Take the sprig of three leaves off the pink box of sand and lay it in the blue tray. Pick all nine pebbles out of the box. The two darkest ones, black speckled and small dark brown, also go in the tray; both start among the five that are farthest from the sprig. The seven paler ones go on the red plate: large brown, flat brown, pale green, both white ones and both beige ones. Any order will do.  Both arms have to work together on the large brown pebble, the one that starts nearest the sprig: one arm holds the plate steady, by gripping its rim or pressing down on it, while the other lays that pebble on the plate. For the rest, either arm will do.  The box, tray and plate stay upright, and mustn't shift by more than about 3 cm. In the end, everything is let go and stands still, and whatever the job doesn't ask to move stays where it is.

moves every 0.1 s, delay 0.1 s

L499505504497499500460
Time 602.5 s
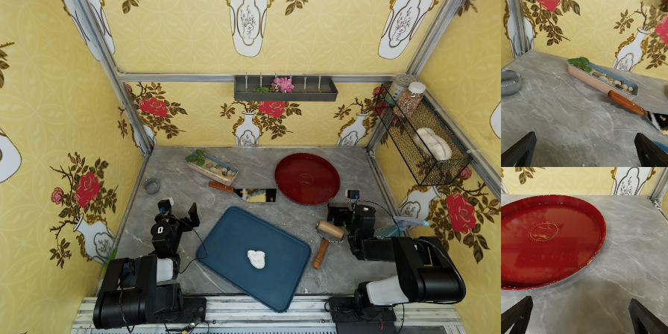C551 R593705375497544590600502502094 L439693365503520598597477502094

L498509508493498499460
L497513517488497499467
L497511526486496500488
L498512533481495500493
L498515533477493501500
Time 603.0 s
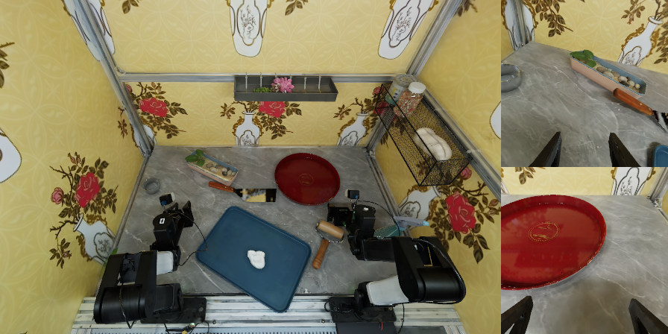C551 R593705375497544590600502502094 L438695372501532595597477507044

L498515533472492502500
L498517531469491503500
L498516529466491505500
L498517526464491506500
L498515523464491508500
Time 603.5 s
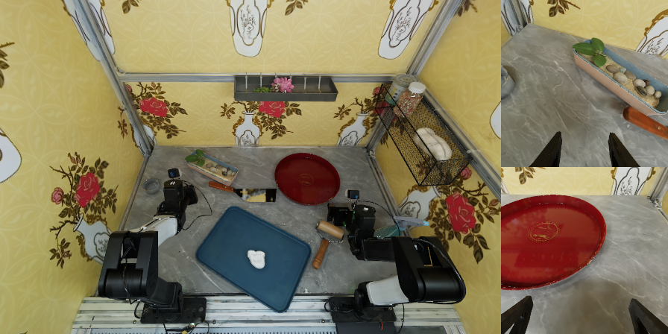C551 R593705375497544590600502502094 L439694391493558581597485519044

L497514521463492509500
L498513521464492511500
L498511523465493512500
L500509529470494512500
L502507535475495511500
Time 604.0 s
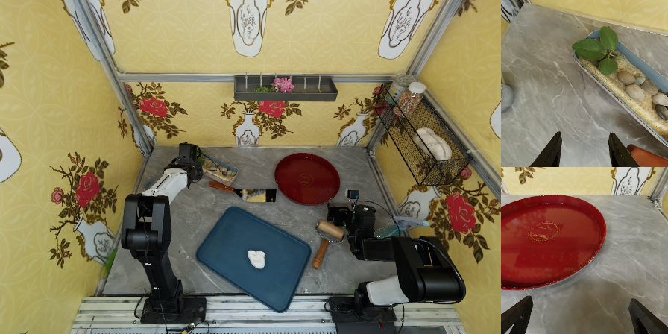C551 R593705375497544590600502502094 L441693411480580557596504528044

L503509538484496508500
L505510540492497505500
L503517526494498503500
L502521518496499502500
L501521507495499502500
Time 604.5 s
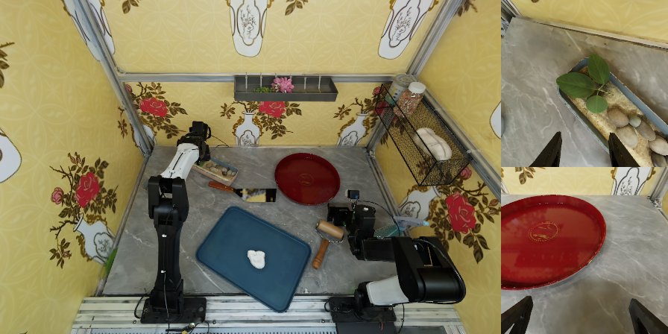C551 R593705375497544590600502502094 L443696429476583550595511529044

L500517504496499502500
L500510503498499502500
L500505501
L500502500
L500502500
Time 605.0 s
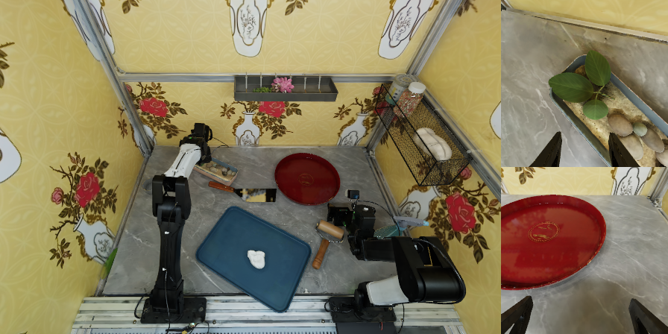C551 R593705375497544590600502502094 L443700430476584548595512528044

L500502500
L500502500
L500502500
L500502500
L500502500
hold
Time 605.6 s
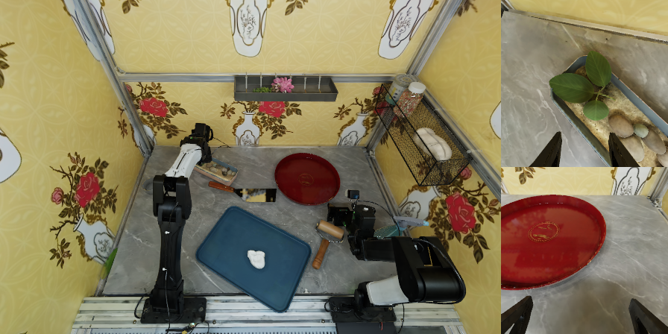C551 R593705375497544590600502502094 L443700430474584548595513529044

hold
hold
hold
L502503501
L504507502
L504513506
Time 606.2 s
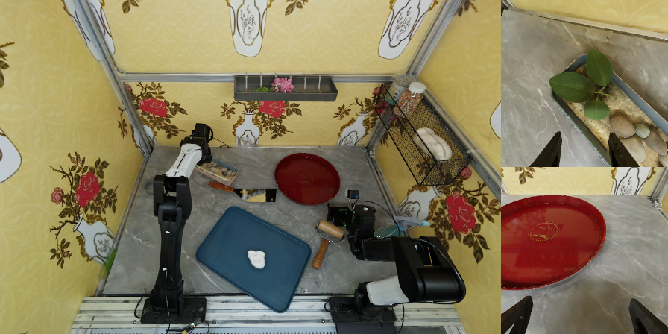C551 R593705375497544590600502502094 L443700430474584547595513529043

L503519510500499499500
L501522512500499499500
L500521513
L500517511500500500500
L500513511
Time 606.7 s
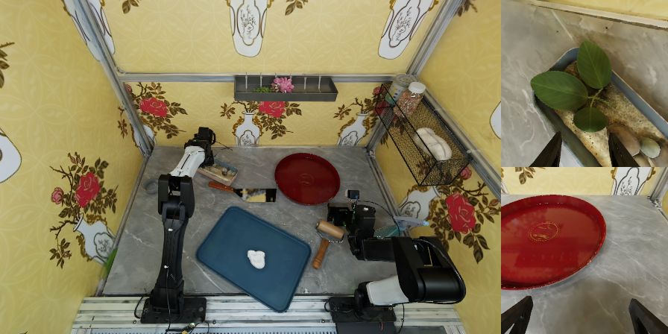C551 R593705375497544590600502502094 L444709433473586544595514529043

L499509510
L499508508
L499505506
L499503504
L499502503
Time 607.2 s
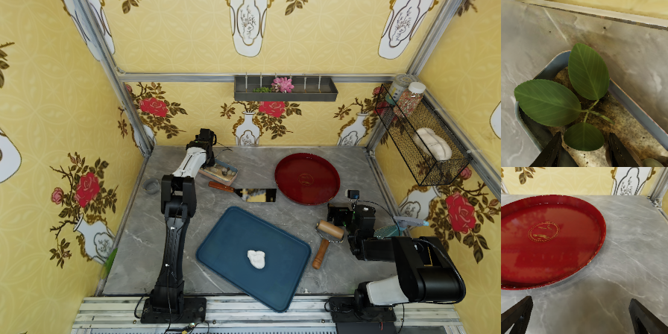C551 R593705375497544590600502502094 L445713435473585545595514529043

L499501503
L499501502
L499501502
L499501501
hold
L499502500
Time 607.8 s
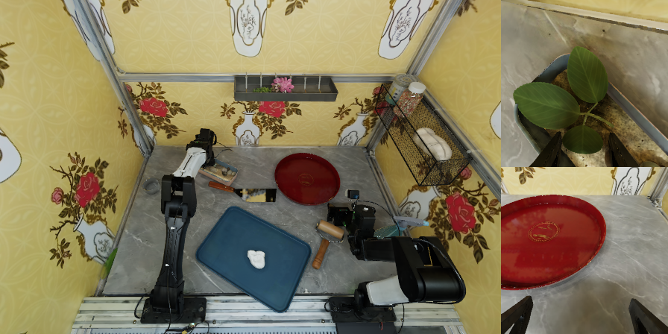C551 R593705375497544590600502502094 L445713436473585546595514530043

L499502499
L500502499
L500502499
L500502499
L500502499
L500501499
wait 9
L500501499499500500460
L500501499499500500460
L500500499499499500467
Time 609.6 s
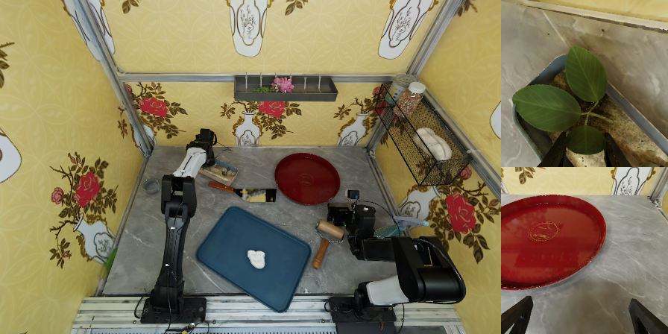C551 R593705375497544590600502502094 L445713436474585546595514529032

L500500499499500500469
L500500500500500500470
L500500499500499500470
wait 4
L499496500
L499493500501500500490
L500481502504501499490
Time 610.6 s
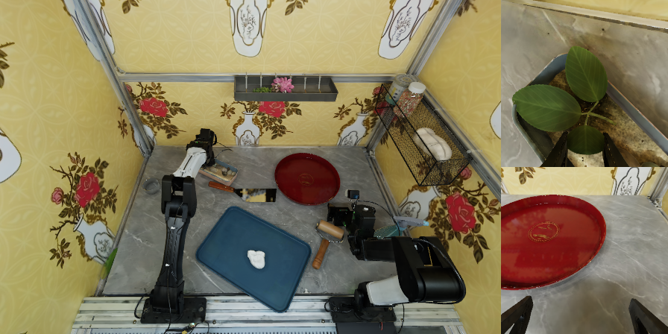C551 R593705375497544590600502502094 L445713436474585545595514529031

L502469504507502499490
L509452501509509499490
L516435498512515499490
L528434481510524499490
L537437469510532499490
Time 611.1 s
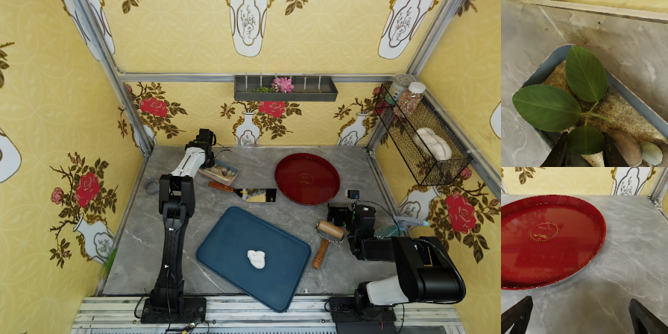C551 R593705375497544590600502502094 L446708431478586546597514520031

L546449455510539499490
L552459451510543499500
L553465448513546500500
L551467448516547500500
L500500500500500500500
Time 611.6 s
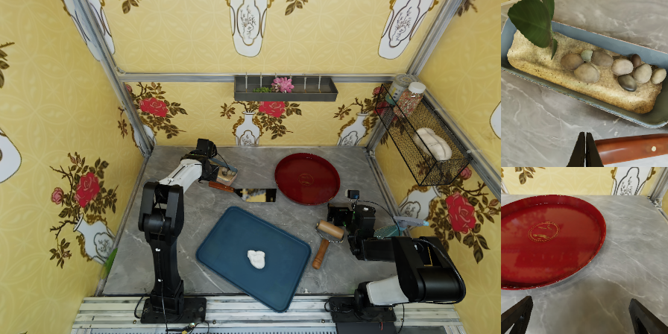C551 R593705375497544590600502502094 L461702403502587549596513474000

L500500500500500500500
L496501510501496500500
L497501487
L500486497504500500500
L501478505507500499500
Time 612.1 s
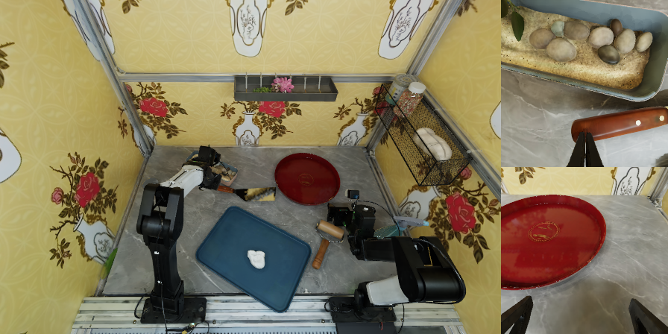C551 R593705375497544590600502502094 L461707402502590543596511473000

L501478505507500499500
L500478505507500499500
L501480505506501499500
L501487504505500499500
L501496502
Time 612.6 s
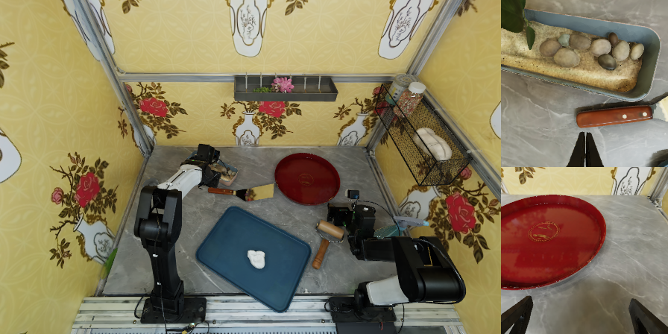C551 R593705375497544590600502502094 L461702403502588548596512473000

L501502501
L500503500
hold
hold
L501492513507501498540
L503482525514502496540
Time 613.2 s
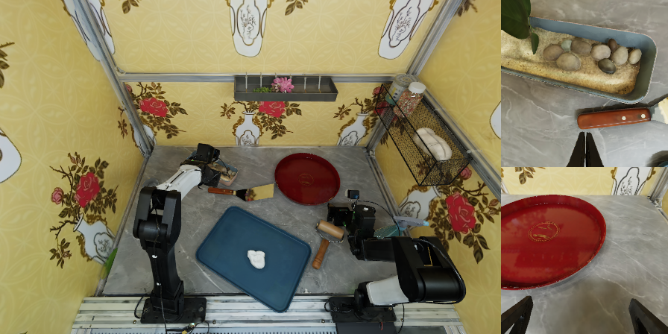C551 R593705375497544590600502502094 L461701404503587550596512473013

L500467539523503494540
L496456547530504493515
L489456547530504493509
L487459543529504494500
L486472535522504495500
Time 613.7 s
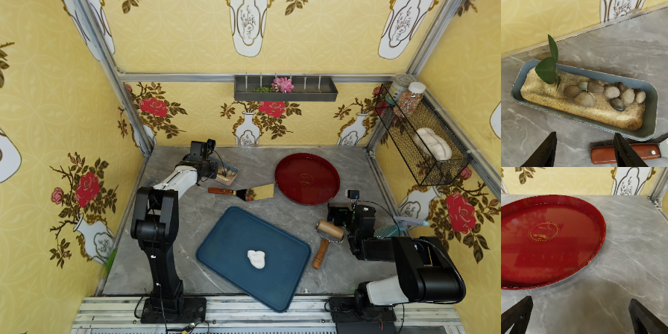C551 R593705375497544590600502502094 L459693416508571569596513476054

L487487527515503497500
L489500522507502498500
L489513520
L492519518498501500500
L493515518
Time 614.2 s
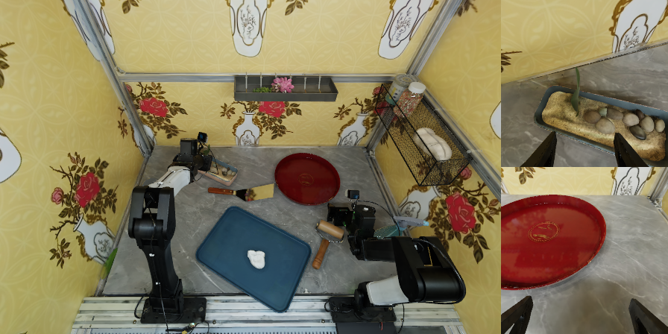C551 R593705375497544590600502502094 L452691425509561578597513479054

L497506514
L499502510
L501504507
L501505506
L501505506
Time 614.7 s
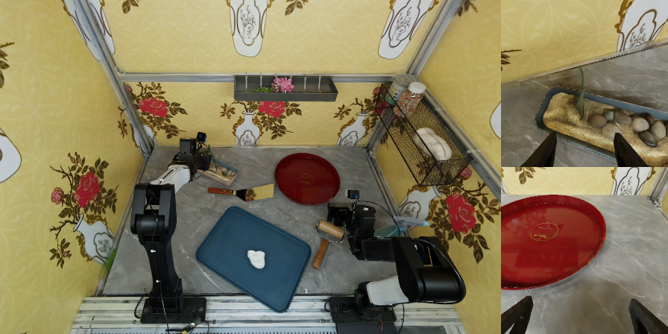C551 R593705375497544590600502502094 L451691427509561579597513479054

L501505506
L500505505
L500504503
hold
hold
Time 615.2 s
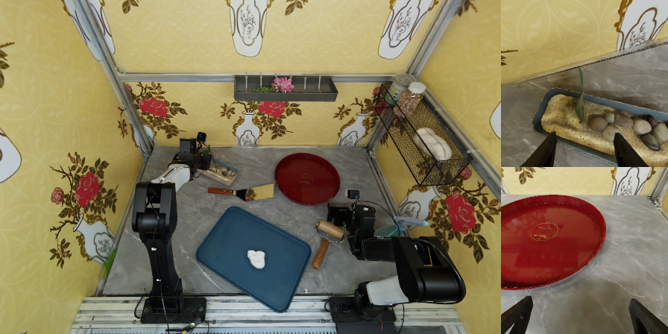C551 R593705375497544590600502502094 L451692428510561578597513477054

hold
hold
hold
hold
L500502505500499500480
L499503511502499500480
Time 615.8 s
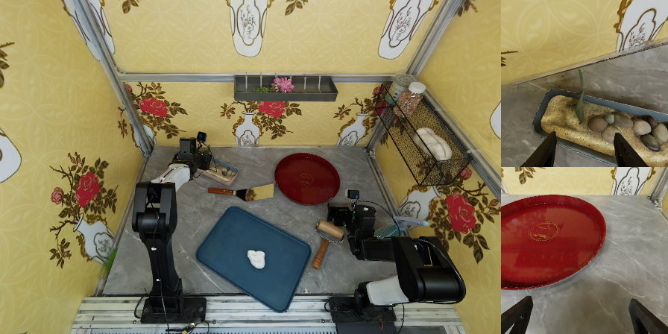C551 R593705375497544590600502502094 L451692428510561578597513477050

L499507517502499500489
L499512520503500500500
L499512521503500500500
L499511520504500500500
L499508517504500500500
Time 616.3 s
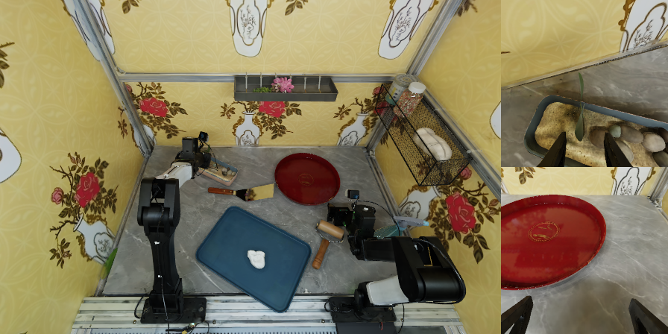C551 R593705375497544590600502502094 L451698435510561578597513477035

L500506516504500500500
L500505514503500500500
L500505513
L500502508
L500499505
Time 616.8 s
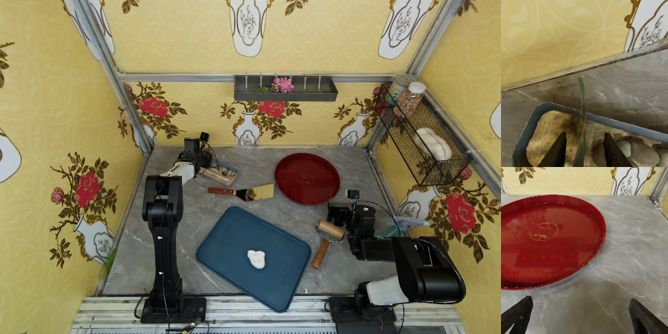C551 R593705375497544590600502502094 L451703439510561579597513477035

L500497503
L500496503
L500496503
L500496503
L500497503
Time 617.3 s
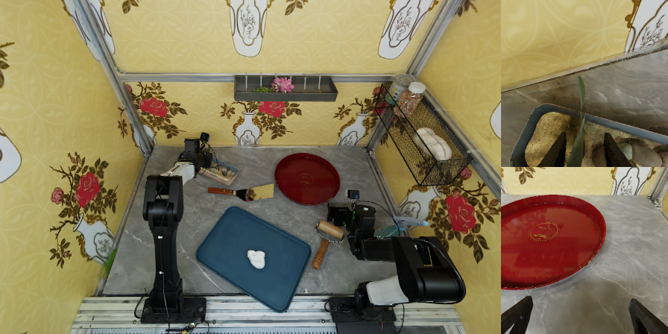C551 R593705375497544590600502502094 L451702439510560579597513477035

L500498502
hold
hold
hold
hold
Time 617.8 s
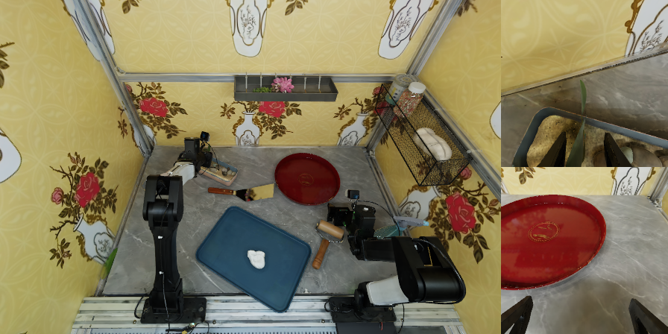C551 R593705375497544590600502502094 L451702440510559580597513478035

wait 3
L500501500499500500465
L500501500499500500465
L500501500499500500485
hold
hold
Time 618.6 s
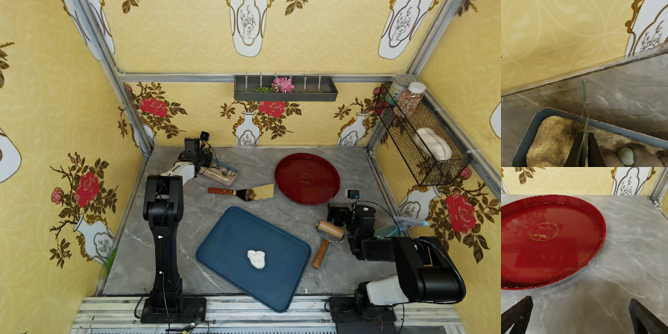C551 R593705375497544590600502502094 L451702440510559580597513478003

hold
hold
hold
hold
hold
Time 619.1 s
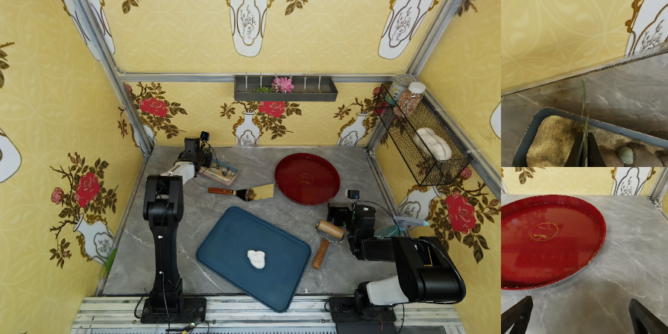C551 R593705375497544590600502502094 L451702440510559580597513477003

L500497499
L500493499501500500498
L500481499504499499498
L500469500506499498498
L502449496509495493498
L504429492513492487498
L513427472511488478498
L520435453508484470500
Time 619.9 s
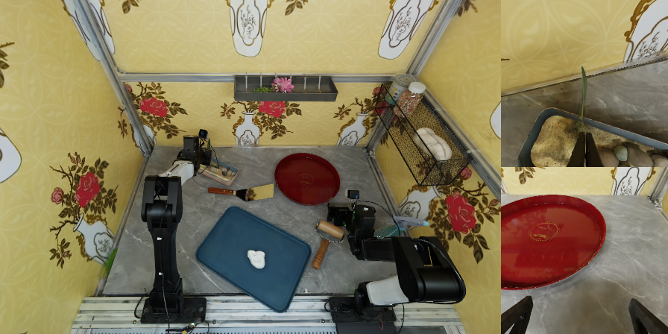C551 R593705375497544590600502502094 L451692438511555583598506483000

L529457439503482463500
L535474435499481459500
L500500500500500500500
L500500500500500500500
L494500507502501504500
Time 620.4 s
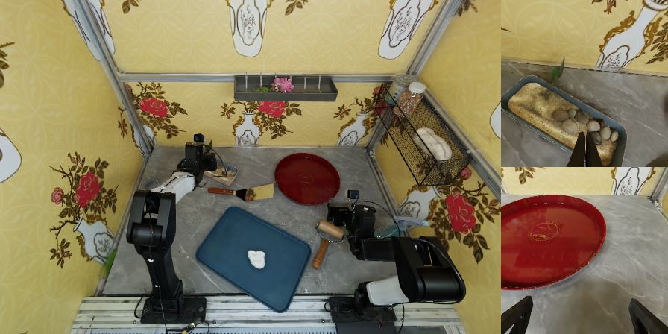C551 R593705375497544590600502502094 L459684425515552584598482493000

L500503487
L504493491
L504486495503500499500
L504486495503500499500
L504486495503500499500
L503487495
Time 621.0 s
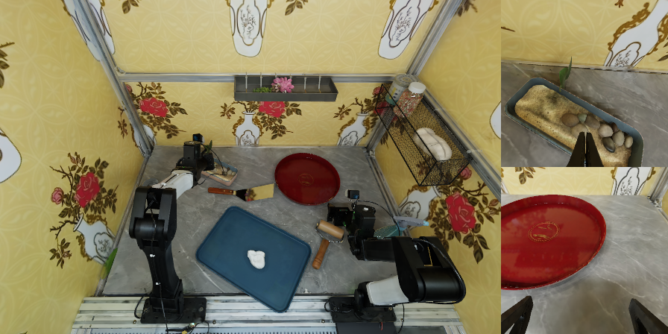C551 R593705375497544590600502502094 L457688423514556582598482495000

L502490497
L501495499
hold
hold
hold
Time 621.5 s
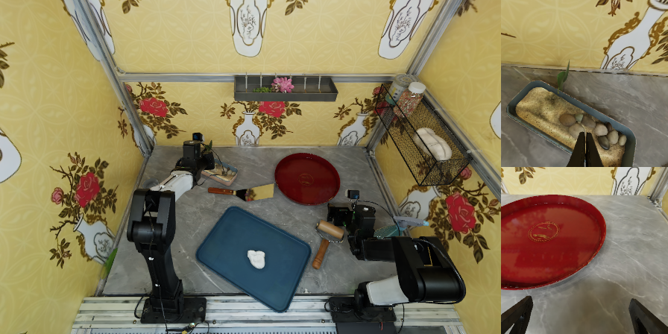C551 R593705375497544590600502502094 L458685422515554583598482494000

hold
hold
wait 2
L500504503499503500540
L500506505499506500540
L494511513498510500528
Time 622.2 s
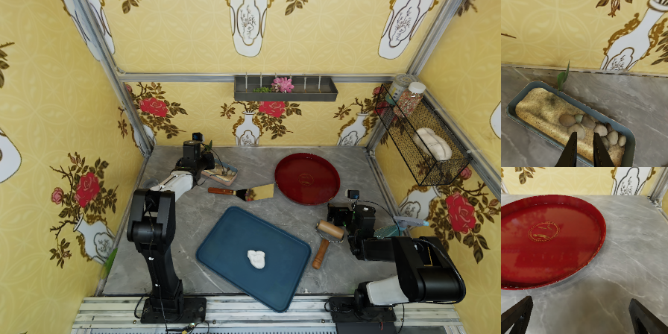C551 R593705375497544590600502502094 L459685422516553583598481493039

L489515521498515500500
L476521531498516499500
L469528534497516499500
L474531533497512499500
L483532531497509500500
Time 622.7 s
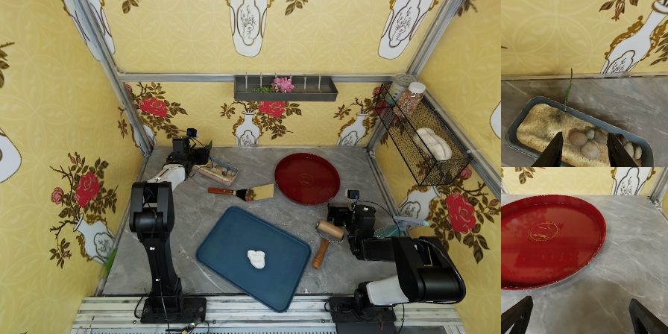C551 R593705375497544590600502502094 L449689434527552581596479481041

L494528523497506501500
L500523518497504501500
L500517510497502501500
L500513506497502501500
L500512503497502501500
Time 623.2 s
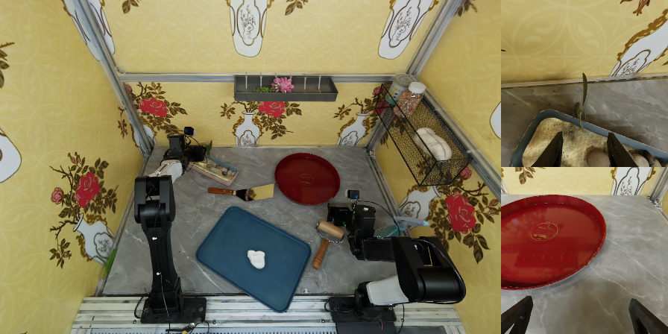C551 R593705375497544590600502502094 L447694440529552580595479479041

L500513502497502501500
L500514502497502501500
L500514502497502501500
L500513501497502500500
L500509500
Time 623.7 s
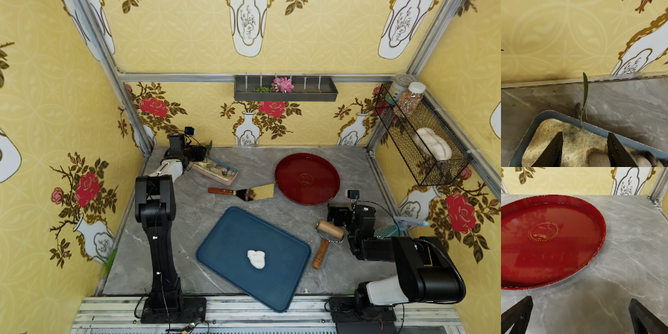C551 R593705375497544590600502502094 L447695441529553579595479479041

L500503500
hold
L499497501
hold
hold
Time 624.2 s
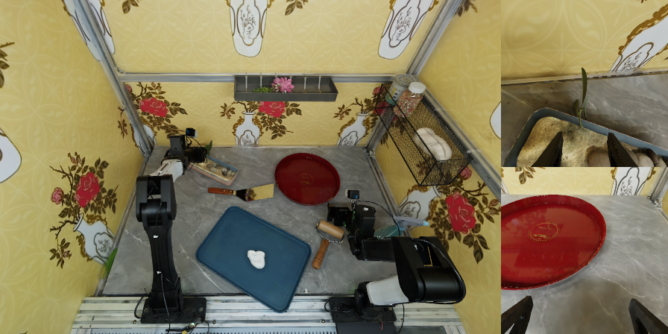C551 R593705375497544590600502502094 L447697441531555578595478478041

hold
L501503505500499500485
L503507509500499500485
L505512516499498500491
L506517519
L509517518
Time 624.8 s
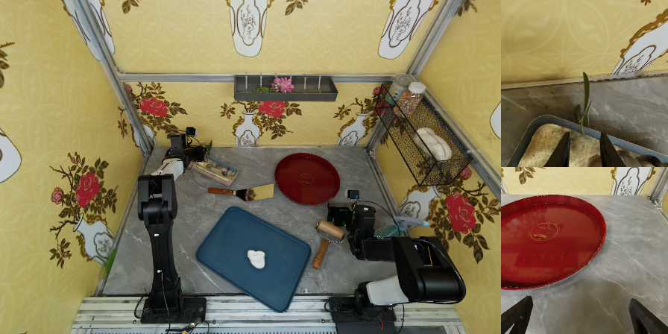C551 R593705375497544590600502502094 L447698445531554578595479477027

L510515515
L508512512498498499500
L506509512
L503508508
L502507503
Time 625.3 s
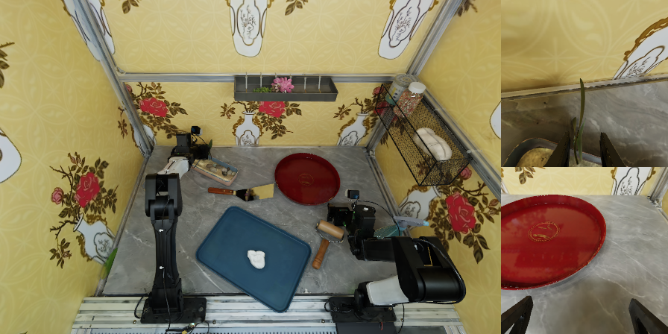C551 R593705375497544590600502502094 L450703451532554578595479476027

L502506500
L502504500
L501504500
L501504500
L501503500
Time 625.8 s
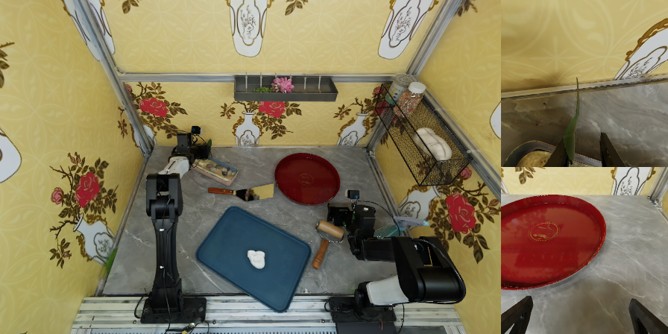C551 R593705375497544590600502502094 L451703451531554578595478477027

L501503500
L500502500
hold
hold
hold
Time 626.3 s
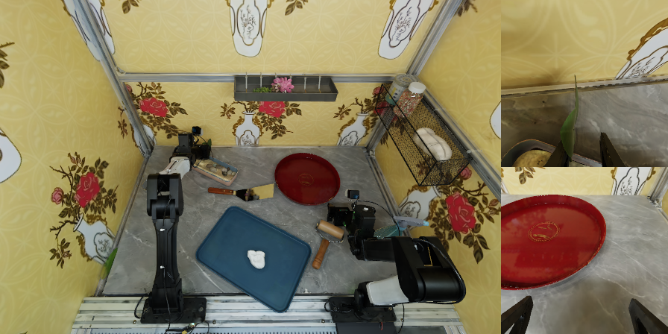C551 R593705375497544590600502502094 L451704451530555578595478479027

hold
L500498503502501500489
L500497506503501500488
L500496509504501500493
L500494510504501500500
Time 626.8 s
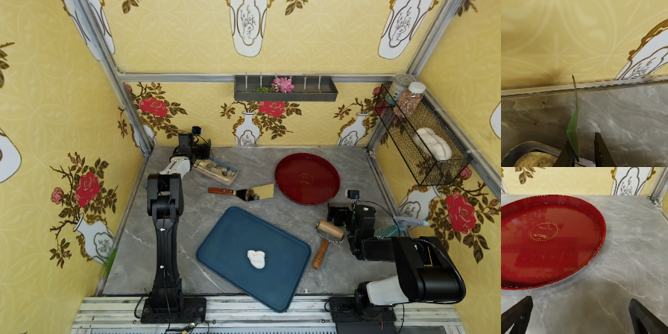C551 R593705375497544590600502502094 L451704452530555578595478479016

L500494508504501500500
L500494505503501500500
L500495502
L500496502
L500496502
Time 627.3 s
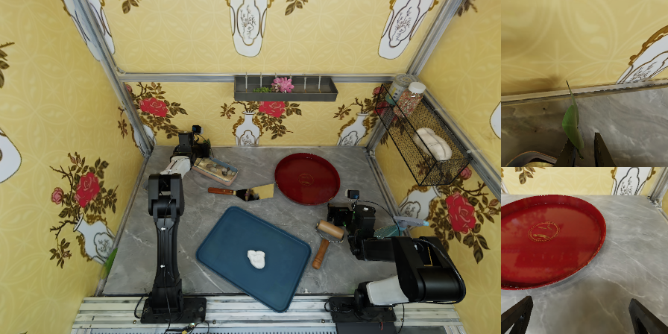C551 R593705375497544590600502502094 L451704454530553579595478479016

L500496502
L500497501
L500497501
L500498501
hold
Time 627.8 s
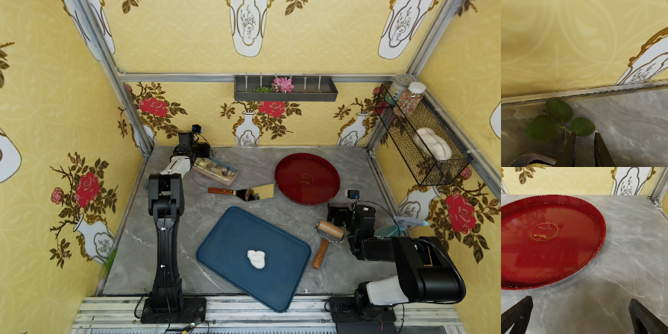C551 R593705375497544590600502502094 L451703454530553579595478478016

hold
hold
hold
hold
L493504495497499507500
L486507491494498513500
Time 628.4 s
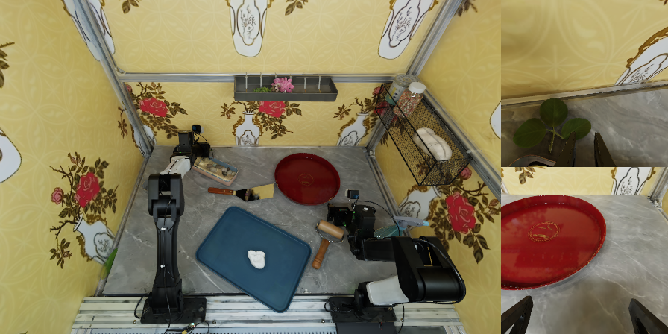C551 R593705375497544590600502502094 L451703454531552580595479477016

L480507487491498519500
L476503484488498523500
L478498488490499521500
L481496492491499518500
L484500494493498510500
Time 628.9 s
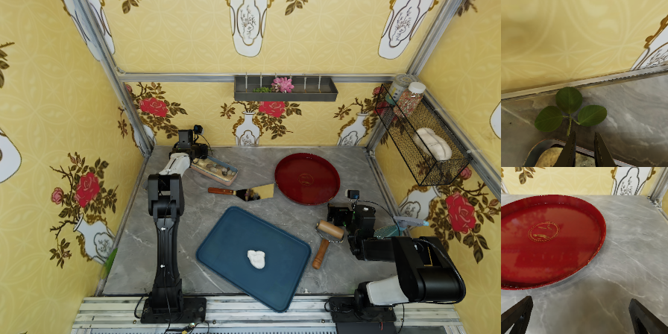C551 R593705375497544590600502502094 L447704452520563575597495478016

L486507495494497505500
L489515493494497502500
L490517493494498501500
L492512494495498501500
L493508495496498502500
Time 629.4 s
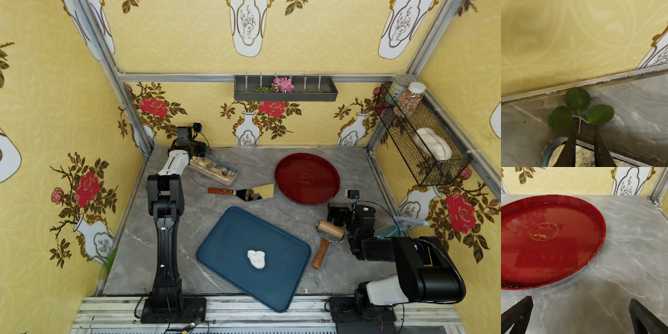C551 R593705375497544590600502502094 L444703452517565574598499478016

L494507495496498502500
L494507495497498502500
L495505496497498501500
L496504497
L497503498
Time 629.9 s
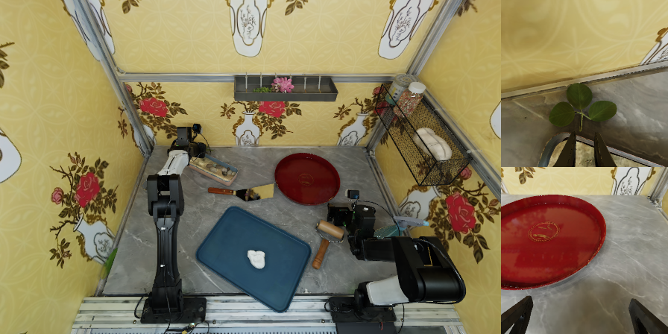C551 R593705375497544590600502502094 L444704451516567572598499479016

L498502499
hold
hold
hold
hold
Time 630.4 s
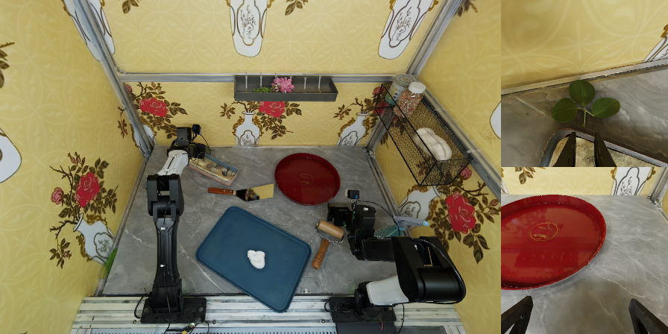C551 R593705375497544590600502502094 L443705451515568572598500480016

L500503502499499500500
L499507503498498500500
L500509506498497500500
L501509507498497500500
L503506508498497500500
L504504508
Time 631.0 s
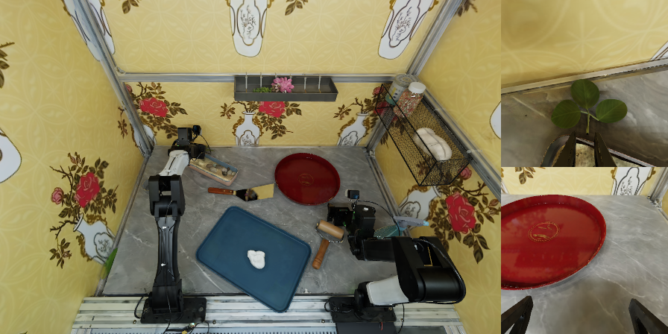C551 R593705375497544590600502502094 L442708453513569571598500482016

L504503507
L505504505500499499500
L506505504
L507505505
L507503504
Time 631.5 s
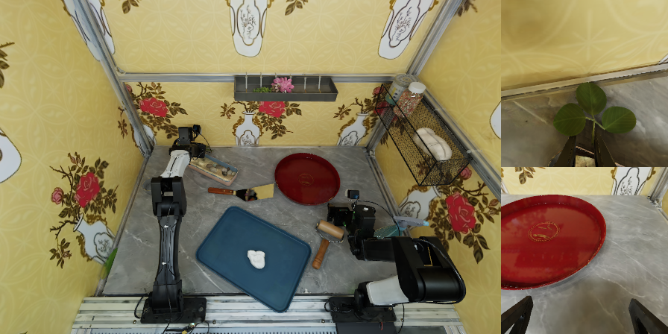C551 R593705375497544590600502502094 L441710456511569571599501483016

L507503502
L507501499
L507501499
L507501499
L507502499
L507502499
L507502499
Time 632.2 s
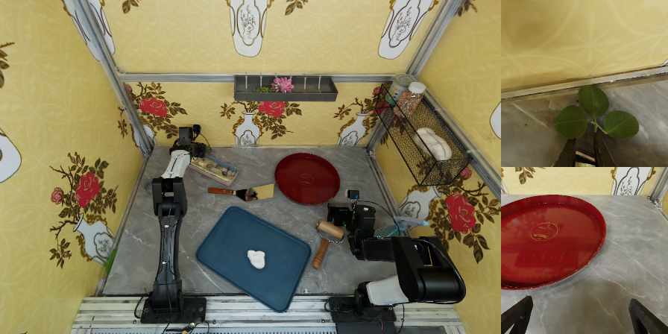C551 R593705375497544590600502502094 L441710457511569572599501484016

L505501499
L504502499
L502502499
L501502499
hold
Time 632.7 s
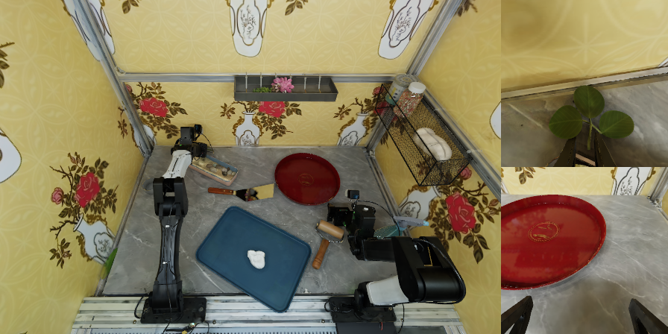C551 R593705375497544590600502502094 L443710457511569572599501484016

hold
L500502499
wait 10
L500501499500500500495
L499502500500500500495
L499502500500500500495
L499502499500500500495
hold
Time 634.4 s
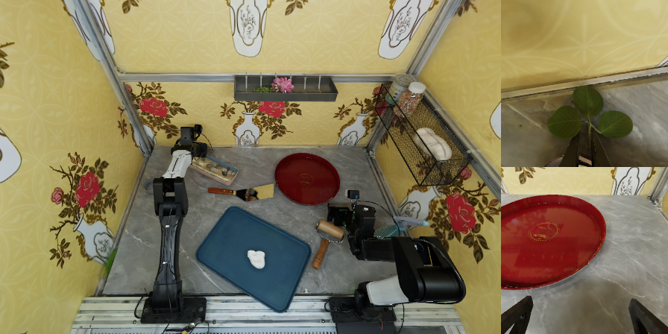C551 R593705375497544590600502502094 L443710457512569572599500484006

hold
L498501498
L498501498
L498501498
L498501498499500501496
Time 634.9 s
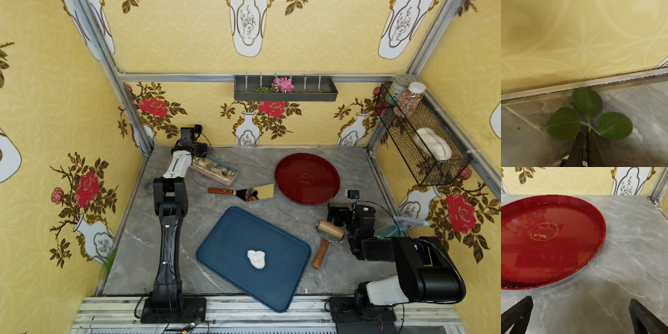C551 R593705375497544590600502502094 L443710457512568572599500483003

L498500498
L498500498
L499500498
L499500498
L499500498499500500508
L499500498
L500500498
hold
L500497498
L500494497
L500491497
L500489497
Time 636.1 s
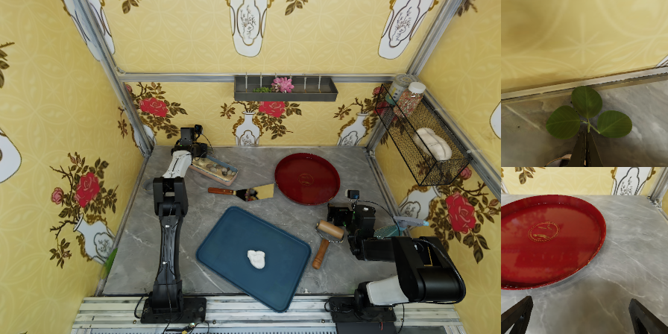C551 R593705375497544590600502502094 L443710456512569572599500483000

L500489499
L500490500
L500491502
L500491502
L500491503
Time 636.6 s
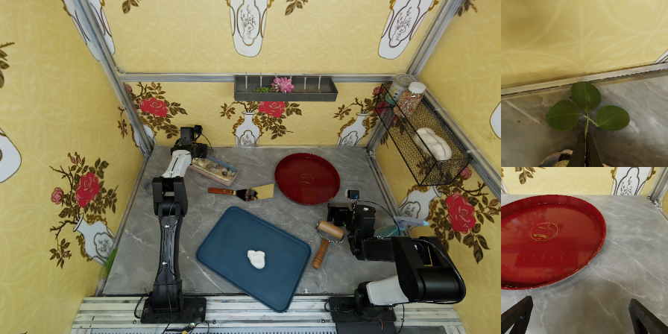C551 R593705375497544590600502502094 L443710455512570570599499483000

L500491503
L500491502
L500491502
L500491503
L500492503503500500500
L500492504503500500500
L500492504503500500500
L500492504503500500500
L500492504503500500500
L500492504503500500500
L500492503503500500500
L500492503
L500493503
L500493504
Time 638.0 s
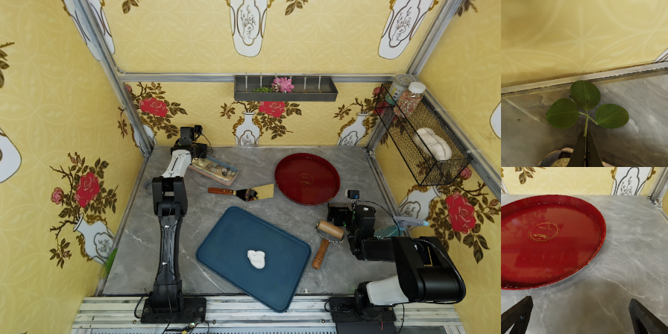C551 R593705375497544590600502502094 L443710455512570570599499483000

L500493504
L500493504
L500494503
L500495502
L500497501
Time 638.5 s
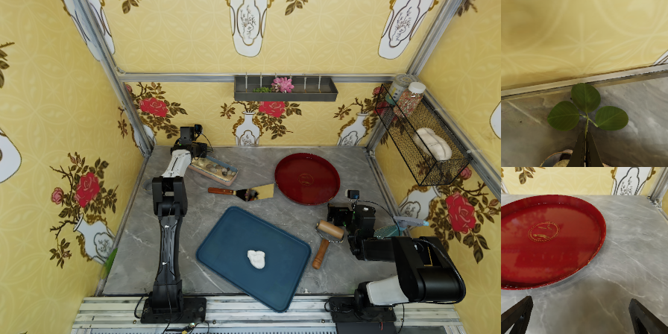C551 R593705375497544590600502502094 L443708456512569572599500483000

hold
L500502500
L500504499
L500504499
L502490506507503498500
L503476512514506497500
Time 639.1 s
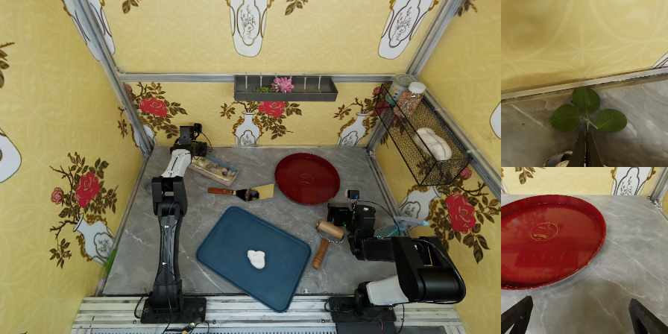C551 R593705375497544590600502502094 L443708456512568572599500483000

L500469510519509495540
L495462508522511495540
L486473502517509495526
L482486501512507496500
L484502499505504498500
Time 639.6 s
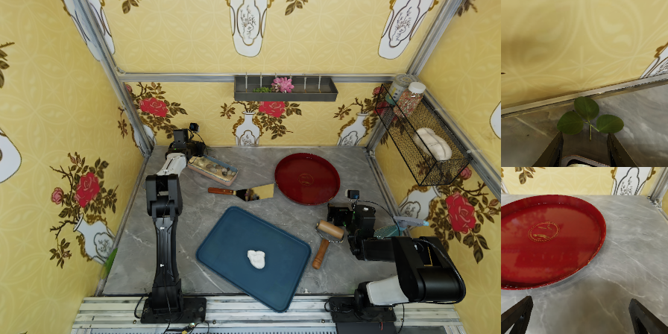C551 R593705375497544590600502502094 L440702456522554581597497476042

L487515497498501499500
L495513498
L499510499
L502510499
L502510499
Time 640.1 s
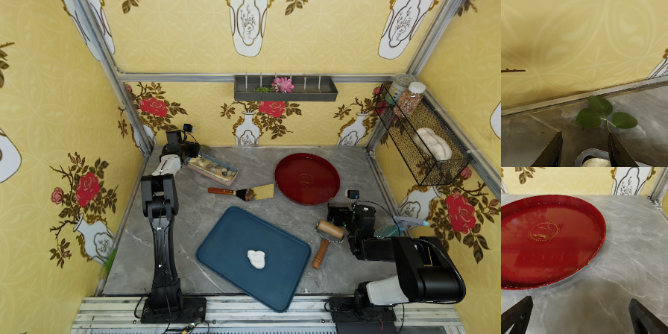C551 R593705375497544590600502502094 L436703456522554581597497477042

L502510499
L502510499
L502509499
L502508500
L501507501
L500506501
L500508501
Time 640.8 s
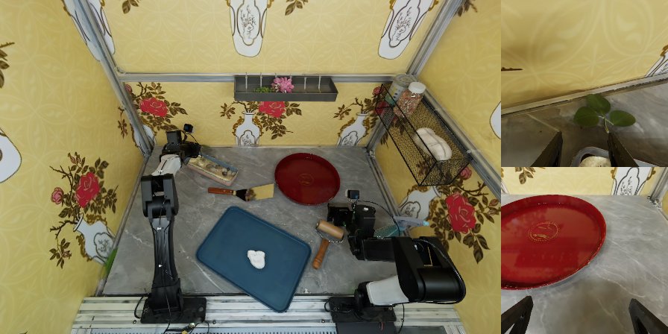C551 R593705375497544590600502502094 L437703456523554581597496475042

L500510500
L500508500
L500503500
L500498500
L500496501
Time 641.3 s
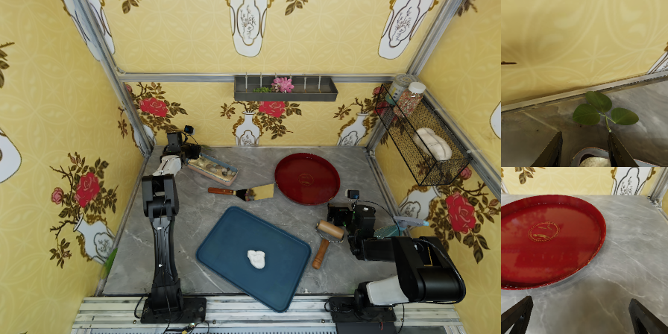C551 R593705375497544590600502502094 L437706455523556580597495475042

L499496501
L499497501
L500497500
L500498500
hold
L499498500
L500498500
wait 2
L500501502499500499500
L501504503
L502506506498500499500
L503513506496500498500
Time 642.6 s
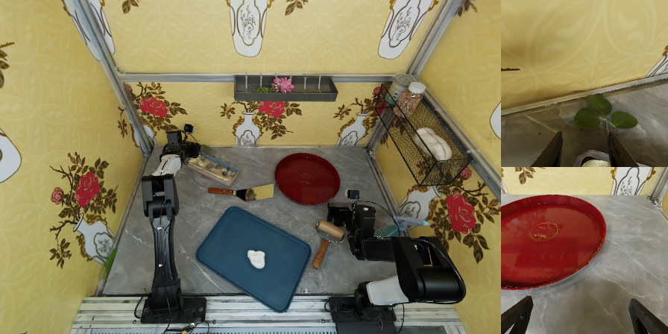C551 R593705375497544590600502502094 L437704457523554581597496475042

L503519505494500498500
L503522504493499498500
L503520504495499498500
L503516505497500498500
L504514503497500499500
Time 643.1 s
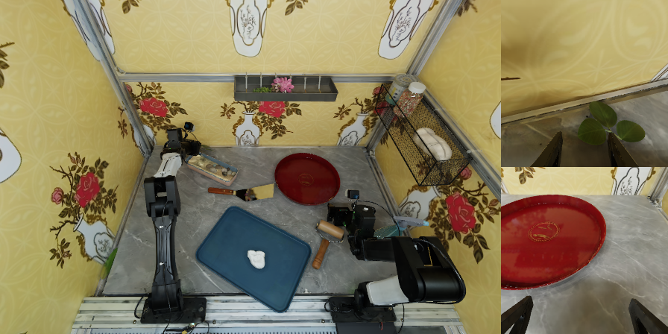C551 R593705375497544590600502502094 L436705460523555581597496475042

L504513501497500499500
L504512499496499498500
L504512498496499498500
L504511499497499499500
L504512499497500499500
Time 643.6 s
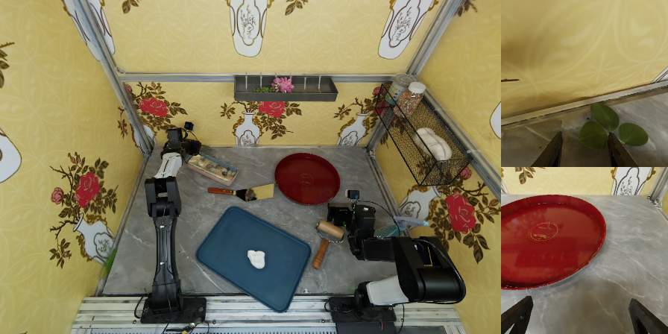C551 R593705375497544590600502502094 L436705461523555580597496475042

L503511499497500499500
L502509499
L501504499
hold
L500497501
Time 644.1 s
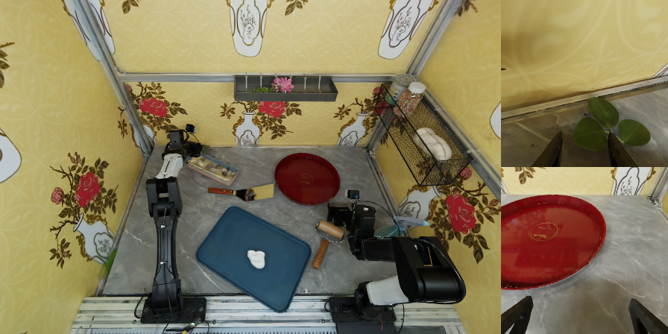C551 R593705375497544590600502502094 L437709460524557578597494475042

L500497501
L500497501
L500498500
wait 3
L501501501
L501503502
L502505504500499500500
L503506505
L503508506
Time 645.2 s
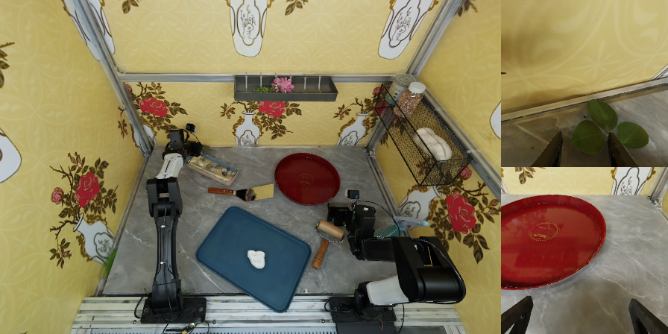C551 R593705375497544590600502502094 L438708462524556579597494475042

L503509505
L501509503
L499508500
L498507499
L498506499
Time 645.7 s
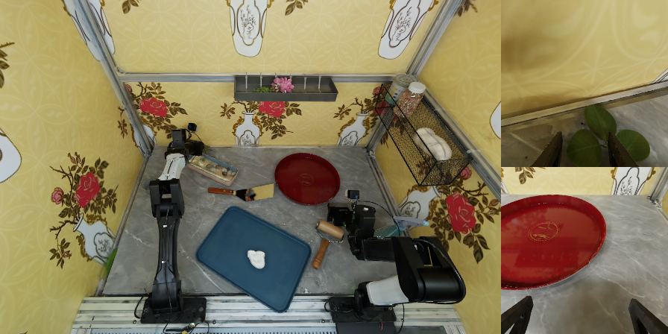C551 R593705375497544590600502502094 L439709463524556579597494475042

L498506499
L498506499
L498505499
L499505499
L499504500
L499502500
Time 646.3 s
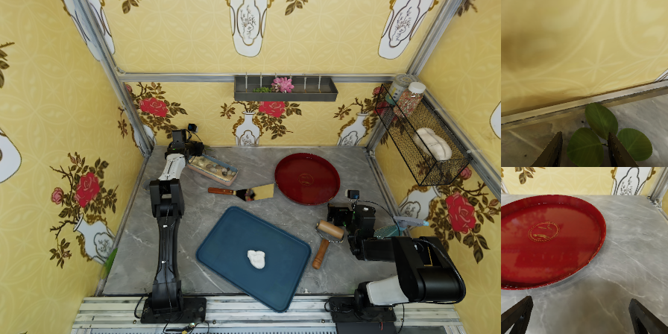C551 R593705375497544590600502502094 L439710463523557579597494476042

hold
hold
hold
L500499500501501500495
L500499500501501500495
L500499500501501500495
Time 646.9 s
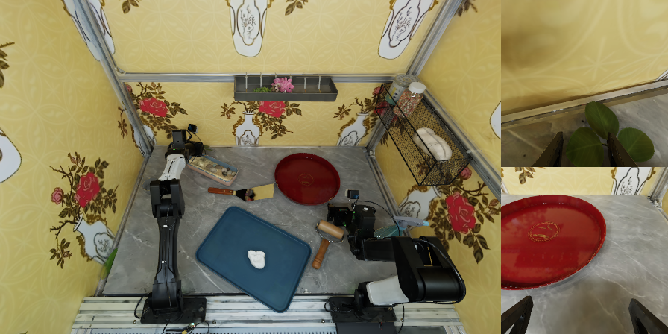C551 R593705375497544590600502502094 L439711463523557579597494476039

L500499500501501500495
L500499500501501500495
L500499500500501500495
hold
hold
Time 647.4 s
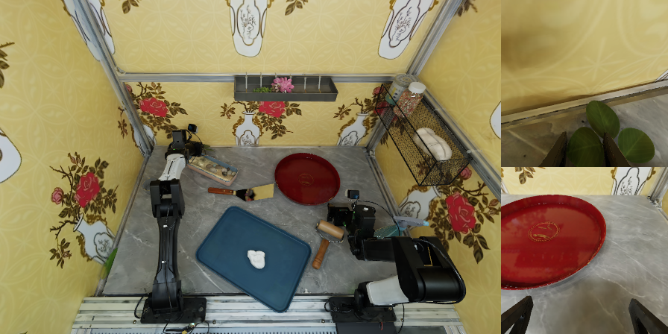C551 R593705375497544590600502502094 L439711463523557579597494476032

hold
L500499500500500500495
L500499500500500500495
L500499500500500500495
L500499500500500500508
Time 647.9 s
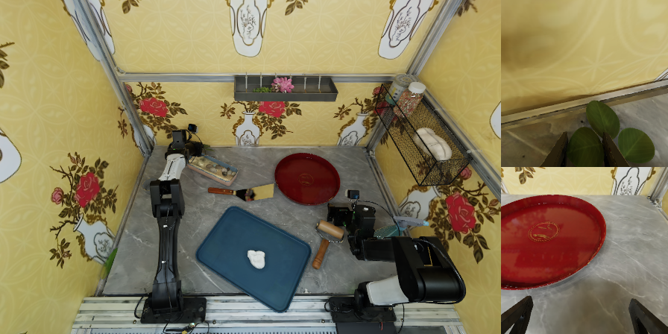C551 R593705375497544590600502502094 L439711463524557579597494476031

hold
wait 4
L500496498
L499493496
L499490493499500500500
L499485490
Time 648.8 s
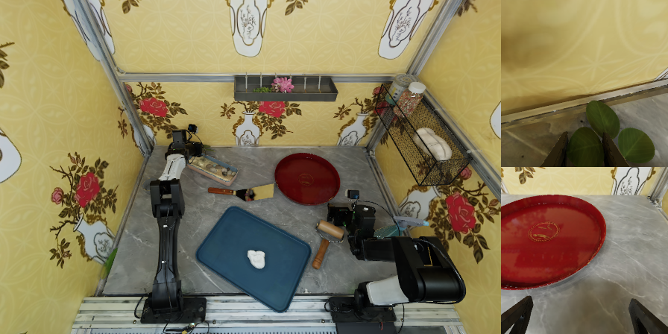C551 R593705375497544590600502502094 L439711463524557579597494475031

L499482489
L499480489
L499481492
L499482494
L499482496
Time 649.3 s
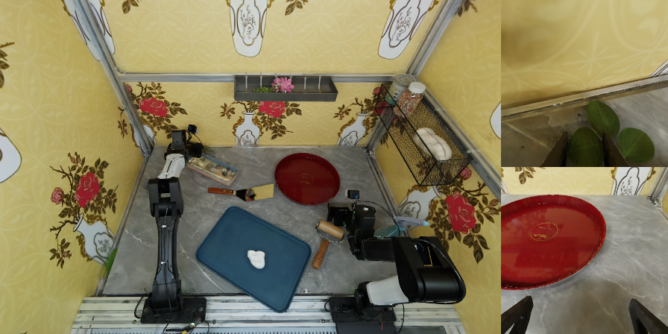C551 R593705375497544590600502502094 L439710460524558577597493475031

L499482496
L498482496
L499482496
L498483498
L498485500
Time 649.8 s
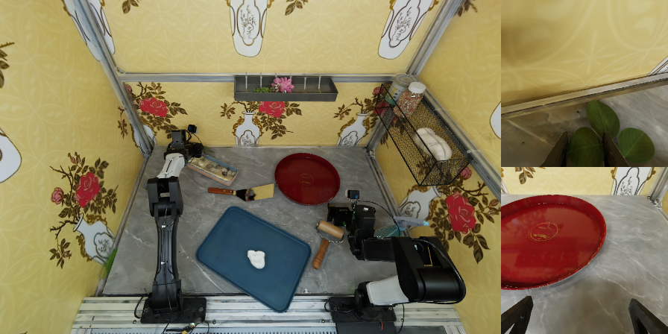C551 R593705375497544590600502502094 L440708459524559577597493475031

L498491501
L499496500
hold
L499502500
L499502500
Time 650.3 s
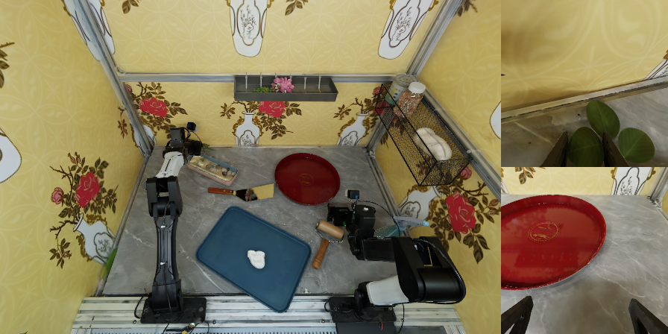C551 R593705375497544590600502502094 L439706459524558578597493475031

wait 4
L501497500
L501494499
L502484497
L504474495502500500500
L506458494506502501500
L508447493510503501500
L514442487513506501500
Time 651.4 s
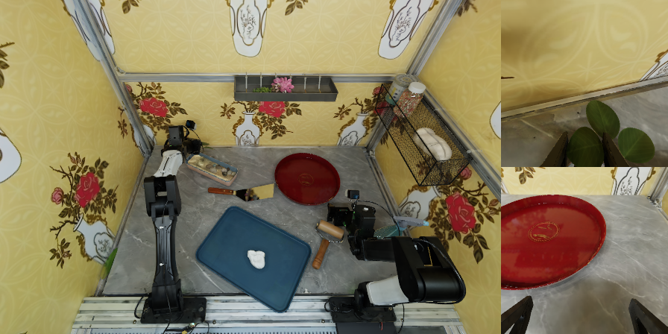C551 R593705375497544590600502502094 L439697457524556579597494475031

L519441481515508501500
L522455473513509501500
L523466470511510501500
L524478473509510500500
L526487472509511500500
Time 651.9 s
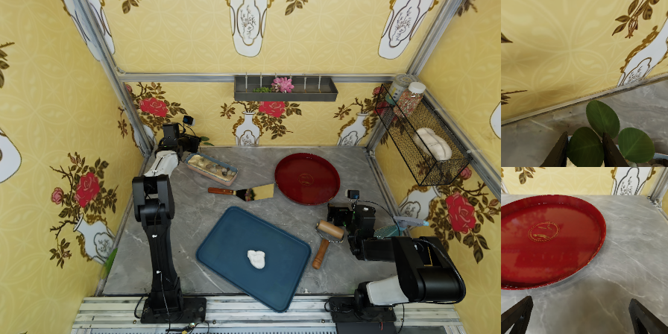C551 R593705375497544590600502502094 L443683446529548582595498468031

L528492469508511500500
L529494467508511501500
L528490467510512501500
L528488466511512501500
L526489467511512500500
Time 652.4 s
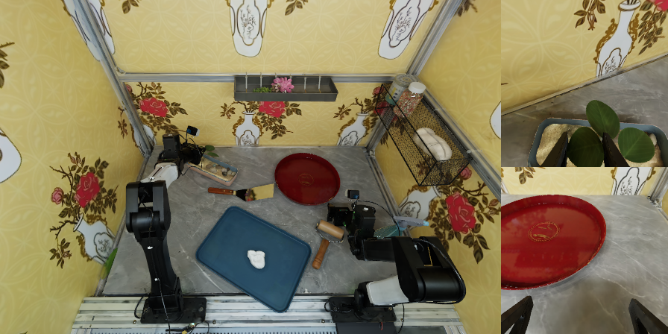C551 R593705375497544590600502502094 L451683428540544581590500456031

L526491466511512500500
L526492466511512501500
L525494467511511501500
L526494467511512501500
L525494466512512501500
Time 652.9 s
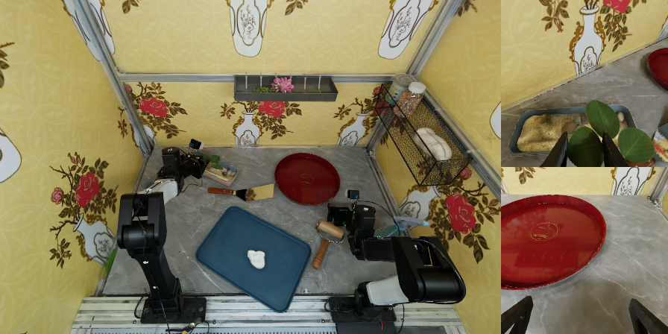C551 R593705375497544590600502502094 L457682414548538579585504447031

L524495468511512501500
L524495466511512501500
L525495465512512501500
L524496465511512500500
L524497465511512500500
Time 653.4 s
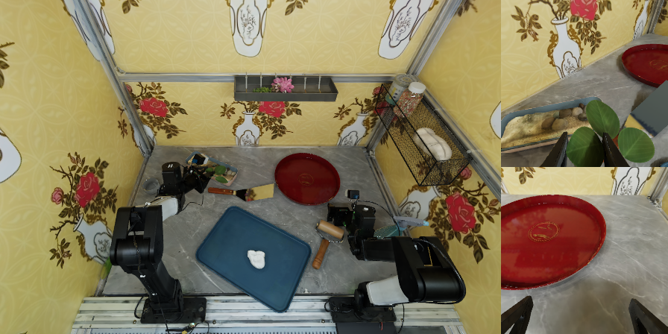C551 R593705375497544590600502502094 L464683397558530576577511437031

L524497464511512501500
L524498462511512501500
L524500461510512501500
L523501461509512500500
L523503461508512500500
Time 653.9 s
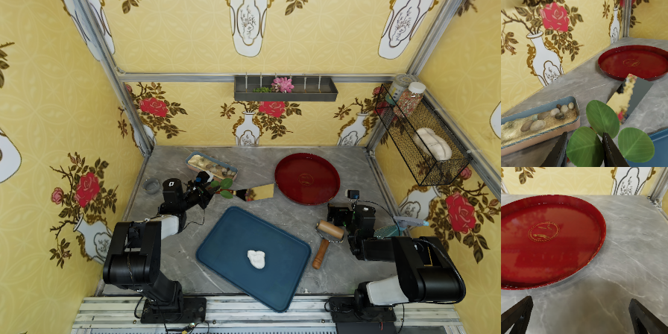C551 R593705375497544590600502502094 L470684382566524571569517430031

L522508462506512500500
L522512462503511500500
L520514466501510500500
L518521469498509500500
L516527472495509501500
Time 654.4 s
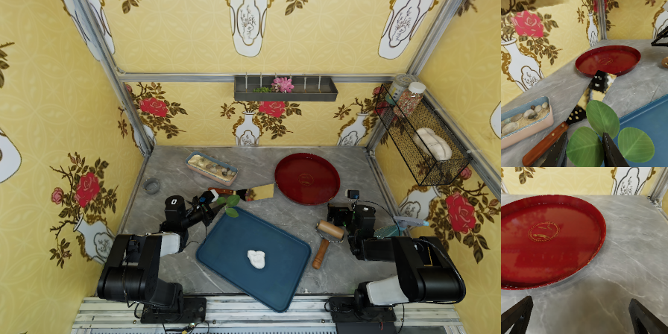C551 R593705375497544590600502502094 L477689365575521563560520422031

L513528477493507501500
L512533480489506501500
L510536484487505501500
L508538485486504501500
L506529489489503500500
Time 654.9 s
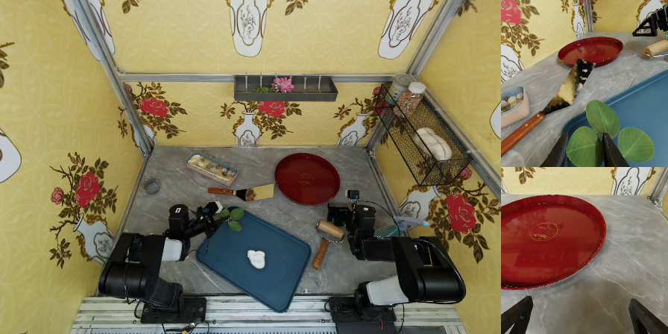C551 R593705375497544590600502502094 L480697359578528557555514418031

L506525491490503500500
L506522493491503500500
L507522492490503500500
L506520493491503500500
L505519494492502500500
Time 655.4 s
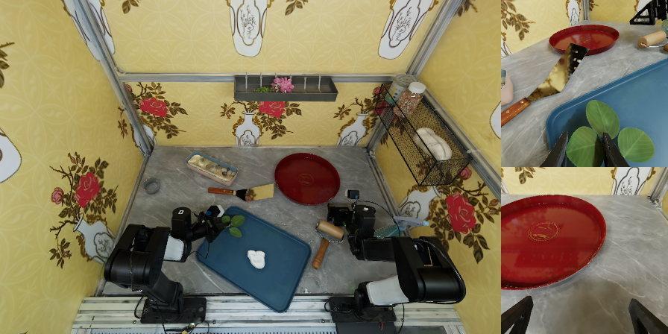C551 R593705375497544590600502502094 L481704357578533553554507416031

L505520495491502500500
L505520495491502500500
L505516496493502500500
L504515497493502500500
L504515498493502500500
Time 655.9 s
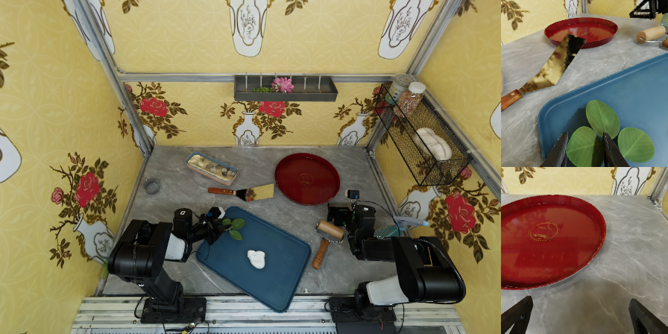C551 R593705375497544590600502502094 L481708356578536551554503416031

L504514498494502500500
L504512498495502500500
L504508499496502500500
L504507499496502500500
L504508499496502500500
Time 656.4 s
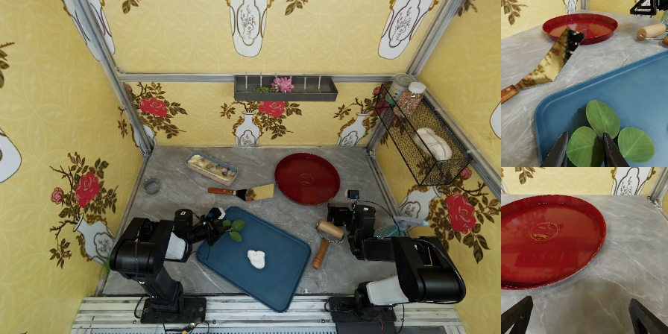C551 R593705375497544590600502502094 L481709355578537550554501416031

L504507499496502500500
L504507499497502500500
L503506498497501500500
L501506498
L500506498
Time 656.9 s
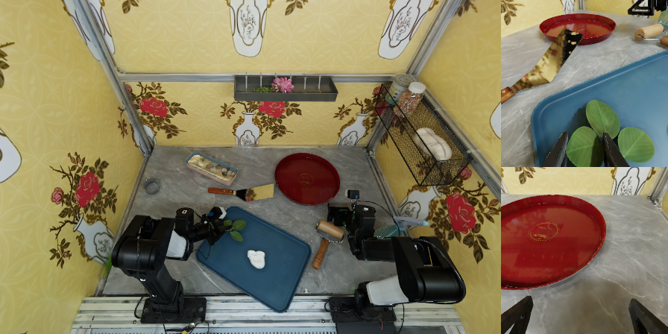C551 R593705375497544590600502502094 L482710356579537548552500415031

L500505498
L499505498
L499505498
L499505498
L499505498
L499505498
L499505498
L499502499498499500514
L499499500498499500513
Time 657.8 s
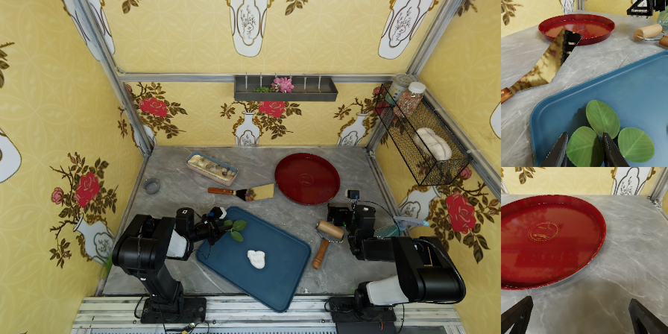C551 R593705375497544590600502502094 L482710356579538548552499415033

L499497500499499500508
L500490504
L499482505507500499500
L498476505510500498500
L495467505513498498500
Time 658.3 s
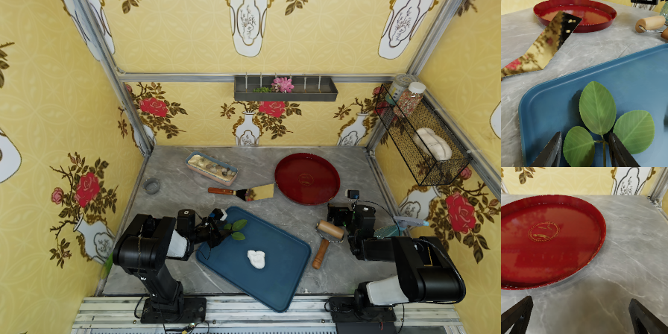C551 R593705375497544590600502502094 L482714354578543546553494415044

L491463503515496498500
L493462508513494499500
L494464514509492500500
L504468525500489502500
L513468535492486504500
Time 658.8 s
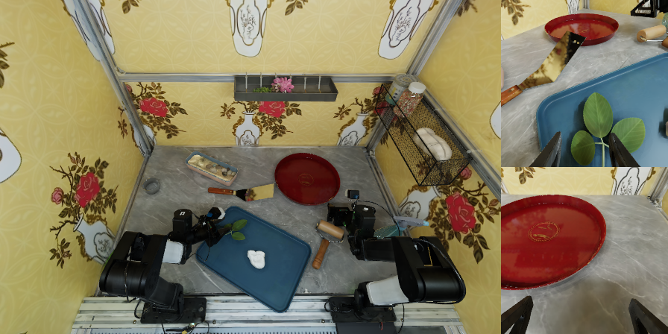C551 R593705375497544590600502502094 L481706354575540552557501418044

L523468543486484507500
L523471544481481510500
L522481541476479514500
L520492538473478517500
L519501535473478520495
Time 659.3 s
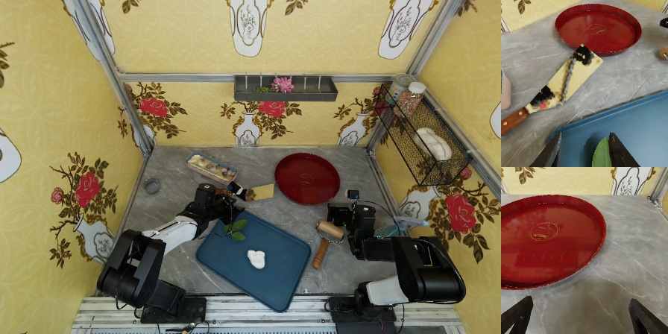C551 R593705375497544590600502502094 L496695371559562551569494428044

L518501534475477523495
L524497537482480522495
L529492540487482521495
L530500537491487516495
L530508534494491512495
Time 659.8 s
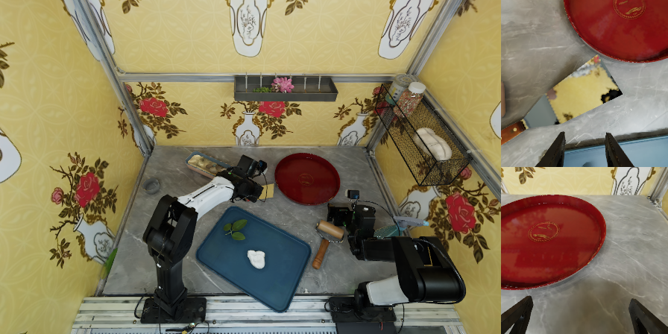C551 R593705375497544590600502502094 L511696385533585542580498440036

L519516522495495507495
L512518515497498502495
L505510510499498499495
L504500511502498497495
L506491513504498496495
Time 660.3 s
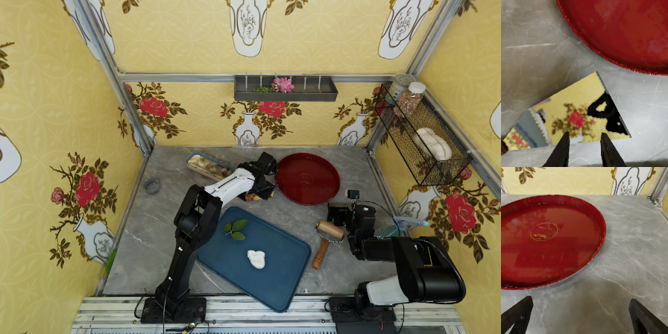C551 R593705375497544590600502502094 L518707389521592532581502442026

L506486514505498495495
L506485514505498495495
L506485514505498495495
L506485514505498495495
L506485514505498495495
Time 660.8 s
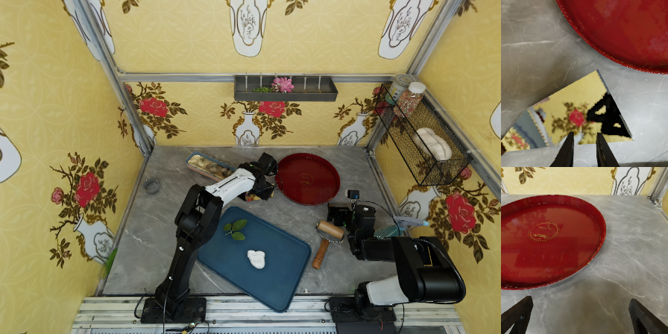C551 R593705375497544590600502502094 L518707390521592532581502442018

L505487512505498495495
L504491509504498496495
L502494506502499497495
L501496503501500498495
L501497502501500499495
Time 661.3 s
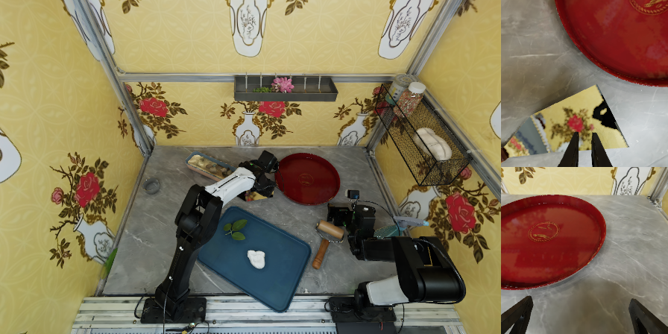C551 R593705375497544590600502502094 L520705392523590536582501443007

L500497502501500499495
L499497501
L499498501
L499498500
hold
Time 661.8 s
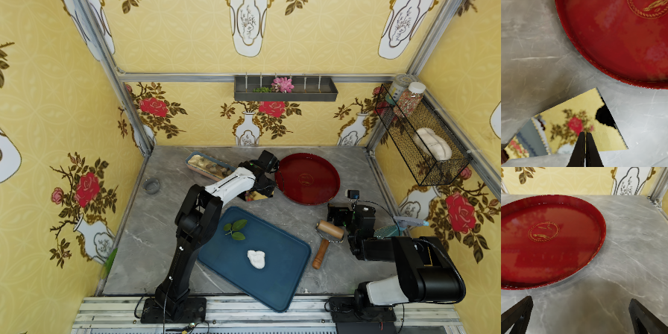C551 R593705375497544590600502502094 L520705393524590537582501443000

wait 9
L499504499499500501500
L499509499
L500515499497500502500
L500521499496500503500
L501525499496500503500
L503530499495501504500
L504531499495501504500
L505531499495501504500
L504528497495501504500
L504526497496501503500
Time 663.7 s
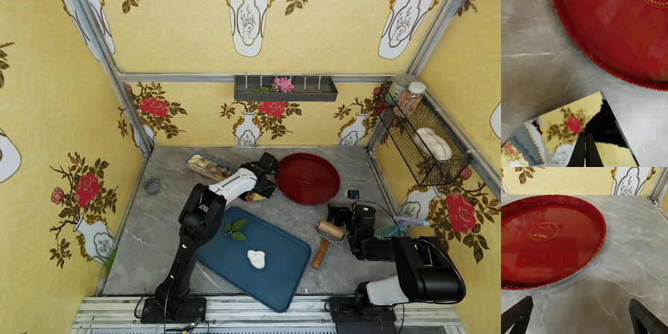C551 R593705375497544590600502502094 L520710394522591534582501443000

L503526497496501503500
L503527497496501503500
L504528497496501503500
L505527497496501503500
L505522498497501503500
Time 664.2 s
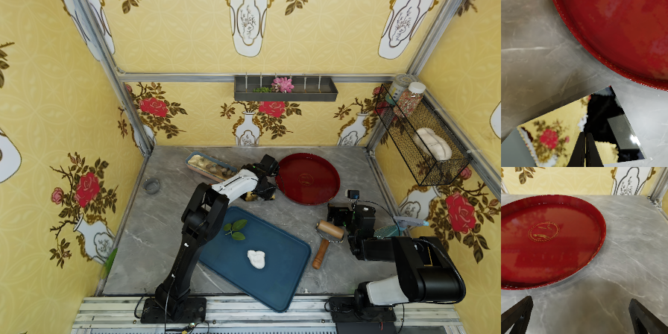C551 R593705375497544590600502502094 L520714393520593532582501443000

L505518498497501502500
L505515497498501502500
L504515496498501502500
L504516496497501502500
L504516496497501502500
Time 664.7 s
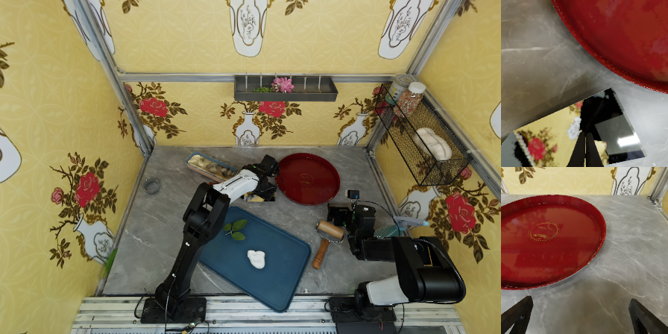C551 R593705375497544590600502502094 L520716394520593532582501443000

L503515496498501502500
L501510495
L500504497
L499502499
L498502499
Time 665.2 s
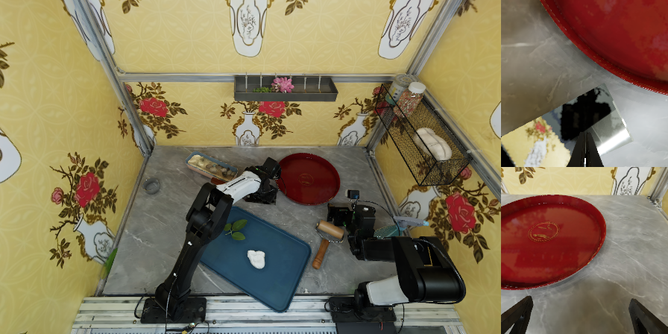C551 R593705375497544590600502502094 L522719393519593530582501442000

L498502499
L498502499
L498502499
L498502499
hold
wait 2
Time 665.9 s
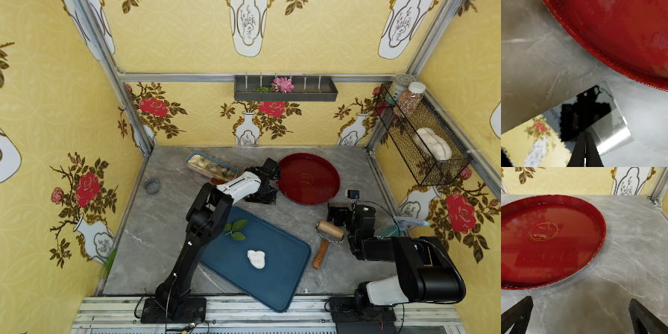C551 R593705375497544590600502502094 L521720392519594529582501442000

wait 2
L500496501
L499493501
L499489501
L498485501
L499481501
L500476502502500499500
L501465503504500497500
L501455503507501496500
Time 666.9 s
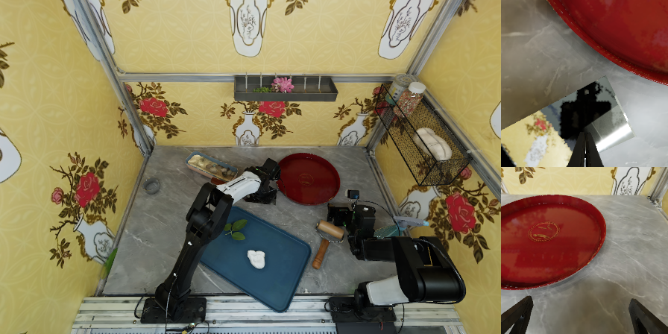C551 R593705375497544590600502502094 L521720391518595527582501442000

L497438505509500495500
L492426507512500495500
L469434514510496498540
L447449521507492502540
L427471528503488506525
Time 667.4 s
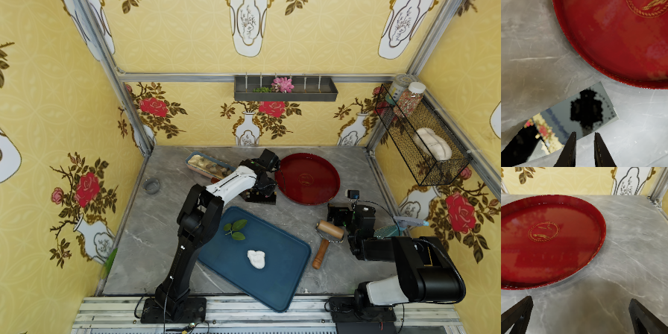C551 R593705375497544590600502502094 L517701395522590537583502445039

L418486529500487509500
L420491528499488510500
L425489528499489509500
L429488530500489508500
L430493532500489507500
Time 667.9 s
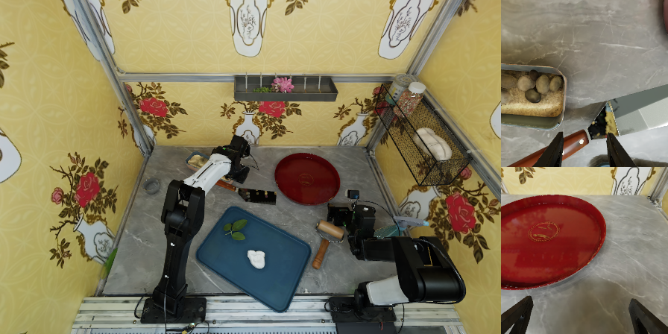C551 R593705375497544590600502502094 L488698407508592539592508461040

L432500529499489506500
L436503526499489505500
L450507523499491504500
L462509522500493503500
L479514517499497502500
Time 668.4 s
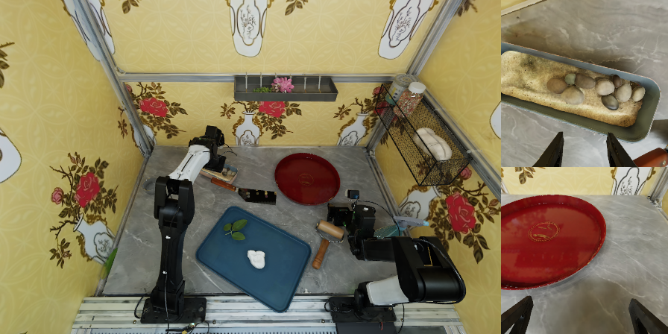C551 R593705375497544590600502502094 L461700420497592539597512479040

L490518512498499502500
L497514508498501502500
L499509507
L498501506
L498497505
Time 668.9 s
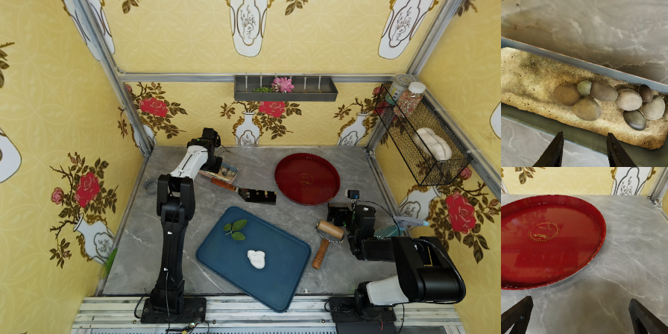C551 R593705375497544590600502502094 L459707422496593536597512480040

L499495505
L499495505
L498495505
L498496504
L498498502
hold
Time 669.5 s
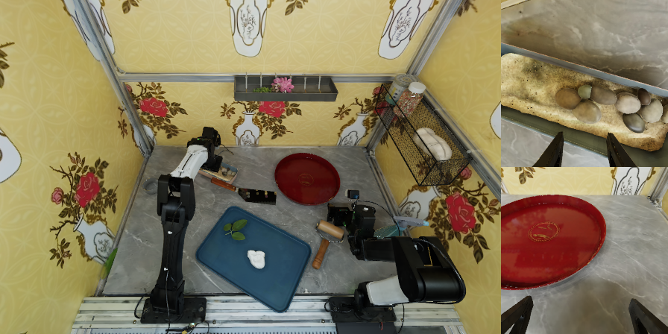C551 R593705375497544590600502502094 L459706423496593538597512480040

hold
hold
hold
hold
hold
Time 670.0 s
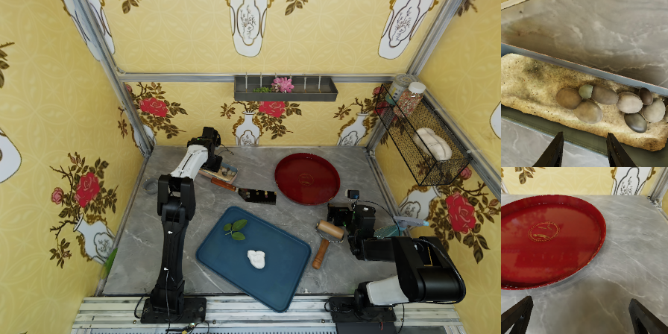C551 R593705375497544590600502502094 L459706423495593537597513479040

L499504501499495500500
L497508502499491500500
L497514503499490500500
L498520503498490500500
L500519504498494499500
L503517505498497499500
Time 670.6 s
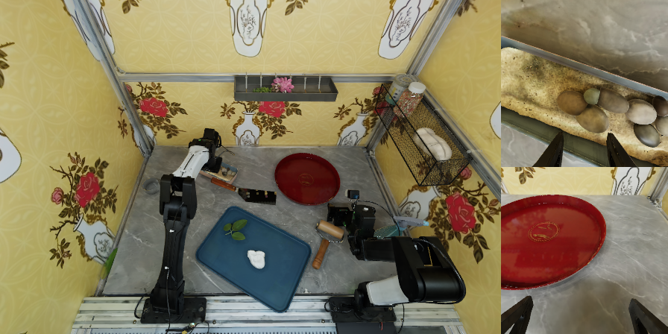C551 R593705375497544590600502502094 L458712425492593535598514486040

L503513503
L503509503
L503505501
L503502502
L503501501
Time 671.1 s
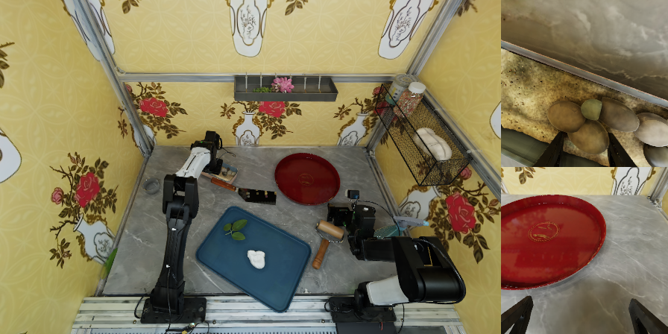C551 R593705375497544590600502502094 L458715425491594533598514486040

L503501501
L503501500
L503501500
L503501501
L503501500
L502501500
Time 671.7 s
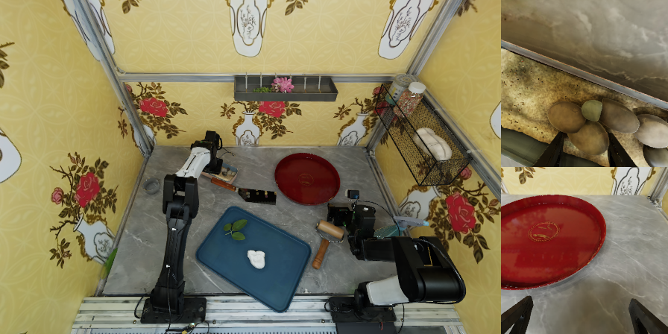C551 R593705375497544590600502502094 L458715426491594533598514487040

L502501500
hold
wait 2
L500502499
L500502499499500500495
L500502498499500500495
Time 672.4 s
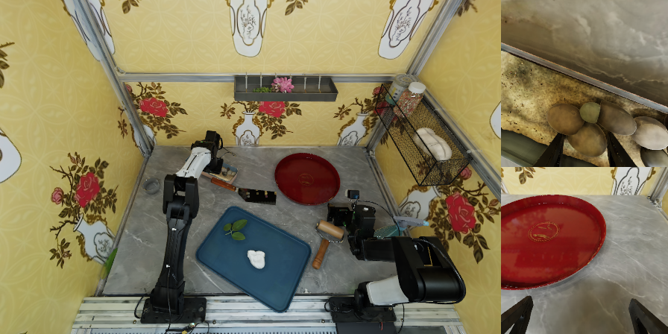C551 R593705375497544590600502502094 L458715426492594534598513487039

L500502499499500500490
L500502499499500500490
L500501499499500500490
L500501499499500500490
L500501499499500500495
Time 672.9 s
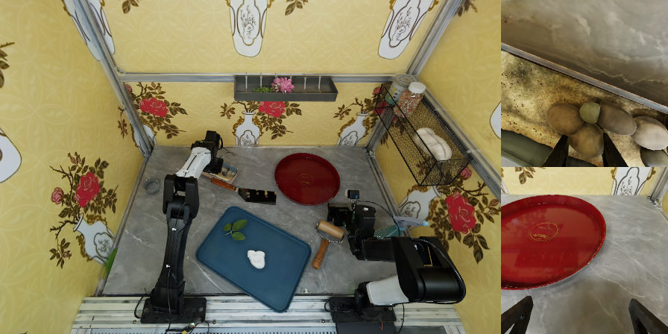C551 R593705375497544590600502502094 L458715426492594534598513487029

L500501499499500500495
L500501499499500500495
L500501499499500500505
hold
hold
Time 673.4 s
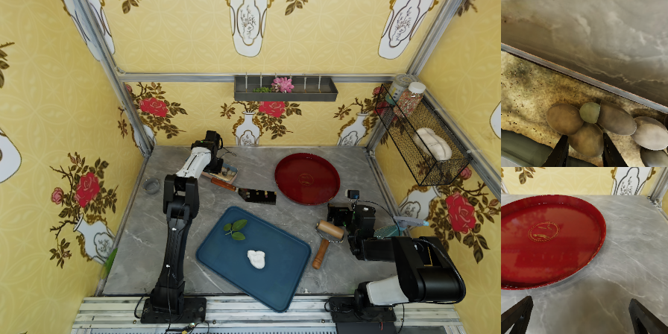C551 R593705375497544590600502502094 L458715426492594534598513487029

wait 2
L500497499501500500500
L500493499
L500480501504500500500
L501467504508500499500
L508447508514501497500
L516426511521503495500
L542419513526508493500
L565418515529512491500
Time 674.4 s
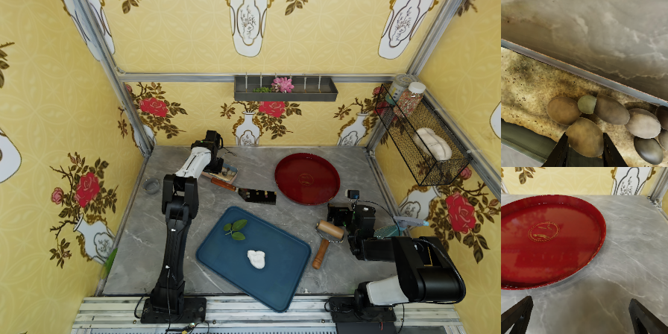C551 R593705375497544590600502502094 L460711425493593537598513487029

L585433511528515490500
L592451506525517489500
L590463501523516488500
L584463501522515487500
L582456501524514485500
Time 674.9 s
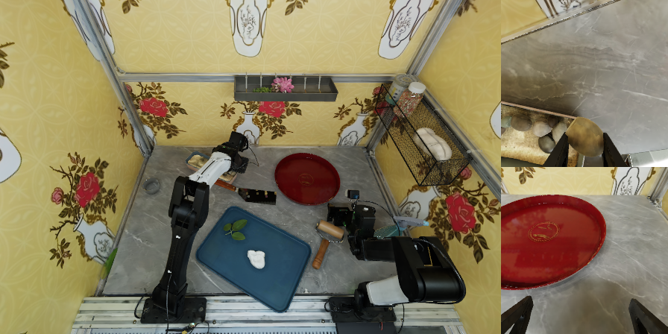C551 R593705375497544590600502502094 L496704421512584553594508466029

L583449502525515484500
L584450499524515483500
L585452497523515483500
L583459495520514484500
L581470493517513485500
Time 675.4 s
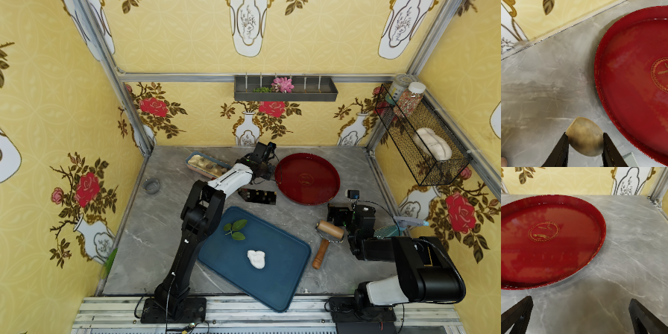C551 R593705375497544590600502502094 L529699416535571561585503448029

L573486494513512488500
L567496497511510490500
L550503505508507492500
L537505512507504494500
L523500517507502494500
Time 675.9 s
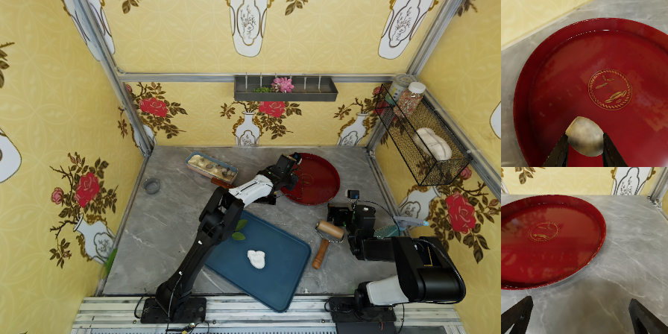C551 R593705375497544590600502502094 L553710410547567557577501436029

L515496517507500495500
L510488516507500495500
L509481516507500494500
L507476515507500494500
L506475512507500494500
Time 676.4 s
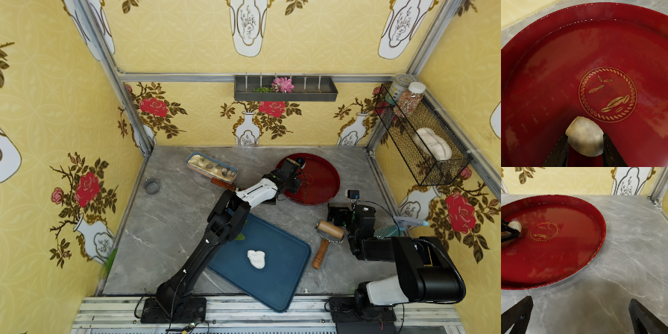C551 R593705375497544590600502502094 L556716412547567557577501436029

L505476510506500495500
L504477510506500495500
L504477510506500495500
L504477510506500495500
L504478509506500495500
L503480508505500496500
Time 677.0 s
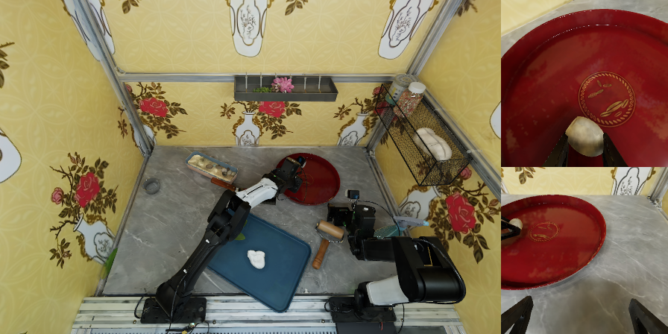C551 R593705375497544590600502502094 L556714413549565558577500436029

L502484506504500497500
L500487505503500498500
L499490503
L499492502
L499494500
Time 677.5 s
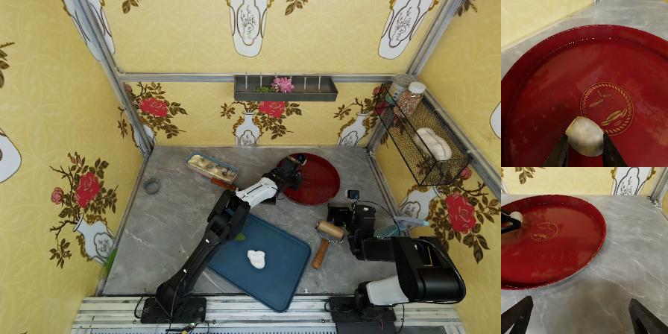C551 R593705375497544590600502502094 L557712415550562560577500436029

L500494499
L500494499
L500495499
L500495499
L500495499
L500496499
L500497499
hold
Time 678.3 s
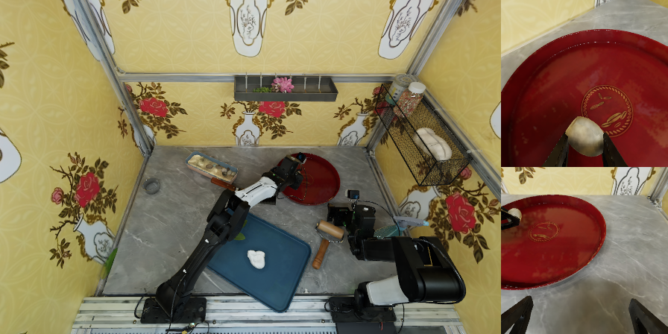C551 R593705375497544590600502502094 L557710415551561561577500436029

L500503498
L500505498
L499505498
L499505499
L499504499
L500502499
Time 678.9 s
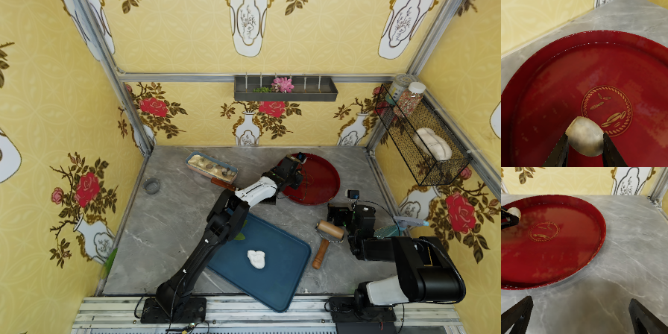C551 R593705375497544590600502502094 L557710415551561561577500436029

L500502499
L501506501
L502510503
L504516506
L506522509
L506527509
L504539507
L502543504497499503500
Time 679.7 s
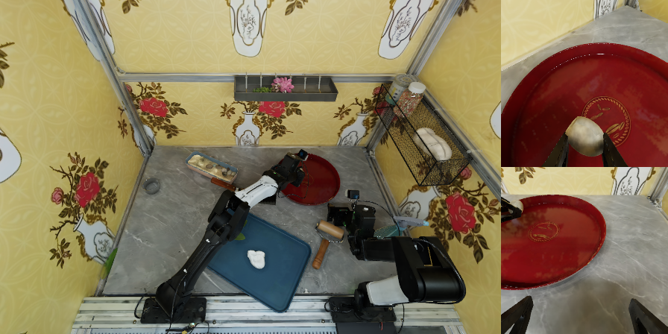C551 R593705375497544590600502502094 L559709417552558562577500436029

L502540504497499502500
L501532503498499502500
L501525503
L501521503
L501520503
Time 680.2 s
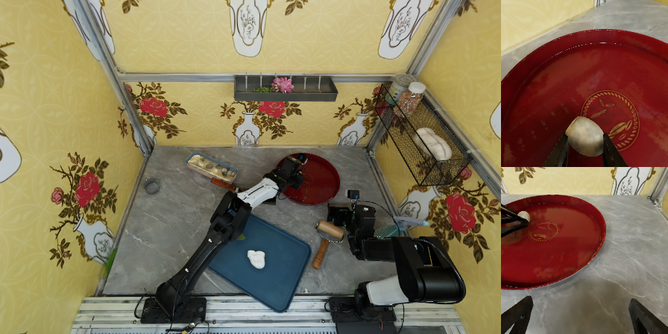C551 R593705375497544590600502502094 L559714418551560561577500436029

L501520503
L501522502
L499522501
L499517500
L500506501
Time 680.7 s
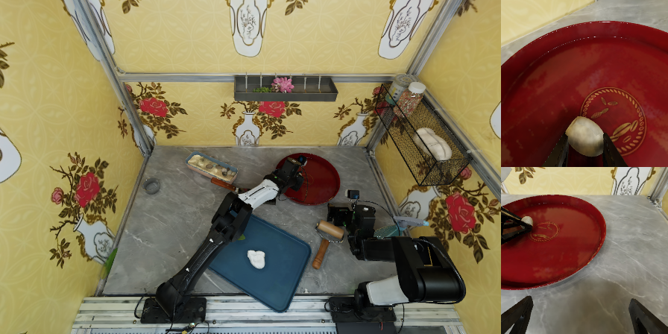C551 R593705375497544590600502502094 L559718418551561561577500436029

hold
hold
hold
hold
L499500500499500500514
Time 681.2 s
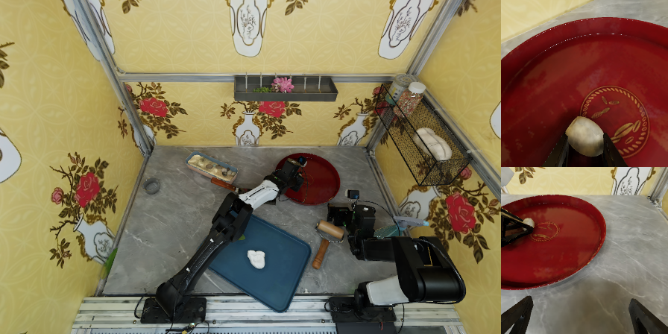C551 R593705375497544590600502502094 L560719418551561561577500436029

L499500500500500500512
L499500500499500500508
hold
hold
L499502499
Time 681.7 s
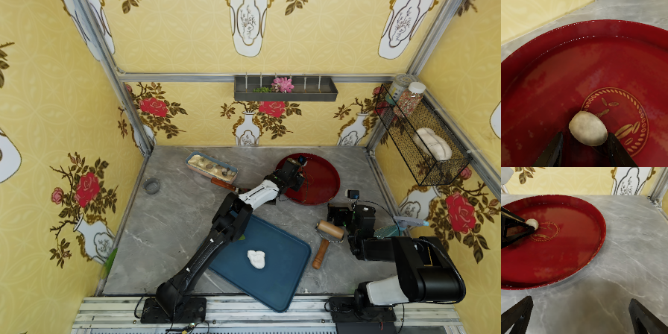C551 R593705375497544590600502502094 L560718418551560561577500436041

L499498499
L499493499500500500500
L499481499501500499500
L499469499502500498500
L491453496501499499500
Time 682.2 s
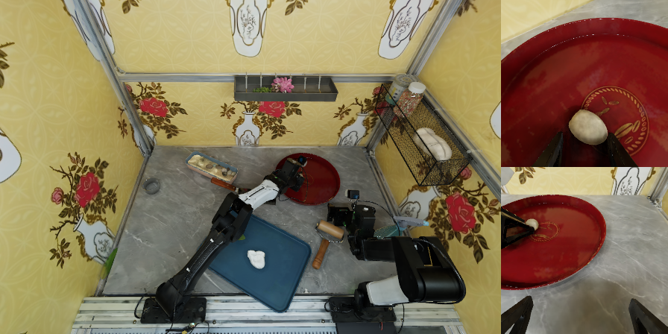C551 R593705375497544590600502502094 L560719418551561561577500436041

L484436494
L462430490496496503495
L443432488493494505495
L426450484488492509490
L418472481484491512490
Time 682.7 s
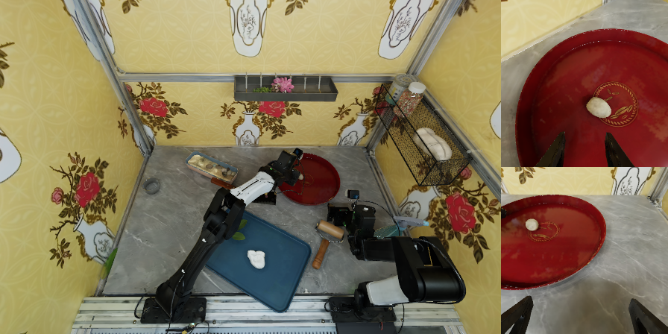C551 R593705375497544590600502502094 L546701416544568559580501440034

L418489477481490513490
L419497472480491514490
L421497469479491513490
L421490469481490511490
L422484471482489510491
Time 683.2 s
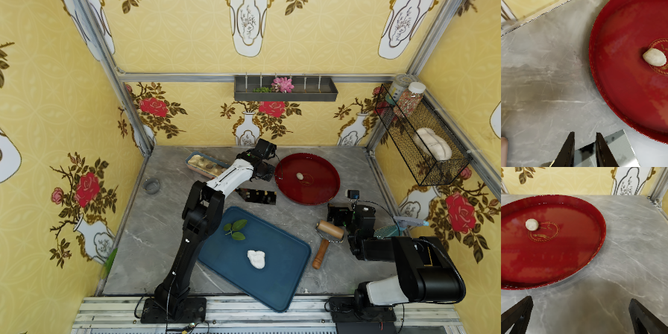C551 R593705375497544590600502502094 L515701411524585546588501452015

L421483471483489509493
L423484472484488507495
L424486472485488506495
L429487473488488504500
L435487475490489503500
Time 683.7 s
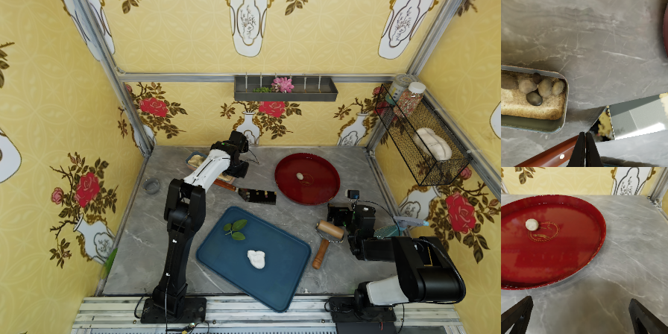C551 R593705375497544590600502502094 L488698407511593534595501467000

L448487477494491502500
L459486480496493501500
L473487482498495501500
L482487485
L491489487
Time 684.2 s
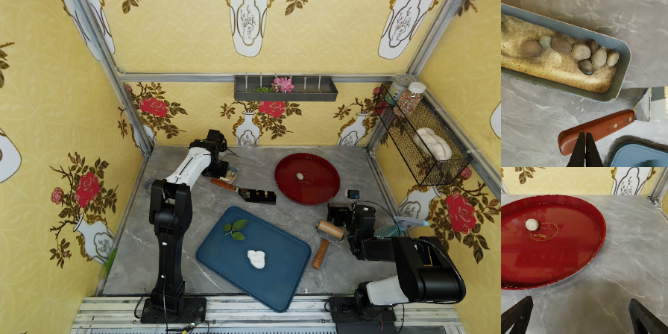C551 R593705375497544590600502502094 L469697404505596529598501480000

L495489488
L497488489
L497488490
L497488490
L497488490
L498488492
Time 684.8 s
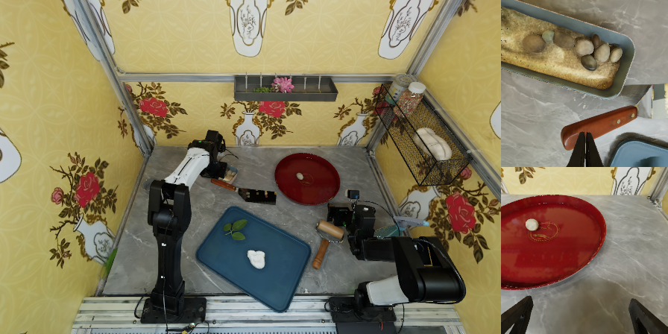C551 R593705375497544590600502502094 L468696403504596528598501480000

L498493494
L499499496
L499504497
L499504499
L500503500
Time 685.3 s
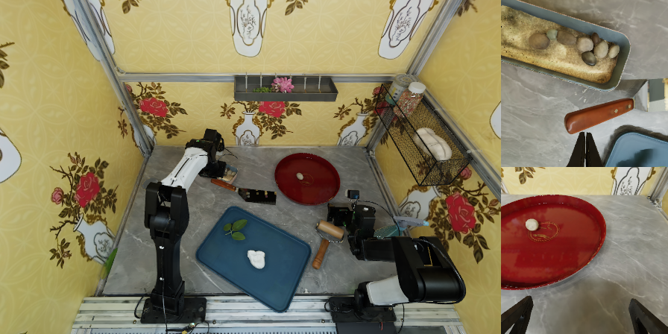C551 R593705375497544590600502502094 L467693401504596529598502480000

L500503501
L500502501
L500502501
L500507501498500500500
L500512501497500500500
L500517502496500501500
L500522502495499501500
L499523503495499501500
L498520503495499501500
L497516504496499501500
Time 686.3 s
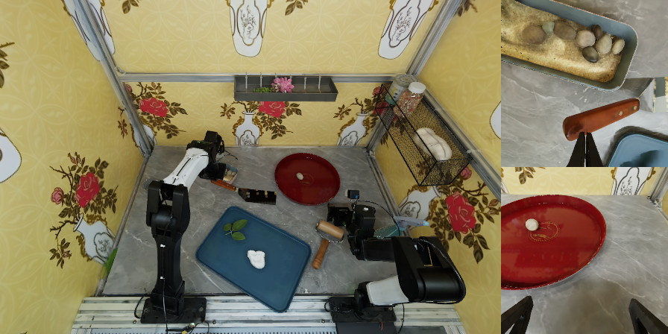C551 R593705375497544590600502502094 L467698401503597525598502480000

L497515504497499500500
L498513505
L498513505498499500500
L498515506
L498517506497499501500
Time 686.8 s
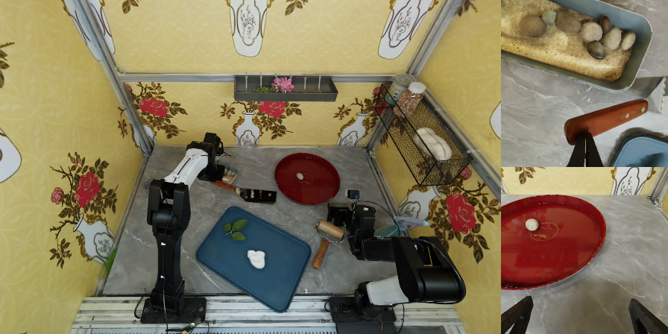C551 R593705375497544590600502502094 L465701400502597522598502481000

L499514506
L500509506
L501505505
L502503506
L502503505
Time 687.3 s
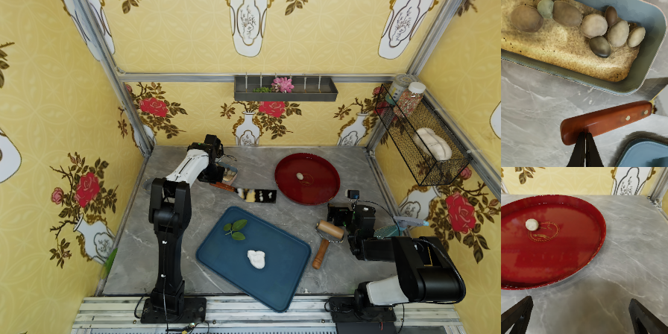C551 R593705375497544590600502502094 L465703400502598520598502482000

L502503505
L501504504
L501504502
L501503501
hold
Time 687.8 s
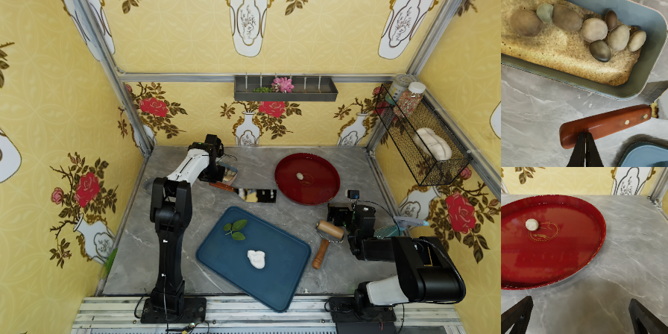C551 R593705375497544590600502502094 L465704402502598520598502482000

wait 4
L500501500
L500502500
L499504500
L499505500499500500500
L499505500
L499505500
L499503500
hold
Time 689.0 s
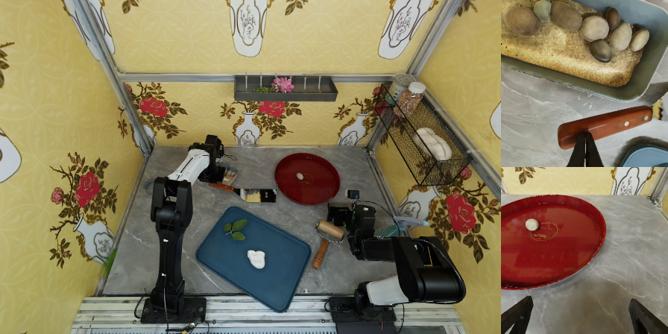C551 R593705375497544590600502502094 L465705402502598519598502482000

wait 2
L499497500
L499493500
L499483502
L499476504
R498500500498499500460 L499477512504503499540
R496500499497499500460 L499484516506507499540
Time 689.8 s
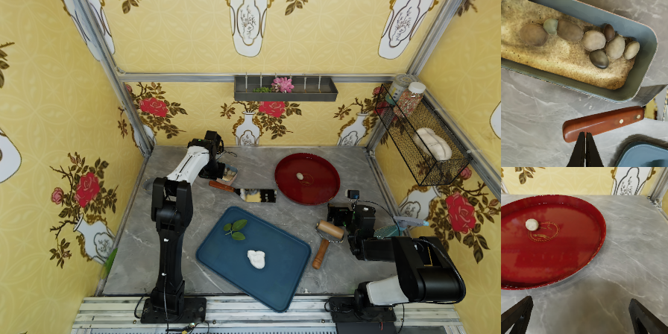C551 R593706374497544590600502502077 L465698405503597523598502482015

R492494502495497500460 L495487525511514499529
R487486505495496499460 L494483536516519499506
R483480511492495499460 L492482543520521500500
R480483512487494499473 L492484545521522501500
R481494517478494498490 L493494539517521502500
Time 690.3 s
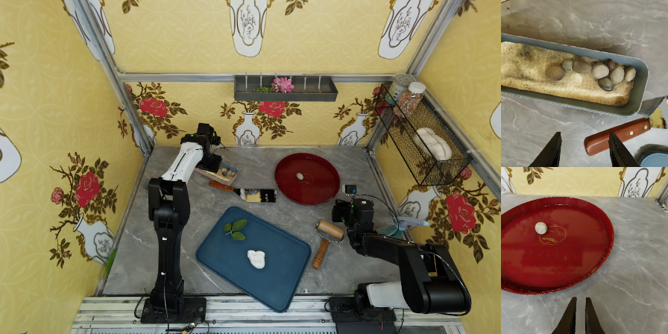C551 R588699378492548587600502508000 L461694416508592537594505466044

R483503520471495497500 L494502535514520503500
R492512524466497496500 L496508529511517503500
R500520523462499496500 L497511525509516503500
R510524523463502496500 L498511523508514502500
R516524523465504497500 L498510522507512502500
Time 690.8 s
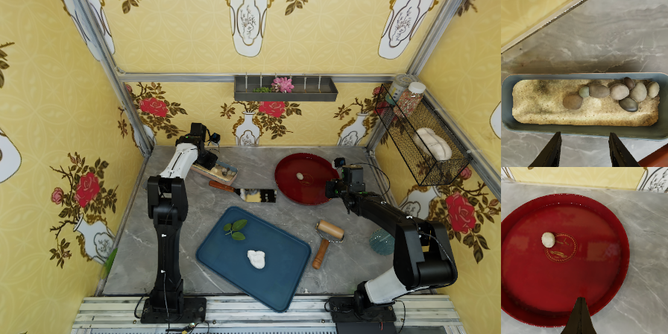C551 R584695394491569572599502510000 L458699424512589543587512452044

R519531519469504498500 L497511520506510501500
R517538514473503498500 L497512519505508501500
R510540503479501499500 L497511515503505500500
R504537497485500499500 L498509513502502499500
R502528493489500499500 L500503509
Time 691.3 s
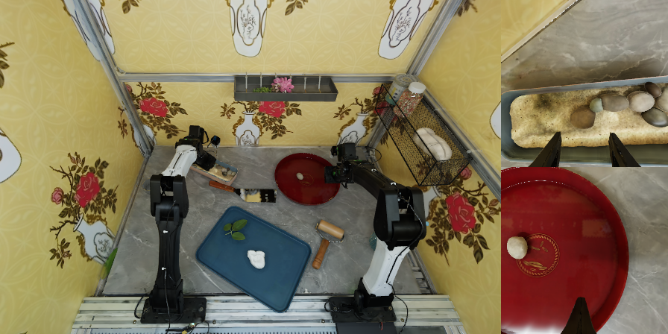C551 R589704406495586550600503505000 L455706429513589544582515445044

R502519495493500499500 L502499507
R502512497495500499500 L503496505502501499500
R502507498496500500500 L503495505502501499500
R501505499497500500500 L503497503
R501505499497500500500 L503499502
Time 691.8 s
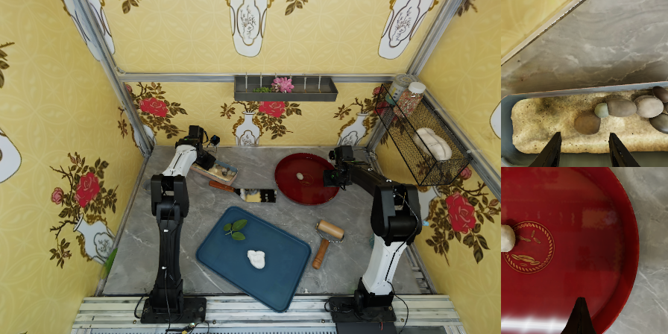C551 R589709405495589546600503505000 L454707431513588545583515446044

R502506498497500499500 L503500501
R502505498497500499500 L502500501
R502505498497500500500 L502500501
R501503498 L502499501
R501501498
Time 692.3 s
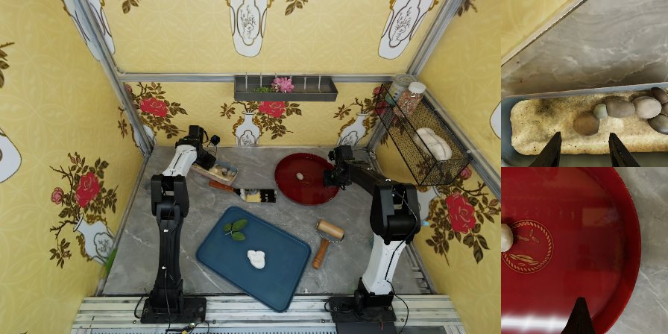C551 R589710405495590544600503505000 L455707431514588545582515445044

hold
hold
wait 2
L498503501
L497507502499500500500
L497514501
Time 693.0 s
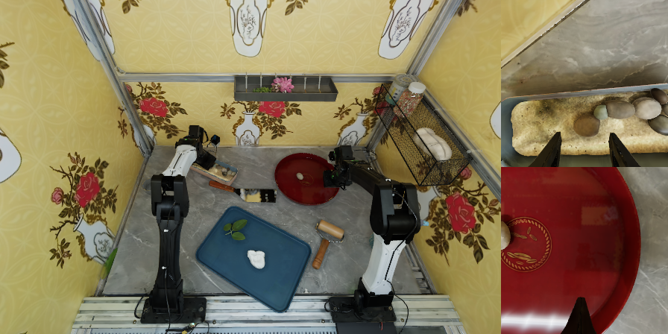C551 R589711405495590543600503505000 L455707431514588545582515445044

L497519501497500500500
L496520499496500500500
L496519498496499500500
L496515498496499500500
L497511498497499500500
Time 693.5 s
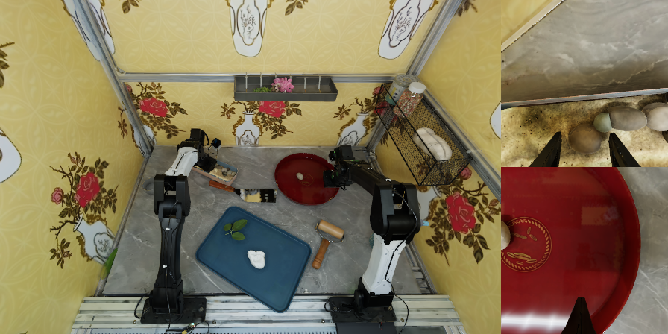C551 R589711405495590543600503505000 L455714432514589542582513444044

L497506499
L497504497
L497502497
L497501497
L497501497
L497501497
L497501497
L497501497
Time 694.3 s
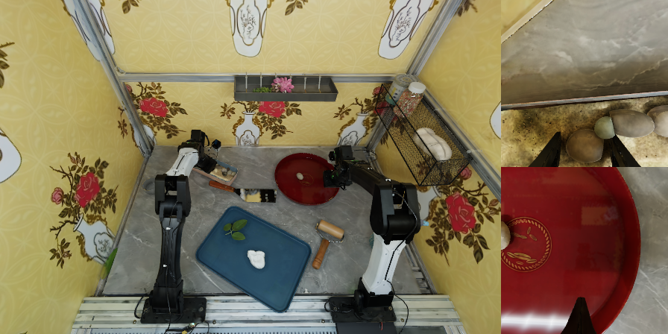C551 R589711405495590543600503505000 L455715432514590542582513444044

L498500498
L499500498
hold
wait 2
L500500499500500500495
L500500499500500500495
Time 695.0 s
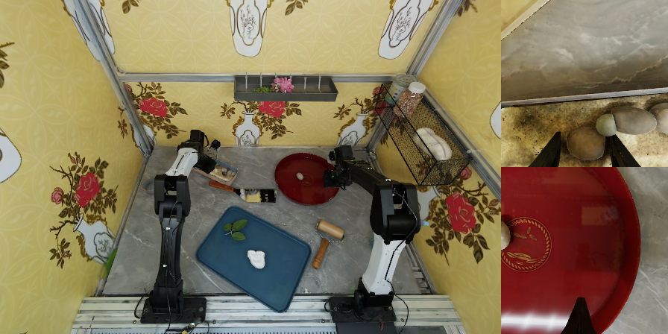C551 R589711405495590543600503505000 L454715432514590541582512444044

L500500499500500500490
L500500499500500500490
L500500500500500500490
L500500500500500500490
L500500500500500500490
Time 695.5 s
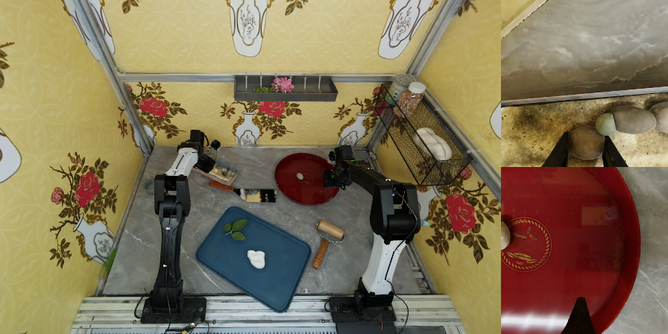C551 R589711405495590543600503505000 L454716432514590541582512444027

L500500500500500500490
L500500500500500500495
L500500500500500500495
R500506500499500500500 L500496500501500500495
R500513500497500500500 L500492500501500500505
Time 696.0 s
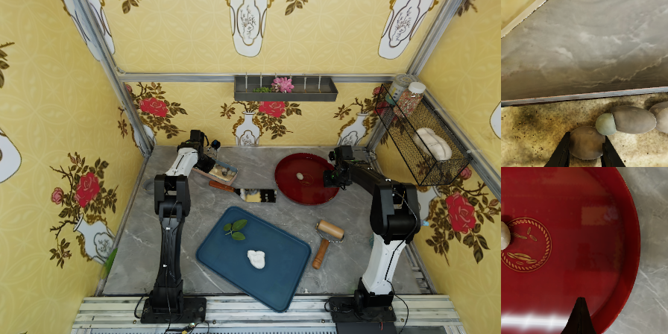C551 R589711405495590543600503505000 L454716432514590541582512444026

R500522500495500499500 L500481501504499500500
R500530499493500499500 L499469502506499500500
R500533500493500499500 L504450503510497499500
R500529501493500499500 L509432506515495498500
R500521503495500500500 L532429504516495496500
R500517504497500500500 L552434503517496494500
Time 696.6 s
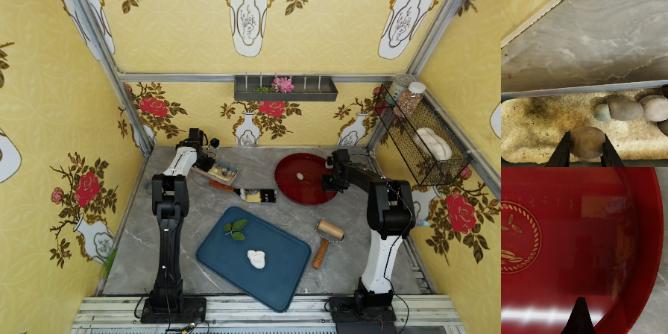C551 R589719404495593537600503505000 L454706430514588546584514448026

R500516503497500500500 L575453498514499493500
R500517503496500499500 L587471493511500492500
R500515503497500500500 L586481491509499491500
R500512503 L580481491509497490500
R500510501 L577475492510496489500
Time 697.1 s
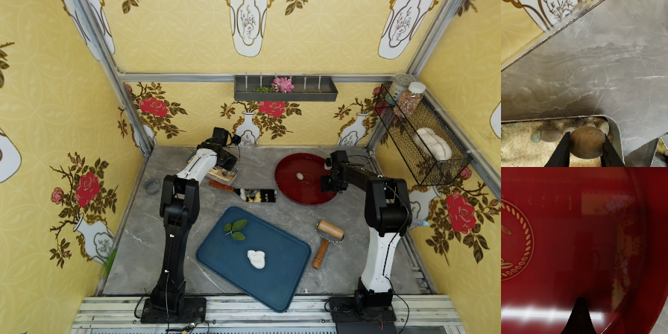C551 R589722404495593536600503505000 L487702424523584550583510445026

R500510501 L577470493512496488500
R500510501 L579468492512497487500
R500510500 L580470489511498487500
R499509500 L580473488510499487500
R500510499 L579479487509500488500
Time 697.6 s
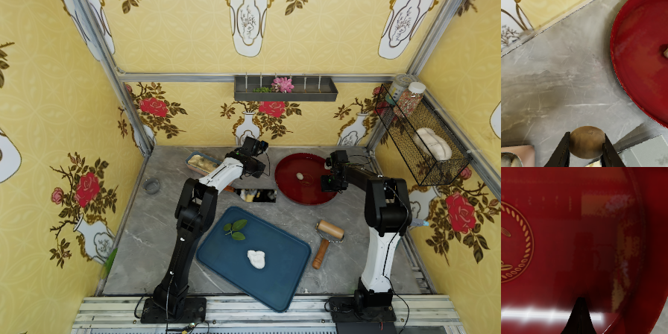C551 R590722405495593536600503505000 L518701416533578553583503444026

R500509498497500500500 L574487490508501490500
R500509496497500500500 L569496494507502491500
R500509495497500499500 L552512502505502495500
R500509494496500500500 L538523507503501498500
R500509494496500500500 L524522513503500499500
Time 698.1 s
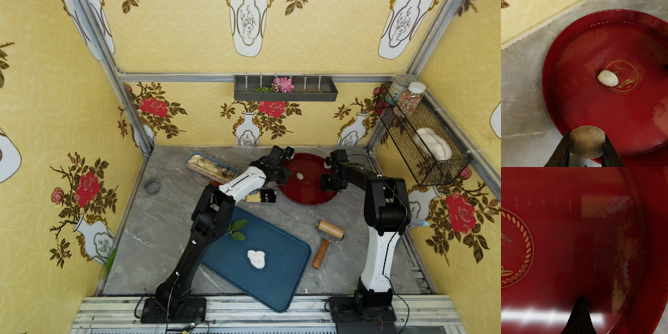C551 R590722406495593537600503505000 L541702410542574553579499438026

R500509494496500500500 L515516515503499499500
R500509493496500500500 L511506513504498498500
R500509493496500500500 L510499512505498498500
R500509492496500500500 L508495510505498498500
R500509493496500500500 L507493509505498498500
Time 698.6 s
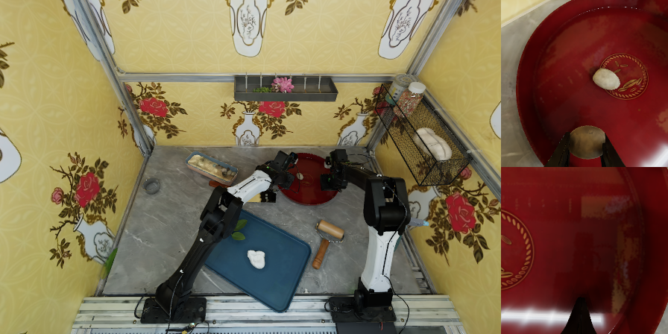C551 R590722407495593537600503505000 L545711412541575551578500438026

R500509492496500500500 L506493508504498498500
R500509492496500500500 L506493508504499498500
R500509492496500500500 L506493508504499498500
R500509492496500500500 L507494506504499498500
R500509492496500500500 L505496505503499498500
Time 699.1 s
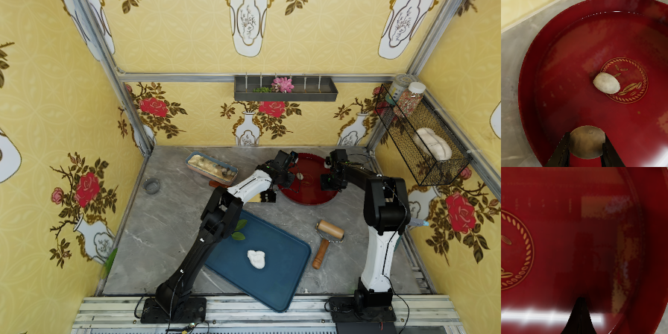C551 R590722407495593537600503505000 L546710413542574553578500438026

R500509492496500500500 L503497505503499499500
R500509492496500499500 L502497504
R500509492497500500500 L502497503
R500509492496500500500 L501498501
R500509492496500500500
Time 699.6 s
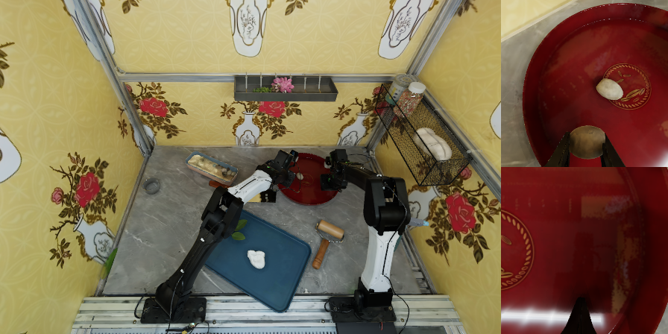C551 R590722407495593537600503505000 L546709414542572555579501439026

R500509492496500500500
R500509492496500499500
R500509492496500500500 L500501498
R500509492496500500500
R500509492496500500500
R500509492496500500500
R500509492496500499500
R500509492496500500500
R500509492496500500500
R500509492496500500500
R500509492496500499500
R500509492496500500500
R500509492496500500500
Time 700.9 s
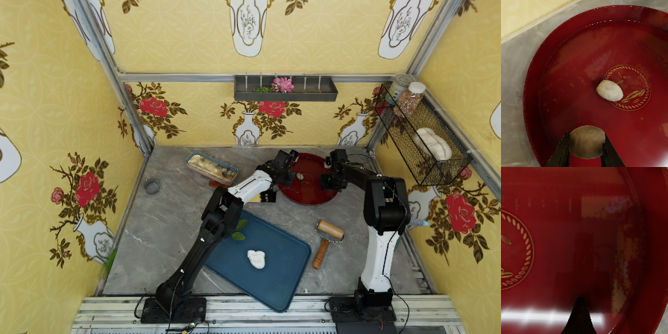C551 R590722407495593537600503505000 L546710414542572555579501439026

R500509492496500500500
R500509492496500500500
R500509492496500500500
R500509492497500500500 L502501504501500499500
R500509492496500499500 L504503507502500498500
R500509492496500500500 L505510511
R500509492496500500500 L506518514
R500509492496500500500 L505523513500499499500
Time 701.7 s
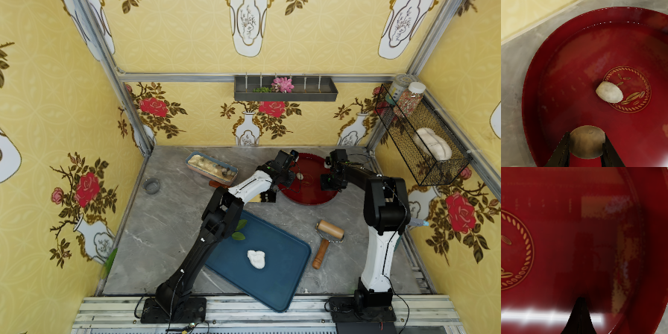C551 R590722407495593537600503505000 L547711416542571556579501439026

R500509492496500500500 L503523511
R500509492496500499500 L502516510
R500509492496500500500 L503509511
R500509492496500500500 L503502510
R500509492496500500500 L501500509
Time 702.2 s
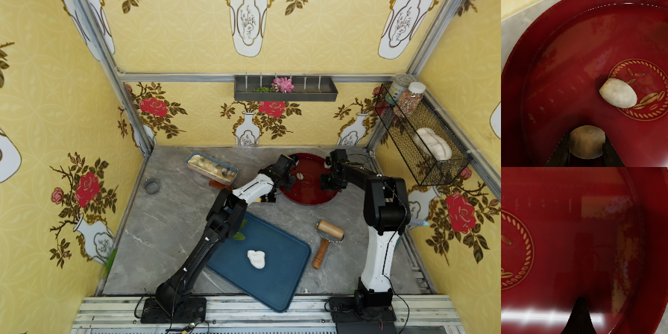C551 R590722407495593537600503505000 L549719417542572555579501439026

R500509492496500499500 L500499507
R500509492496500500500 L500499507
R500509492496500500500 L500499507
R500509492496500500500 L500499507
R500509492496500500500 L500500505501499499514
R500509492496500500500 L500502502500500500512
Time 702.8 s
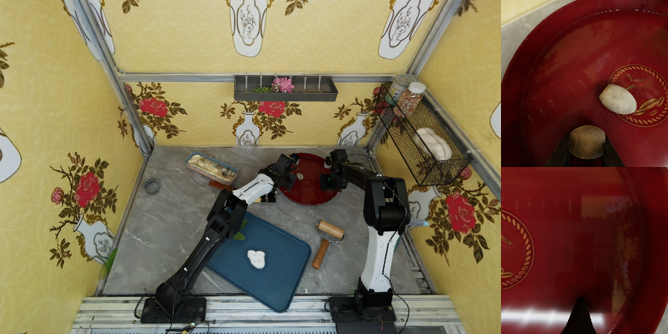C551 R590722407495593537600503505000 L549718418542571556579501439030

R500509492496500500500 L500502501500500500508
R500509492496500500500 L499502500
R500509492496500499500 L498503499
R500509492496500499500 L498503499
R500509492496500500500 L498503499
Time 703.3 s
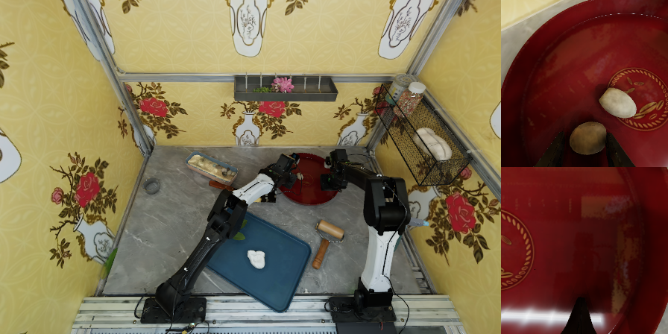C551 R590722407495593537600503505000 L550718419543570557579501439038

R500509492496500500500 L498503499
R500509492497500500500 L498503499
R500509492496500499500 L498503499
R500509492496500499500 L498503499
R500509492496500500500 L498503499
R500509492496500500500 L499502499
R500509492496500500500
R500509492496500500500
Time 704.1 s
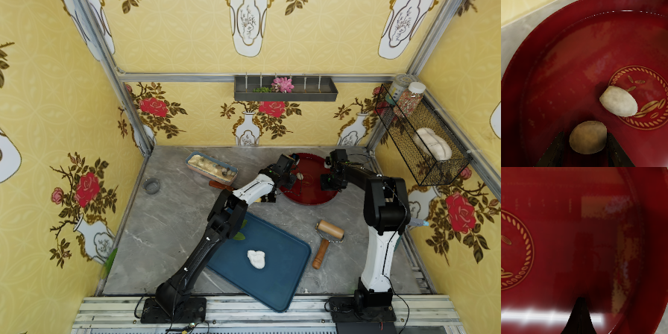C551 R590722407495593537600503505000 L550719418543571556579501439038

R500509492496500500500
R500509492496500500500 L499496500
R500509492496500499500 L499491500
R500509492496500499500 L499481500501499498500
R500509492496500500500 L498469500501497497500
R500504492497500500500 L492451501500491493500
R500499492498500500500 L486431502499484489500
R500487492501500500500 L462425506495473487495
R500475492504500500500 L442426510492463486495
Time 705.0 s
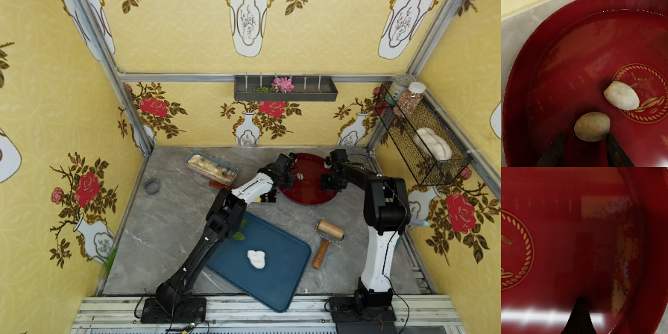C551 R590722407495593537600503505000 L547715417540573556584495446037

R498456487508499500500 L422444512488455487492
R496436484511499500500 L411466512484450488495
R490423473515497500540 L409483508483447489500
R484418464517495500540 L410491503483446490500
R477437447513493500540 L413488500487447490500
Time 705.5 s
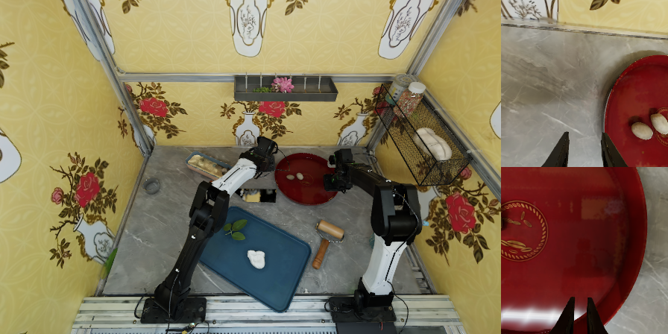C551 R589710399495591541600503505026 L517702424518578560598478500029

R472456441510491500540 L415481501491448490500
R471472435507490500540 L417474505496451491500
R473478434507489501529 L418468507499454493500
R476477439510489501513 L423469509502461495500
R477476444512489502505 L429475508502468497500
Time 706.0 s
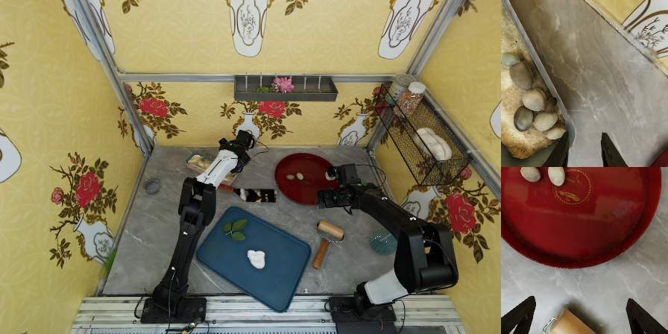C551 R578699371489587547598503519093 L482702429489585552573471562029

R480479454512490502500 L442490504499478500500
R483482462511491503500 L454498503498486502500
R489486475509494502500 L474509501497493503500
R493489482508496502500 L487521498494497504500
R495490491506497502500 L496522497494499504500
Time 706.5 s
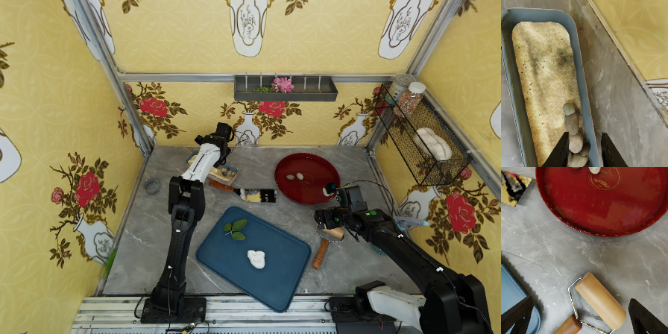C551 R572695356482583553596502529093 L464701432481585549559470575029

R497491495505498501500 L499516497495499503500
R497489499505499501500 L500505497498500503500
R497490499505499501500 L500496498
R497490499505499501500 L500493498
R498489499505499501500 L500494498
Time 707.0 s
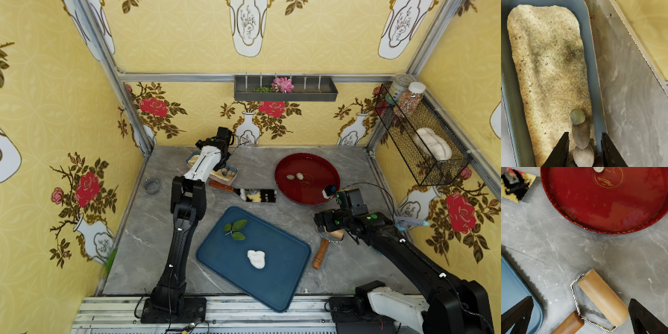C551 R572695355481582554595502531093 L463708431480587544559475577029

R499491499505500501500 L500494498
R500494500503500501500 L500494498
L500494497
L500494497
L501495498
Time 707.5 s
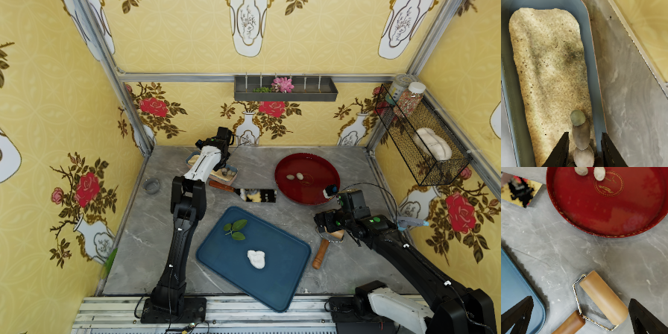C551 R571693354480580556595502531093 L463708431479587545559475577029

L501495498
L501495499
L500495500
L500494501
L500494501
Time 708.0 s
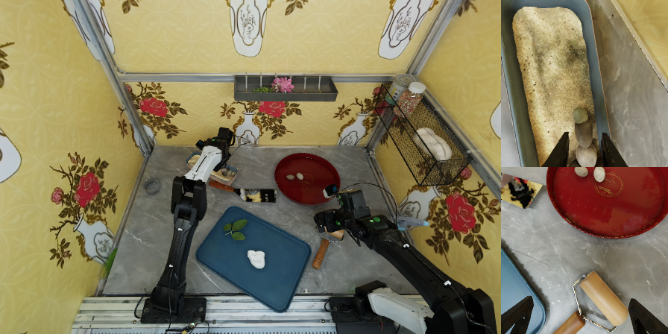C551 R571692355479580557595502531093 L463708431478587543560477577029

L500494501
L500494501
L501494502
L500495501
L500495501
L500495501
L500498501
hold
L500503501
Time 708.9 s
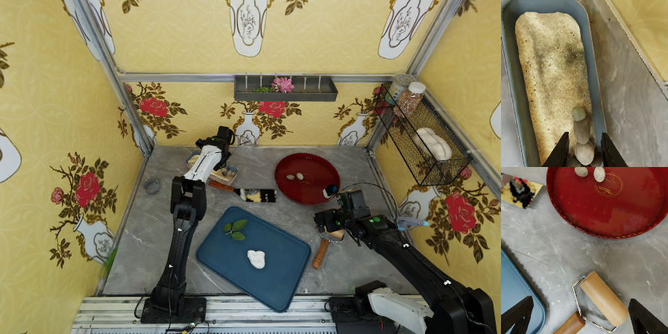C551 R571693355480580557595502531093 L463706431478587545559476577029

L500503501
L500503501
L502505499499498500500
L505508498498496500500
L505516498497495500500
L504527498495495501500
L502543496492497502500
L500552494490498502500
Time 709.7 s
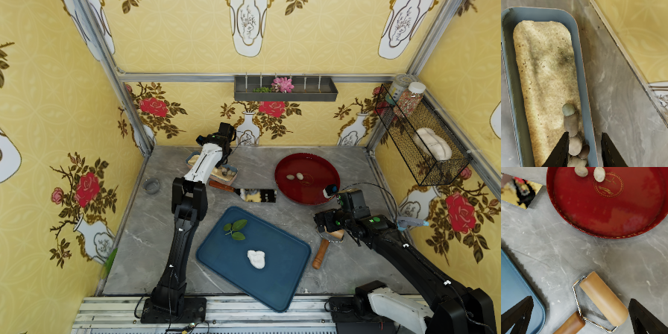C551 R571693355480580557595502531093 L465703432478585547558473577029

L499548493491498502500
L499539495492498502500
L499533495494498501500
L499531495494498501500
L499528494494498501500
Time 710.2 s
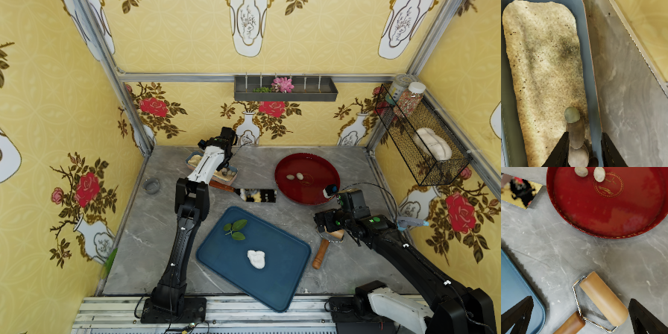C551 R571693355480580557595502531093 L465709432477587544558476578029

L499527494495498501500
L499527494495498501500
L499527494495498501500
L499525495495499501500
L500520496496499501500
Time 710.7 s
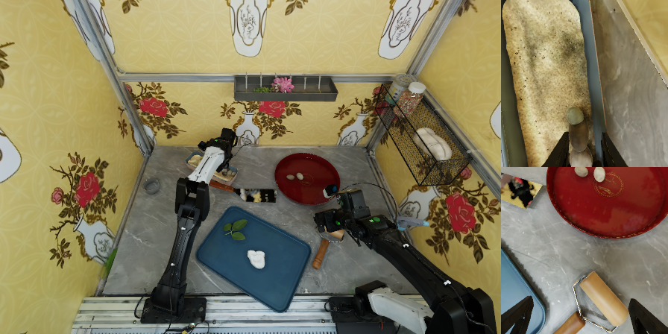C551 R571693355480580557595502531093 L465711432476588542557478579029

L500512497
L500503498
hold
hold
hold
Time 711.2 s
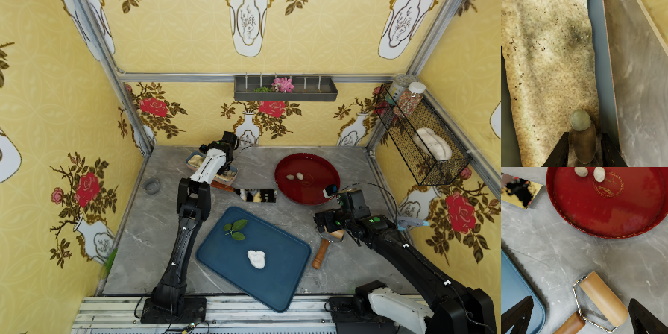C551 R571693355480580557595502531093 L465715431475588540557480580029

hold
L499501499499500499495
L499501499499500499495
L499500499499500499490
L500500499499501499490
L501500499499501499490
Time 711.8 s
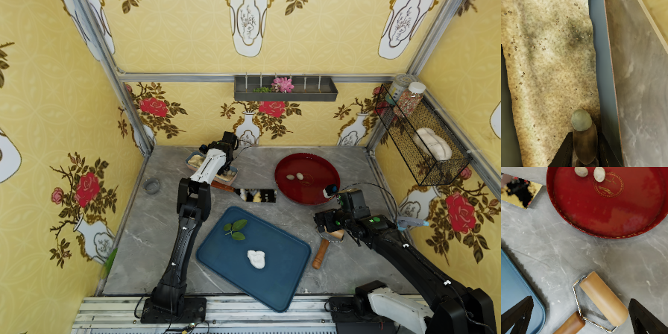C551 R571693355480580557595502531093 L465715431475588539557481580017

L501500500500501499492
L501500500500501499495
L501500500500501499495
L502496499500501499505
L502492499
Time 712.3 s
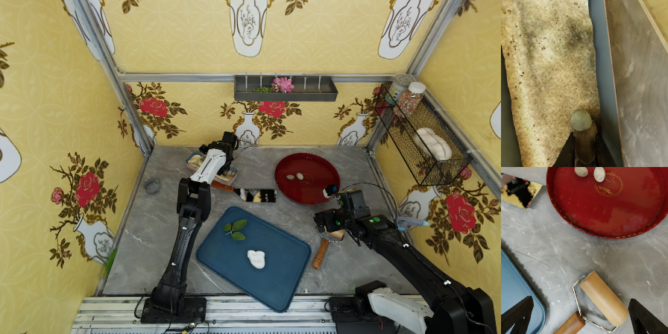C551 R571693355480580557595502531093 L465715431475588540557480580016

L503480501503502499500
L504468503506503498500
L511448506510509498500
L517429510514515498500
L541422510518526500500
L564422508520535501500
L585436500520544504500
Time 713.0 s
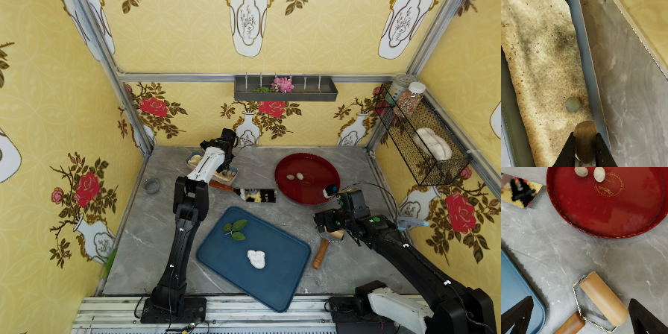C551 R571693355480580557595502531093 L471705429483586547570476568016

L597451497519548505500
L595461493519550507500
L590461494521549507500
L586458492524549507500
L586452492527548506500
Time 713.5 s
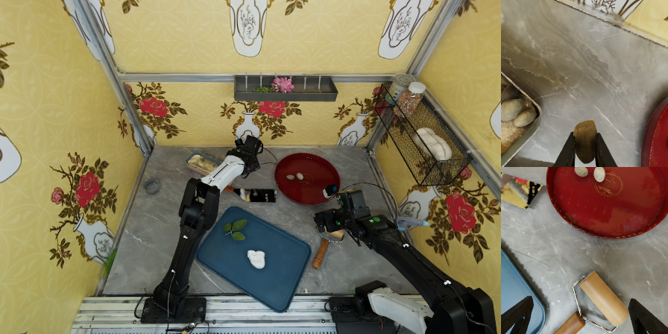C551 R571693355480580557595502531093 L506705421509582556597480514016

L588449490530547504500
L589449488531546503500
L587452486531543502500
L586454485530540501500
L582464486528535500500
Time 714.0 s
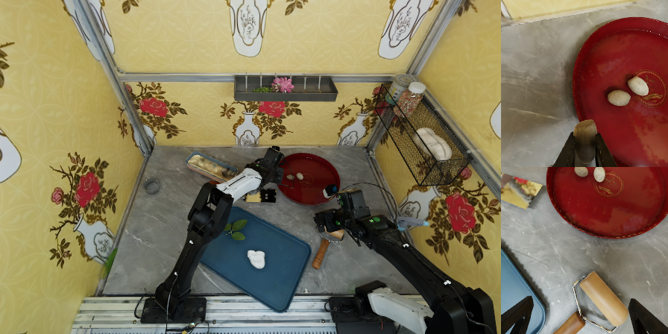C551 R571693355480580557595502531093 L534703412534573559591489461016

L579477487524530499500
L567500496517522499500
L557516503512515499500
L539522511508508498500
L529519515506504497500
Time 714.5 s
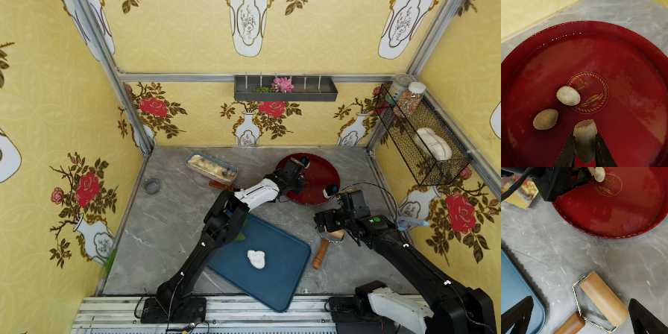C551 R571693355480580557595502531093 L559710405550566556575499434016

L522508518506502495500
L521497518507501494500
L516494515507501495500
L513498512506501496500
L511500509505501497500
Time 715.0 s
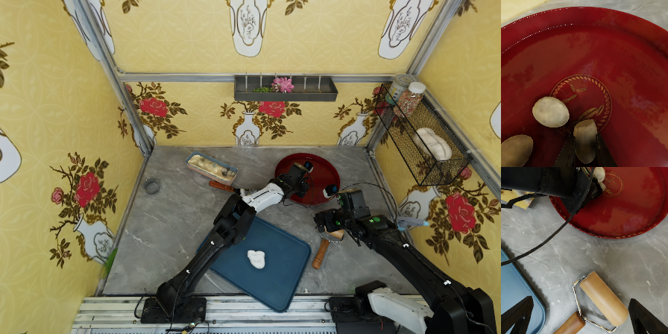C551 R571693355480580557595502531093 L564719410552564556574500433016

L509502508504501497500
L507503506503501498500
L505502504
L504503503
L503503502
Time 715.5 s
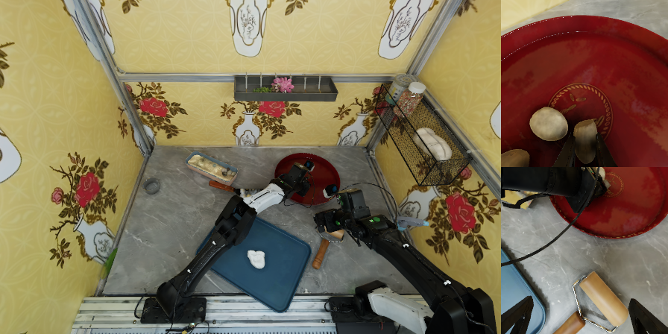C551 R571693355479580557595502531093 L566719411553562558574499433016

L503503502
L503503502
L503503502
L502503501
L501502500
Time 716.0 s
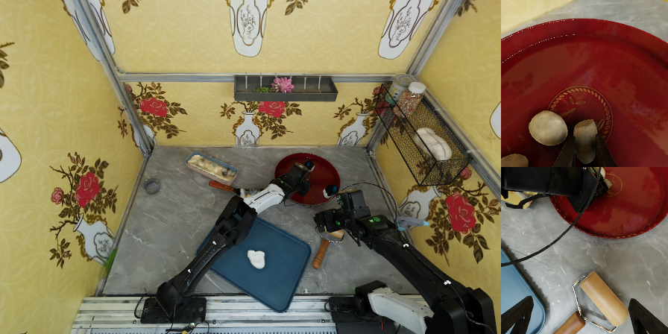C551 R571693355479580557595502531093 L567719412554560559574499433016

L500503499
L500503499
L500503499
L500502499
L500502499
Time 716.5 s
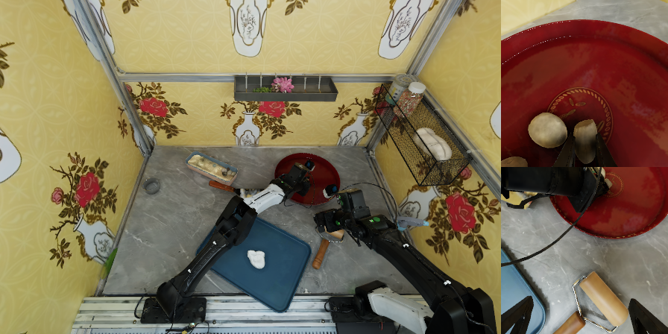C551 R571693355479580557595502531093 L567719412554560559573500432016

L499502499
L499502499
L499503498
L499502498
L499502499
L499503498
L499502498
L499502499
L499503499
L499502498
L499502499
L499502499499500501514
L499502498499500501512
L499500499500500501508
hold
L499499501
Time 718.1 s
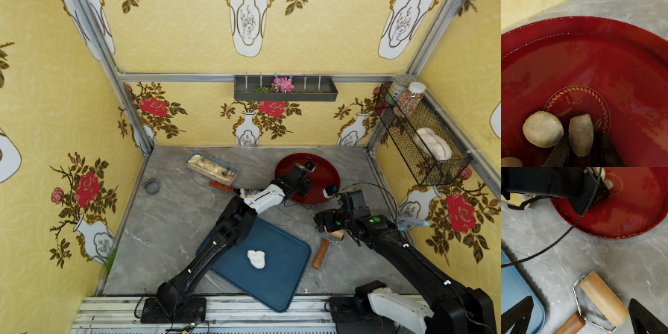C551 R571693355479580557595502531093 L567720411555561558573500431028

hold
L499495501
L499491501
L499481500502500499500
L499470500503500498500
L495452500504501498500
L493435501505501497500
L473426504504501499507
L458417509505500499507
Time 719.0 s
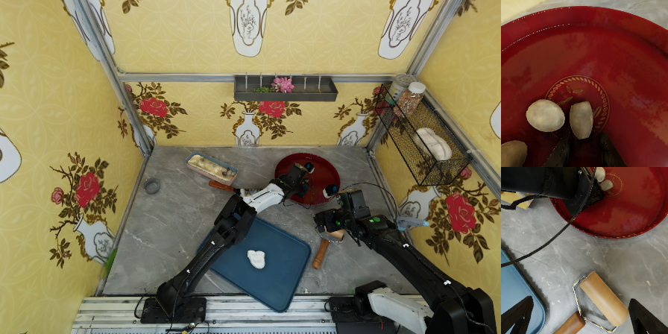C551 R571693355479580557595502531093 L564719408552565555572501431029

L439419517504498500500
L429425525505496500500
L426439523503496501495
L427452518501498502495
L430458515501498502492
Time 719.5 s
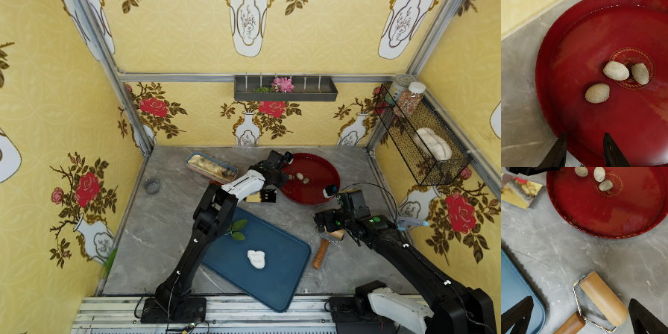C551 R571693355479580557595502531093 L536709412541575552576504435032

L431458514501499501494
L431455516502498500500
L430452518503497499500
L430453519504496498500
L429455518504495498500
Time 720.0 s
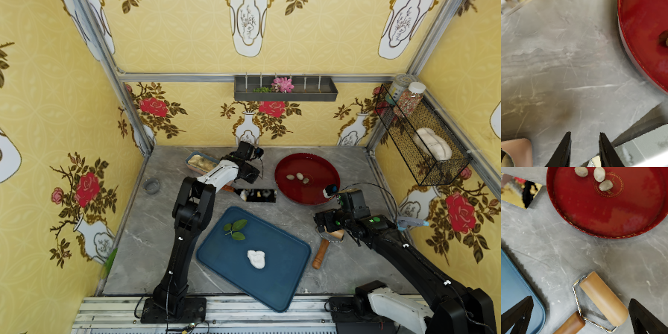C551 R571693355479580557595502531093 L503710415530584545581503441025

L429457518505494497500
L429458519506493497500
L433459520507492497500
L438458521509491497500
L456465524510493497500
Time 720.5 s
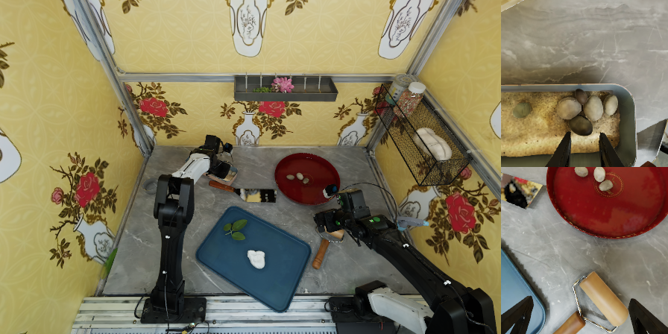C551 R571693355479580557595502531093 L468710419521589541589500455025

L471472529510495498500
L488478530511498498500
L500485531510500498500
L503490526508501498500
L503488525509501498500
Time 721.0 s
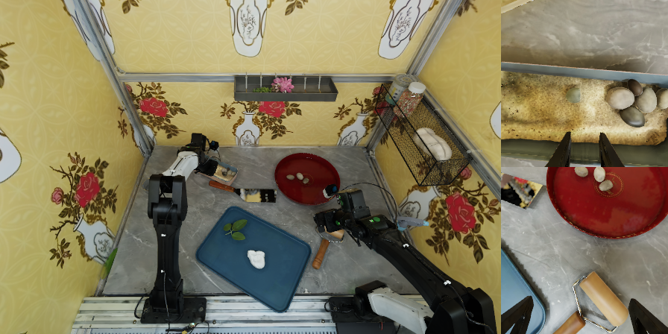C551 R571693355479580557595502531093 L459711423519589542592499460025

L503479523510501498500
L503474521511501498500
L503474521511501498500
L503474520511501498500
L503474521511501498500
L503474521511501498500
L503475519510501498500
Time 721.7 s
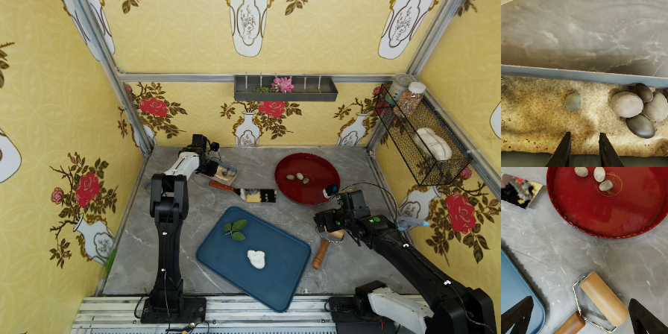C551 R571693355479580557595502531093 L460712425519588543592500460025

L503481514508501498500
L502488507504501499500
L501493503
L500494501
L500497500
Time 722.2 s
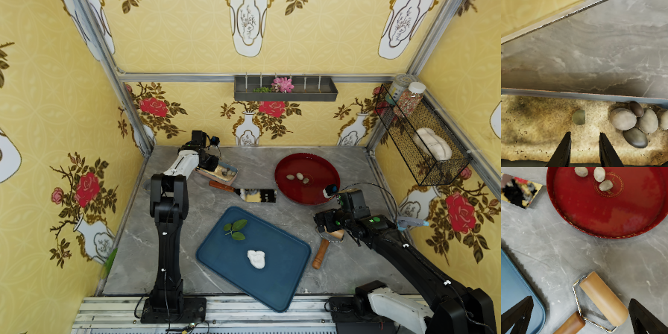C551 R571693355479580557595502531093 L461708429521585549591501459025

L499500498
L499500498
L499500498
L500500498
hold
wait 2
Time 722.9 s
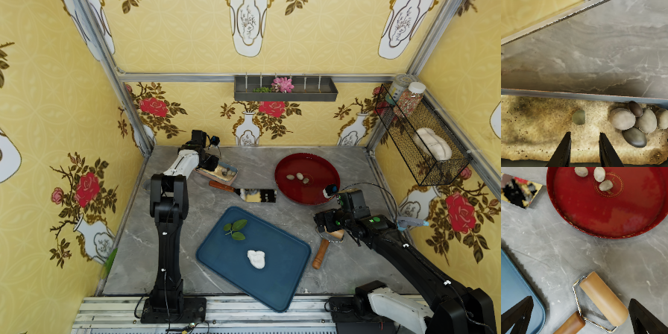C551 R571693355479580557595502531093 L461708429521585548591501459025

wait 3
L497502502500498500500
L495505504500496500500
L496512507499495500500
L498518510499495500500
L498523511498496500500
L498530509497497501500
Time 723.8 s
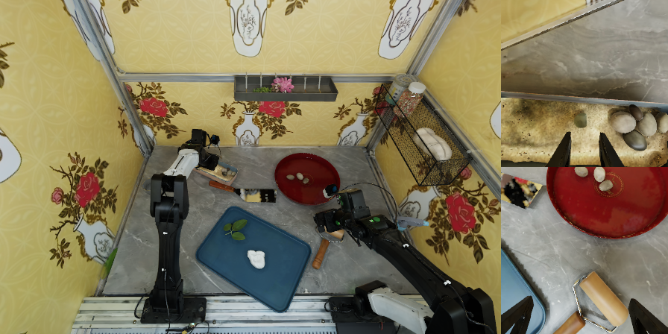C551 R571693355479580557595502531093 L461707430521584549591501459025

L497530506497497501500
L497526506497497501500
L497519505498497501500
L497514505499497501500
L497514502498497501500
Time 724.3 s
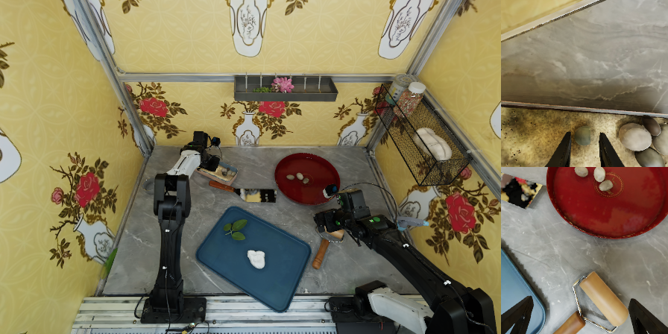C551 R571693355479580557595502531093 L461713432521585548591500460025

L497514502498497501500
L497513502498497501500
L496515500498497501500
L497515499498497500500
L498510499
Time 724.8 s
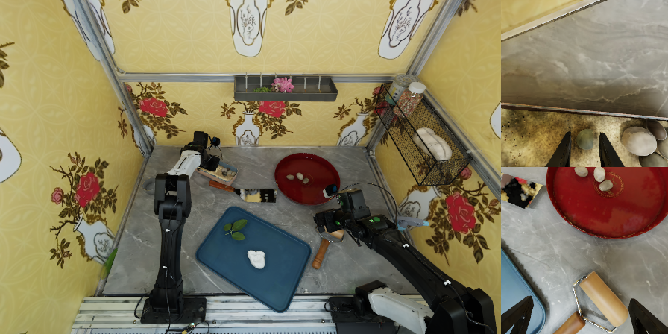C551 R571693355479580557595502531093 L460714433520586548592501461025

L499506499
L499505498
L500505498
L500503498
hold
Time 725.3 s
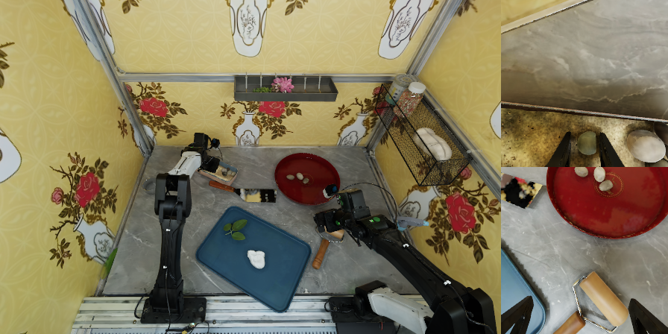C551 R571693355479580557595502531093 L460716433519586548593500462025

hold
hold
hold
L501500499499501500495
L500500499499501500495
L500500499499501500490
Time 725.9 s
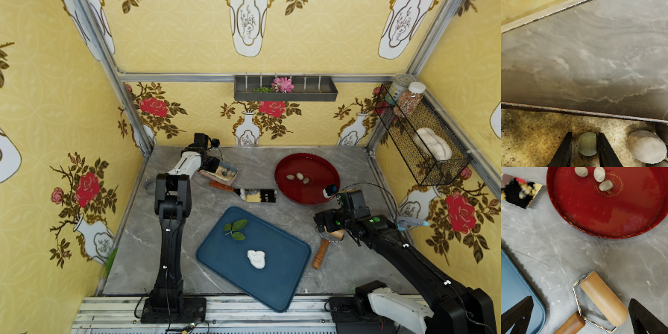C551 R571693355479580557595502531093 L460716433519586548593500462022

L501500499499501500490
L501500499499501500491
L501500499499501500494
L501500500500501500494
L501500500500501500495
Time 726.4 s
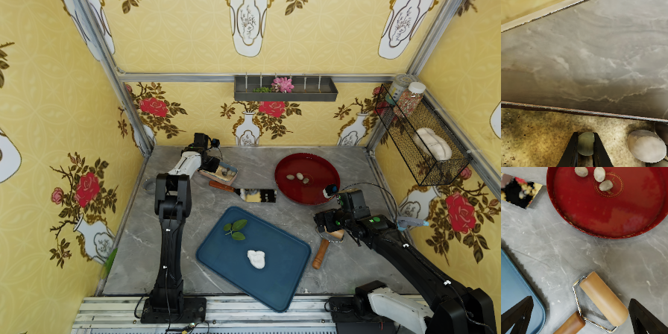C551 R571693355479580557595502531093 L460716433519586547593500463012

L501500500500501500505
L501496500
L501491500502500500500
L500479501504500500500
L500466502507499499500
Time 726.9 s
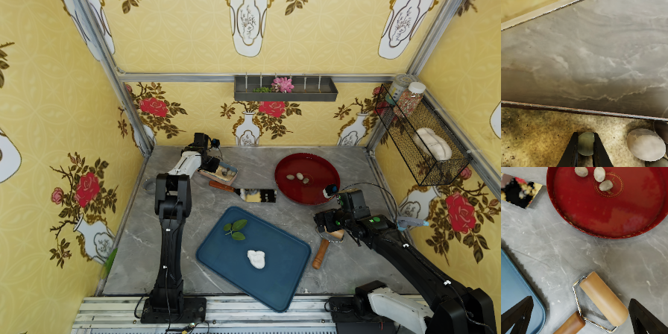C551 R571693355479580557595502531093 L460716433519586547593500462012

L506447501511499499500
L513428500514498499500
L537425495515500498500
L561432490515503498500
L579453482511505497500
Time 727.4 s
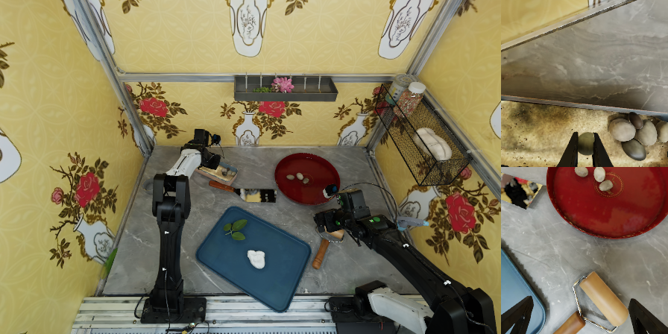C551 R571693355479580557595502531093 L467703430520583552592502460012

L585471478508506497500
L580479478507504497500
L575478479508502496500
L573473481510502495500
L575470482511502494500
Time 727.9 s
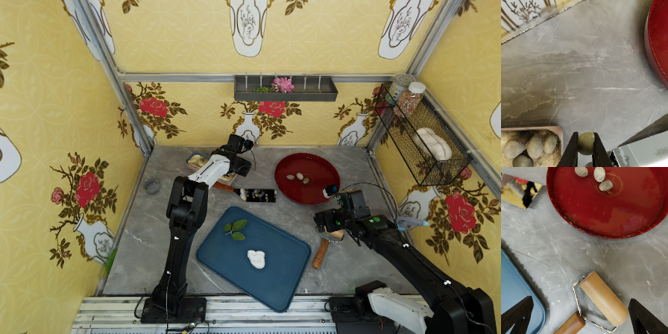C551 R571693355479580557595502531093 L503704418529583548585501447012

L577470481511503493500
L578472481511503492500
L578475482511504492500
L579479485510504491500
L571497492508503493500
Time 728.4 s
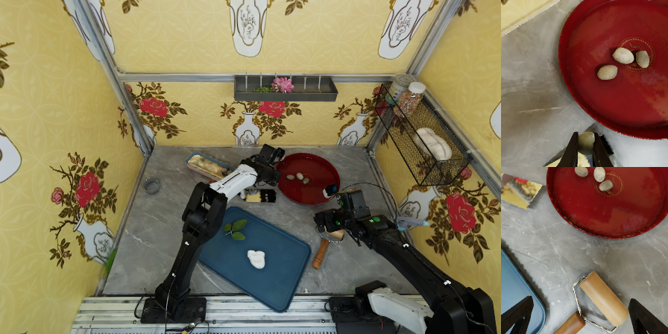C551 R571693355479580557595502531093 L532701406538578549578500438011

L563514497506503495500
L544527507504501497500
L531531514503499498500
L519522518504497497500
L513513520505496497500
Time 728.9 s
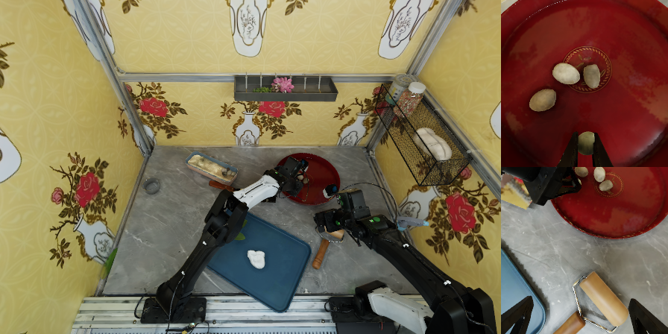C551 R571693355479580557595502531093 L554714403544577546572500431011

L510503518505496496500
L510497518506497495500
L508496515505497496500
L507496512505497496500
L505496510504497497500
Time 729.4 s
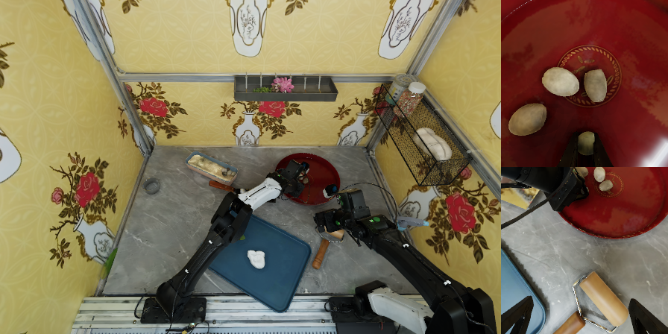C551 R571693355479580557595502531093 L558720406545576547573500431011

L503496508503497498500
L502496507503497498500
L501496506502497498500
L500496505502497498500
L500496505502497498500
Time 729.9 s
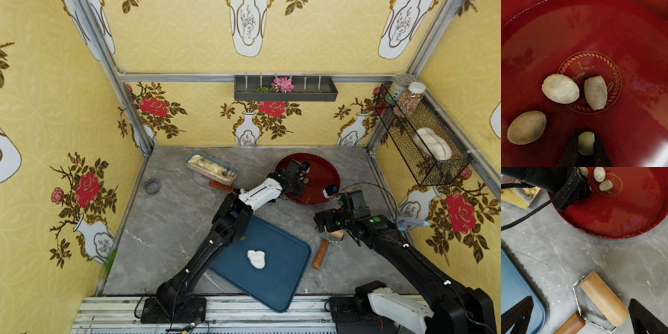C551 R571693355479580557595502531093 L558720407545575548573500431011

L500496505502497499500
L500497504502498499500
L501497503
L501498502
hold
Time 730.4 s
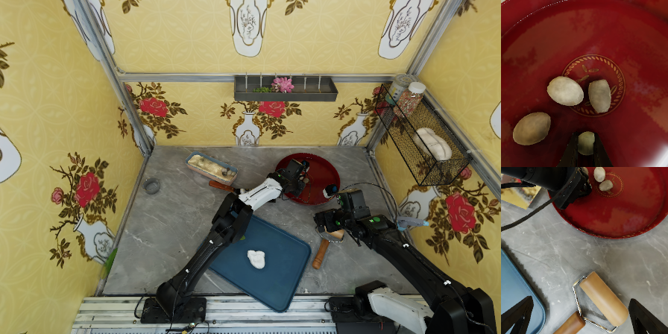C551 R571693355479580557595502531093 L558719408545574550574500433011

hold
hold
hold
hold
hold
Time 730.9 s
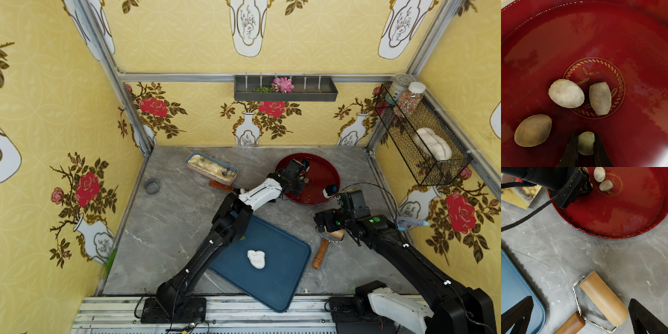C551 R571693355479580557595502531093 L558719409545574551575500433011

hold
hold
hold
L500499500500500500514
L500499500500500500512
L500499500500500500508
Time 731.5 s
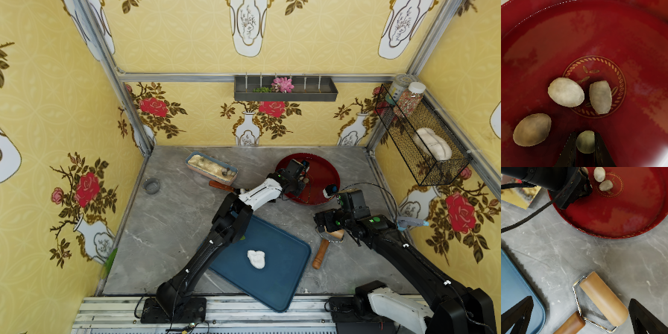C551 R571693355479580557595502531093 L558719408545574550575500433023

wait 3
L500494500
L500490500501500499500
L500479500502500498500
L500467499503501498500
L494448499505501498500
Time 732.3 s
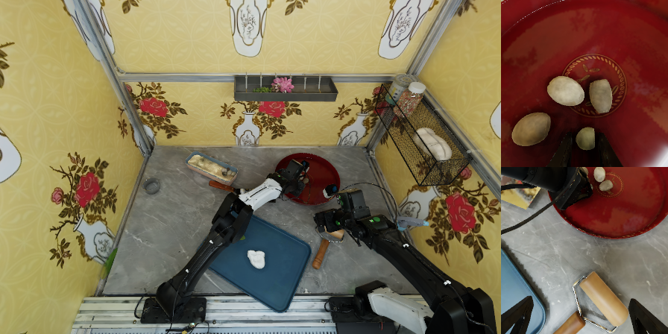C551 R571693355479580557595502531093 L558720408544574550575500433023

L489431499507502499500
L467426502506501502514
L446429507505500506514
L424451509501498511508
L413471509497497514500
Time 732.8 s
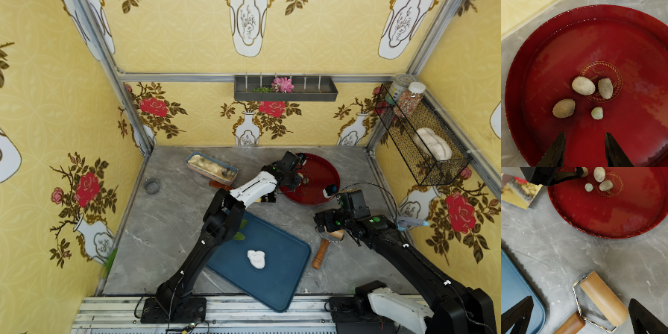C551 R571693355479580557595502531093 L548704408542574552574504433037

L411488504494498516500
L414494500492498516500
L417491498492499515500
L418485498493498513500
L417482499494497511500
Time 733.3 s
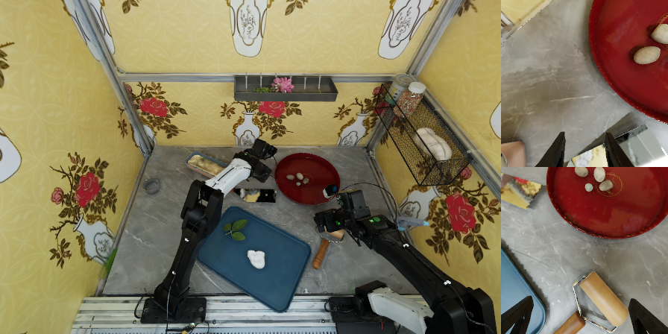C551 R571693355479580557595502531093 L514703413524585547578512439037

L417481500495495509500
L421482500495494507500
L427484500496493505500
L441492501496493504500
L454498501496494502500
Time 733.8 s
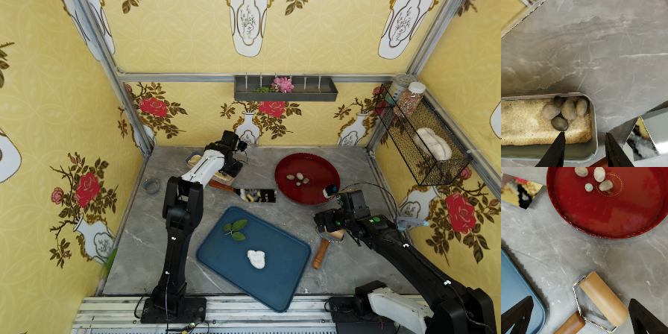C551 R571693355479580557595502531093 L479702417510591541585514449037

L475504501497497502500
L489511501497499501500
L499513500497501501500
L502515501496502501500
L502511501497502501500
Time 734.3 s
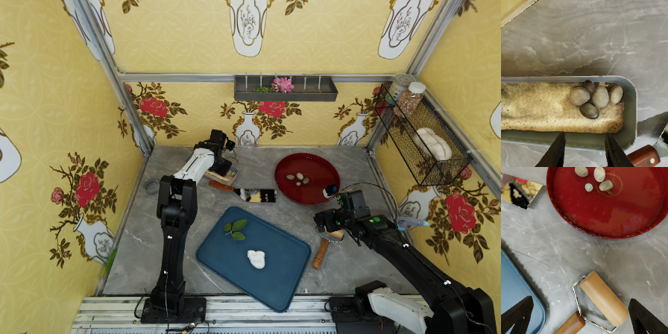C551 R571693355479580557595502531093 L472705418507592539587514452037

L502504501
L502498500
L502496501
L502496501
L502496501
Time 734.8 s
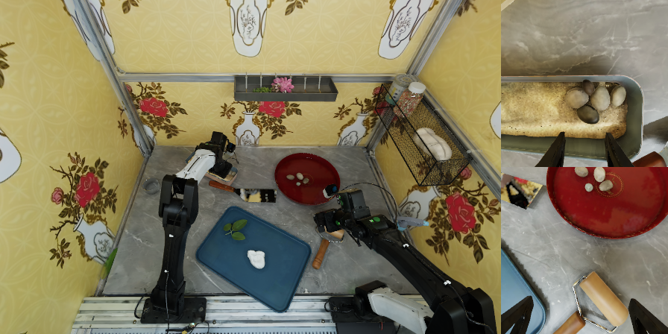C551 R571693355479580557595502531093 L472707418506592538587514452037

L502497500
L502500498
L501503498
L501502499
hold
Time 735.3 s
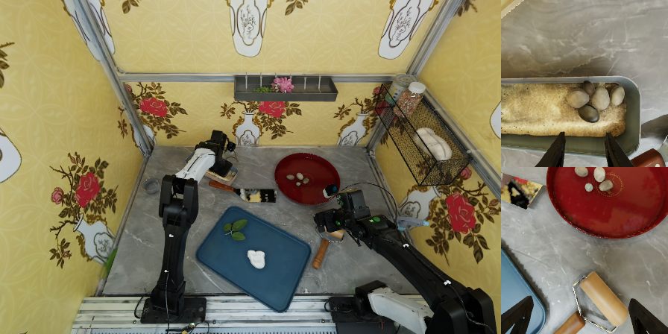C551 R571693355479580557595502531093 L472706418506593537586514451037

hold
hold
hold
L501499500501500500508
L501499500501499500508
hold
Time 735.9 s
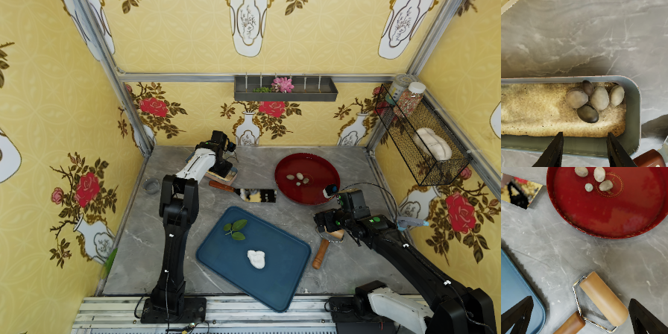C551 R571693355479580557595502531093 L472707418506593537586514451044

hold
hold
hold
L499500499500499499495
L499500499500499500495
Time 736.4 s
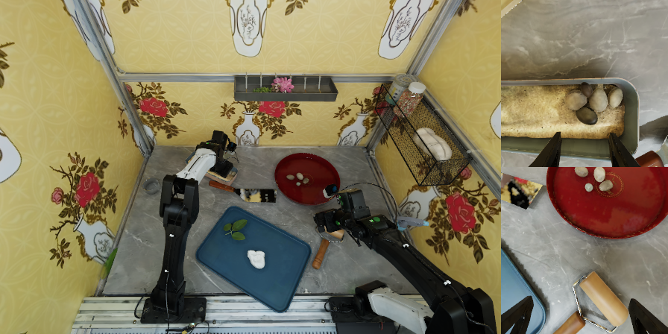C551 R571693355479580557595502531093 L473707418507592538586514451043

L499499499500499500495
L499498500
L499498500
L499498500
L500501501500502500500
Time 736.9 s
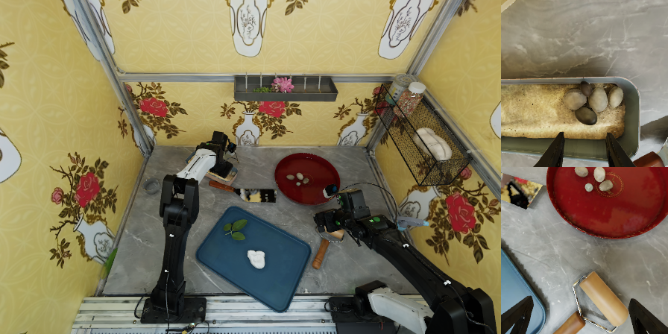C551 R571693355479580557595502531093 L473707418506593537586514451038

L502504503499504500500
L502510505499504500500
L502517506498505500500
L502522507497504501500
L502525507497503501500
L502523506497502500500
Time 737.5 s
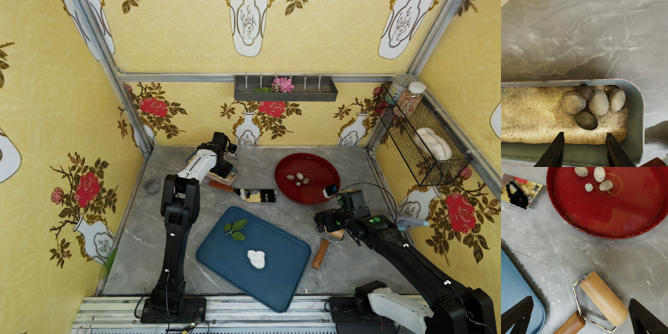C551 R571693355479580557595502531093 L473711419506593536585514450038

L501518506498502500500
L501512506
L501508506
L501506505
L501506505
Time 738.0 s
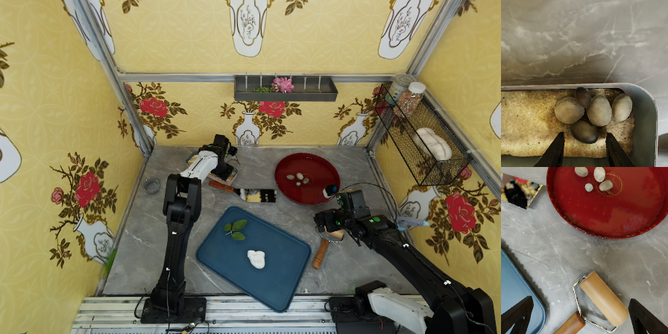C551 R571693355479580557595502531093 L473714419506594534585513449038

L501507505
L501507504
L501507502
L501505501
L501502501
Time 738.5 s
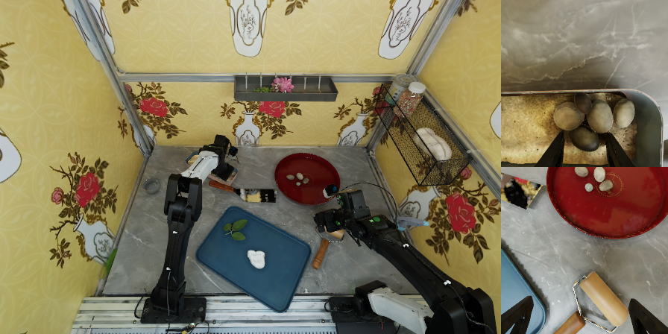C551 R571693355479580557595502531093 L473716420506594534585513448038

hold
hold
hold
hold
L500500499499500500495
L500500499499500500495
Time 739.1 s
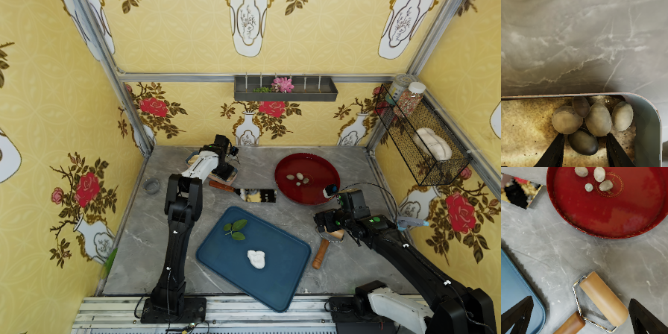C551 R571693355479580557595502531093 L474716420507594534584513448037

L500500499499500500490
L500500498499500500490
L500500499499500500490
L500500499500500500490
L500500500500500500490
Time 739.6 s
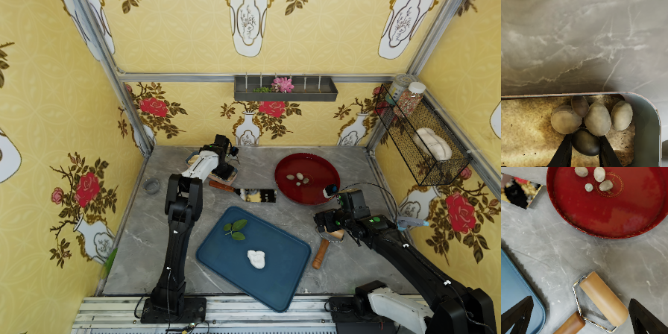C551 R571693355479580557595502531093 L474716420507594534584513447022

L500500500500500500490
L499500500500500500495
L500500500500500500495
L500496500501500500495
L500493500501500500505
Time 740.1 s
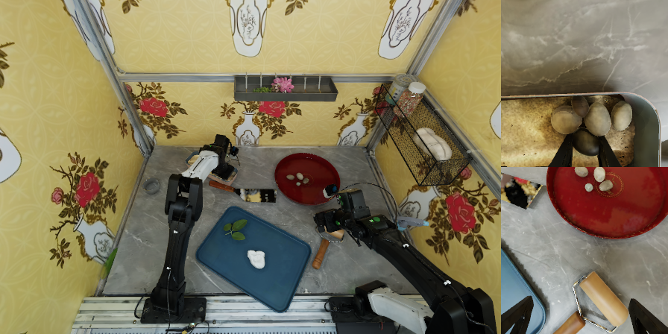C551 R571693355479580557595502531093 L474716420507594534584513447022

L500481501504500500500
L500469503507500499500
L501449502512500498500
L501430502517500497500
L501422484518501496500
L501423468518502496500
L501445447513503497500
L503464439511504498500
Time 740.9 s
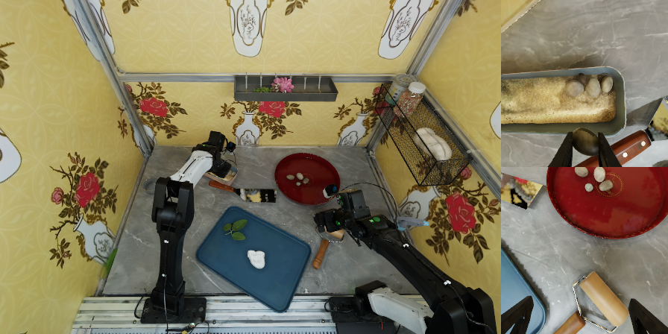C551 R571693355479580557595502531093 L472699411509590543584516449022

L505479433510506498500
L504484432510506498500
L503483432513506497500
L503480432516507495500
L502482429519508494500
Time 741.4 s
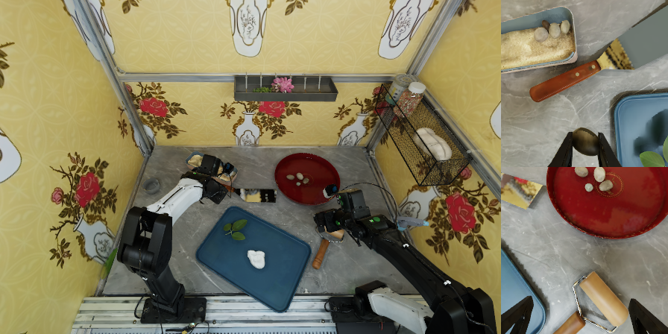C551 R571693355479580557595502531093 L471696376514587547580518443022

L502485428520508493500
L502492428522510492500
L501498429523510491500
L501517446512509495500
L502532463501507500500
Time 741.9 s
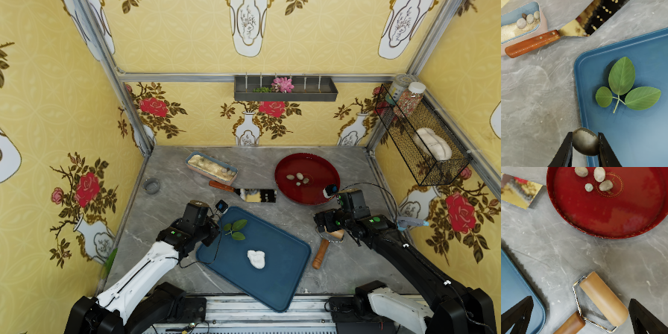C551 R571693355479580557595502531093 L470696343529573562574524437022

L503541486488504506500
L503547495480502510500
L503537503482501510500
L507522509488501507500
L509507513495501503500
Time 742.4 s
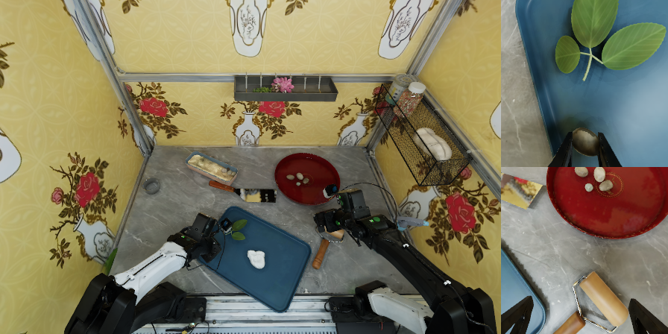C551 R571693355479580557595502531093 L470716337519591538569515429022

L508505513497500502500
L506504510498500501500
L505503508499500501500
L504498507
L504495507503500499500
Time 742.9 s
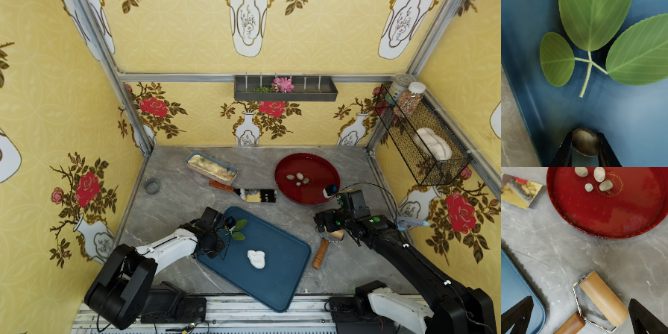C551 R571693355479580557595502531093 L471720339514595529568512427022

L503495505503500499500
L503495504503500499500
L503495504503500499500
L503495504503500499500
L503495504503500499500
L502496504
L501496504
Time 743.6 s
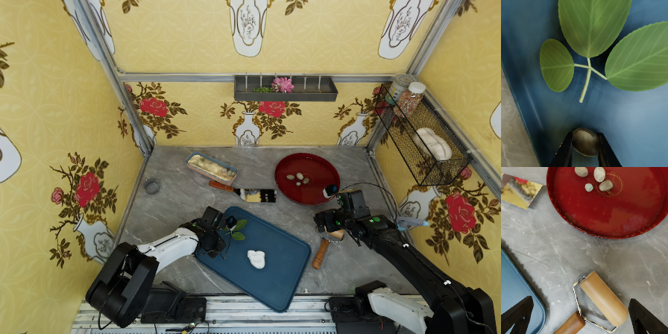C551 R571693355479580557595502531093 L472720340515594529567512427022

L501496503
L500497502
L500498501
hold
hold
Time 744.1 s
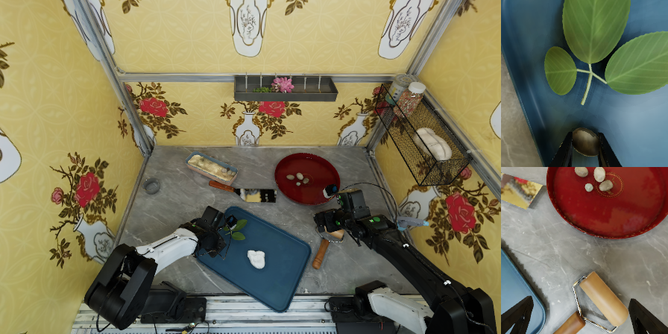C551 R571693355479580557595502531093 L472719340516594531567513427022

hold
L500500500500500500514
L500500500500500500512
L500500500500500500508
hold
hold
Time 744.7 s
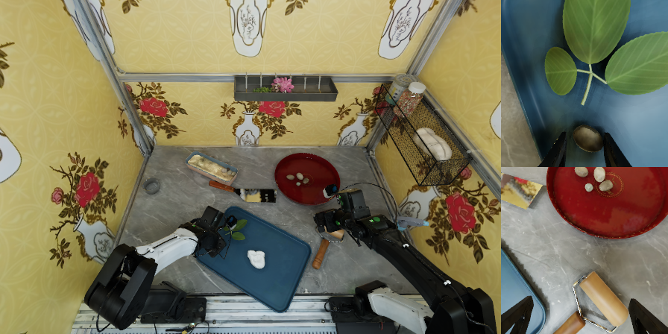C551 R571693355479580557595502531093 L472719340516594531567513427033

hold
L500496500502500499500
L500492500504500498500
L499481499509498495500
L497474496512496492500
L493465495512489489500
L491461496511482486500
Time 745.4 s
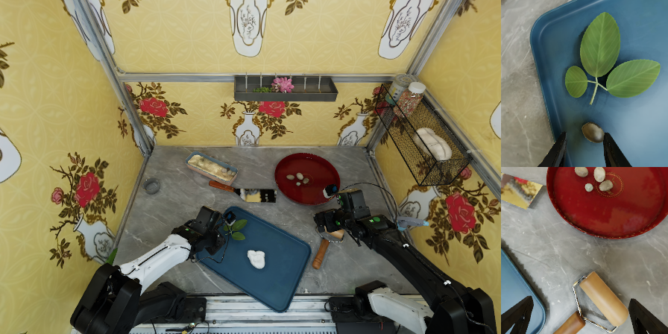C551 R571693355479580557595502531093 L473709342523587544570517431033

L491460513501471486507
L491460529491462486507
L495471554482455489500
L495485567476450491500
L493504571474448493495
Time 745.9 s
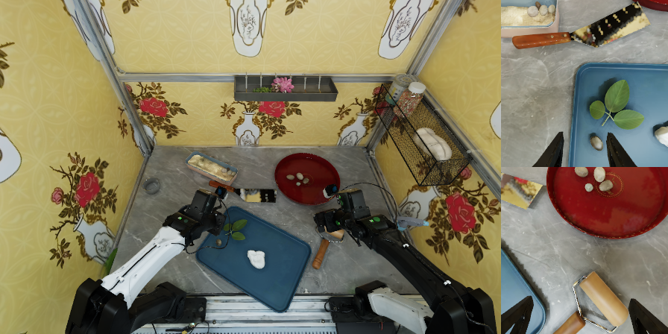C551 R571693355479580557595502531093 L475689356520582554592504461040

L492510571475446494495
L492513570481448494492
L492513569485449494495
L491514568490453494500
L491515569494457494500
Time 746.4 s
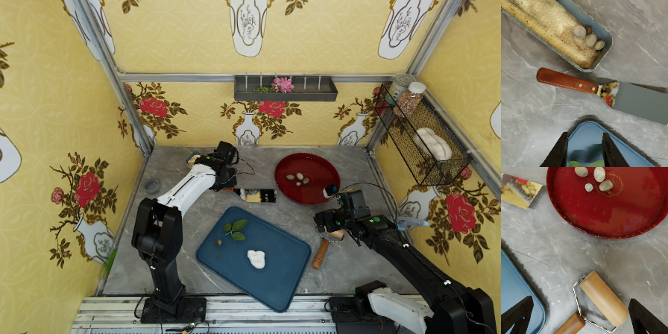C551 R571693355479580557595502531093 L479687395500591542596488526031

L492521567497465495500
L492527564499472496500
L492541546496482499500
L490553531494490502500
L488556511490495505500
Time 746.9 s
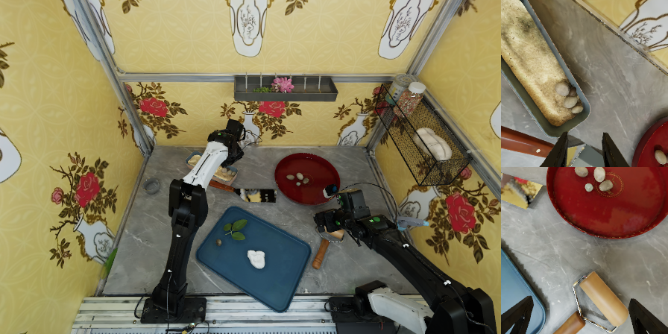C551 R571693355479580557595502531093 L482691422496589546583477551031

L488551502490497506500
L488539498491498505500
L488530497493498504500
L489523498494498504500
L489521498495498504500
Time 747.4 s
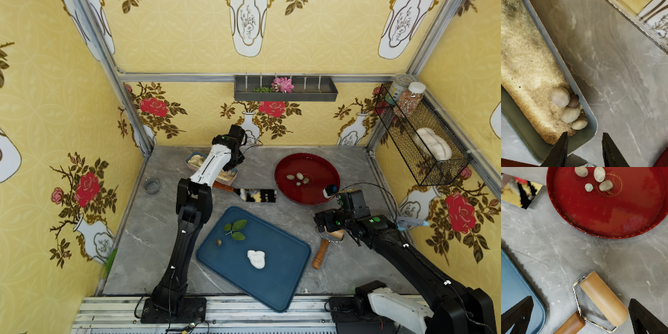C551 R571693355479580557595502531093 L482701424494591541583481553031

L488522497495498504500
L488523496494498504500
L488523496494498504500
L488523496494498504500
L489520496495498504500
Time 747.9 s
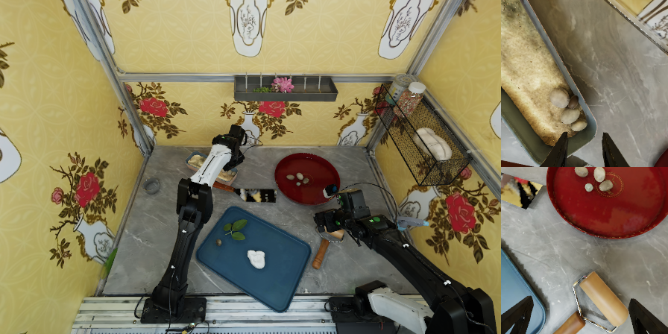C551 R571693355479580557595502531093 L481703424493592539583483554031

L492513497497499503500
L496505498
L499503498
hold
hold
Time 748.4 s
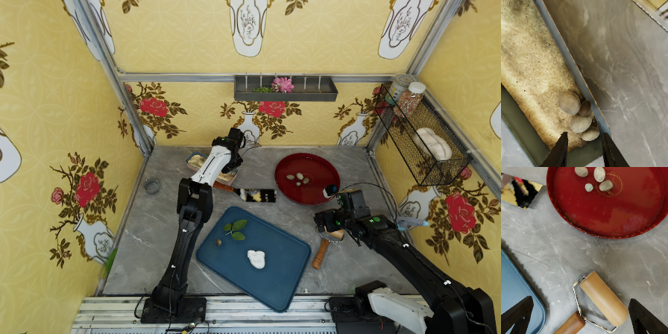C551 R571693355479580557595502531093 L479707423490593537582487555031

hold
L501498500
L501497501
L501496501
L502500502501500499500
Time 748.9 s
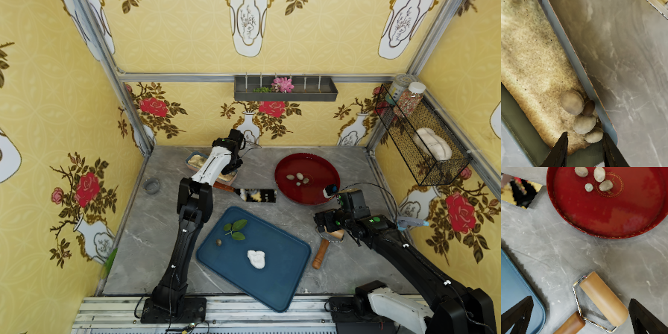C551 R571693355479580557595502531093 L478708423490593535582488556031

L502506503
L502514501498500500500
L501522499496500501500
L501524498495500501500
L501525498495500501500
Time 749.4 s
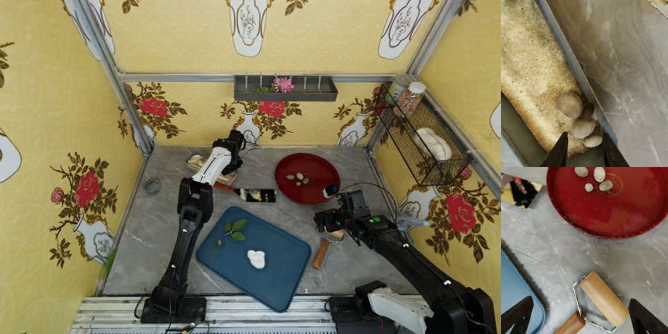C551 R571693355479580557595502531093 L478711423489593535582488556031

L501516499497500500500
L502507500
L502503501
L502503501
L502503501
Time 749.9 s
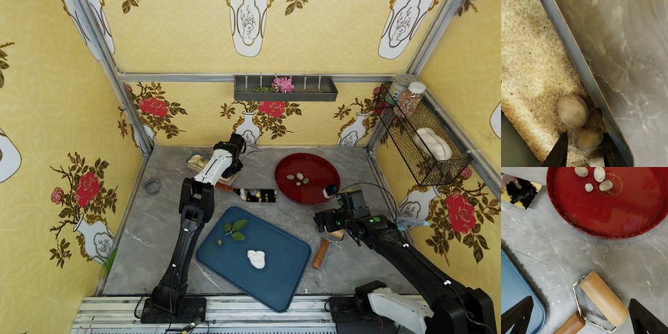C551 R571693355479580557595502531093 L478715423489594532582491556031

L502503501
L502503501
L502503500
L502503499
L501502499
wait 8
L501501499499500500495
L501501499500500500495
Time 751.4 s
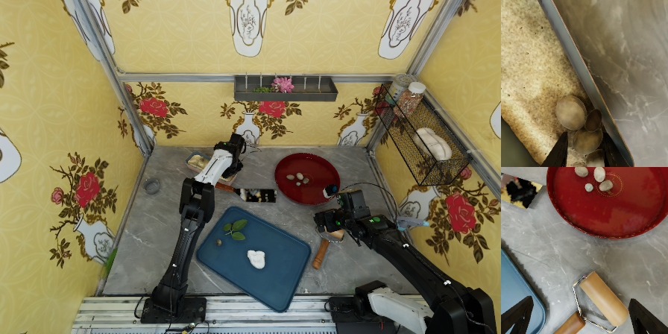C551 R571693355479580557595502531093 L479716423489594532582490556029

L500501500500500500490
L499501499500499501490
L498501499500499501490
L498501499500499501490
L497501500500499501495
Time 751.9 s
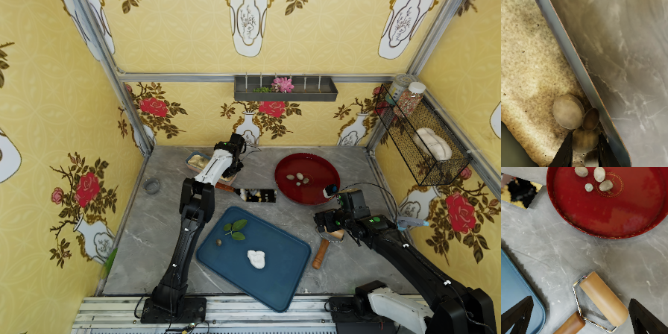C551 R571693355479580557595502531093 L479716423490594532582490556021

L498501499500500501495
L498501499500500501495
L498501499499500501505
L498501498
L499501498
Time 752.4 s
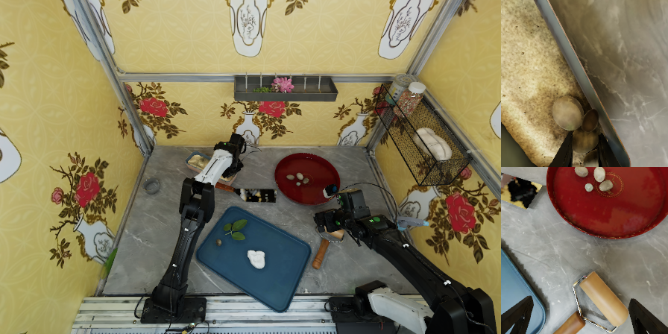C551 R571693355479580557595502531093 L479716423490594533582489556021

L499500498
L499500498
hold
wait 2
L500496500
L500492501502500500500
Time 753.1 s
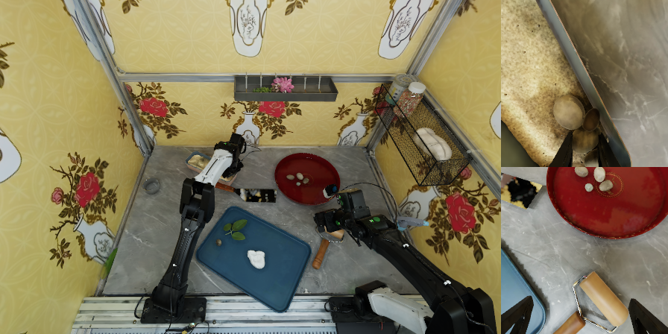C551 R571693355479580557595502531093 L479716423489594532582490556021

L501480503505501499500
L502469505507502498500
L508449508512508498500
L515430510517513497500
L538422506521524497500
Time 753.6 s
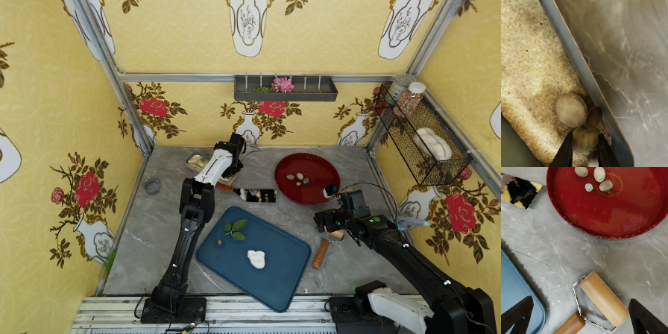C551 R571693355479580557595502531093 L478715422489594532584491554021

L562419503524533496500
L585434495524542498500
L597452489522547499500
L596465485521548501500
L590468485521547501500
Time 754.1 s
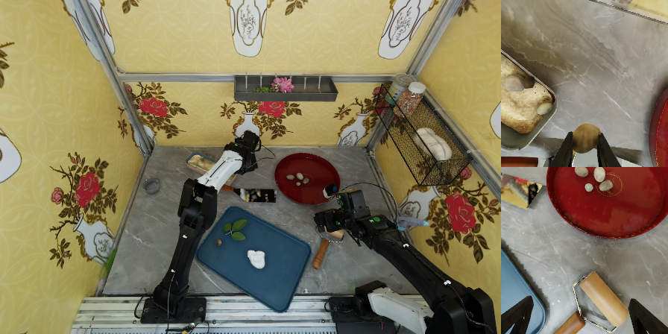C551 R571693355479580557595502531093 L501701417505588547598487514021

L586464484523546500500
L586458483525545498500
L586456480526543496500
L587456478526541495500
L584461478523537494500
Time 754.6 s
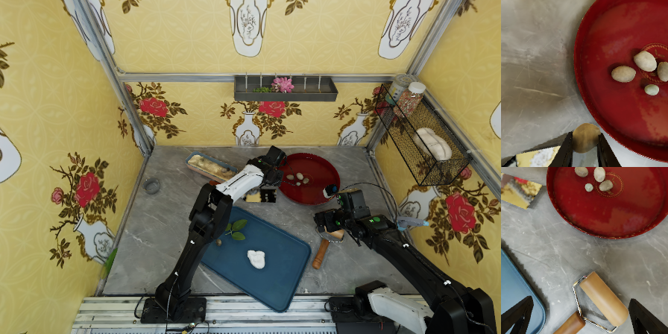C551 R571693355479580557595502531093 L532705406527583549591495460021

L581467479521533493500
L569486487515524494500
L559506496510518495500
L544522505506510496500
L531527509503506496500
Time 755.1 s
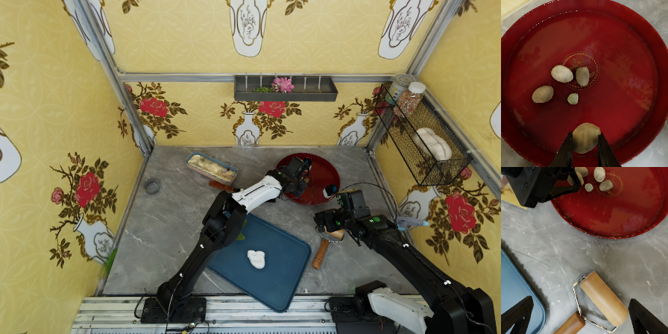C551 R571693355479580557595502531093 L557709397542577548573502432021

L524517512503504495500
L523503514505503493500
L522491513506503492500
L519492510505503493500
L516494508504503494500
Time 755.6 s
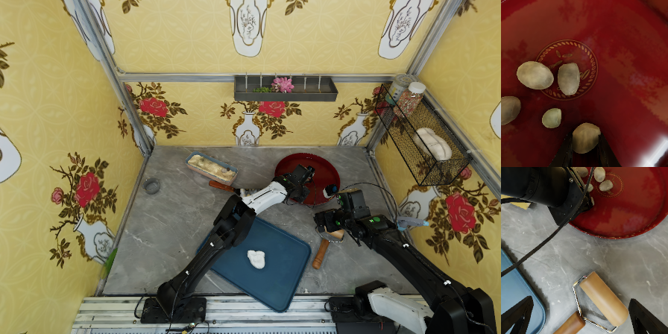C551 R571693355479580557595502531093 L561720400542578547573502431021

L515496506504503494500
L512496504503503495500
L510496502502503496500
L510496501502503496500
L509496501502503496500
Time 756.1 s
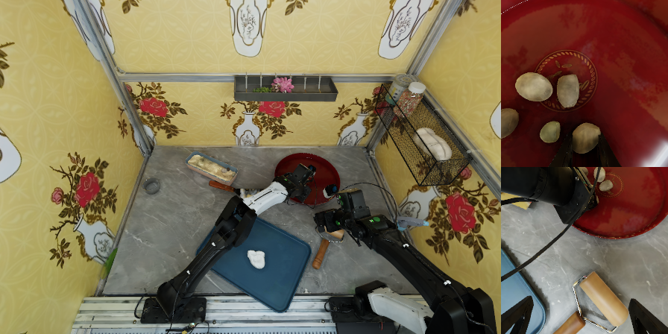C551 R571693355479580557595502531093 L563720402544576548573502431021

L508496500502503496500
L508496500502503496500
L508496500502503497500
L506496500501502497500
L505496500
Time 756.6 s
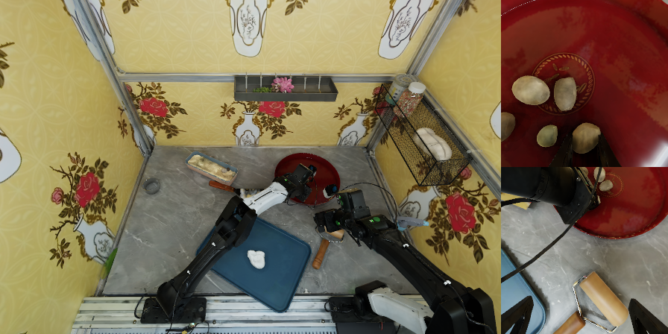C551 R571693355479580557595502531093 L564720402546575548572501430021

L503497500
L502497501
L501498500
L500498500
hold
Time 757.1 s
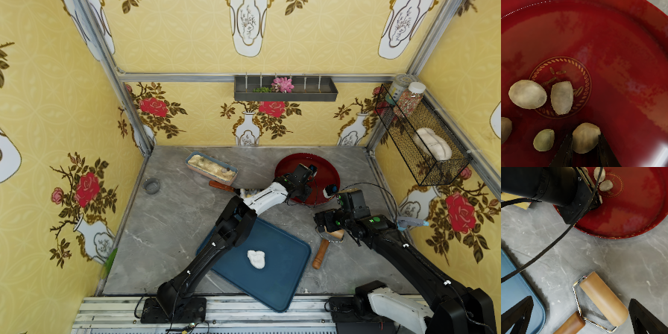C551 R571693355479580557595502531093 L565719402547574548571500430021

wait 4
L500498500
L500498500
hold
L500498500
hold
hold
L500498500
L500498500500500500514
L500498500500500500512
L500498500500500500508
hold
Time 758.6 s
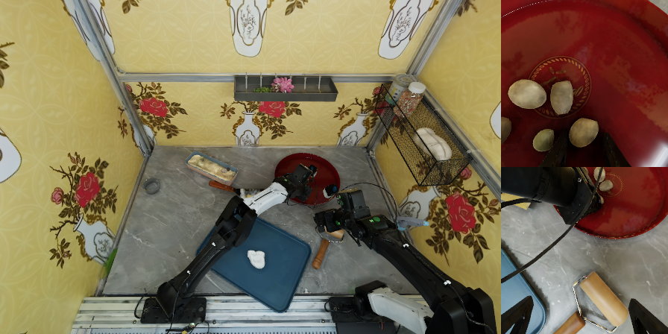C551 R571693355479580557595502531093 L565719402547574548571500430033

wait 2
L500494500
L500490500501500500500
L501479500502501499500
L502467500504502497500
L498449500506505497500
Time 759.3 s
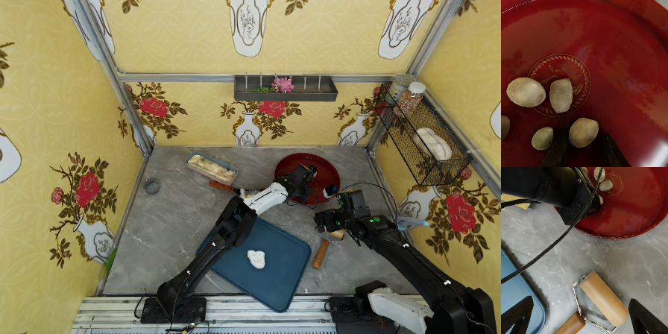C551 R571693355479580557595502531093 L565720402547575547571500430033

L495432500508507496500
L475428506507508499513
L455433511506508501513
L433456517502508506507
L418478523499507509500
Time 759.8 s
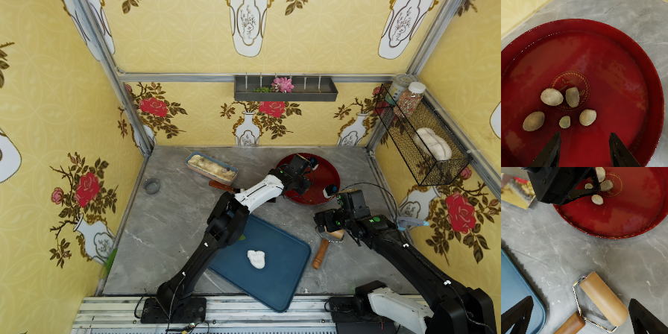C551 R571693355479580557595502531093 L559702401551572547565504424045

L415493522497507509495
L418499516496508509495
L422497512497509507495
L426489512498509505500
L425485514499508503500
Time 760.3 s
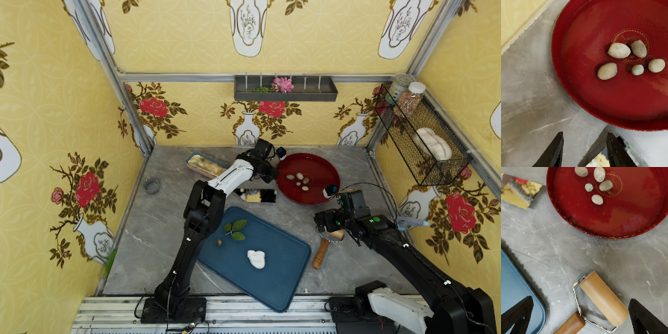C551 R571693355479580557595502531093 L522702413543580541561507421039

L424484515500506501500
L422486515500504500500
L422488514500502500500
L427489514500499499500
L432489513500497499500
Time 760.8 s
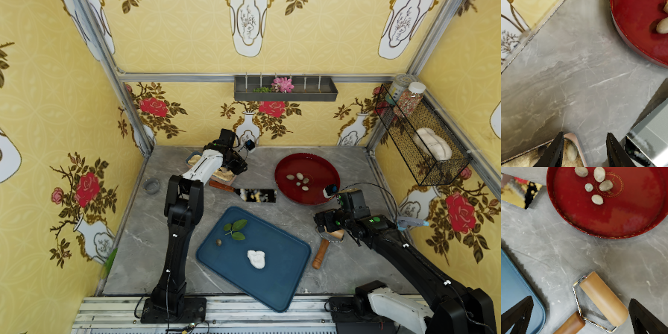C551 R571693355479580557595502531093 L492701421541582541562508422039

L448496511499496498500
L460503510498495498500
L479512506497497498500
L492521503495499499500
L500525500495501499500
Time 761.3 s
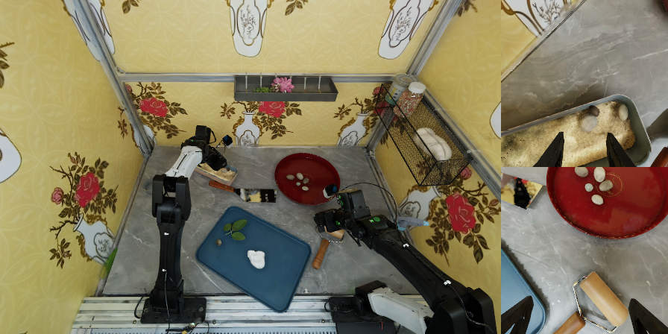C551 R571693355479580557595502531093 L472702426537583543569507428039

L501522500495501499500
L501514499497501498500
L501508500
L501505500
L501505500
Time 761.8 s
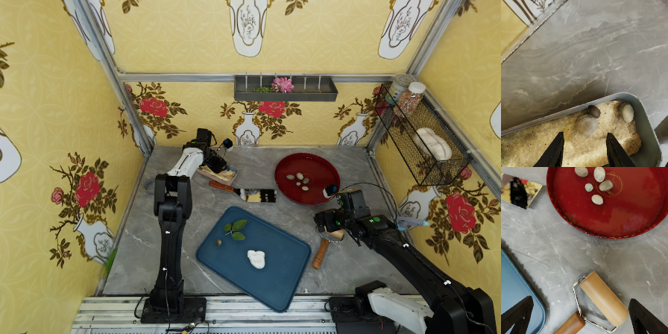C551 R571693355479580557595502531093 L472706426536584541569505428039

L501505500
L501505500
L500505500
L500505500
hold
hold
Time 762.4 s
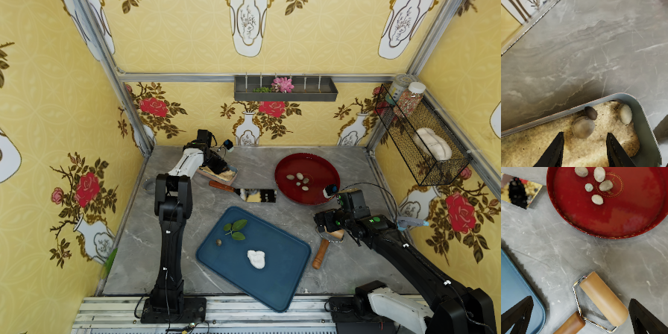C551 R571693355479580557595502531093 L473708426538584539568503427039

L500498501
L499498501
L499498501
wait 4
L499504501499500501500
L497507501
L497514501497500501500
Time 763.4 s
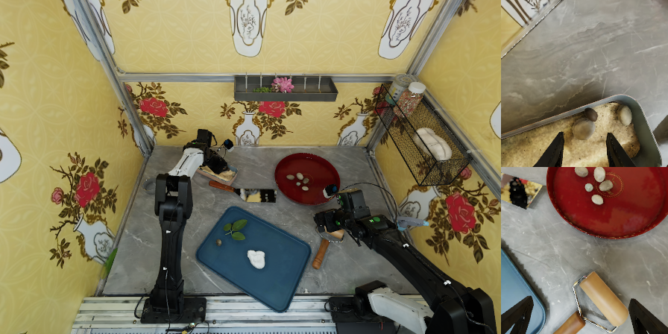C551 R571693355479580557595502531093 L473707427539583540568503427039

L496521499495500501500
L496522499495499501500
L496521498495499501500
L496516497496499500500
L497513498497499500500
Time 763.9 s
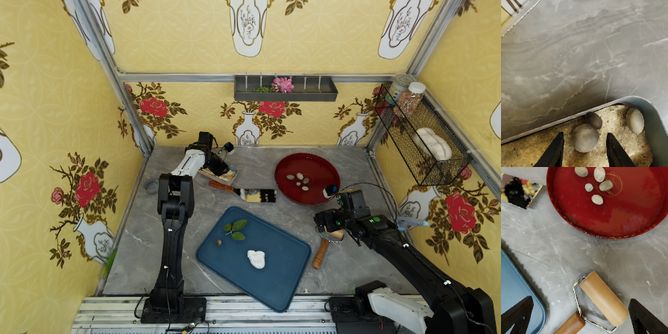C551 R571693355479580557595502531093 L473714427538585536568501426039

L497508499
L497506499
L497505499
L497503499
L497503499
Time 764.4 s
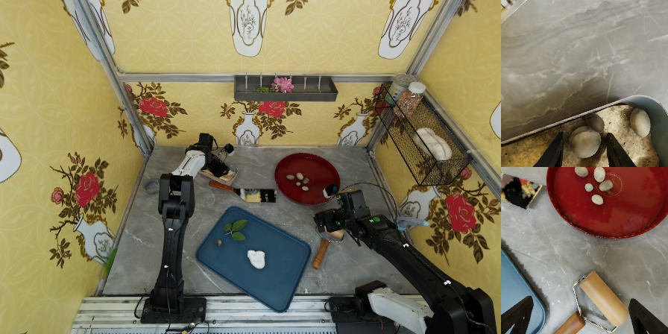C551 R571693355479580557595502531093 L473716427538586535568500426039

L497503499
L498503499
L499502499
L500502498
L501501498
L500501499
L500501499
L500501499
L500501498
L500501499
L500501499
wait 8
L500501499499500501495
L500501499499500501495
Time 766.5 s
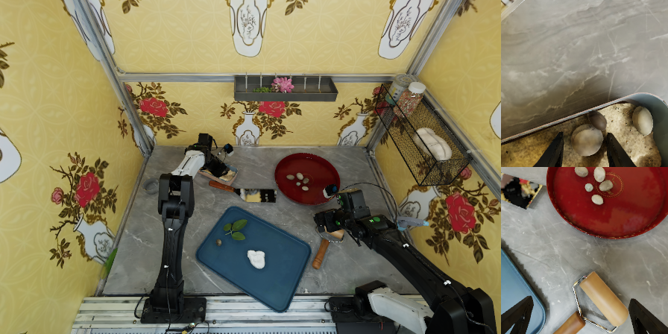C551 R571693355479580557595502531093 L472716427538586535568499427037

L500501500500500500490
L500501500500500500490
L500501500500500500490
L500501500500500500490
L500501500500500500490
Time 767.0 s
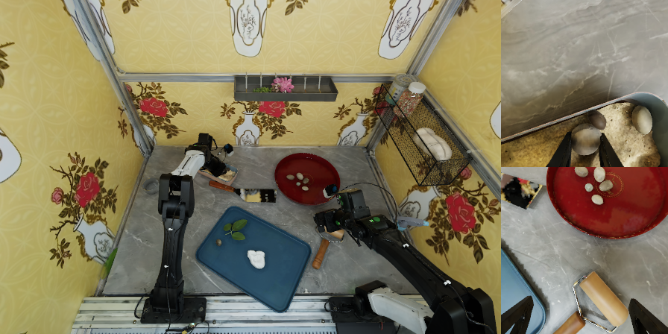C551 R571693355479580557595502531093 L472716426538586534568499427023

L500501500500500500490
L500501500500500500495
L500501500500500500495
L500497500501500500495
L500493500502500500505
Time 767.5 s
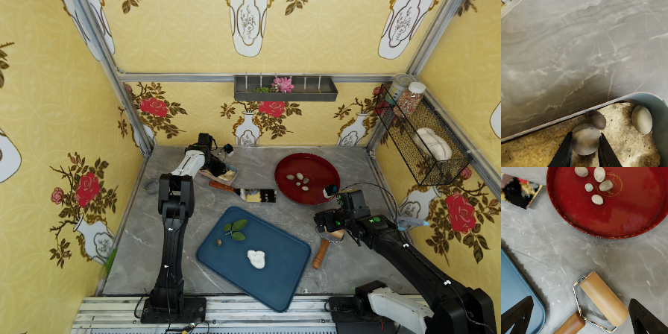C551 R571693355479580557595502531093 L472716426538586534568499427022

L499481501504499500500
L499470502506498500500
L502452501508494500500
L506434501510491500500
L527429496511489500500
L549429492511489500500
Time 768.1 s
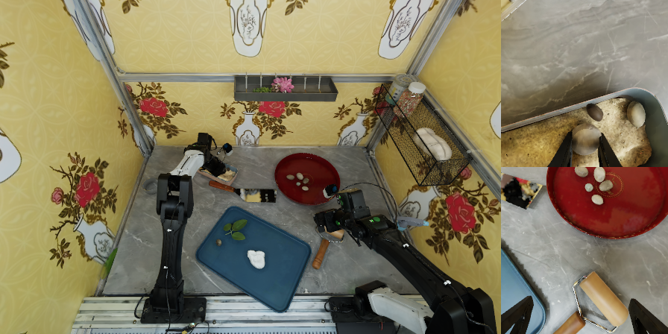C551 R571693355479580557595502531093 L472710425535586538573500431022

L570446483508490499500
L578463481506490498500
L575475479504489498500
L569476480505487497500
L568473482507487496500
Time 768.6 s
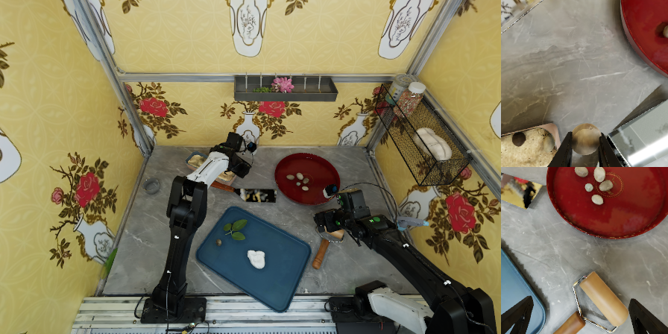C551 R571693355479580557595502531093 L504704414533586539576500435022

L570472481508488495500
L572473481509491494500
L573476482509494493500
L565488492509497494500
L558503502508499495500
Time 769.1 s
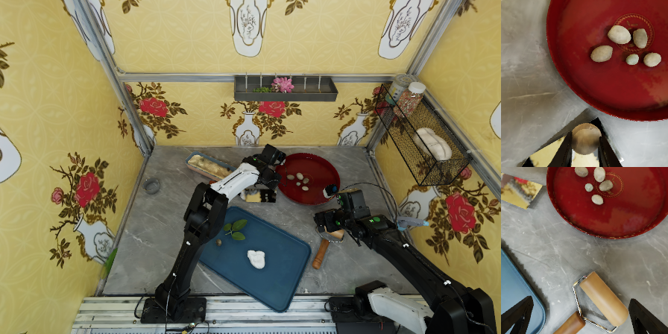C551 R571693355479580557595502531093 L534702400535584541577499436022

L541519511505499498500
L528527516504499500500
L516520520504498500500
L512510519505498499500
L510499518506498498500
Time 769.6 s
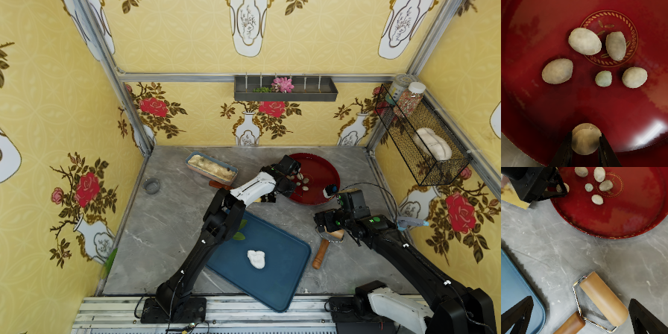C551 R571693355479580557595502531093 L546718402535585538576499435022

L509495516506498498500
L507495514506498498500
L506496512505498499500
L504494510505498499500
L503494509505498499500
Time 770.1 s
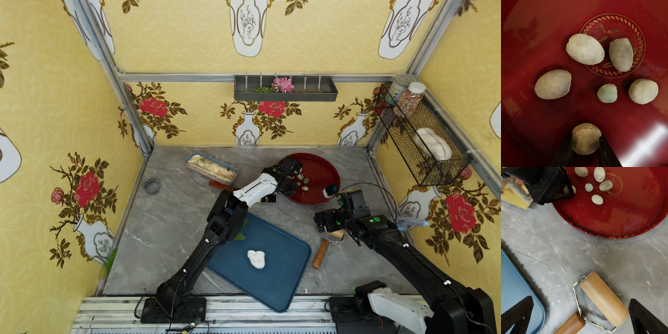C551 R571693355479580557595502531093 L548720405536584540576499435022

L501494507504498500500
L501494507504498500500
L501494507504498500500
L501494507504498500500
L501494507504498499500
L501494506503499499500
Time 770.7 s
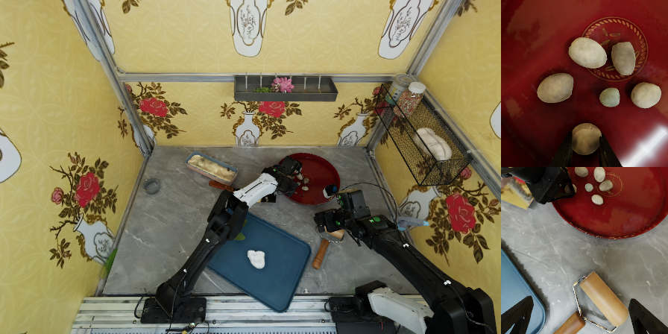C551 R571693355479580557595502531093 L548720405535584541576500435022

L502494505
L502495503
L502495502
L502495501
L502496500
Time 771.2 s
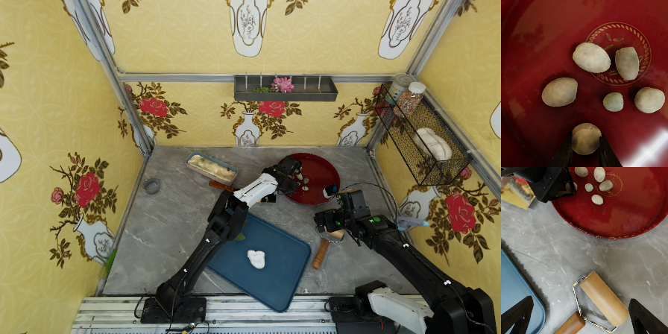C551 R571693355479580557595502531093 L548720406535583543577501436022

L502496500
L501496500
L501497500
L501497500
L501497500
L501498500
L500499499
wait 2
L499500499500500500514
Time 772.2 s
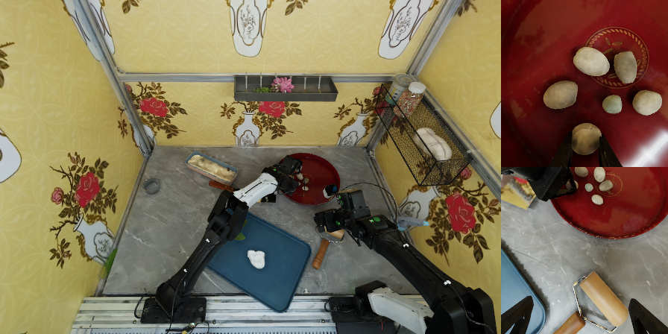C551 R571693355479580557595502531093 L548719407536582544577501436022

L499500499500500500512
L499500499500500500508
L499501498
L499501498
L499498499
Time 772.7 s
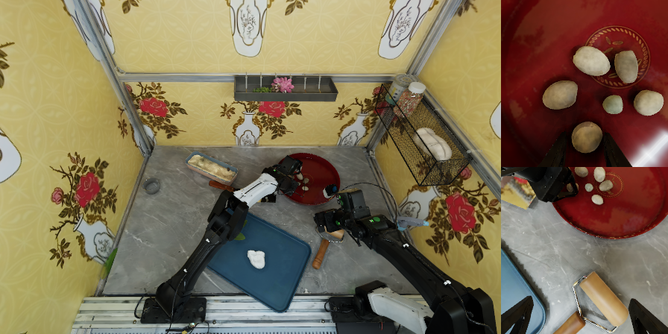C551 R571693355479580557595502531093 L548720407536583544577501436034

L500491500
L500487500
L500474499502500498500
L500462499503500496500
L495444499504500494500
L490431500504499492500
L468438503499496493495
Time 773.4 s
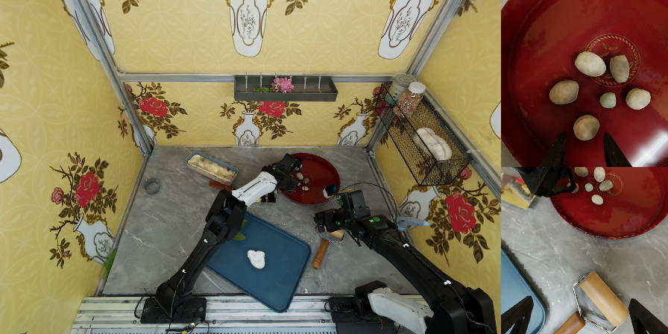C551 R571693355479580557595502531093 L548709406538580546577500436034

L445453508494493494495
L423478512489490497490
L414496512485488498490
L416504510484487498490
L421504506485488497495
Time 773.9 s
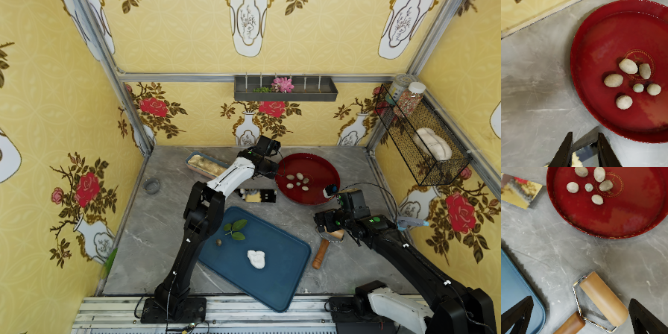C551 R571693355479580557595502531093 L523697412537581545584492447020

L424500505487487495500
L424496506489487494500
L425493508491486495500
L427493508493486496500
L443503508494489497500
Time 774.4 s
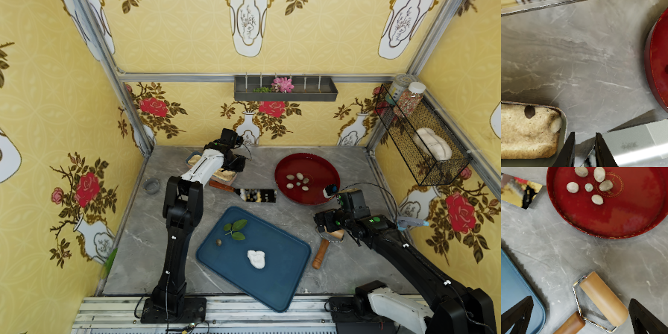C551 R571693355479580557595502531093 L486699420530586541594481471017

L457510508495492498500
L479517507495496499500
L495524507495499499500
L504527506495501499500
L505528504494501499500
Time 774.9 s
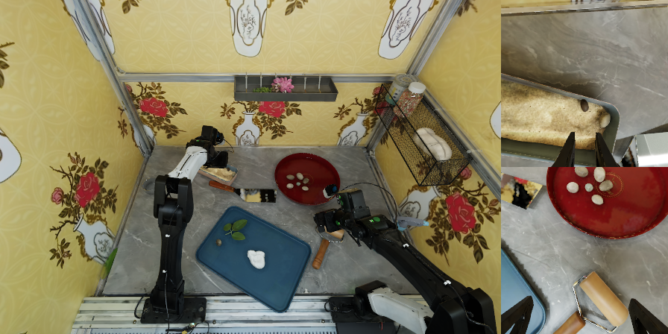C551 R571693355479580557595502531093 L473702424527587542596480479017

L504520502495501499500
L504512502497501499500
L504508500
L504508499
L504508499497501499500
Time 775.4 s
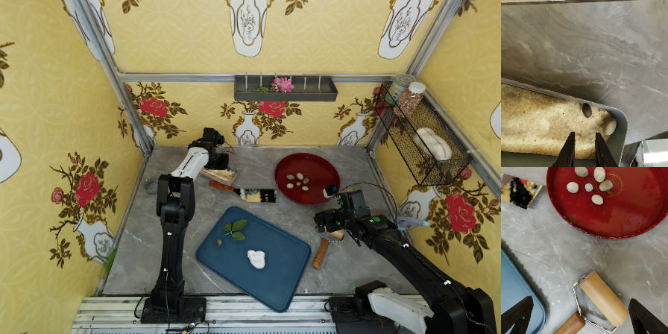C551 R571693355479580557595502531093 L474705424527587541596480480017

L504508499497501499500
L503509499
L502509498
L502506497
L501502499
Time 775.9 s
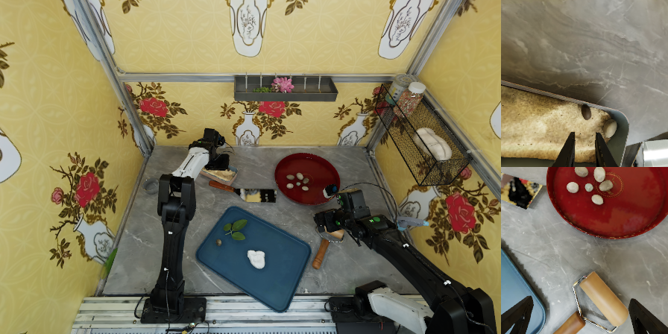C551 R571693355479580557595502531093 L474707424528588538596479480017

L501498500
L501498501
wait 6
L504501500500503501500
L509503500500507501500
L509510503499508501500
L506520504498509501500
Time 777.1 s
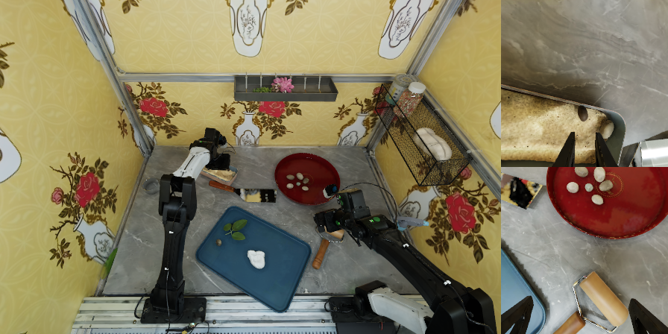C551 R571693355479580557595502531093 L477706426529588538595479476017

L502526504497506501500
L499526503496503501500
L498520503497501501500
L498513504
L498508502
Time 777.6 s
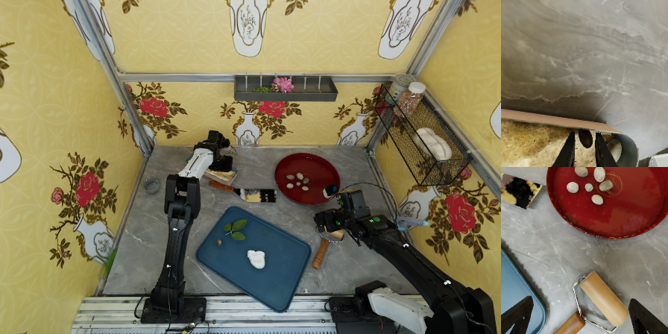C551 R571693355479580557595502531093 L478714428530589535594478474017

L497505500
L497505500
L497505500
L497505500
L497504500
L497504500
L498504500
L499502500
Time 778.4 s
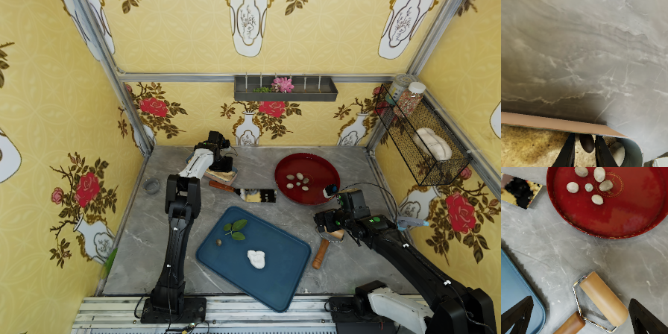C551 R571693355479580557595502531093 L478715428530589534594478474017

hold
hold
hold
L500500500500500500495
L500500500500500500495
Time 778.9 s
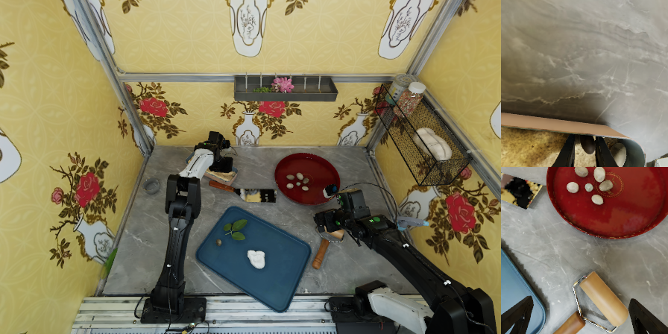C551 R571693355479580557595502531093 L478715428530589534594478473015

L500500500500500500492
L500500500500500500494
L500500500500500500495
L500500500500500500495
L500500500500500500495
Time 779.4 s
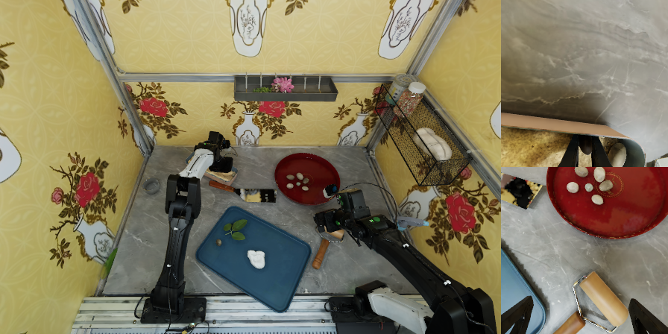C551 R571693355479580557595502531093 L478715428530589534594479473010

L500496500501500500505
L500491500
L500480500504502500500
L501468500506504500500
L503450495511513501500
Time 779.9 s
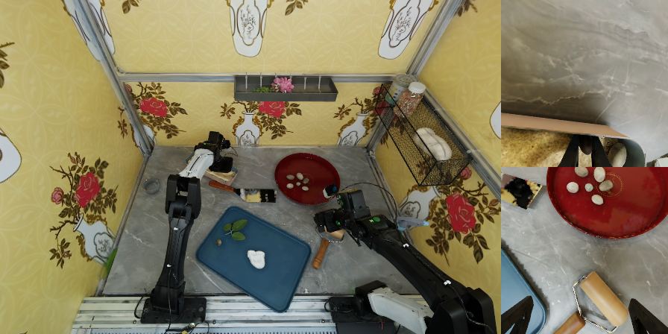C551 R571693355479580557595502531093 L478715428530589534594479472010

L505432490516521502500
L508425467518532504500
L510428448517541506500
L512449430514547507500
L514468423513551507500
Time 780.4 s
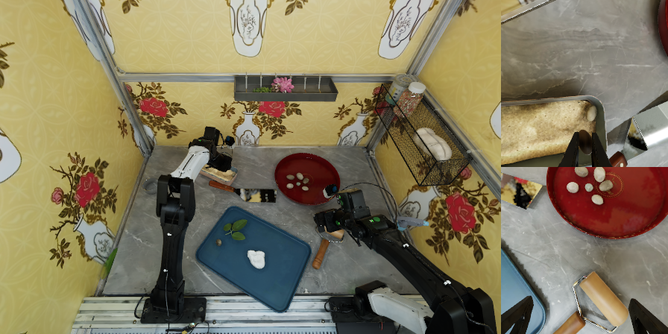C551 R571693355479580557595502531093 L479699418537586535581488442010

L513486416510551506500
L515492414509550505500
L516493416508545502500
L515493418507540500500
L511507433500529499500
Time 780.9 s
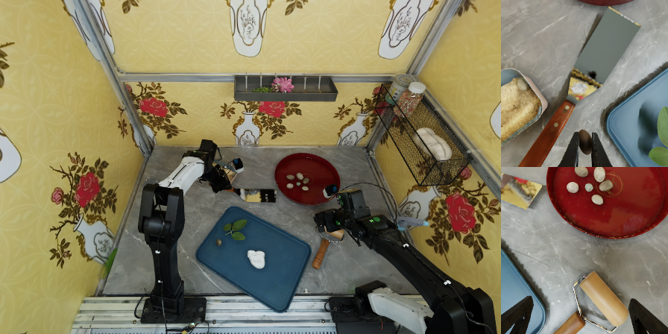C551 R571693355479580557595502531093 L482698387546587516537498407010

L508521447493519499500
L505533466488509500500
L503540476484503501500
L502540483484500501500
L502536485485500501500
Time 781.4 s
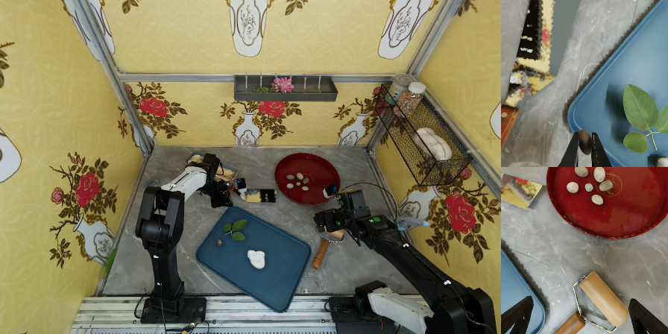C551 R571693355479580557595502531093 L484710374546589498519488403010

L503524488489500500500
L504516491492500500500
L505509494494500499500
L505505495495500499500
L505501495496500499500
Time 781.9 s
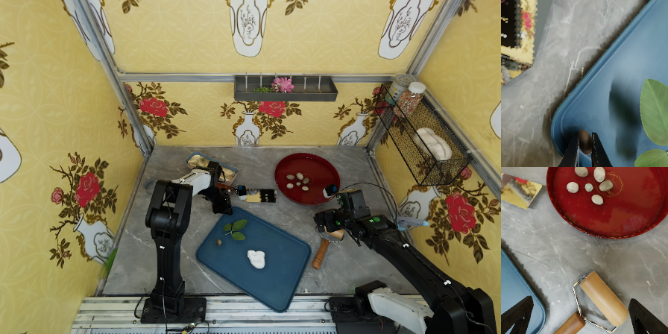C551 R571693355479580557595502531093 L483719372544589491520480404010

L504499494497500499500
L504497493497500499500
L504497493497500499500
L504497493497500499500
L504497493497500499500
L504497493
L502497494
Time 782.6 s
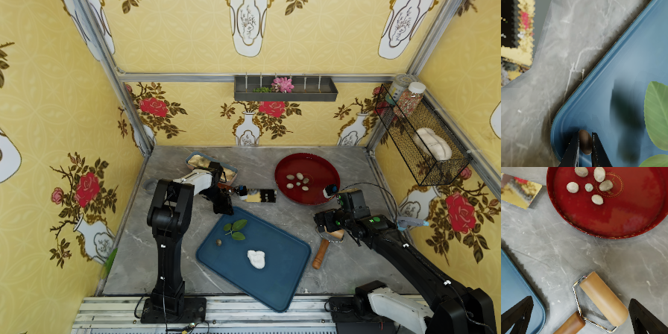C551 R571693355479580557595502531093 L484719372544589490519479404010

L501497496
L500497497
L500498499
hold
hold
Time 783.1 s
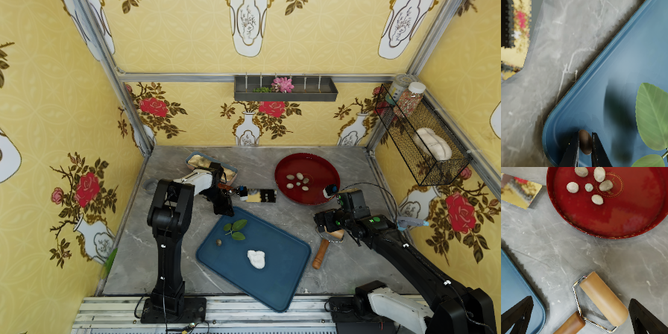C551 R571693355479580557595502531093 L485719371545588487519477405010

hold
hold
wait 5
L500499501501500500514
L500499501501500500512
L500499501501500500508
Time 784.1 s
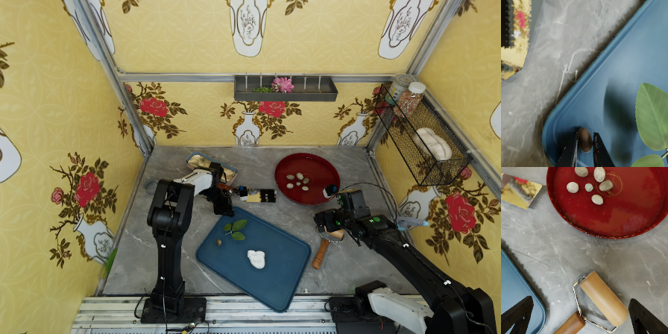C551 R571693355479580557595502531093 L485719371545588487519477405022

hold
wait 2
L500494500502500499500
L500489500503500499500
L499477501506498498500
L499468501508497498500
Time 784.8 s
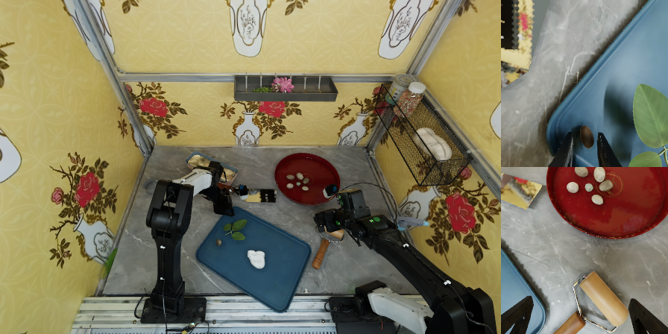C551 R571693355479580557595502531093 L485717371546588490519479404022

L498455507511489498500
L498446515512483497500
L496449538511473496495
L494458559508467496495
L494479579504464496494
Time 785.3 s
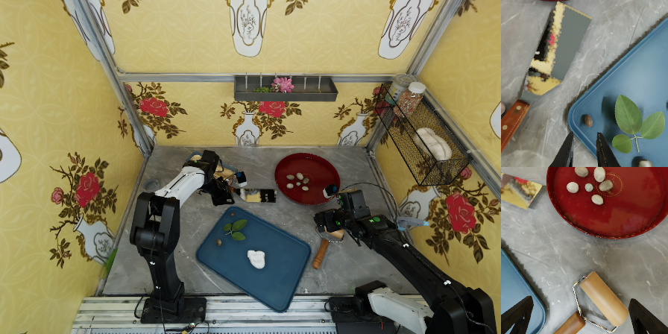C551 R571693355479580557595502531093 L486694378551585514537493407017

L491495591501463496500
L489515589498468496500
L488525583497474497500
L489532567498483499500
L491535555500490501500
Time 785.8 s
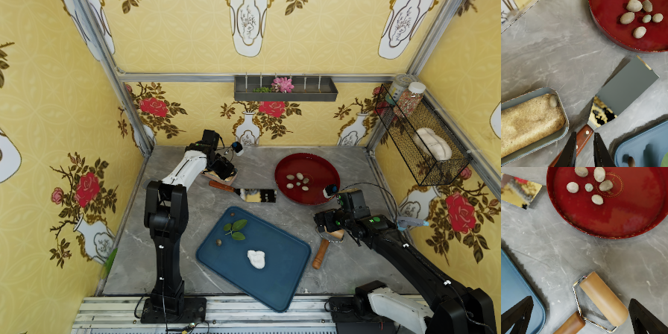C551 R571693355479580557595502531093 L486692409548581533565491425015

L493539535498495502500
L494541523497497503500
L493536514497498503500
L492530512498498503500
L493522511500498503500
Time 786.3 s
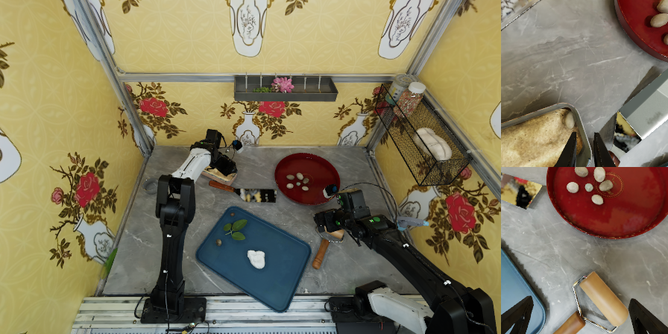C551 R571693355479580557595502531093 L486702416548583530567489427015

L493517511501498503500
L493516511501498503500
L492516511501498503500
L492516510501498503500
L493516510501498503500
L493514509500498502500
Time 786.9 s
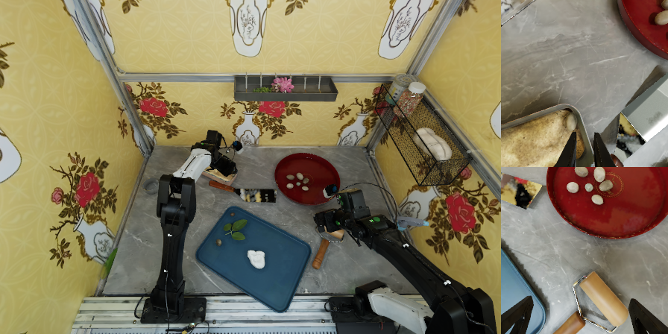C551 R571693355479580557595502531093 L485704417546583531568489427015

L494509506
L497503504
L499498502
L501497501
L502498500
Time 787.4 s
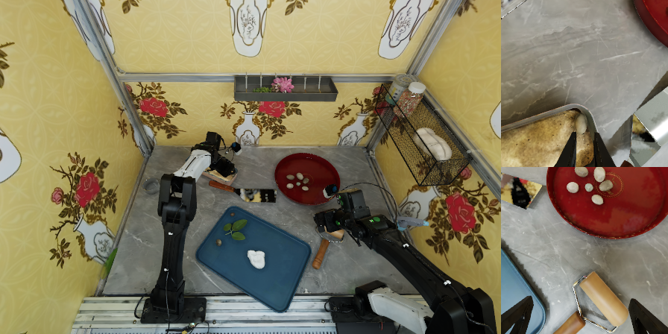C551 R571693355479580557595502531093 L484707419545584531569490428015

L502499499
L501499499
L501500499
L501499499
L501500498
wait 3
L501500499500500500507
L501500499500500500507
hold
hold
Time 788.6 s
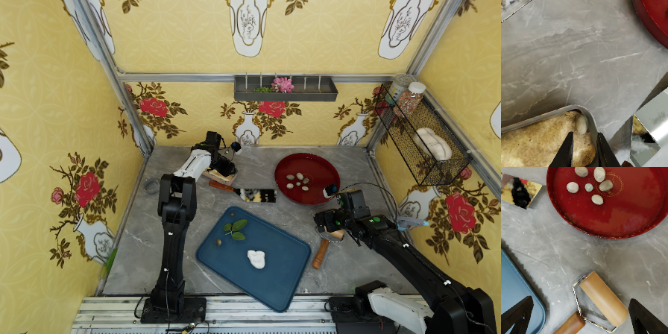C551 R571693355479580557595502531093 L484707419545584532569490428021

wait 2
L498503501
L496507503499500500500
L497514503498500501500
L499521504497500501500
L499525504496500501500
L499524505496500501500
L499518504
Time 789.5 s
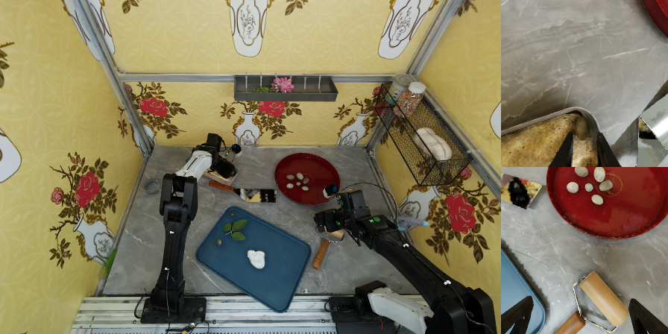C551 R571693355479580557595502531093 L484712420544585529569489429021

L500515503
L500511501
L500510501
L500509501
L500509501
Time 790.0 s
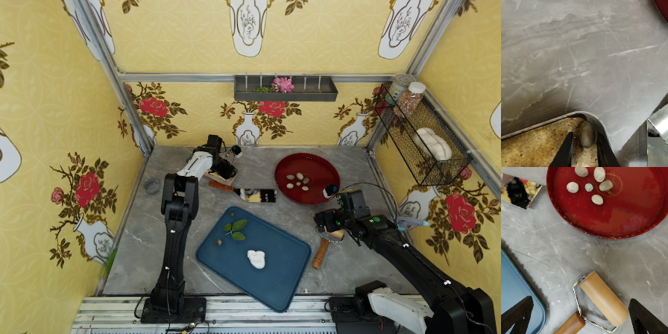C551 R571693355479580557595502531093 L483714420544585529569489429021

L500509501
L500507500
L500504499
L500502499
hold
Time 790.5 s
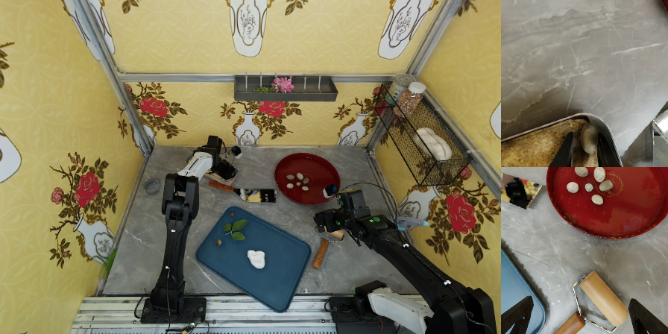C551 R571693355479580557595502531093 L483716421544585529569488429021

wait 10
L500501499499500500495
L500501499499500500495
L500501499499500500490
L500501498499500500492
L500501498499500500493
L499501499499500500494
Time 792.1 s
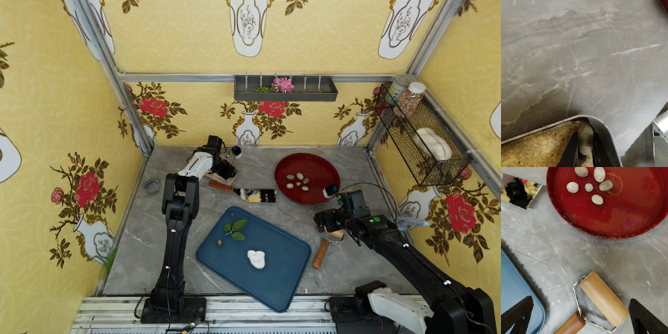C551 R571693355479580557595502531093 L483716421544585528569488429012

L499501499499500500495
L499501499499500500495
L499501499499500500505
hold
hold
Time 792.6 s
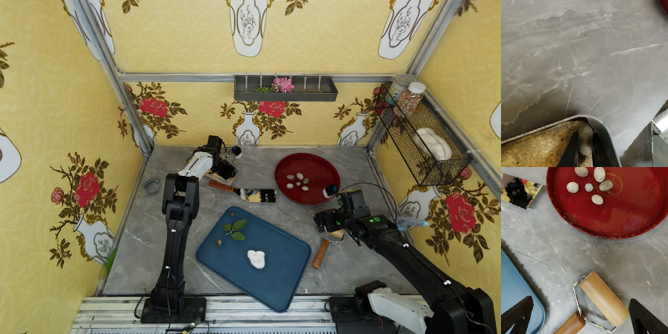C551 R571693355479580557595502531093 L484716421545585528569487428012

hold
L499497499
L499492500501500500500
L499481501504499500500
L498470503506498500500
L501453503509495501500
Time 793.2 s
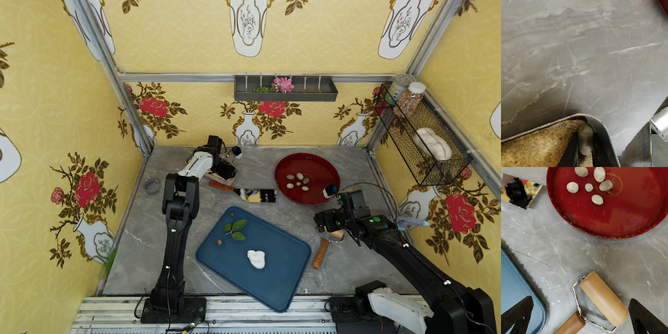C551 R571693355479580557595502531093 L484716420545585527569487428012

L504436503512492501500
L524430497513490502500
L545428494515491502500
L567442487513492501500
L576457484511492501500
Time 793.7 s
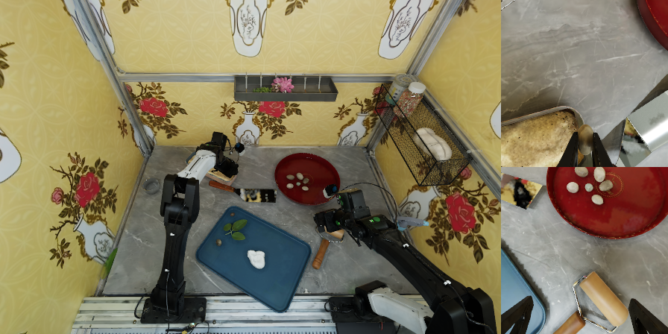C551 R571693355479580557595502531093 L494704415539586533573493432012

L574469482510490500500
L569471483511488499500
L568469484512489497500
L570465485514490495500
L571467485514492494500
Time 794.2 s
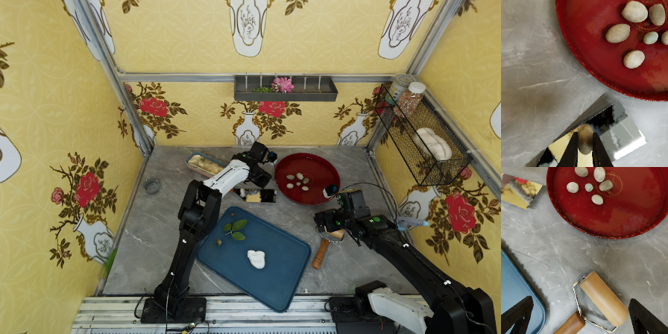C551 R571693355479580557595502531093 L524705400534588534574497433012

L573471486514495493500
L567485496512497493500
L559503504509498494500
L541516513506498496500
L528520518505498497500
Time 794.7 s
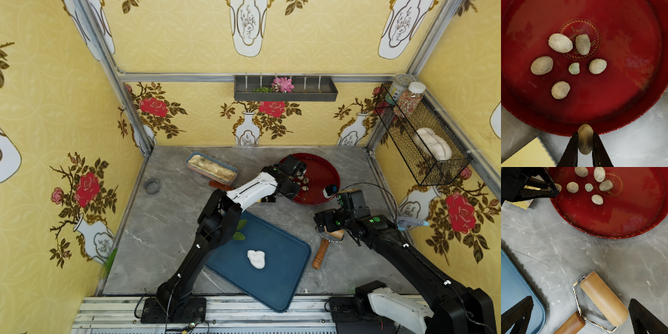C551 R571693355479580557595502531093 L549708391537585537571499429012

L519511522506497496500
L517500522507497495500
L515492520508497494500
L513493517507497495500
L511492515506497496500
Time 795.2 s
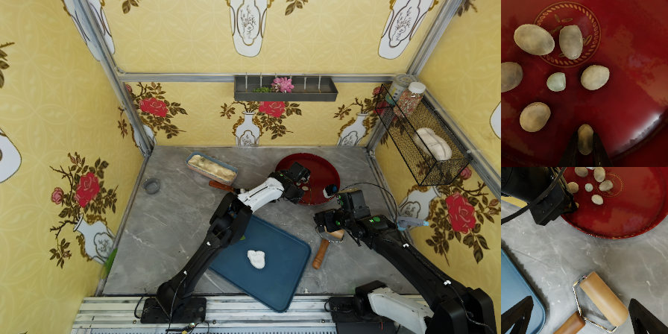C551 R571693355479580557595502531093 L554720395537586536570499429012

L510495515506497496500
L506495511505497497500
L504495508504497498500
L504495508504497498500
L504494508504497498500
L503494508504497498500
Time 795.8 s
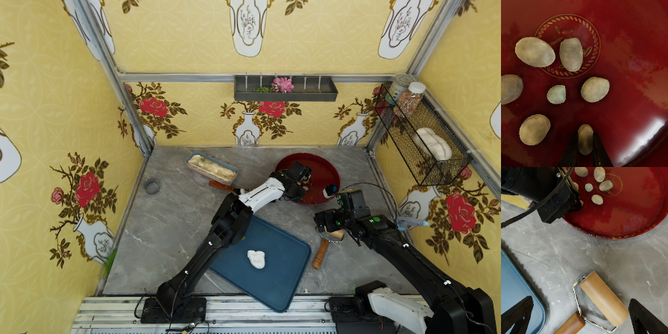C551 R571693355479580557595502531093 L556720397538584537570499429012

L503495508504497498500
L503495507504497498500
L502495506503497498500
L502495505502498498500
L501495503
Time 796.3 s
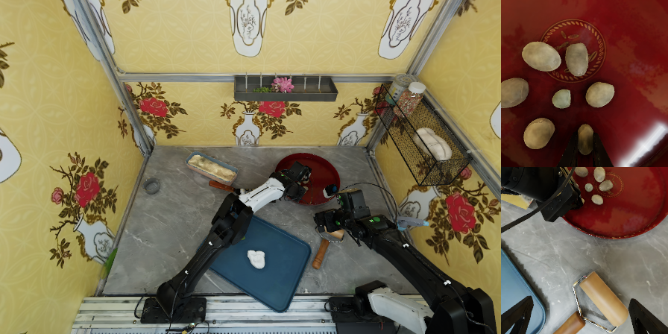C551 R571693355479580557595502531093 L556720398538583540572501431012

L502495501
L502496501
L501496500
L501497500
L501497499
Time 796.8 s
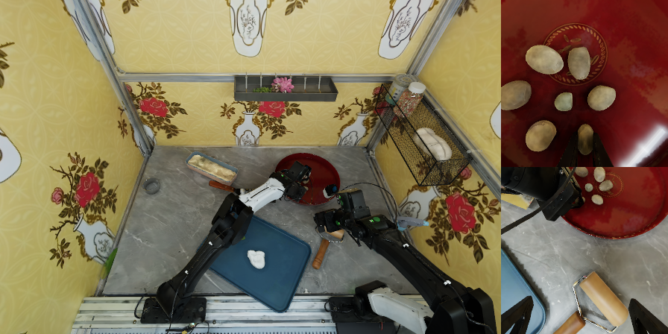C551 R571693355479580557595502531093 L556719399538583541573500431012

L500497499
L500497499
L500497499
L501496499
L500497499
L500497500
L500496500
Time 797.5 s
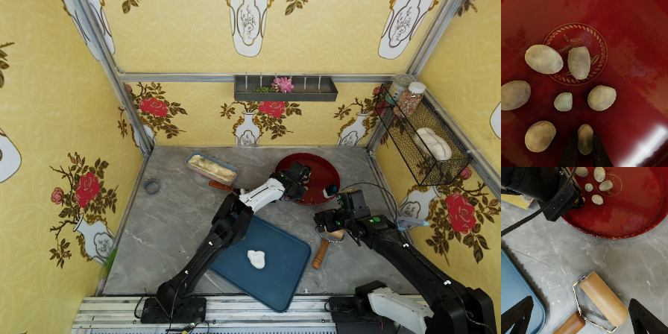C551 R571693355479580557595502531093 L556720399538583541573500431012

L500496499
L500497499
L499497500
L499497500501500500514
L500497499501500500512
L500496499501500500508
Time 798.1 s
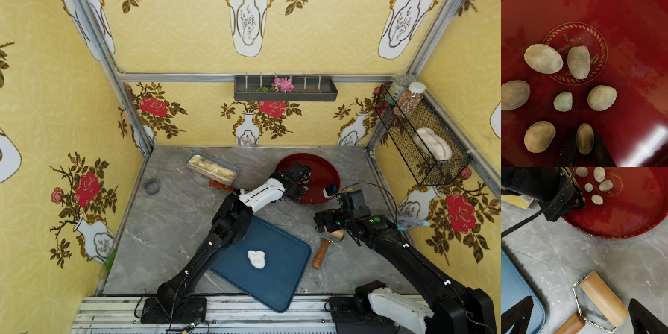C551 R571693355479580557595502531093 L556720399539583541572500431023

L500496501
L499496501
L499496501
L500492501
L500487501
L501474501503500498500
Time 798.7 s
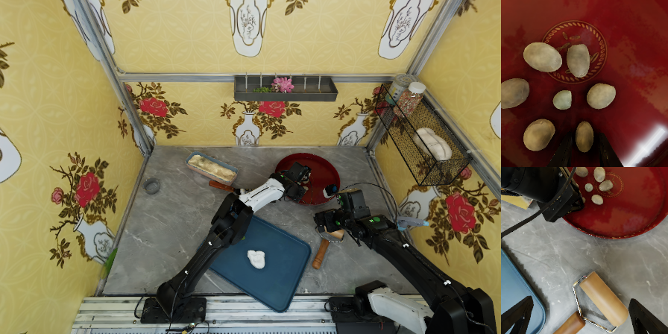C551 R571693355479580557595502531093 L556720398538583541573500431023

L501462502504500496500
L498445499506500494500
L494436495506500494500
L481441480503500497540
L471449469501500500540
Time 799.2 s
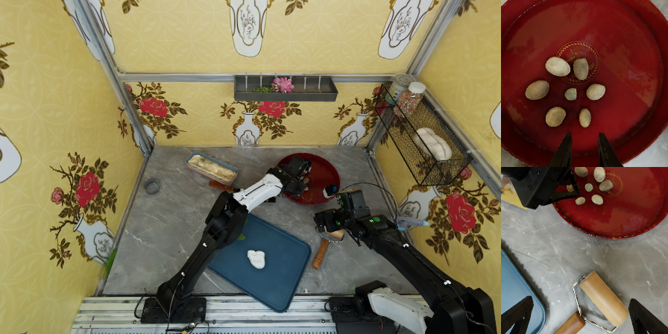C551 R571693355479580557595502531093 L553702396541580544573500431041

L460468458497500503540
L457479456496500504532
L458490457496500504523
L460494459496500504508
L468496467497500503500
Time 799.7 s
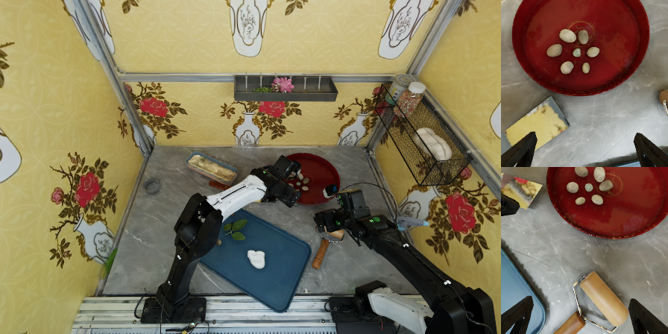C551 R571693355479580557595502531093 L534691377537584540573500431093

L474494474
L483496483
L489499488
L496501496
L499503500
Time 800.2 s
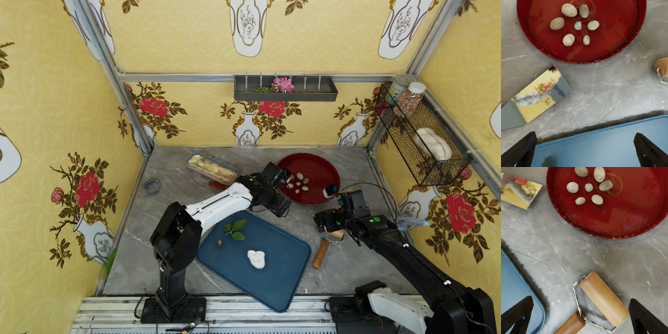C551 R571693355479580557595502531093 L526689368536585539573500432093

L501502502
L502501502
L503501502
L503501502
L502501502
L502501502
L501502502
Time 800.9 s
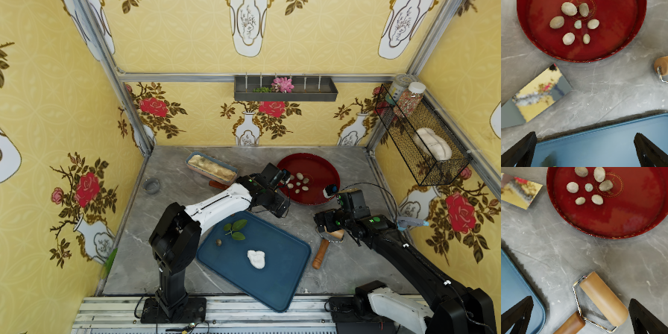C551 R571693355479580557595502531093 L526689369536585539573500432093

L501502501
L500502501
L500503500
L500503500
L500502500
L500503500
L500503500
L500502500
L500502500
L500502500
L500502500
L500502500
L500502500
L500502500
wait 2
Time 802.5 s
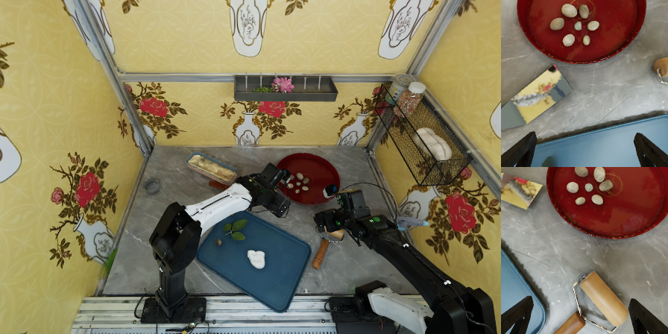C551 R571693355479580557595502531093 L527689369536585539573500432093

hold
hold
hold
hold
hold
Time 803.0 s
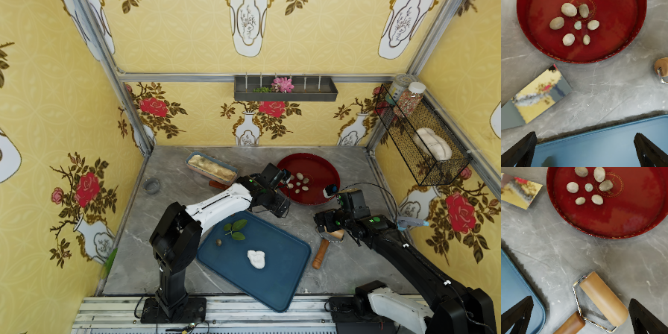C551 R571693355479580557595502531093 L527689369536585539573500432093

hold
hold
hold
hold
hold
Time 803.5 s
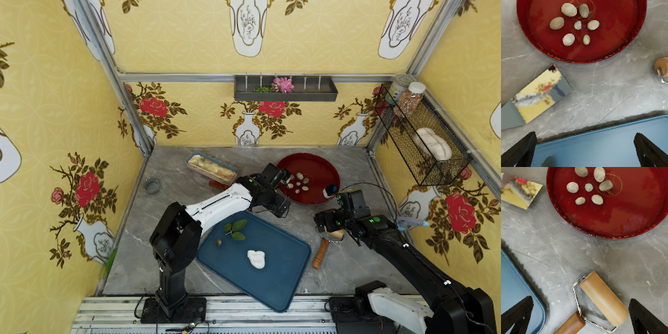C551 R571693355479580557595502531093 L527689369536585539573500432093

hold
hold
hold
hold
hold
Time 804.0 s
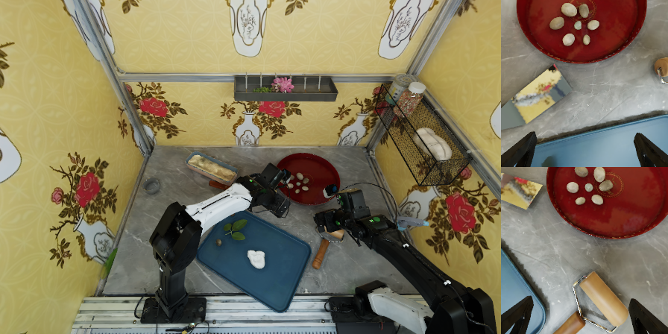C551 R571693355479580557595502531093 L527689369536585539573500432093

done
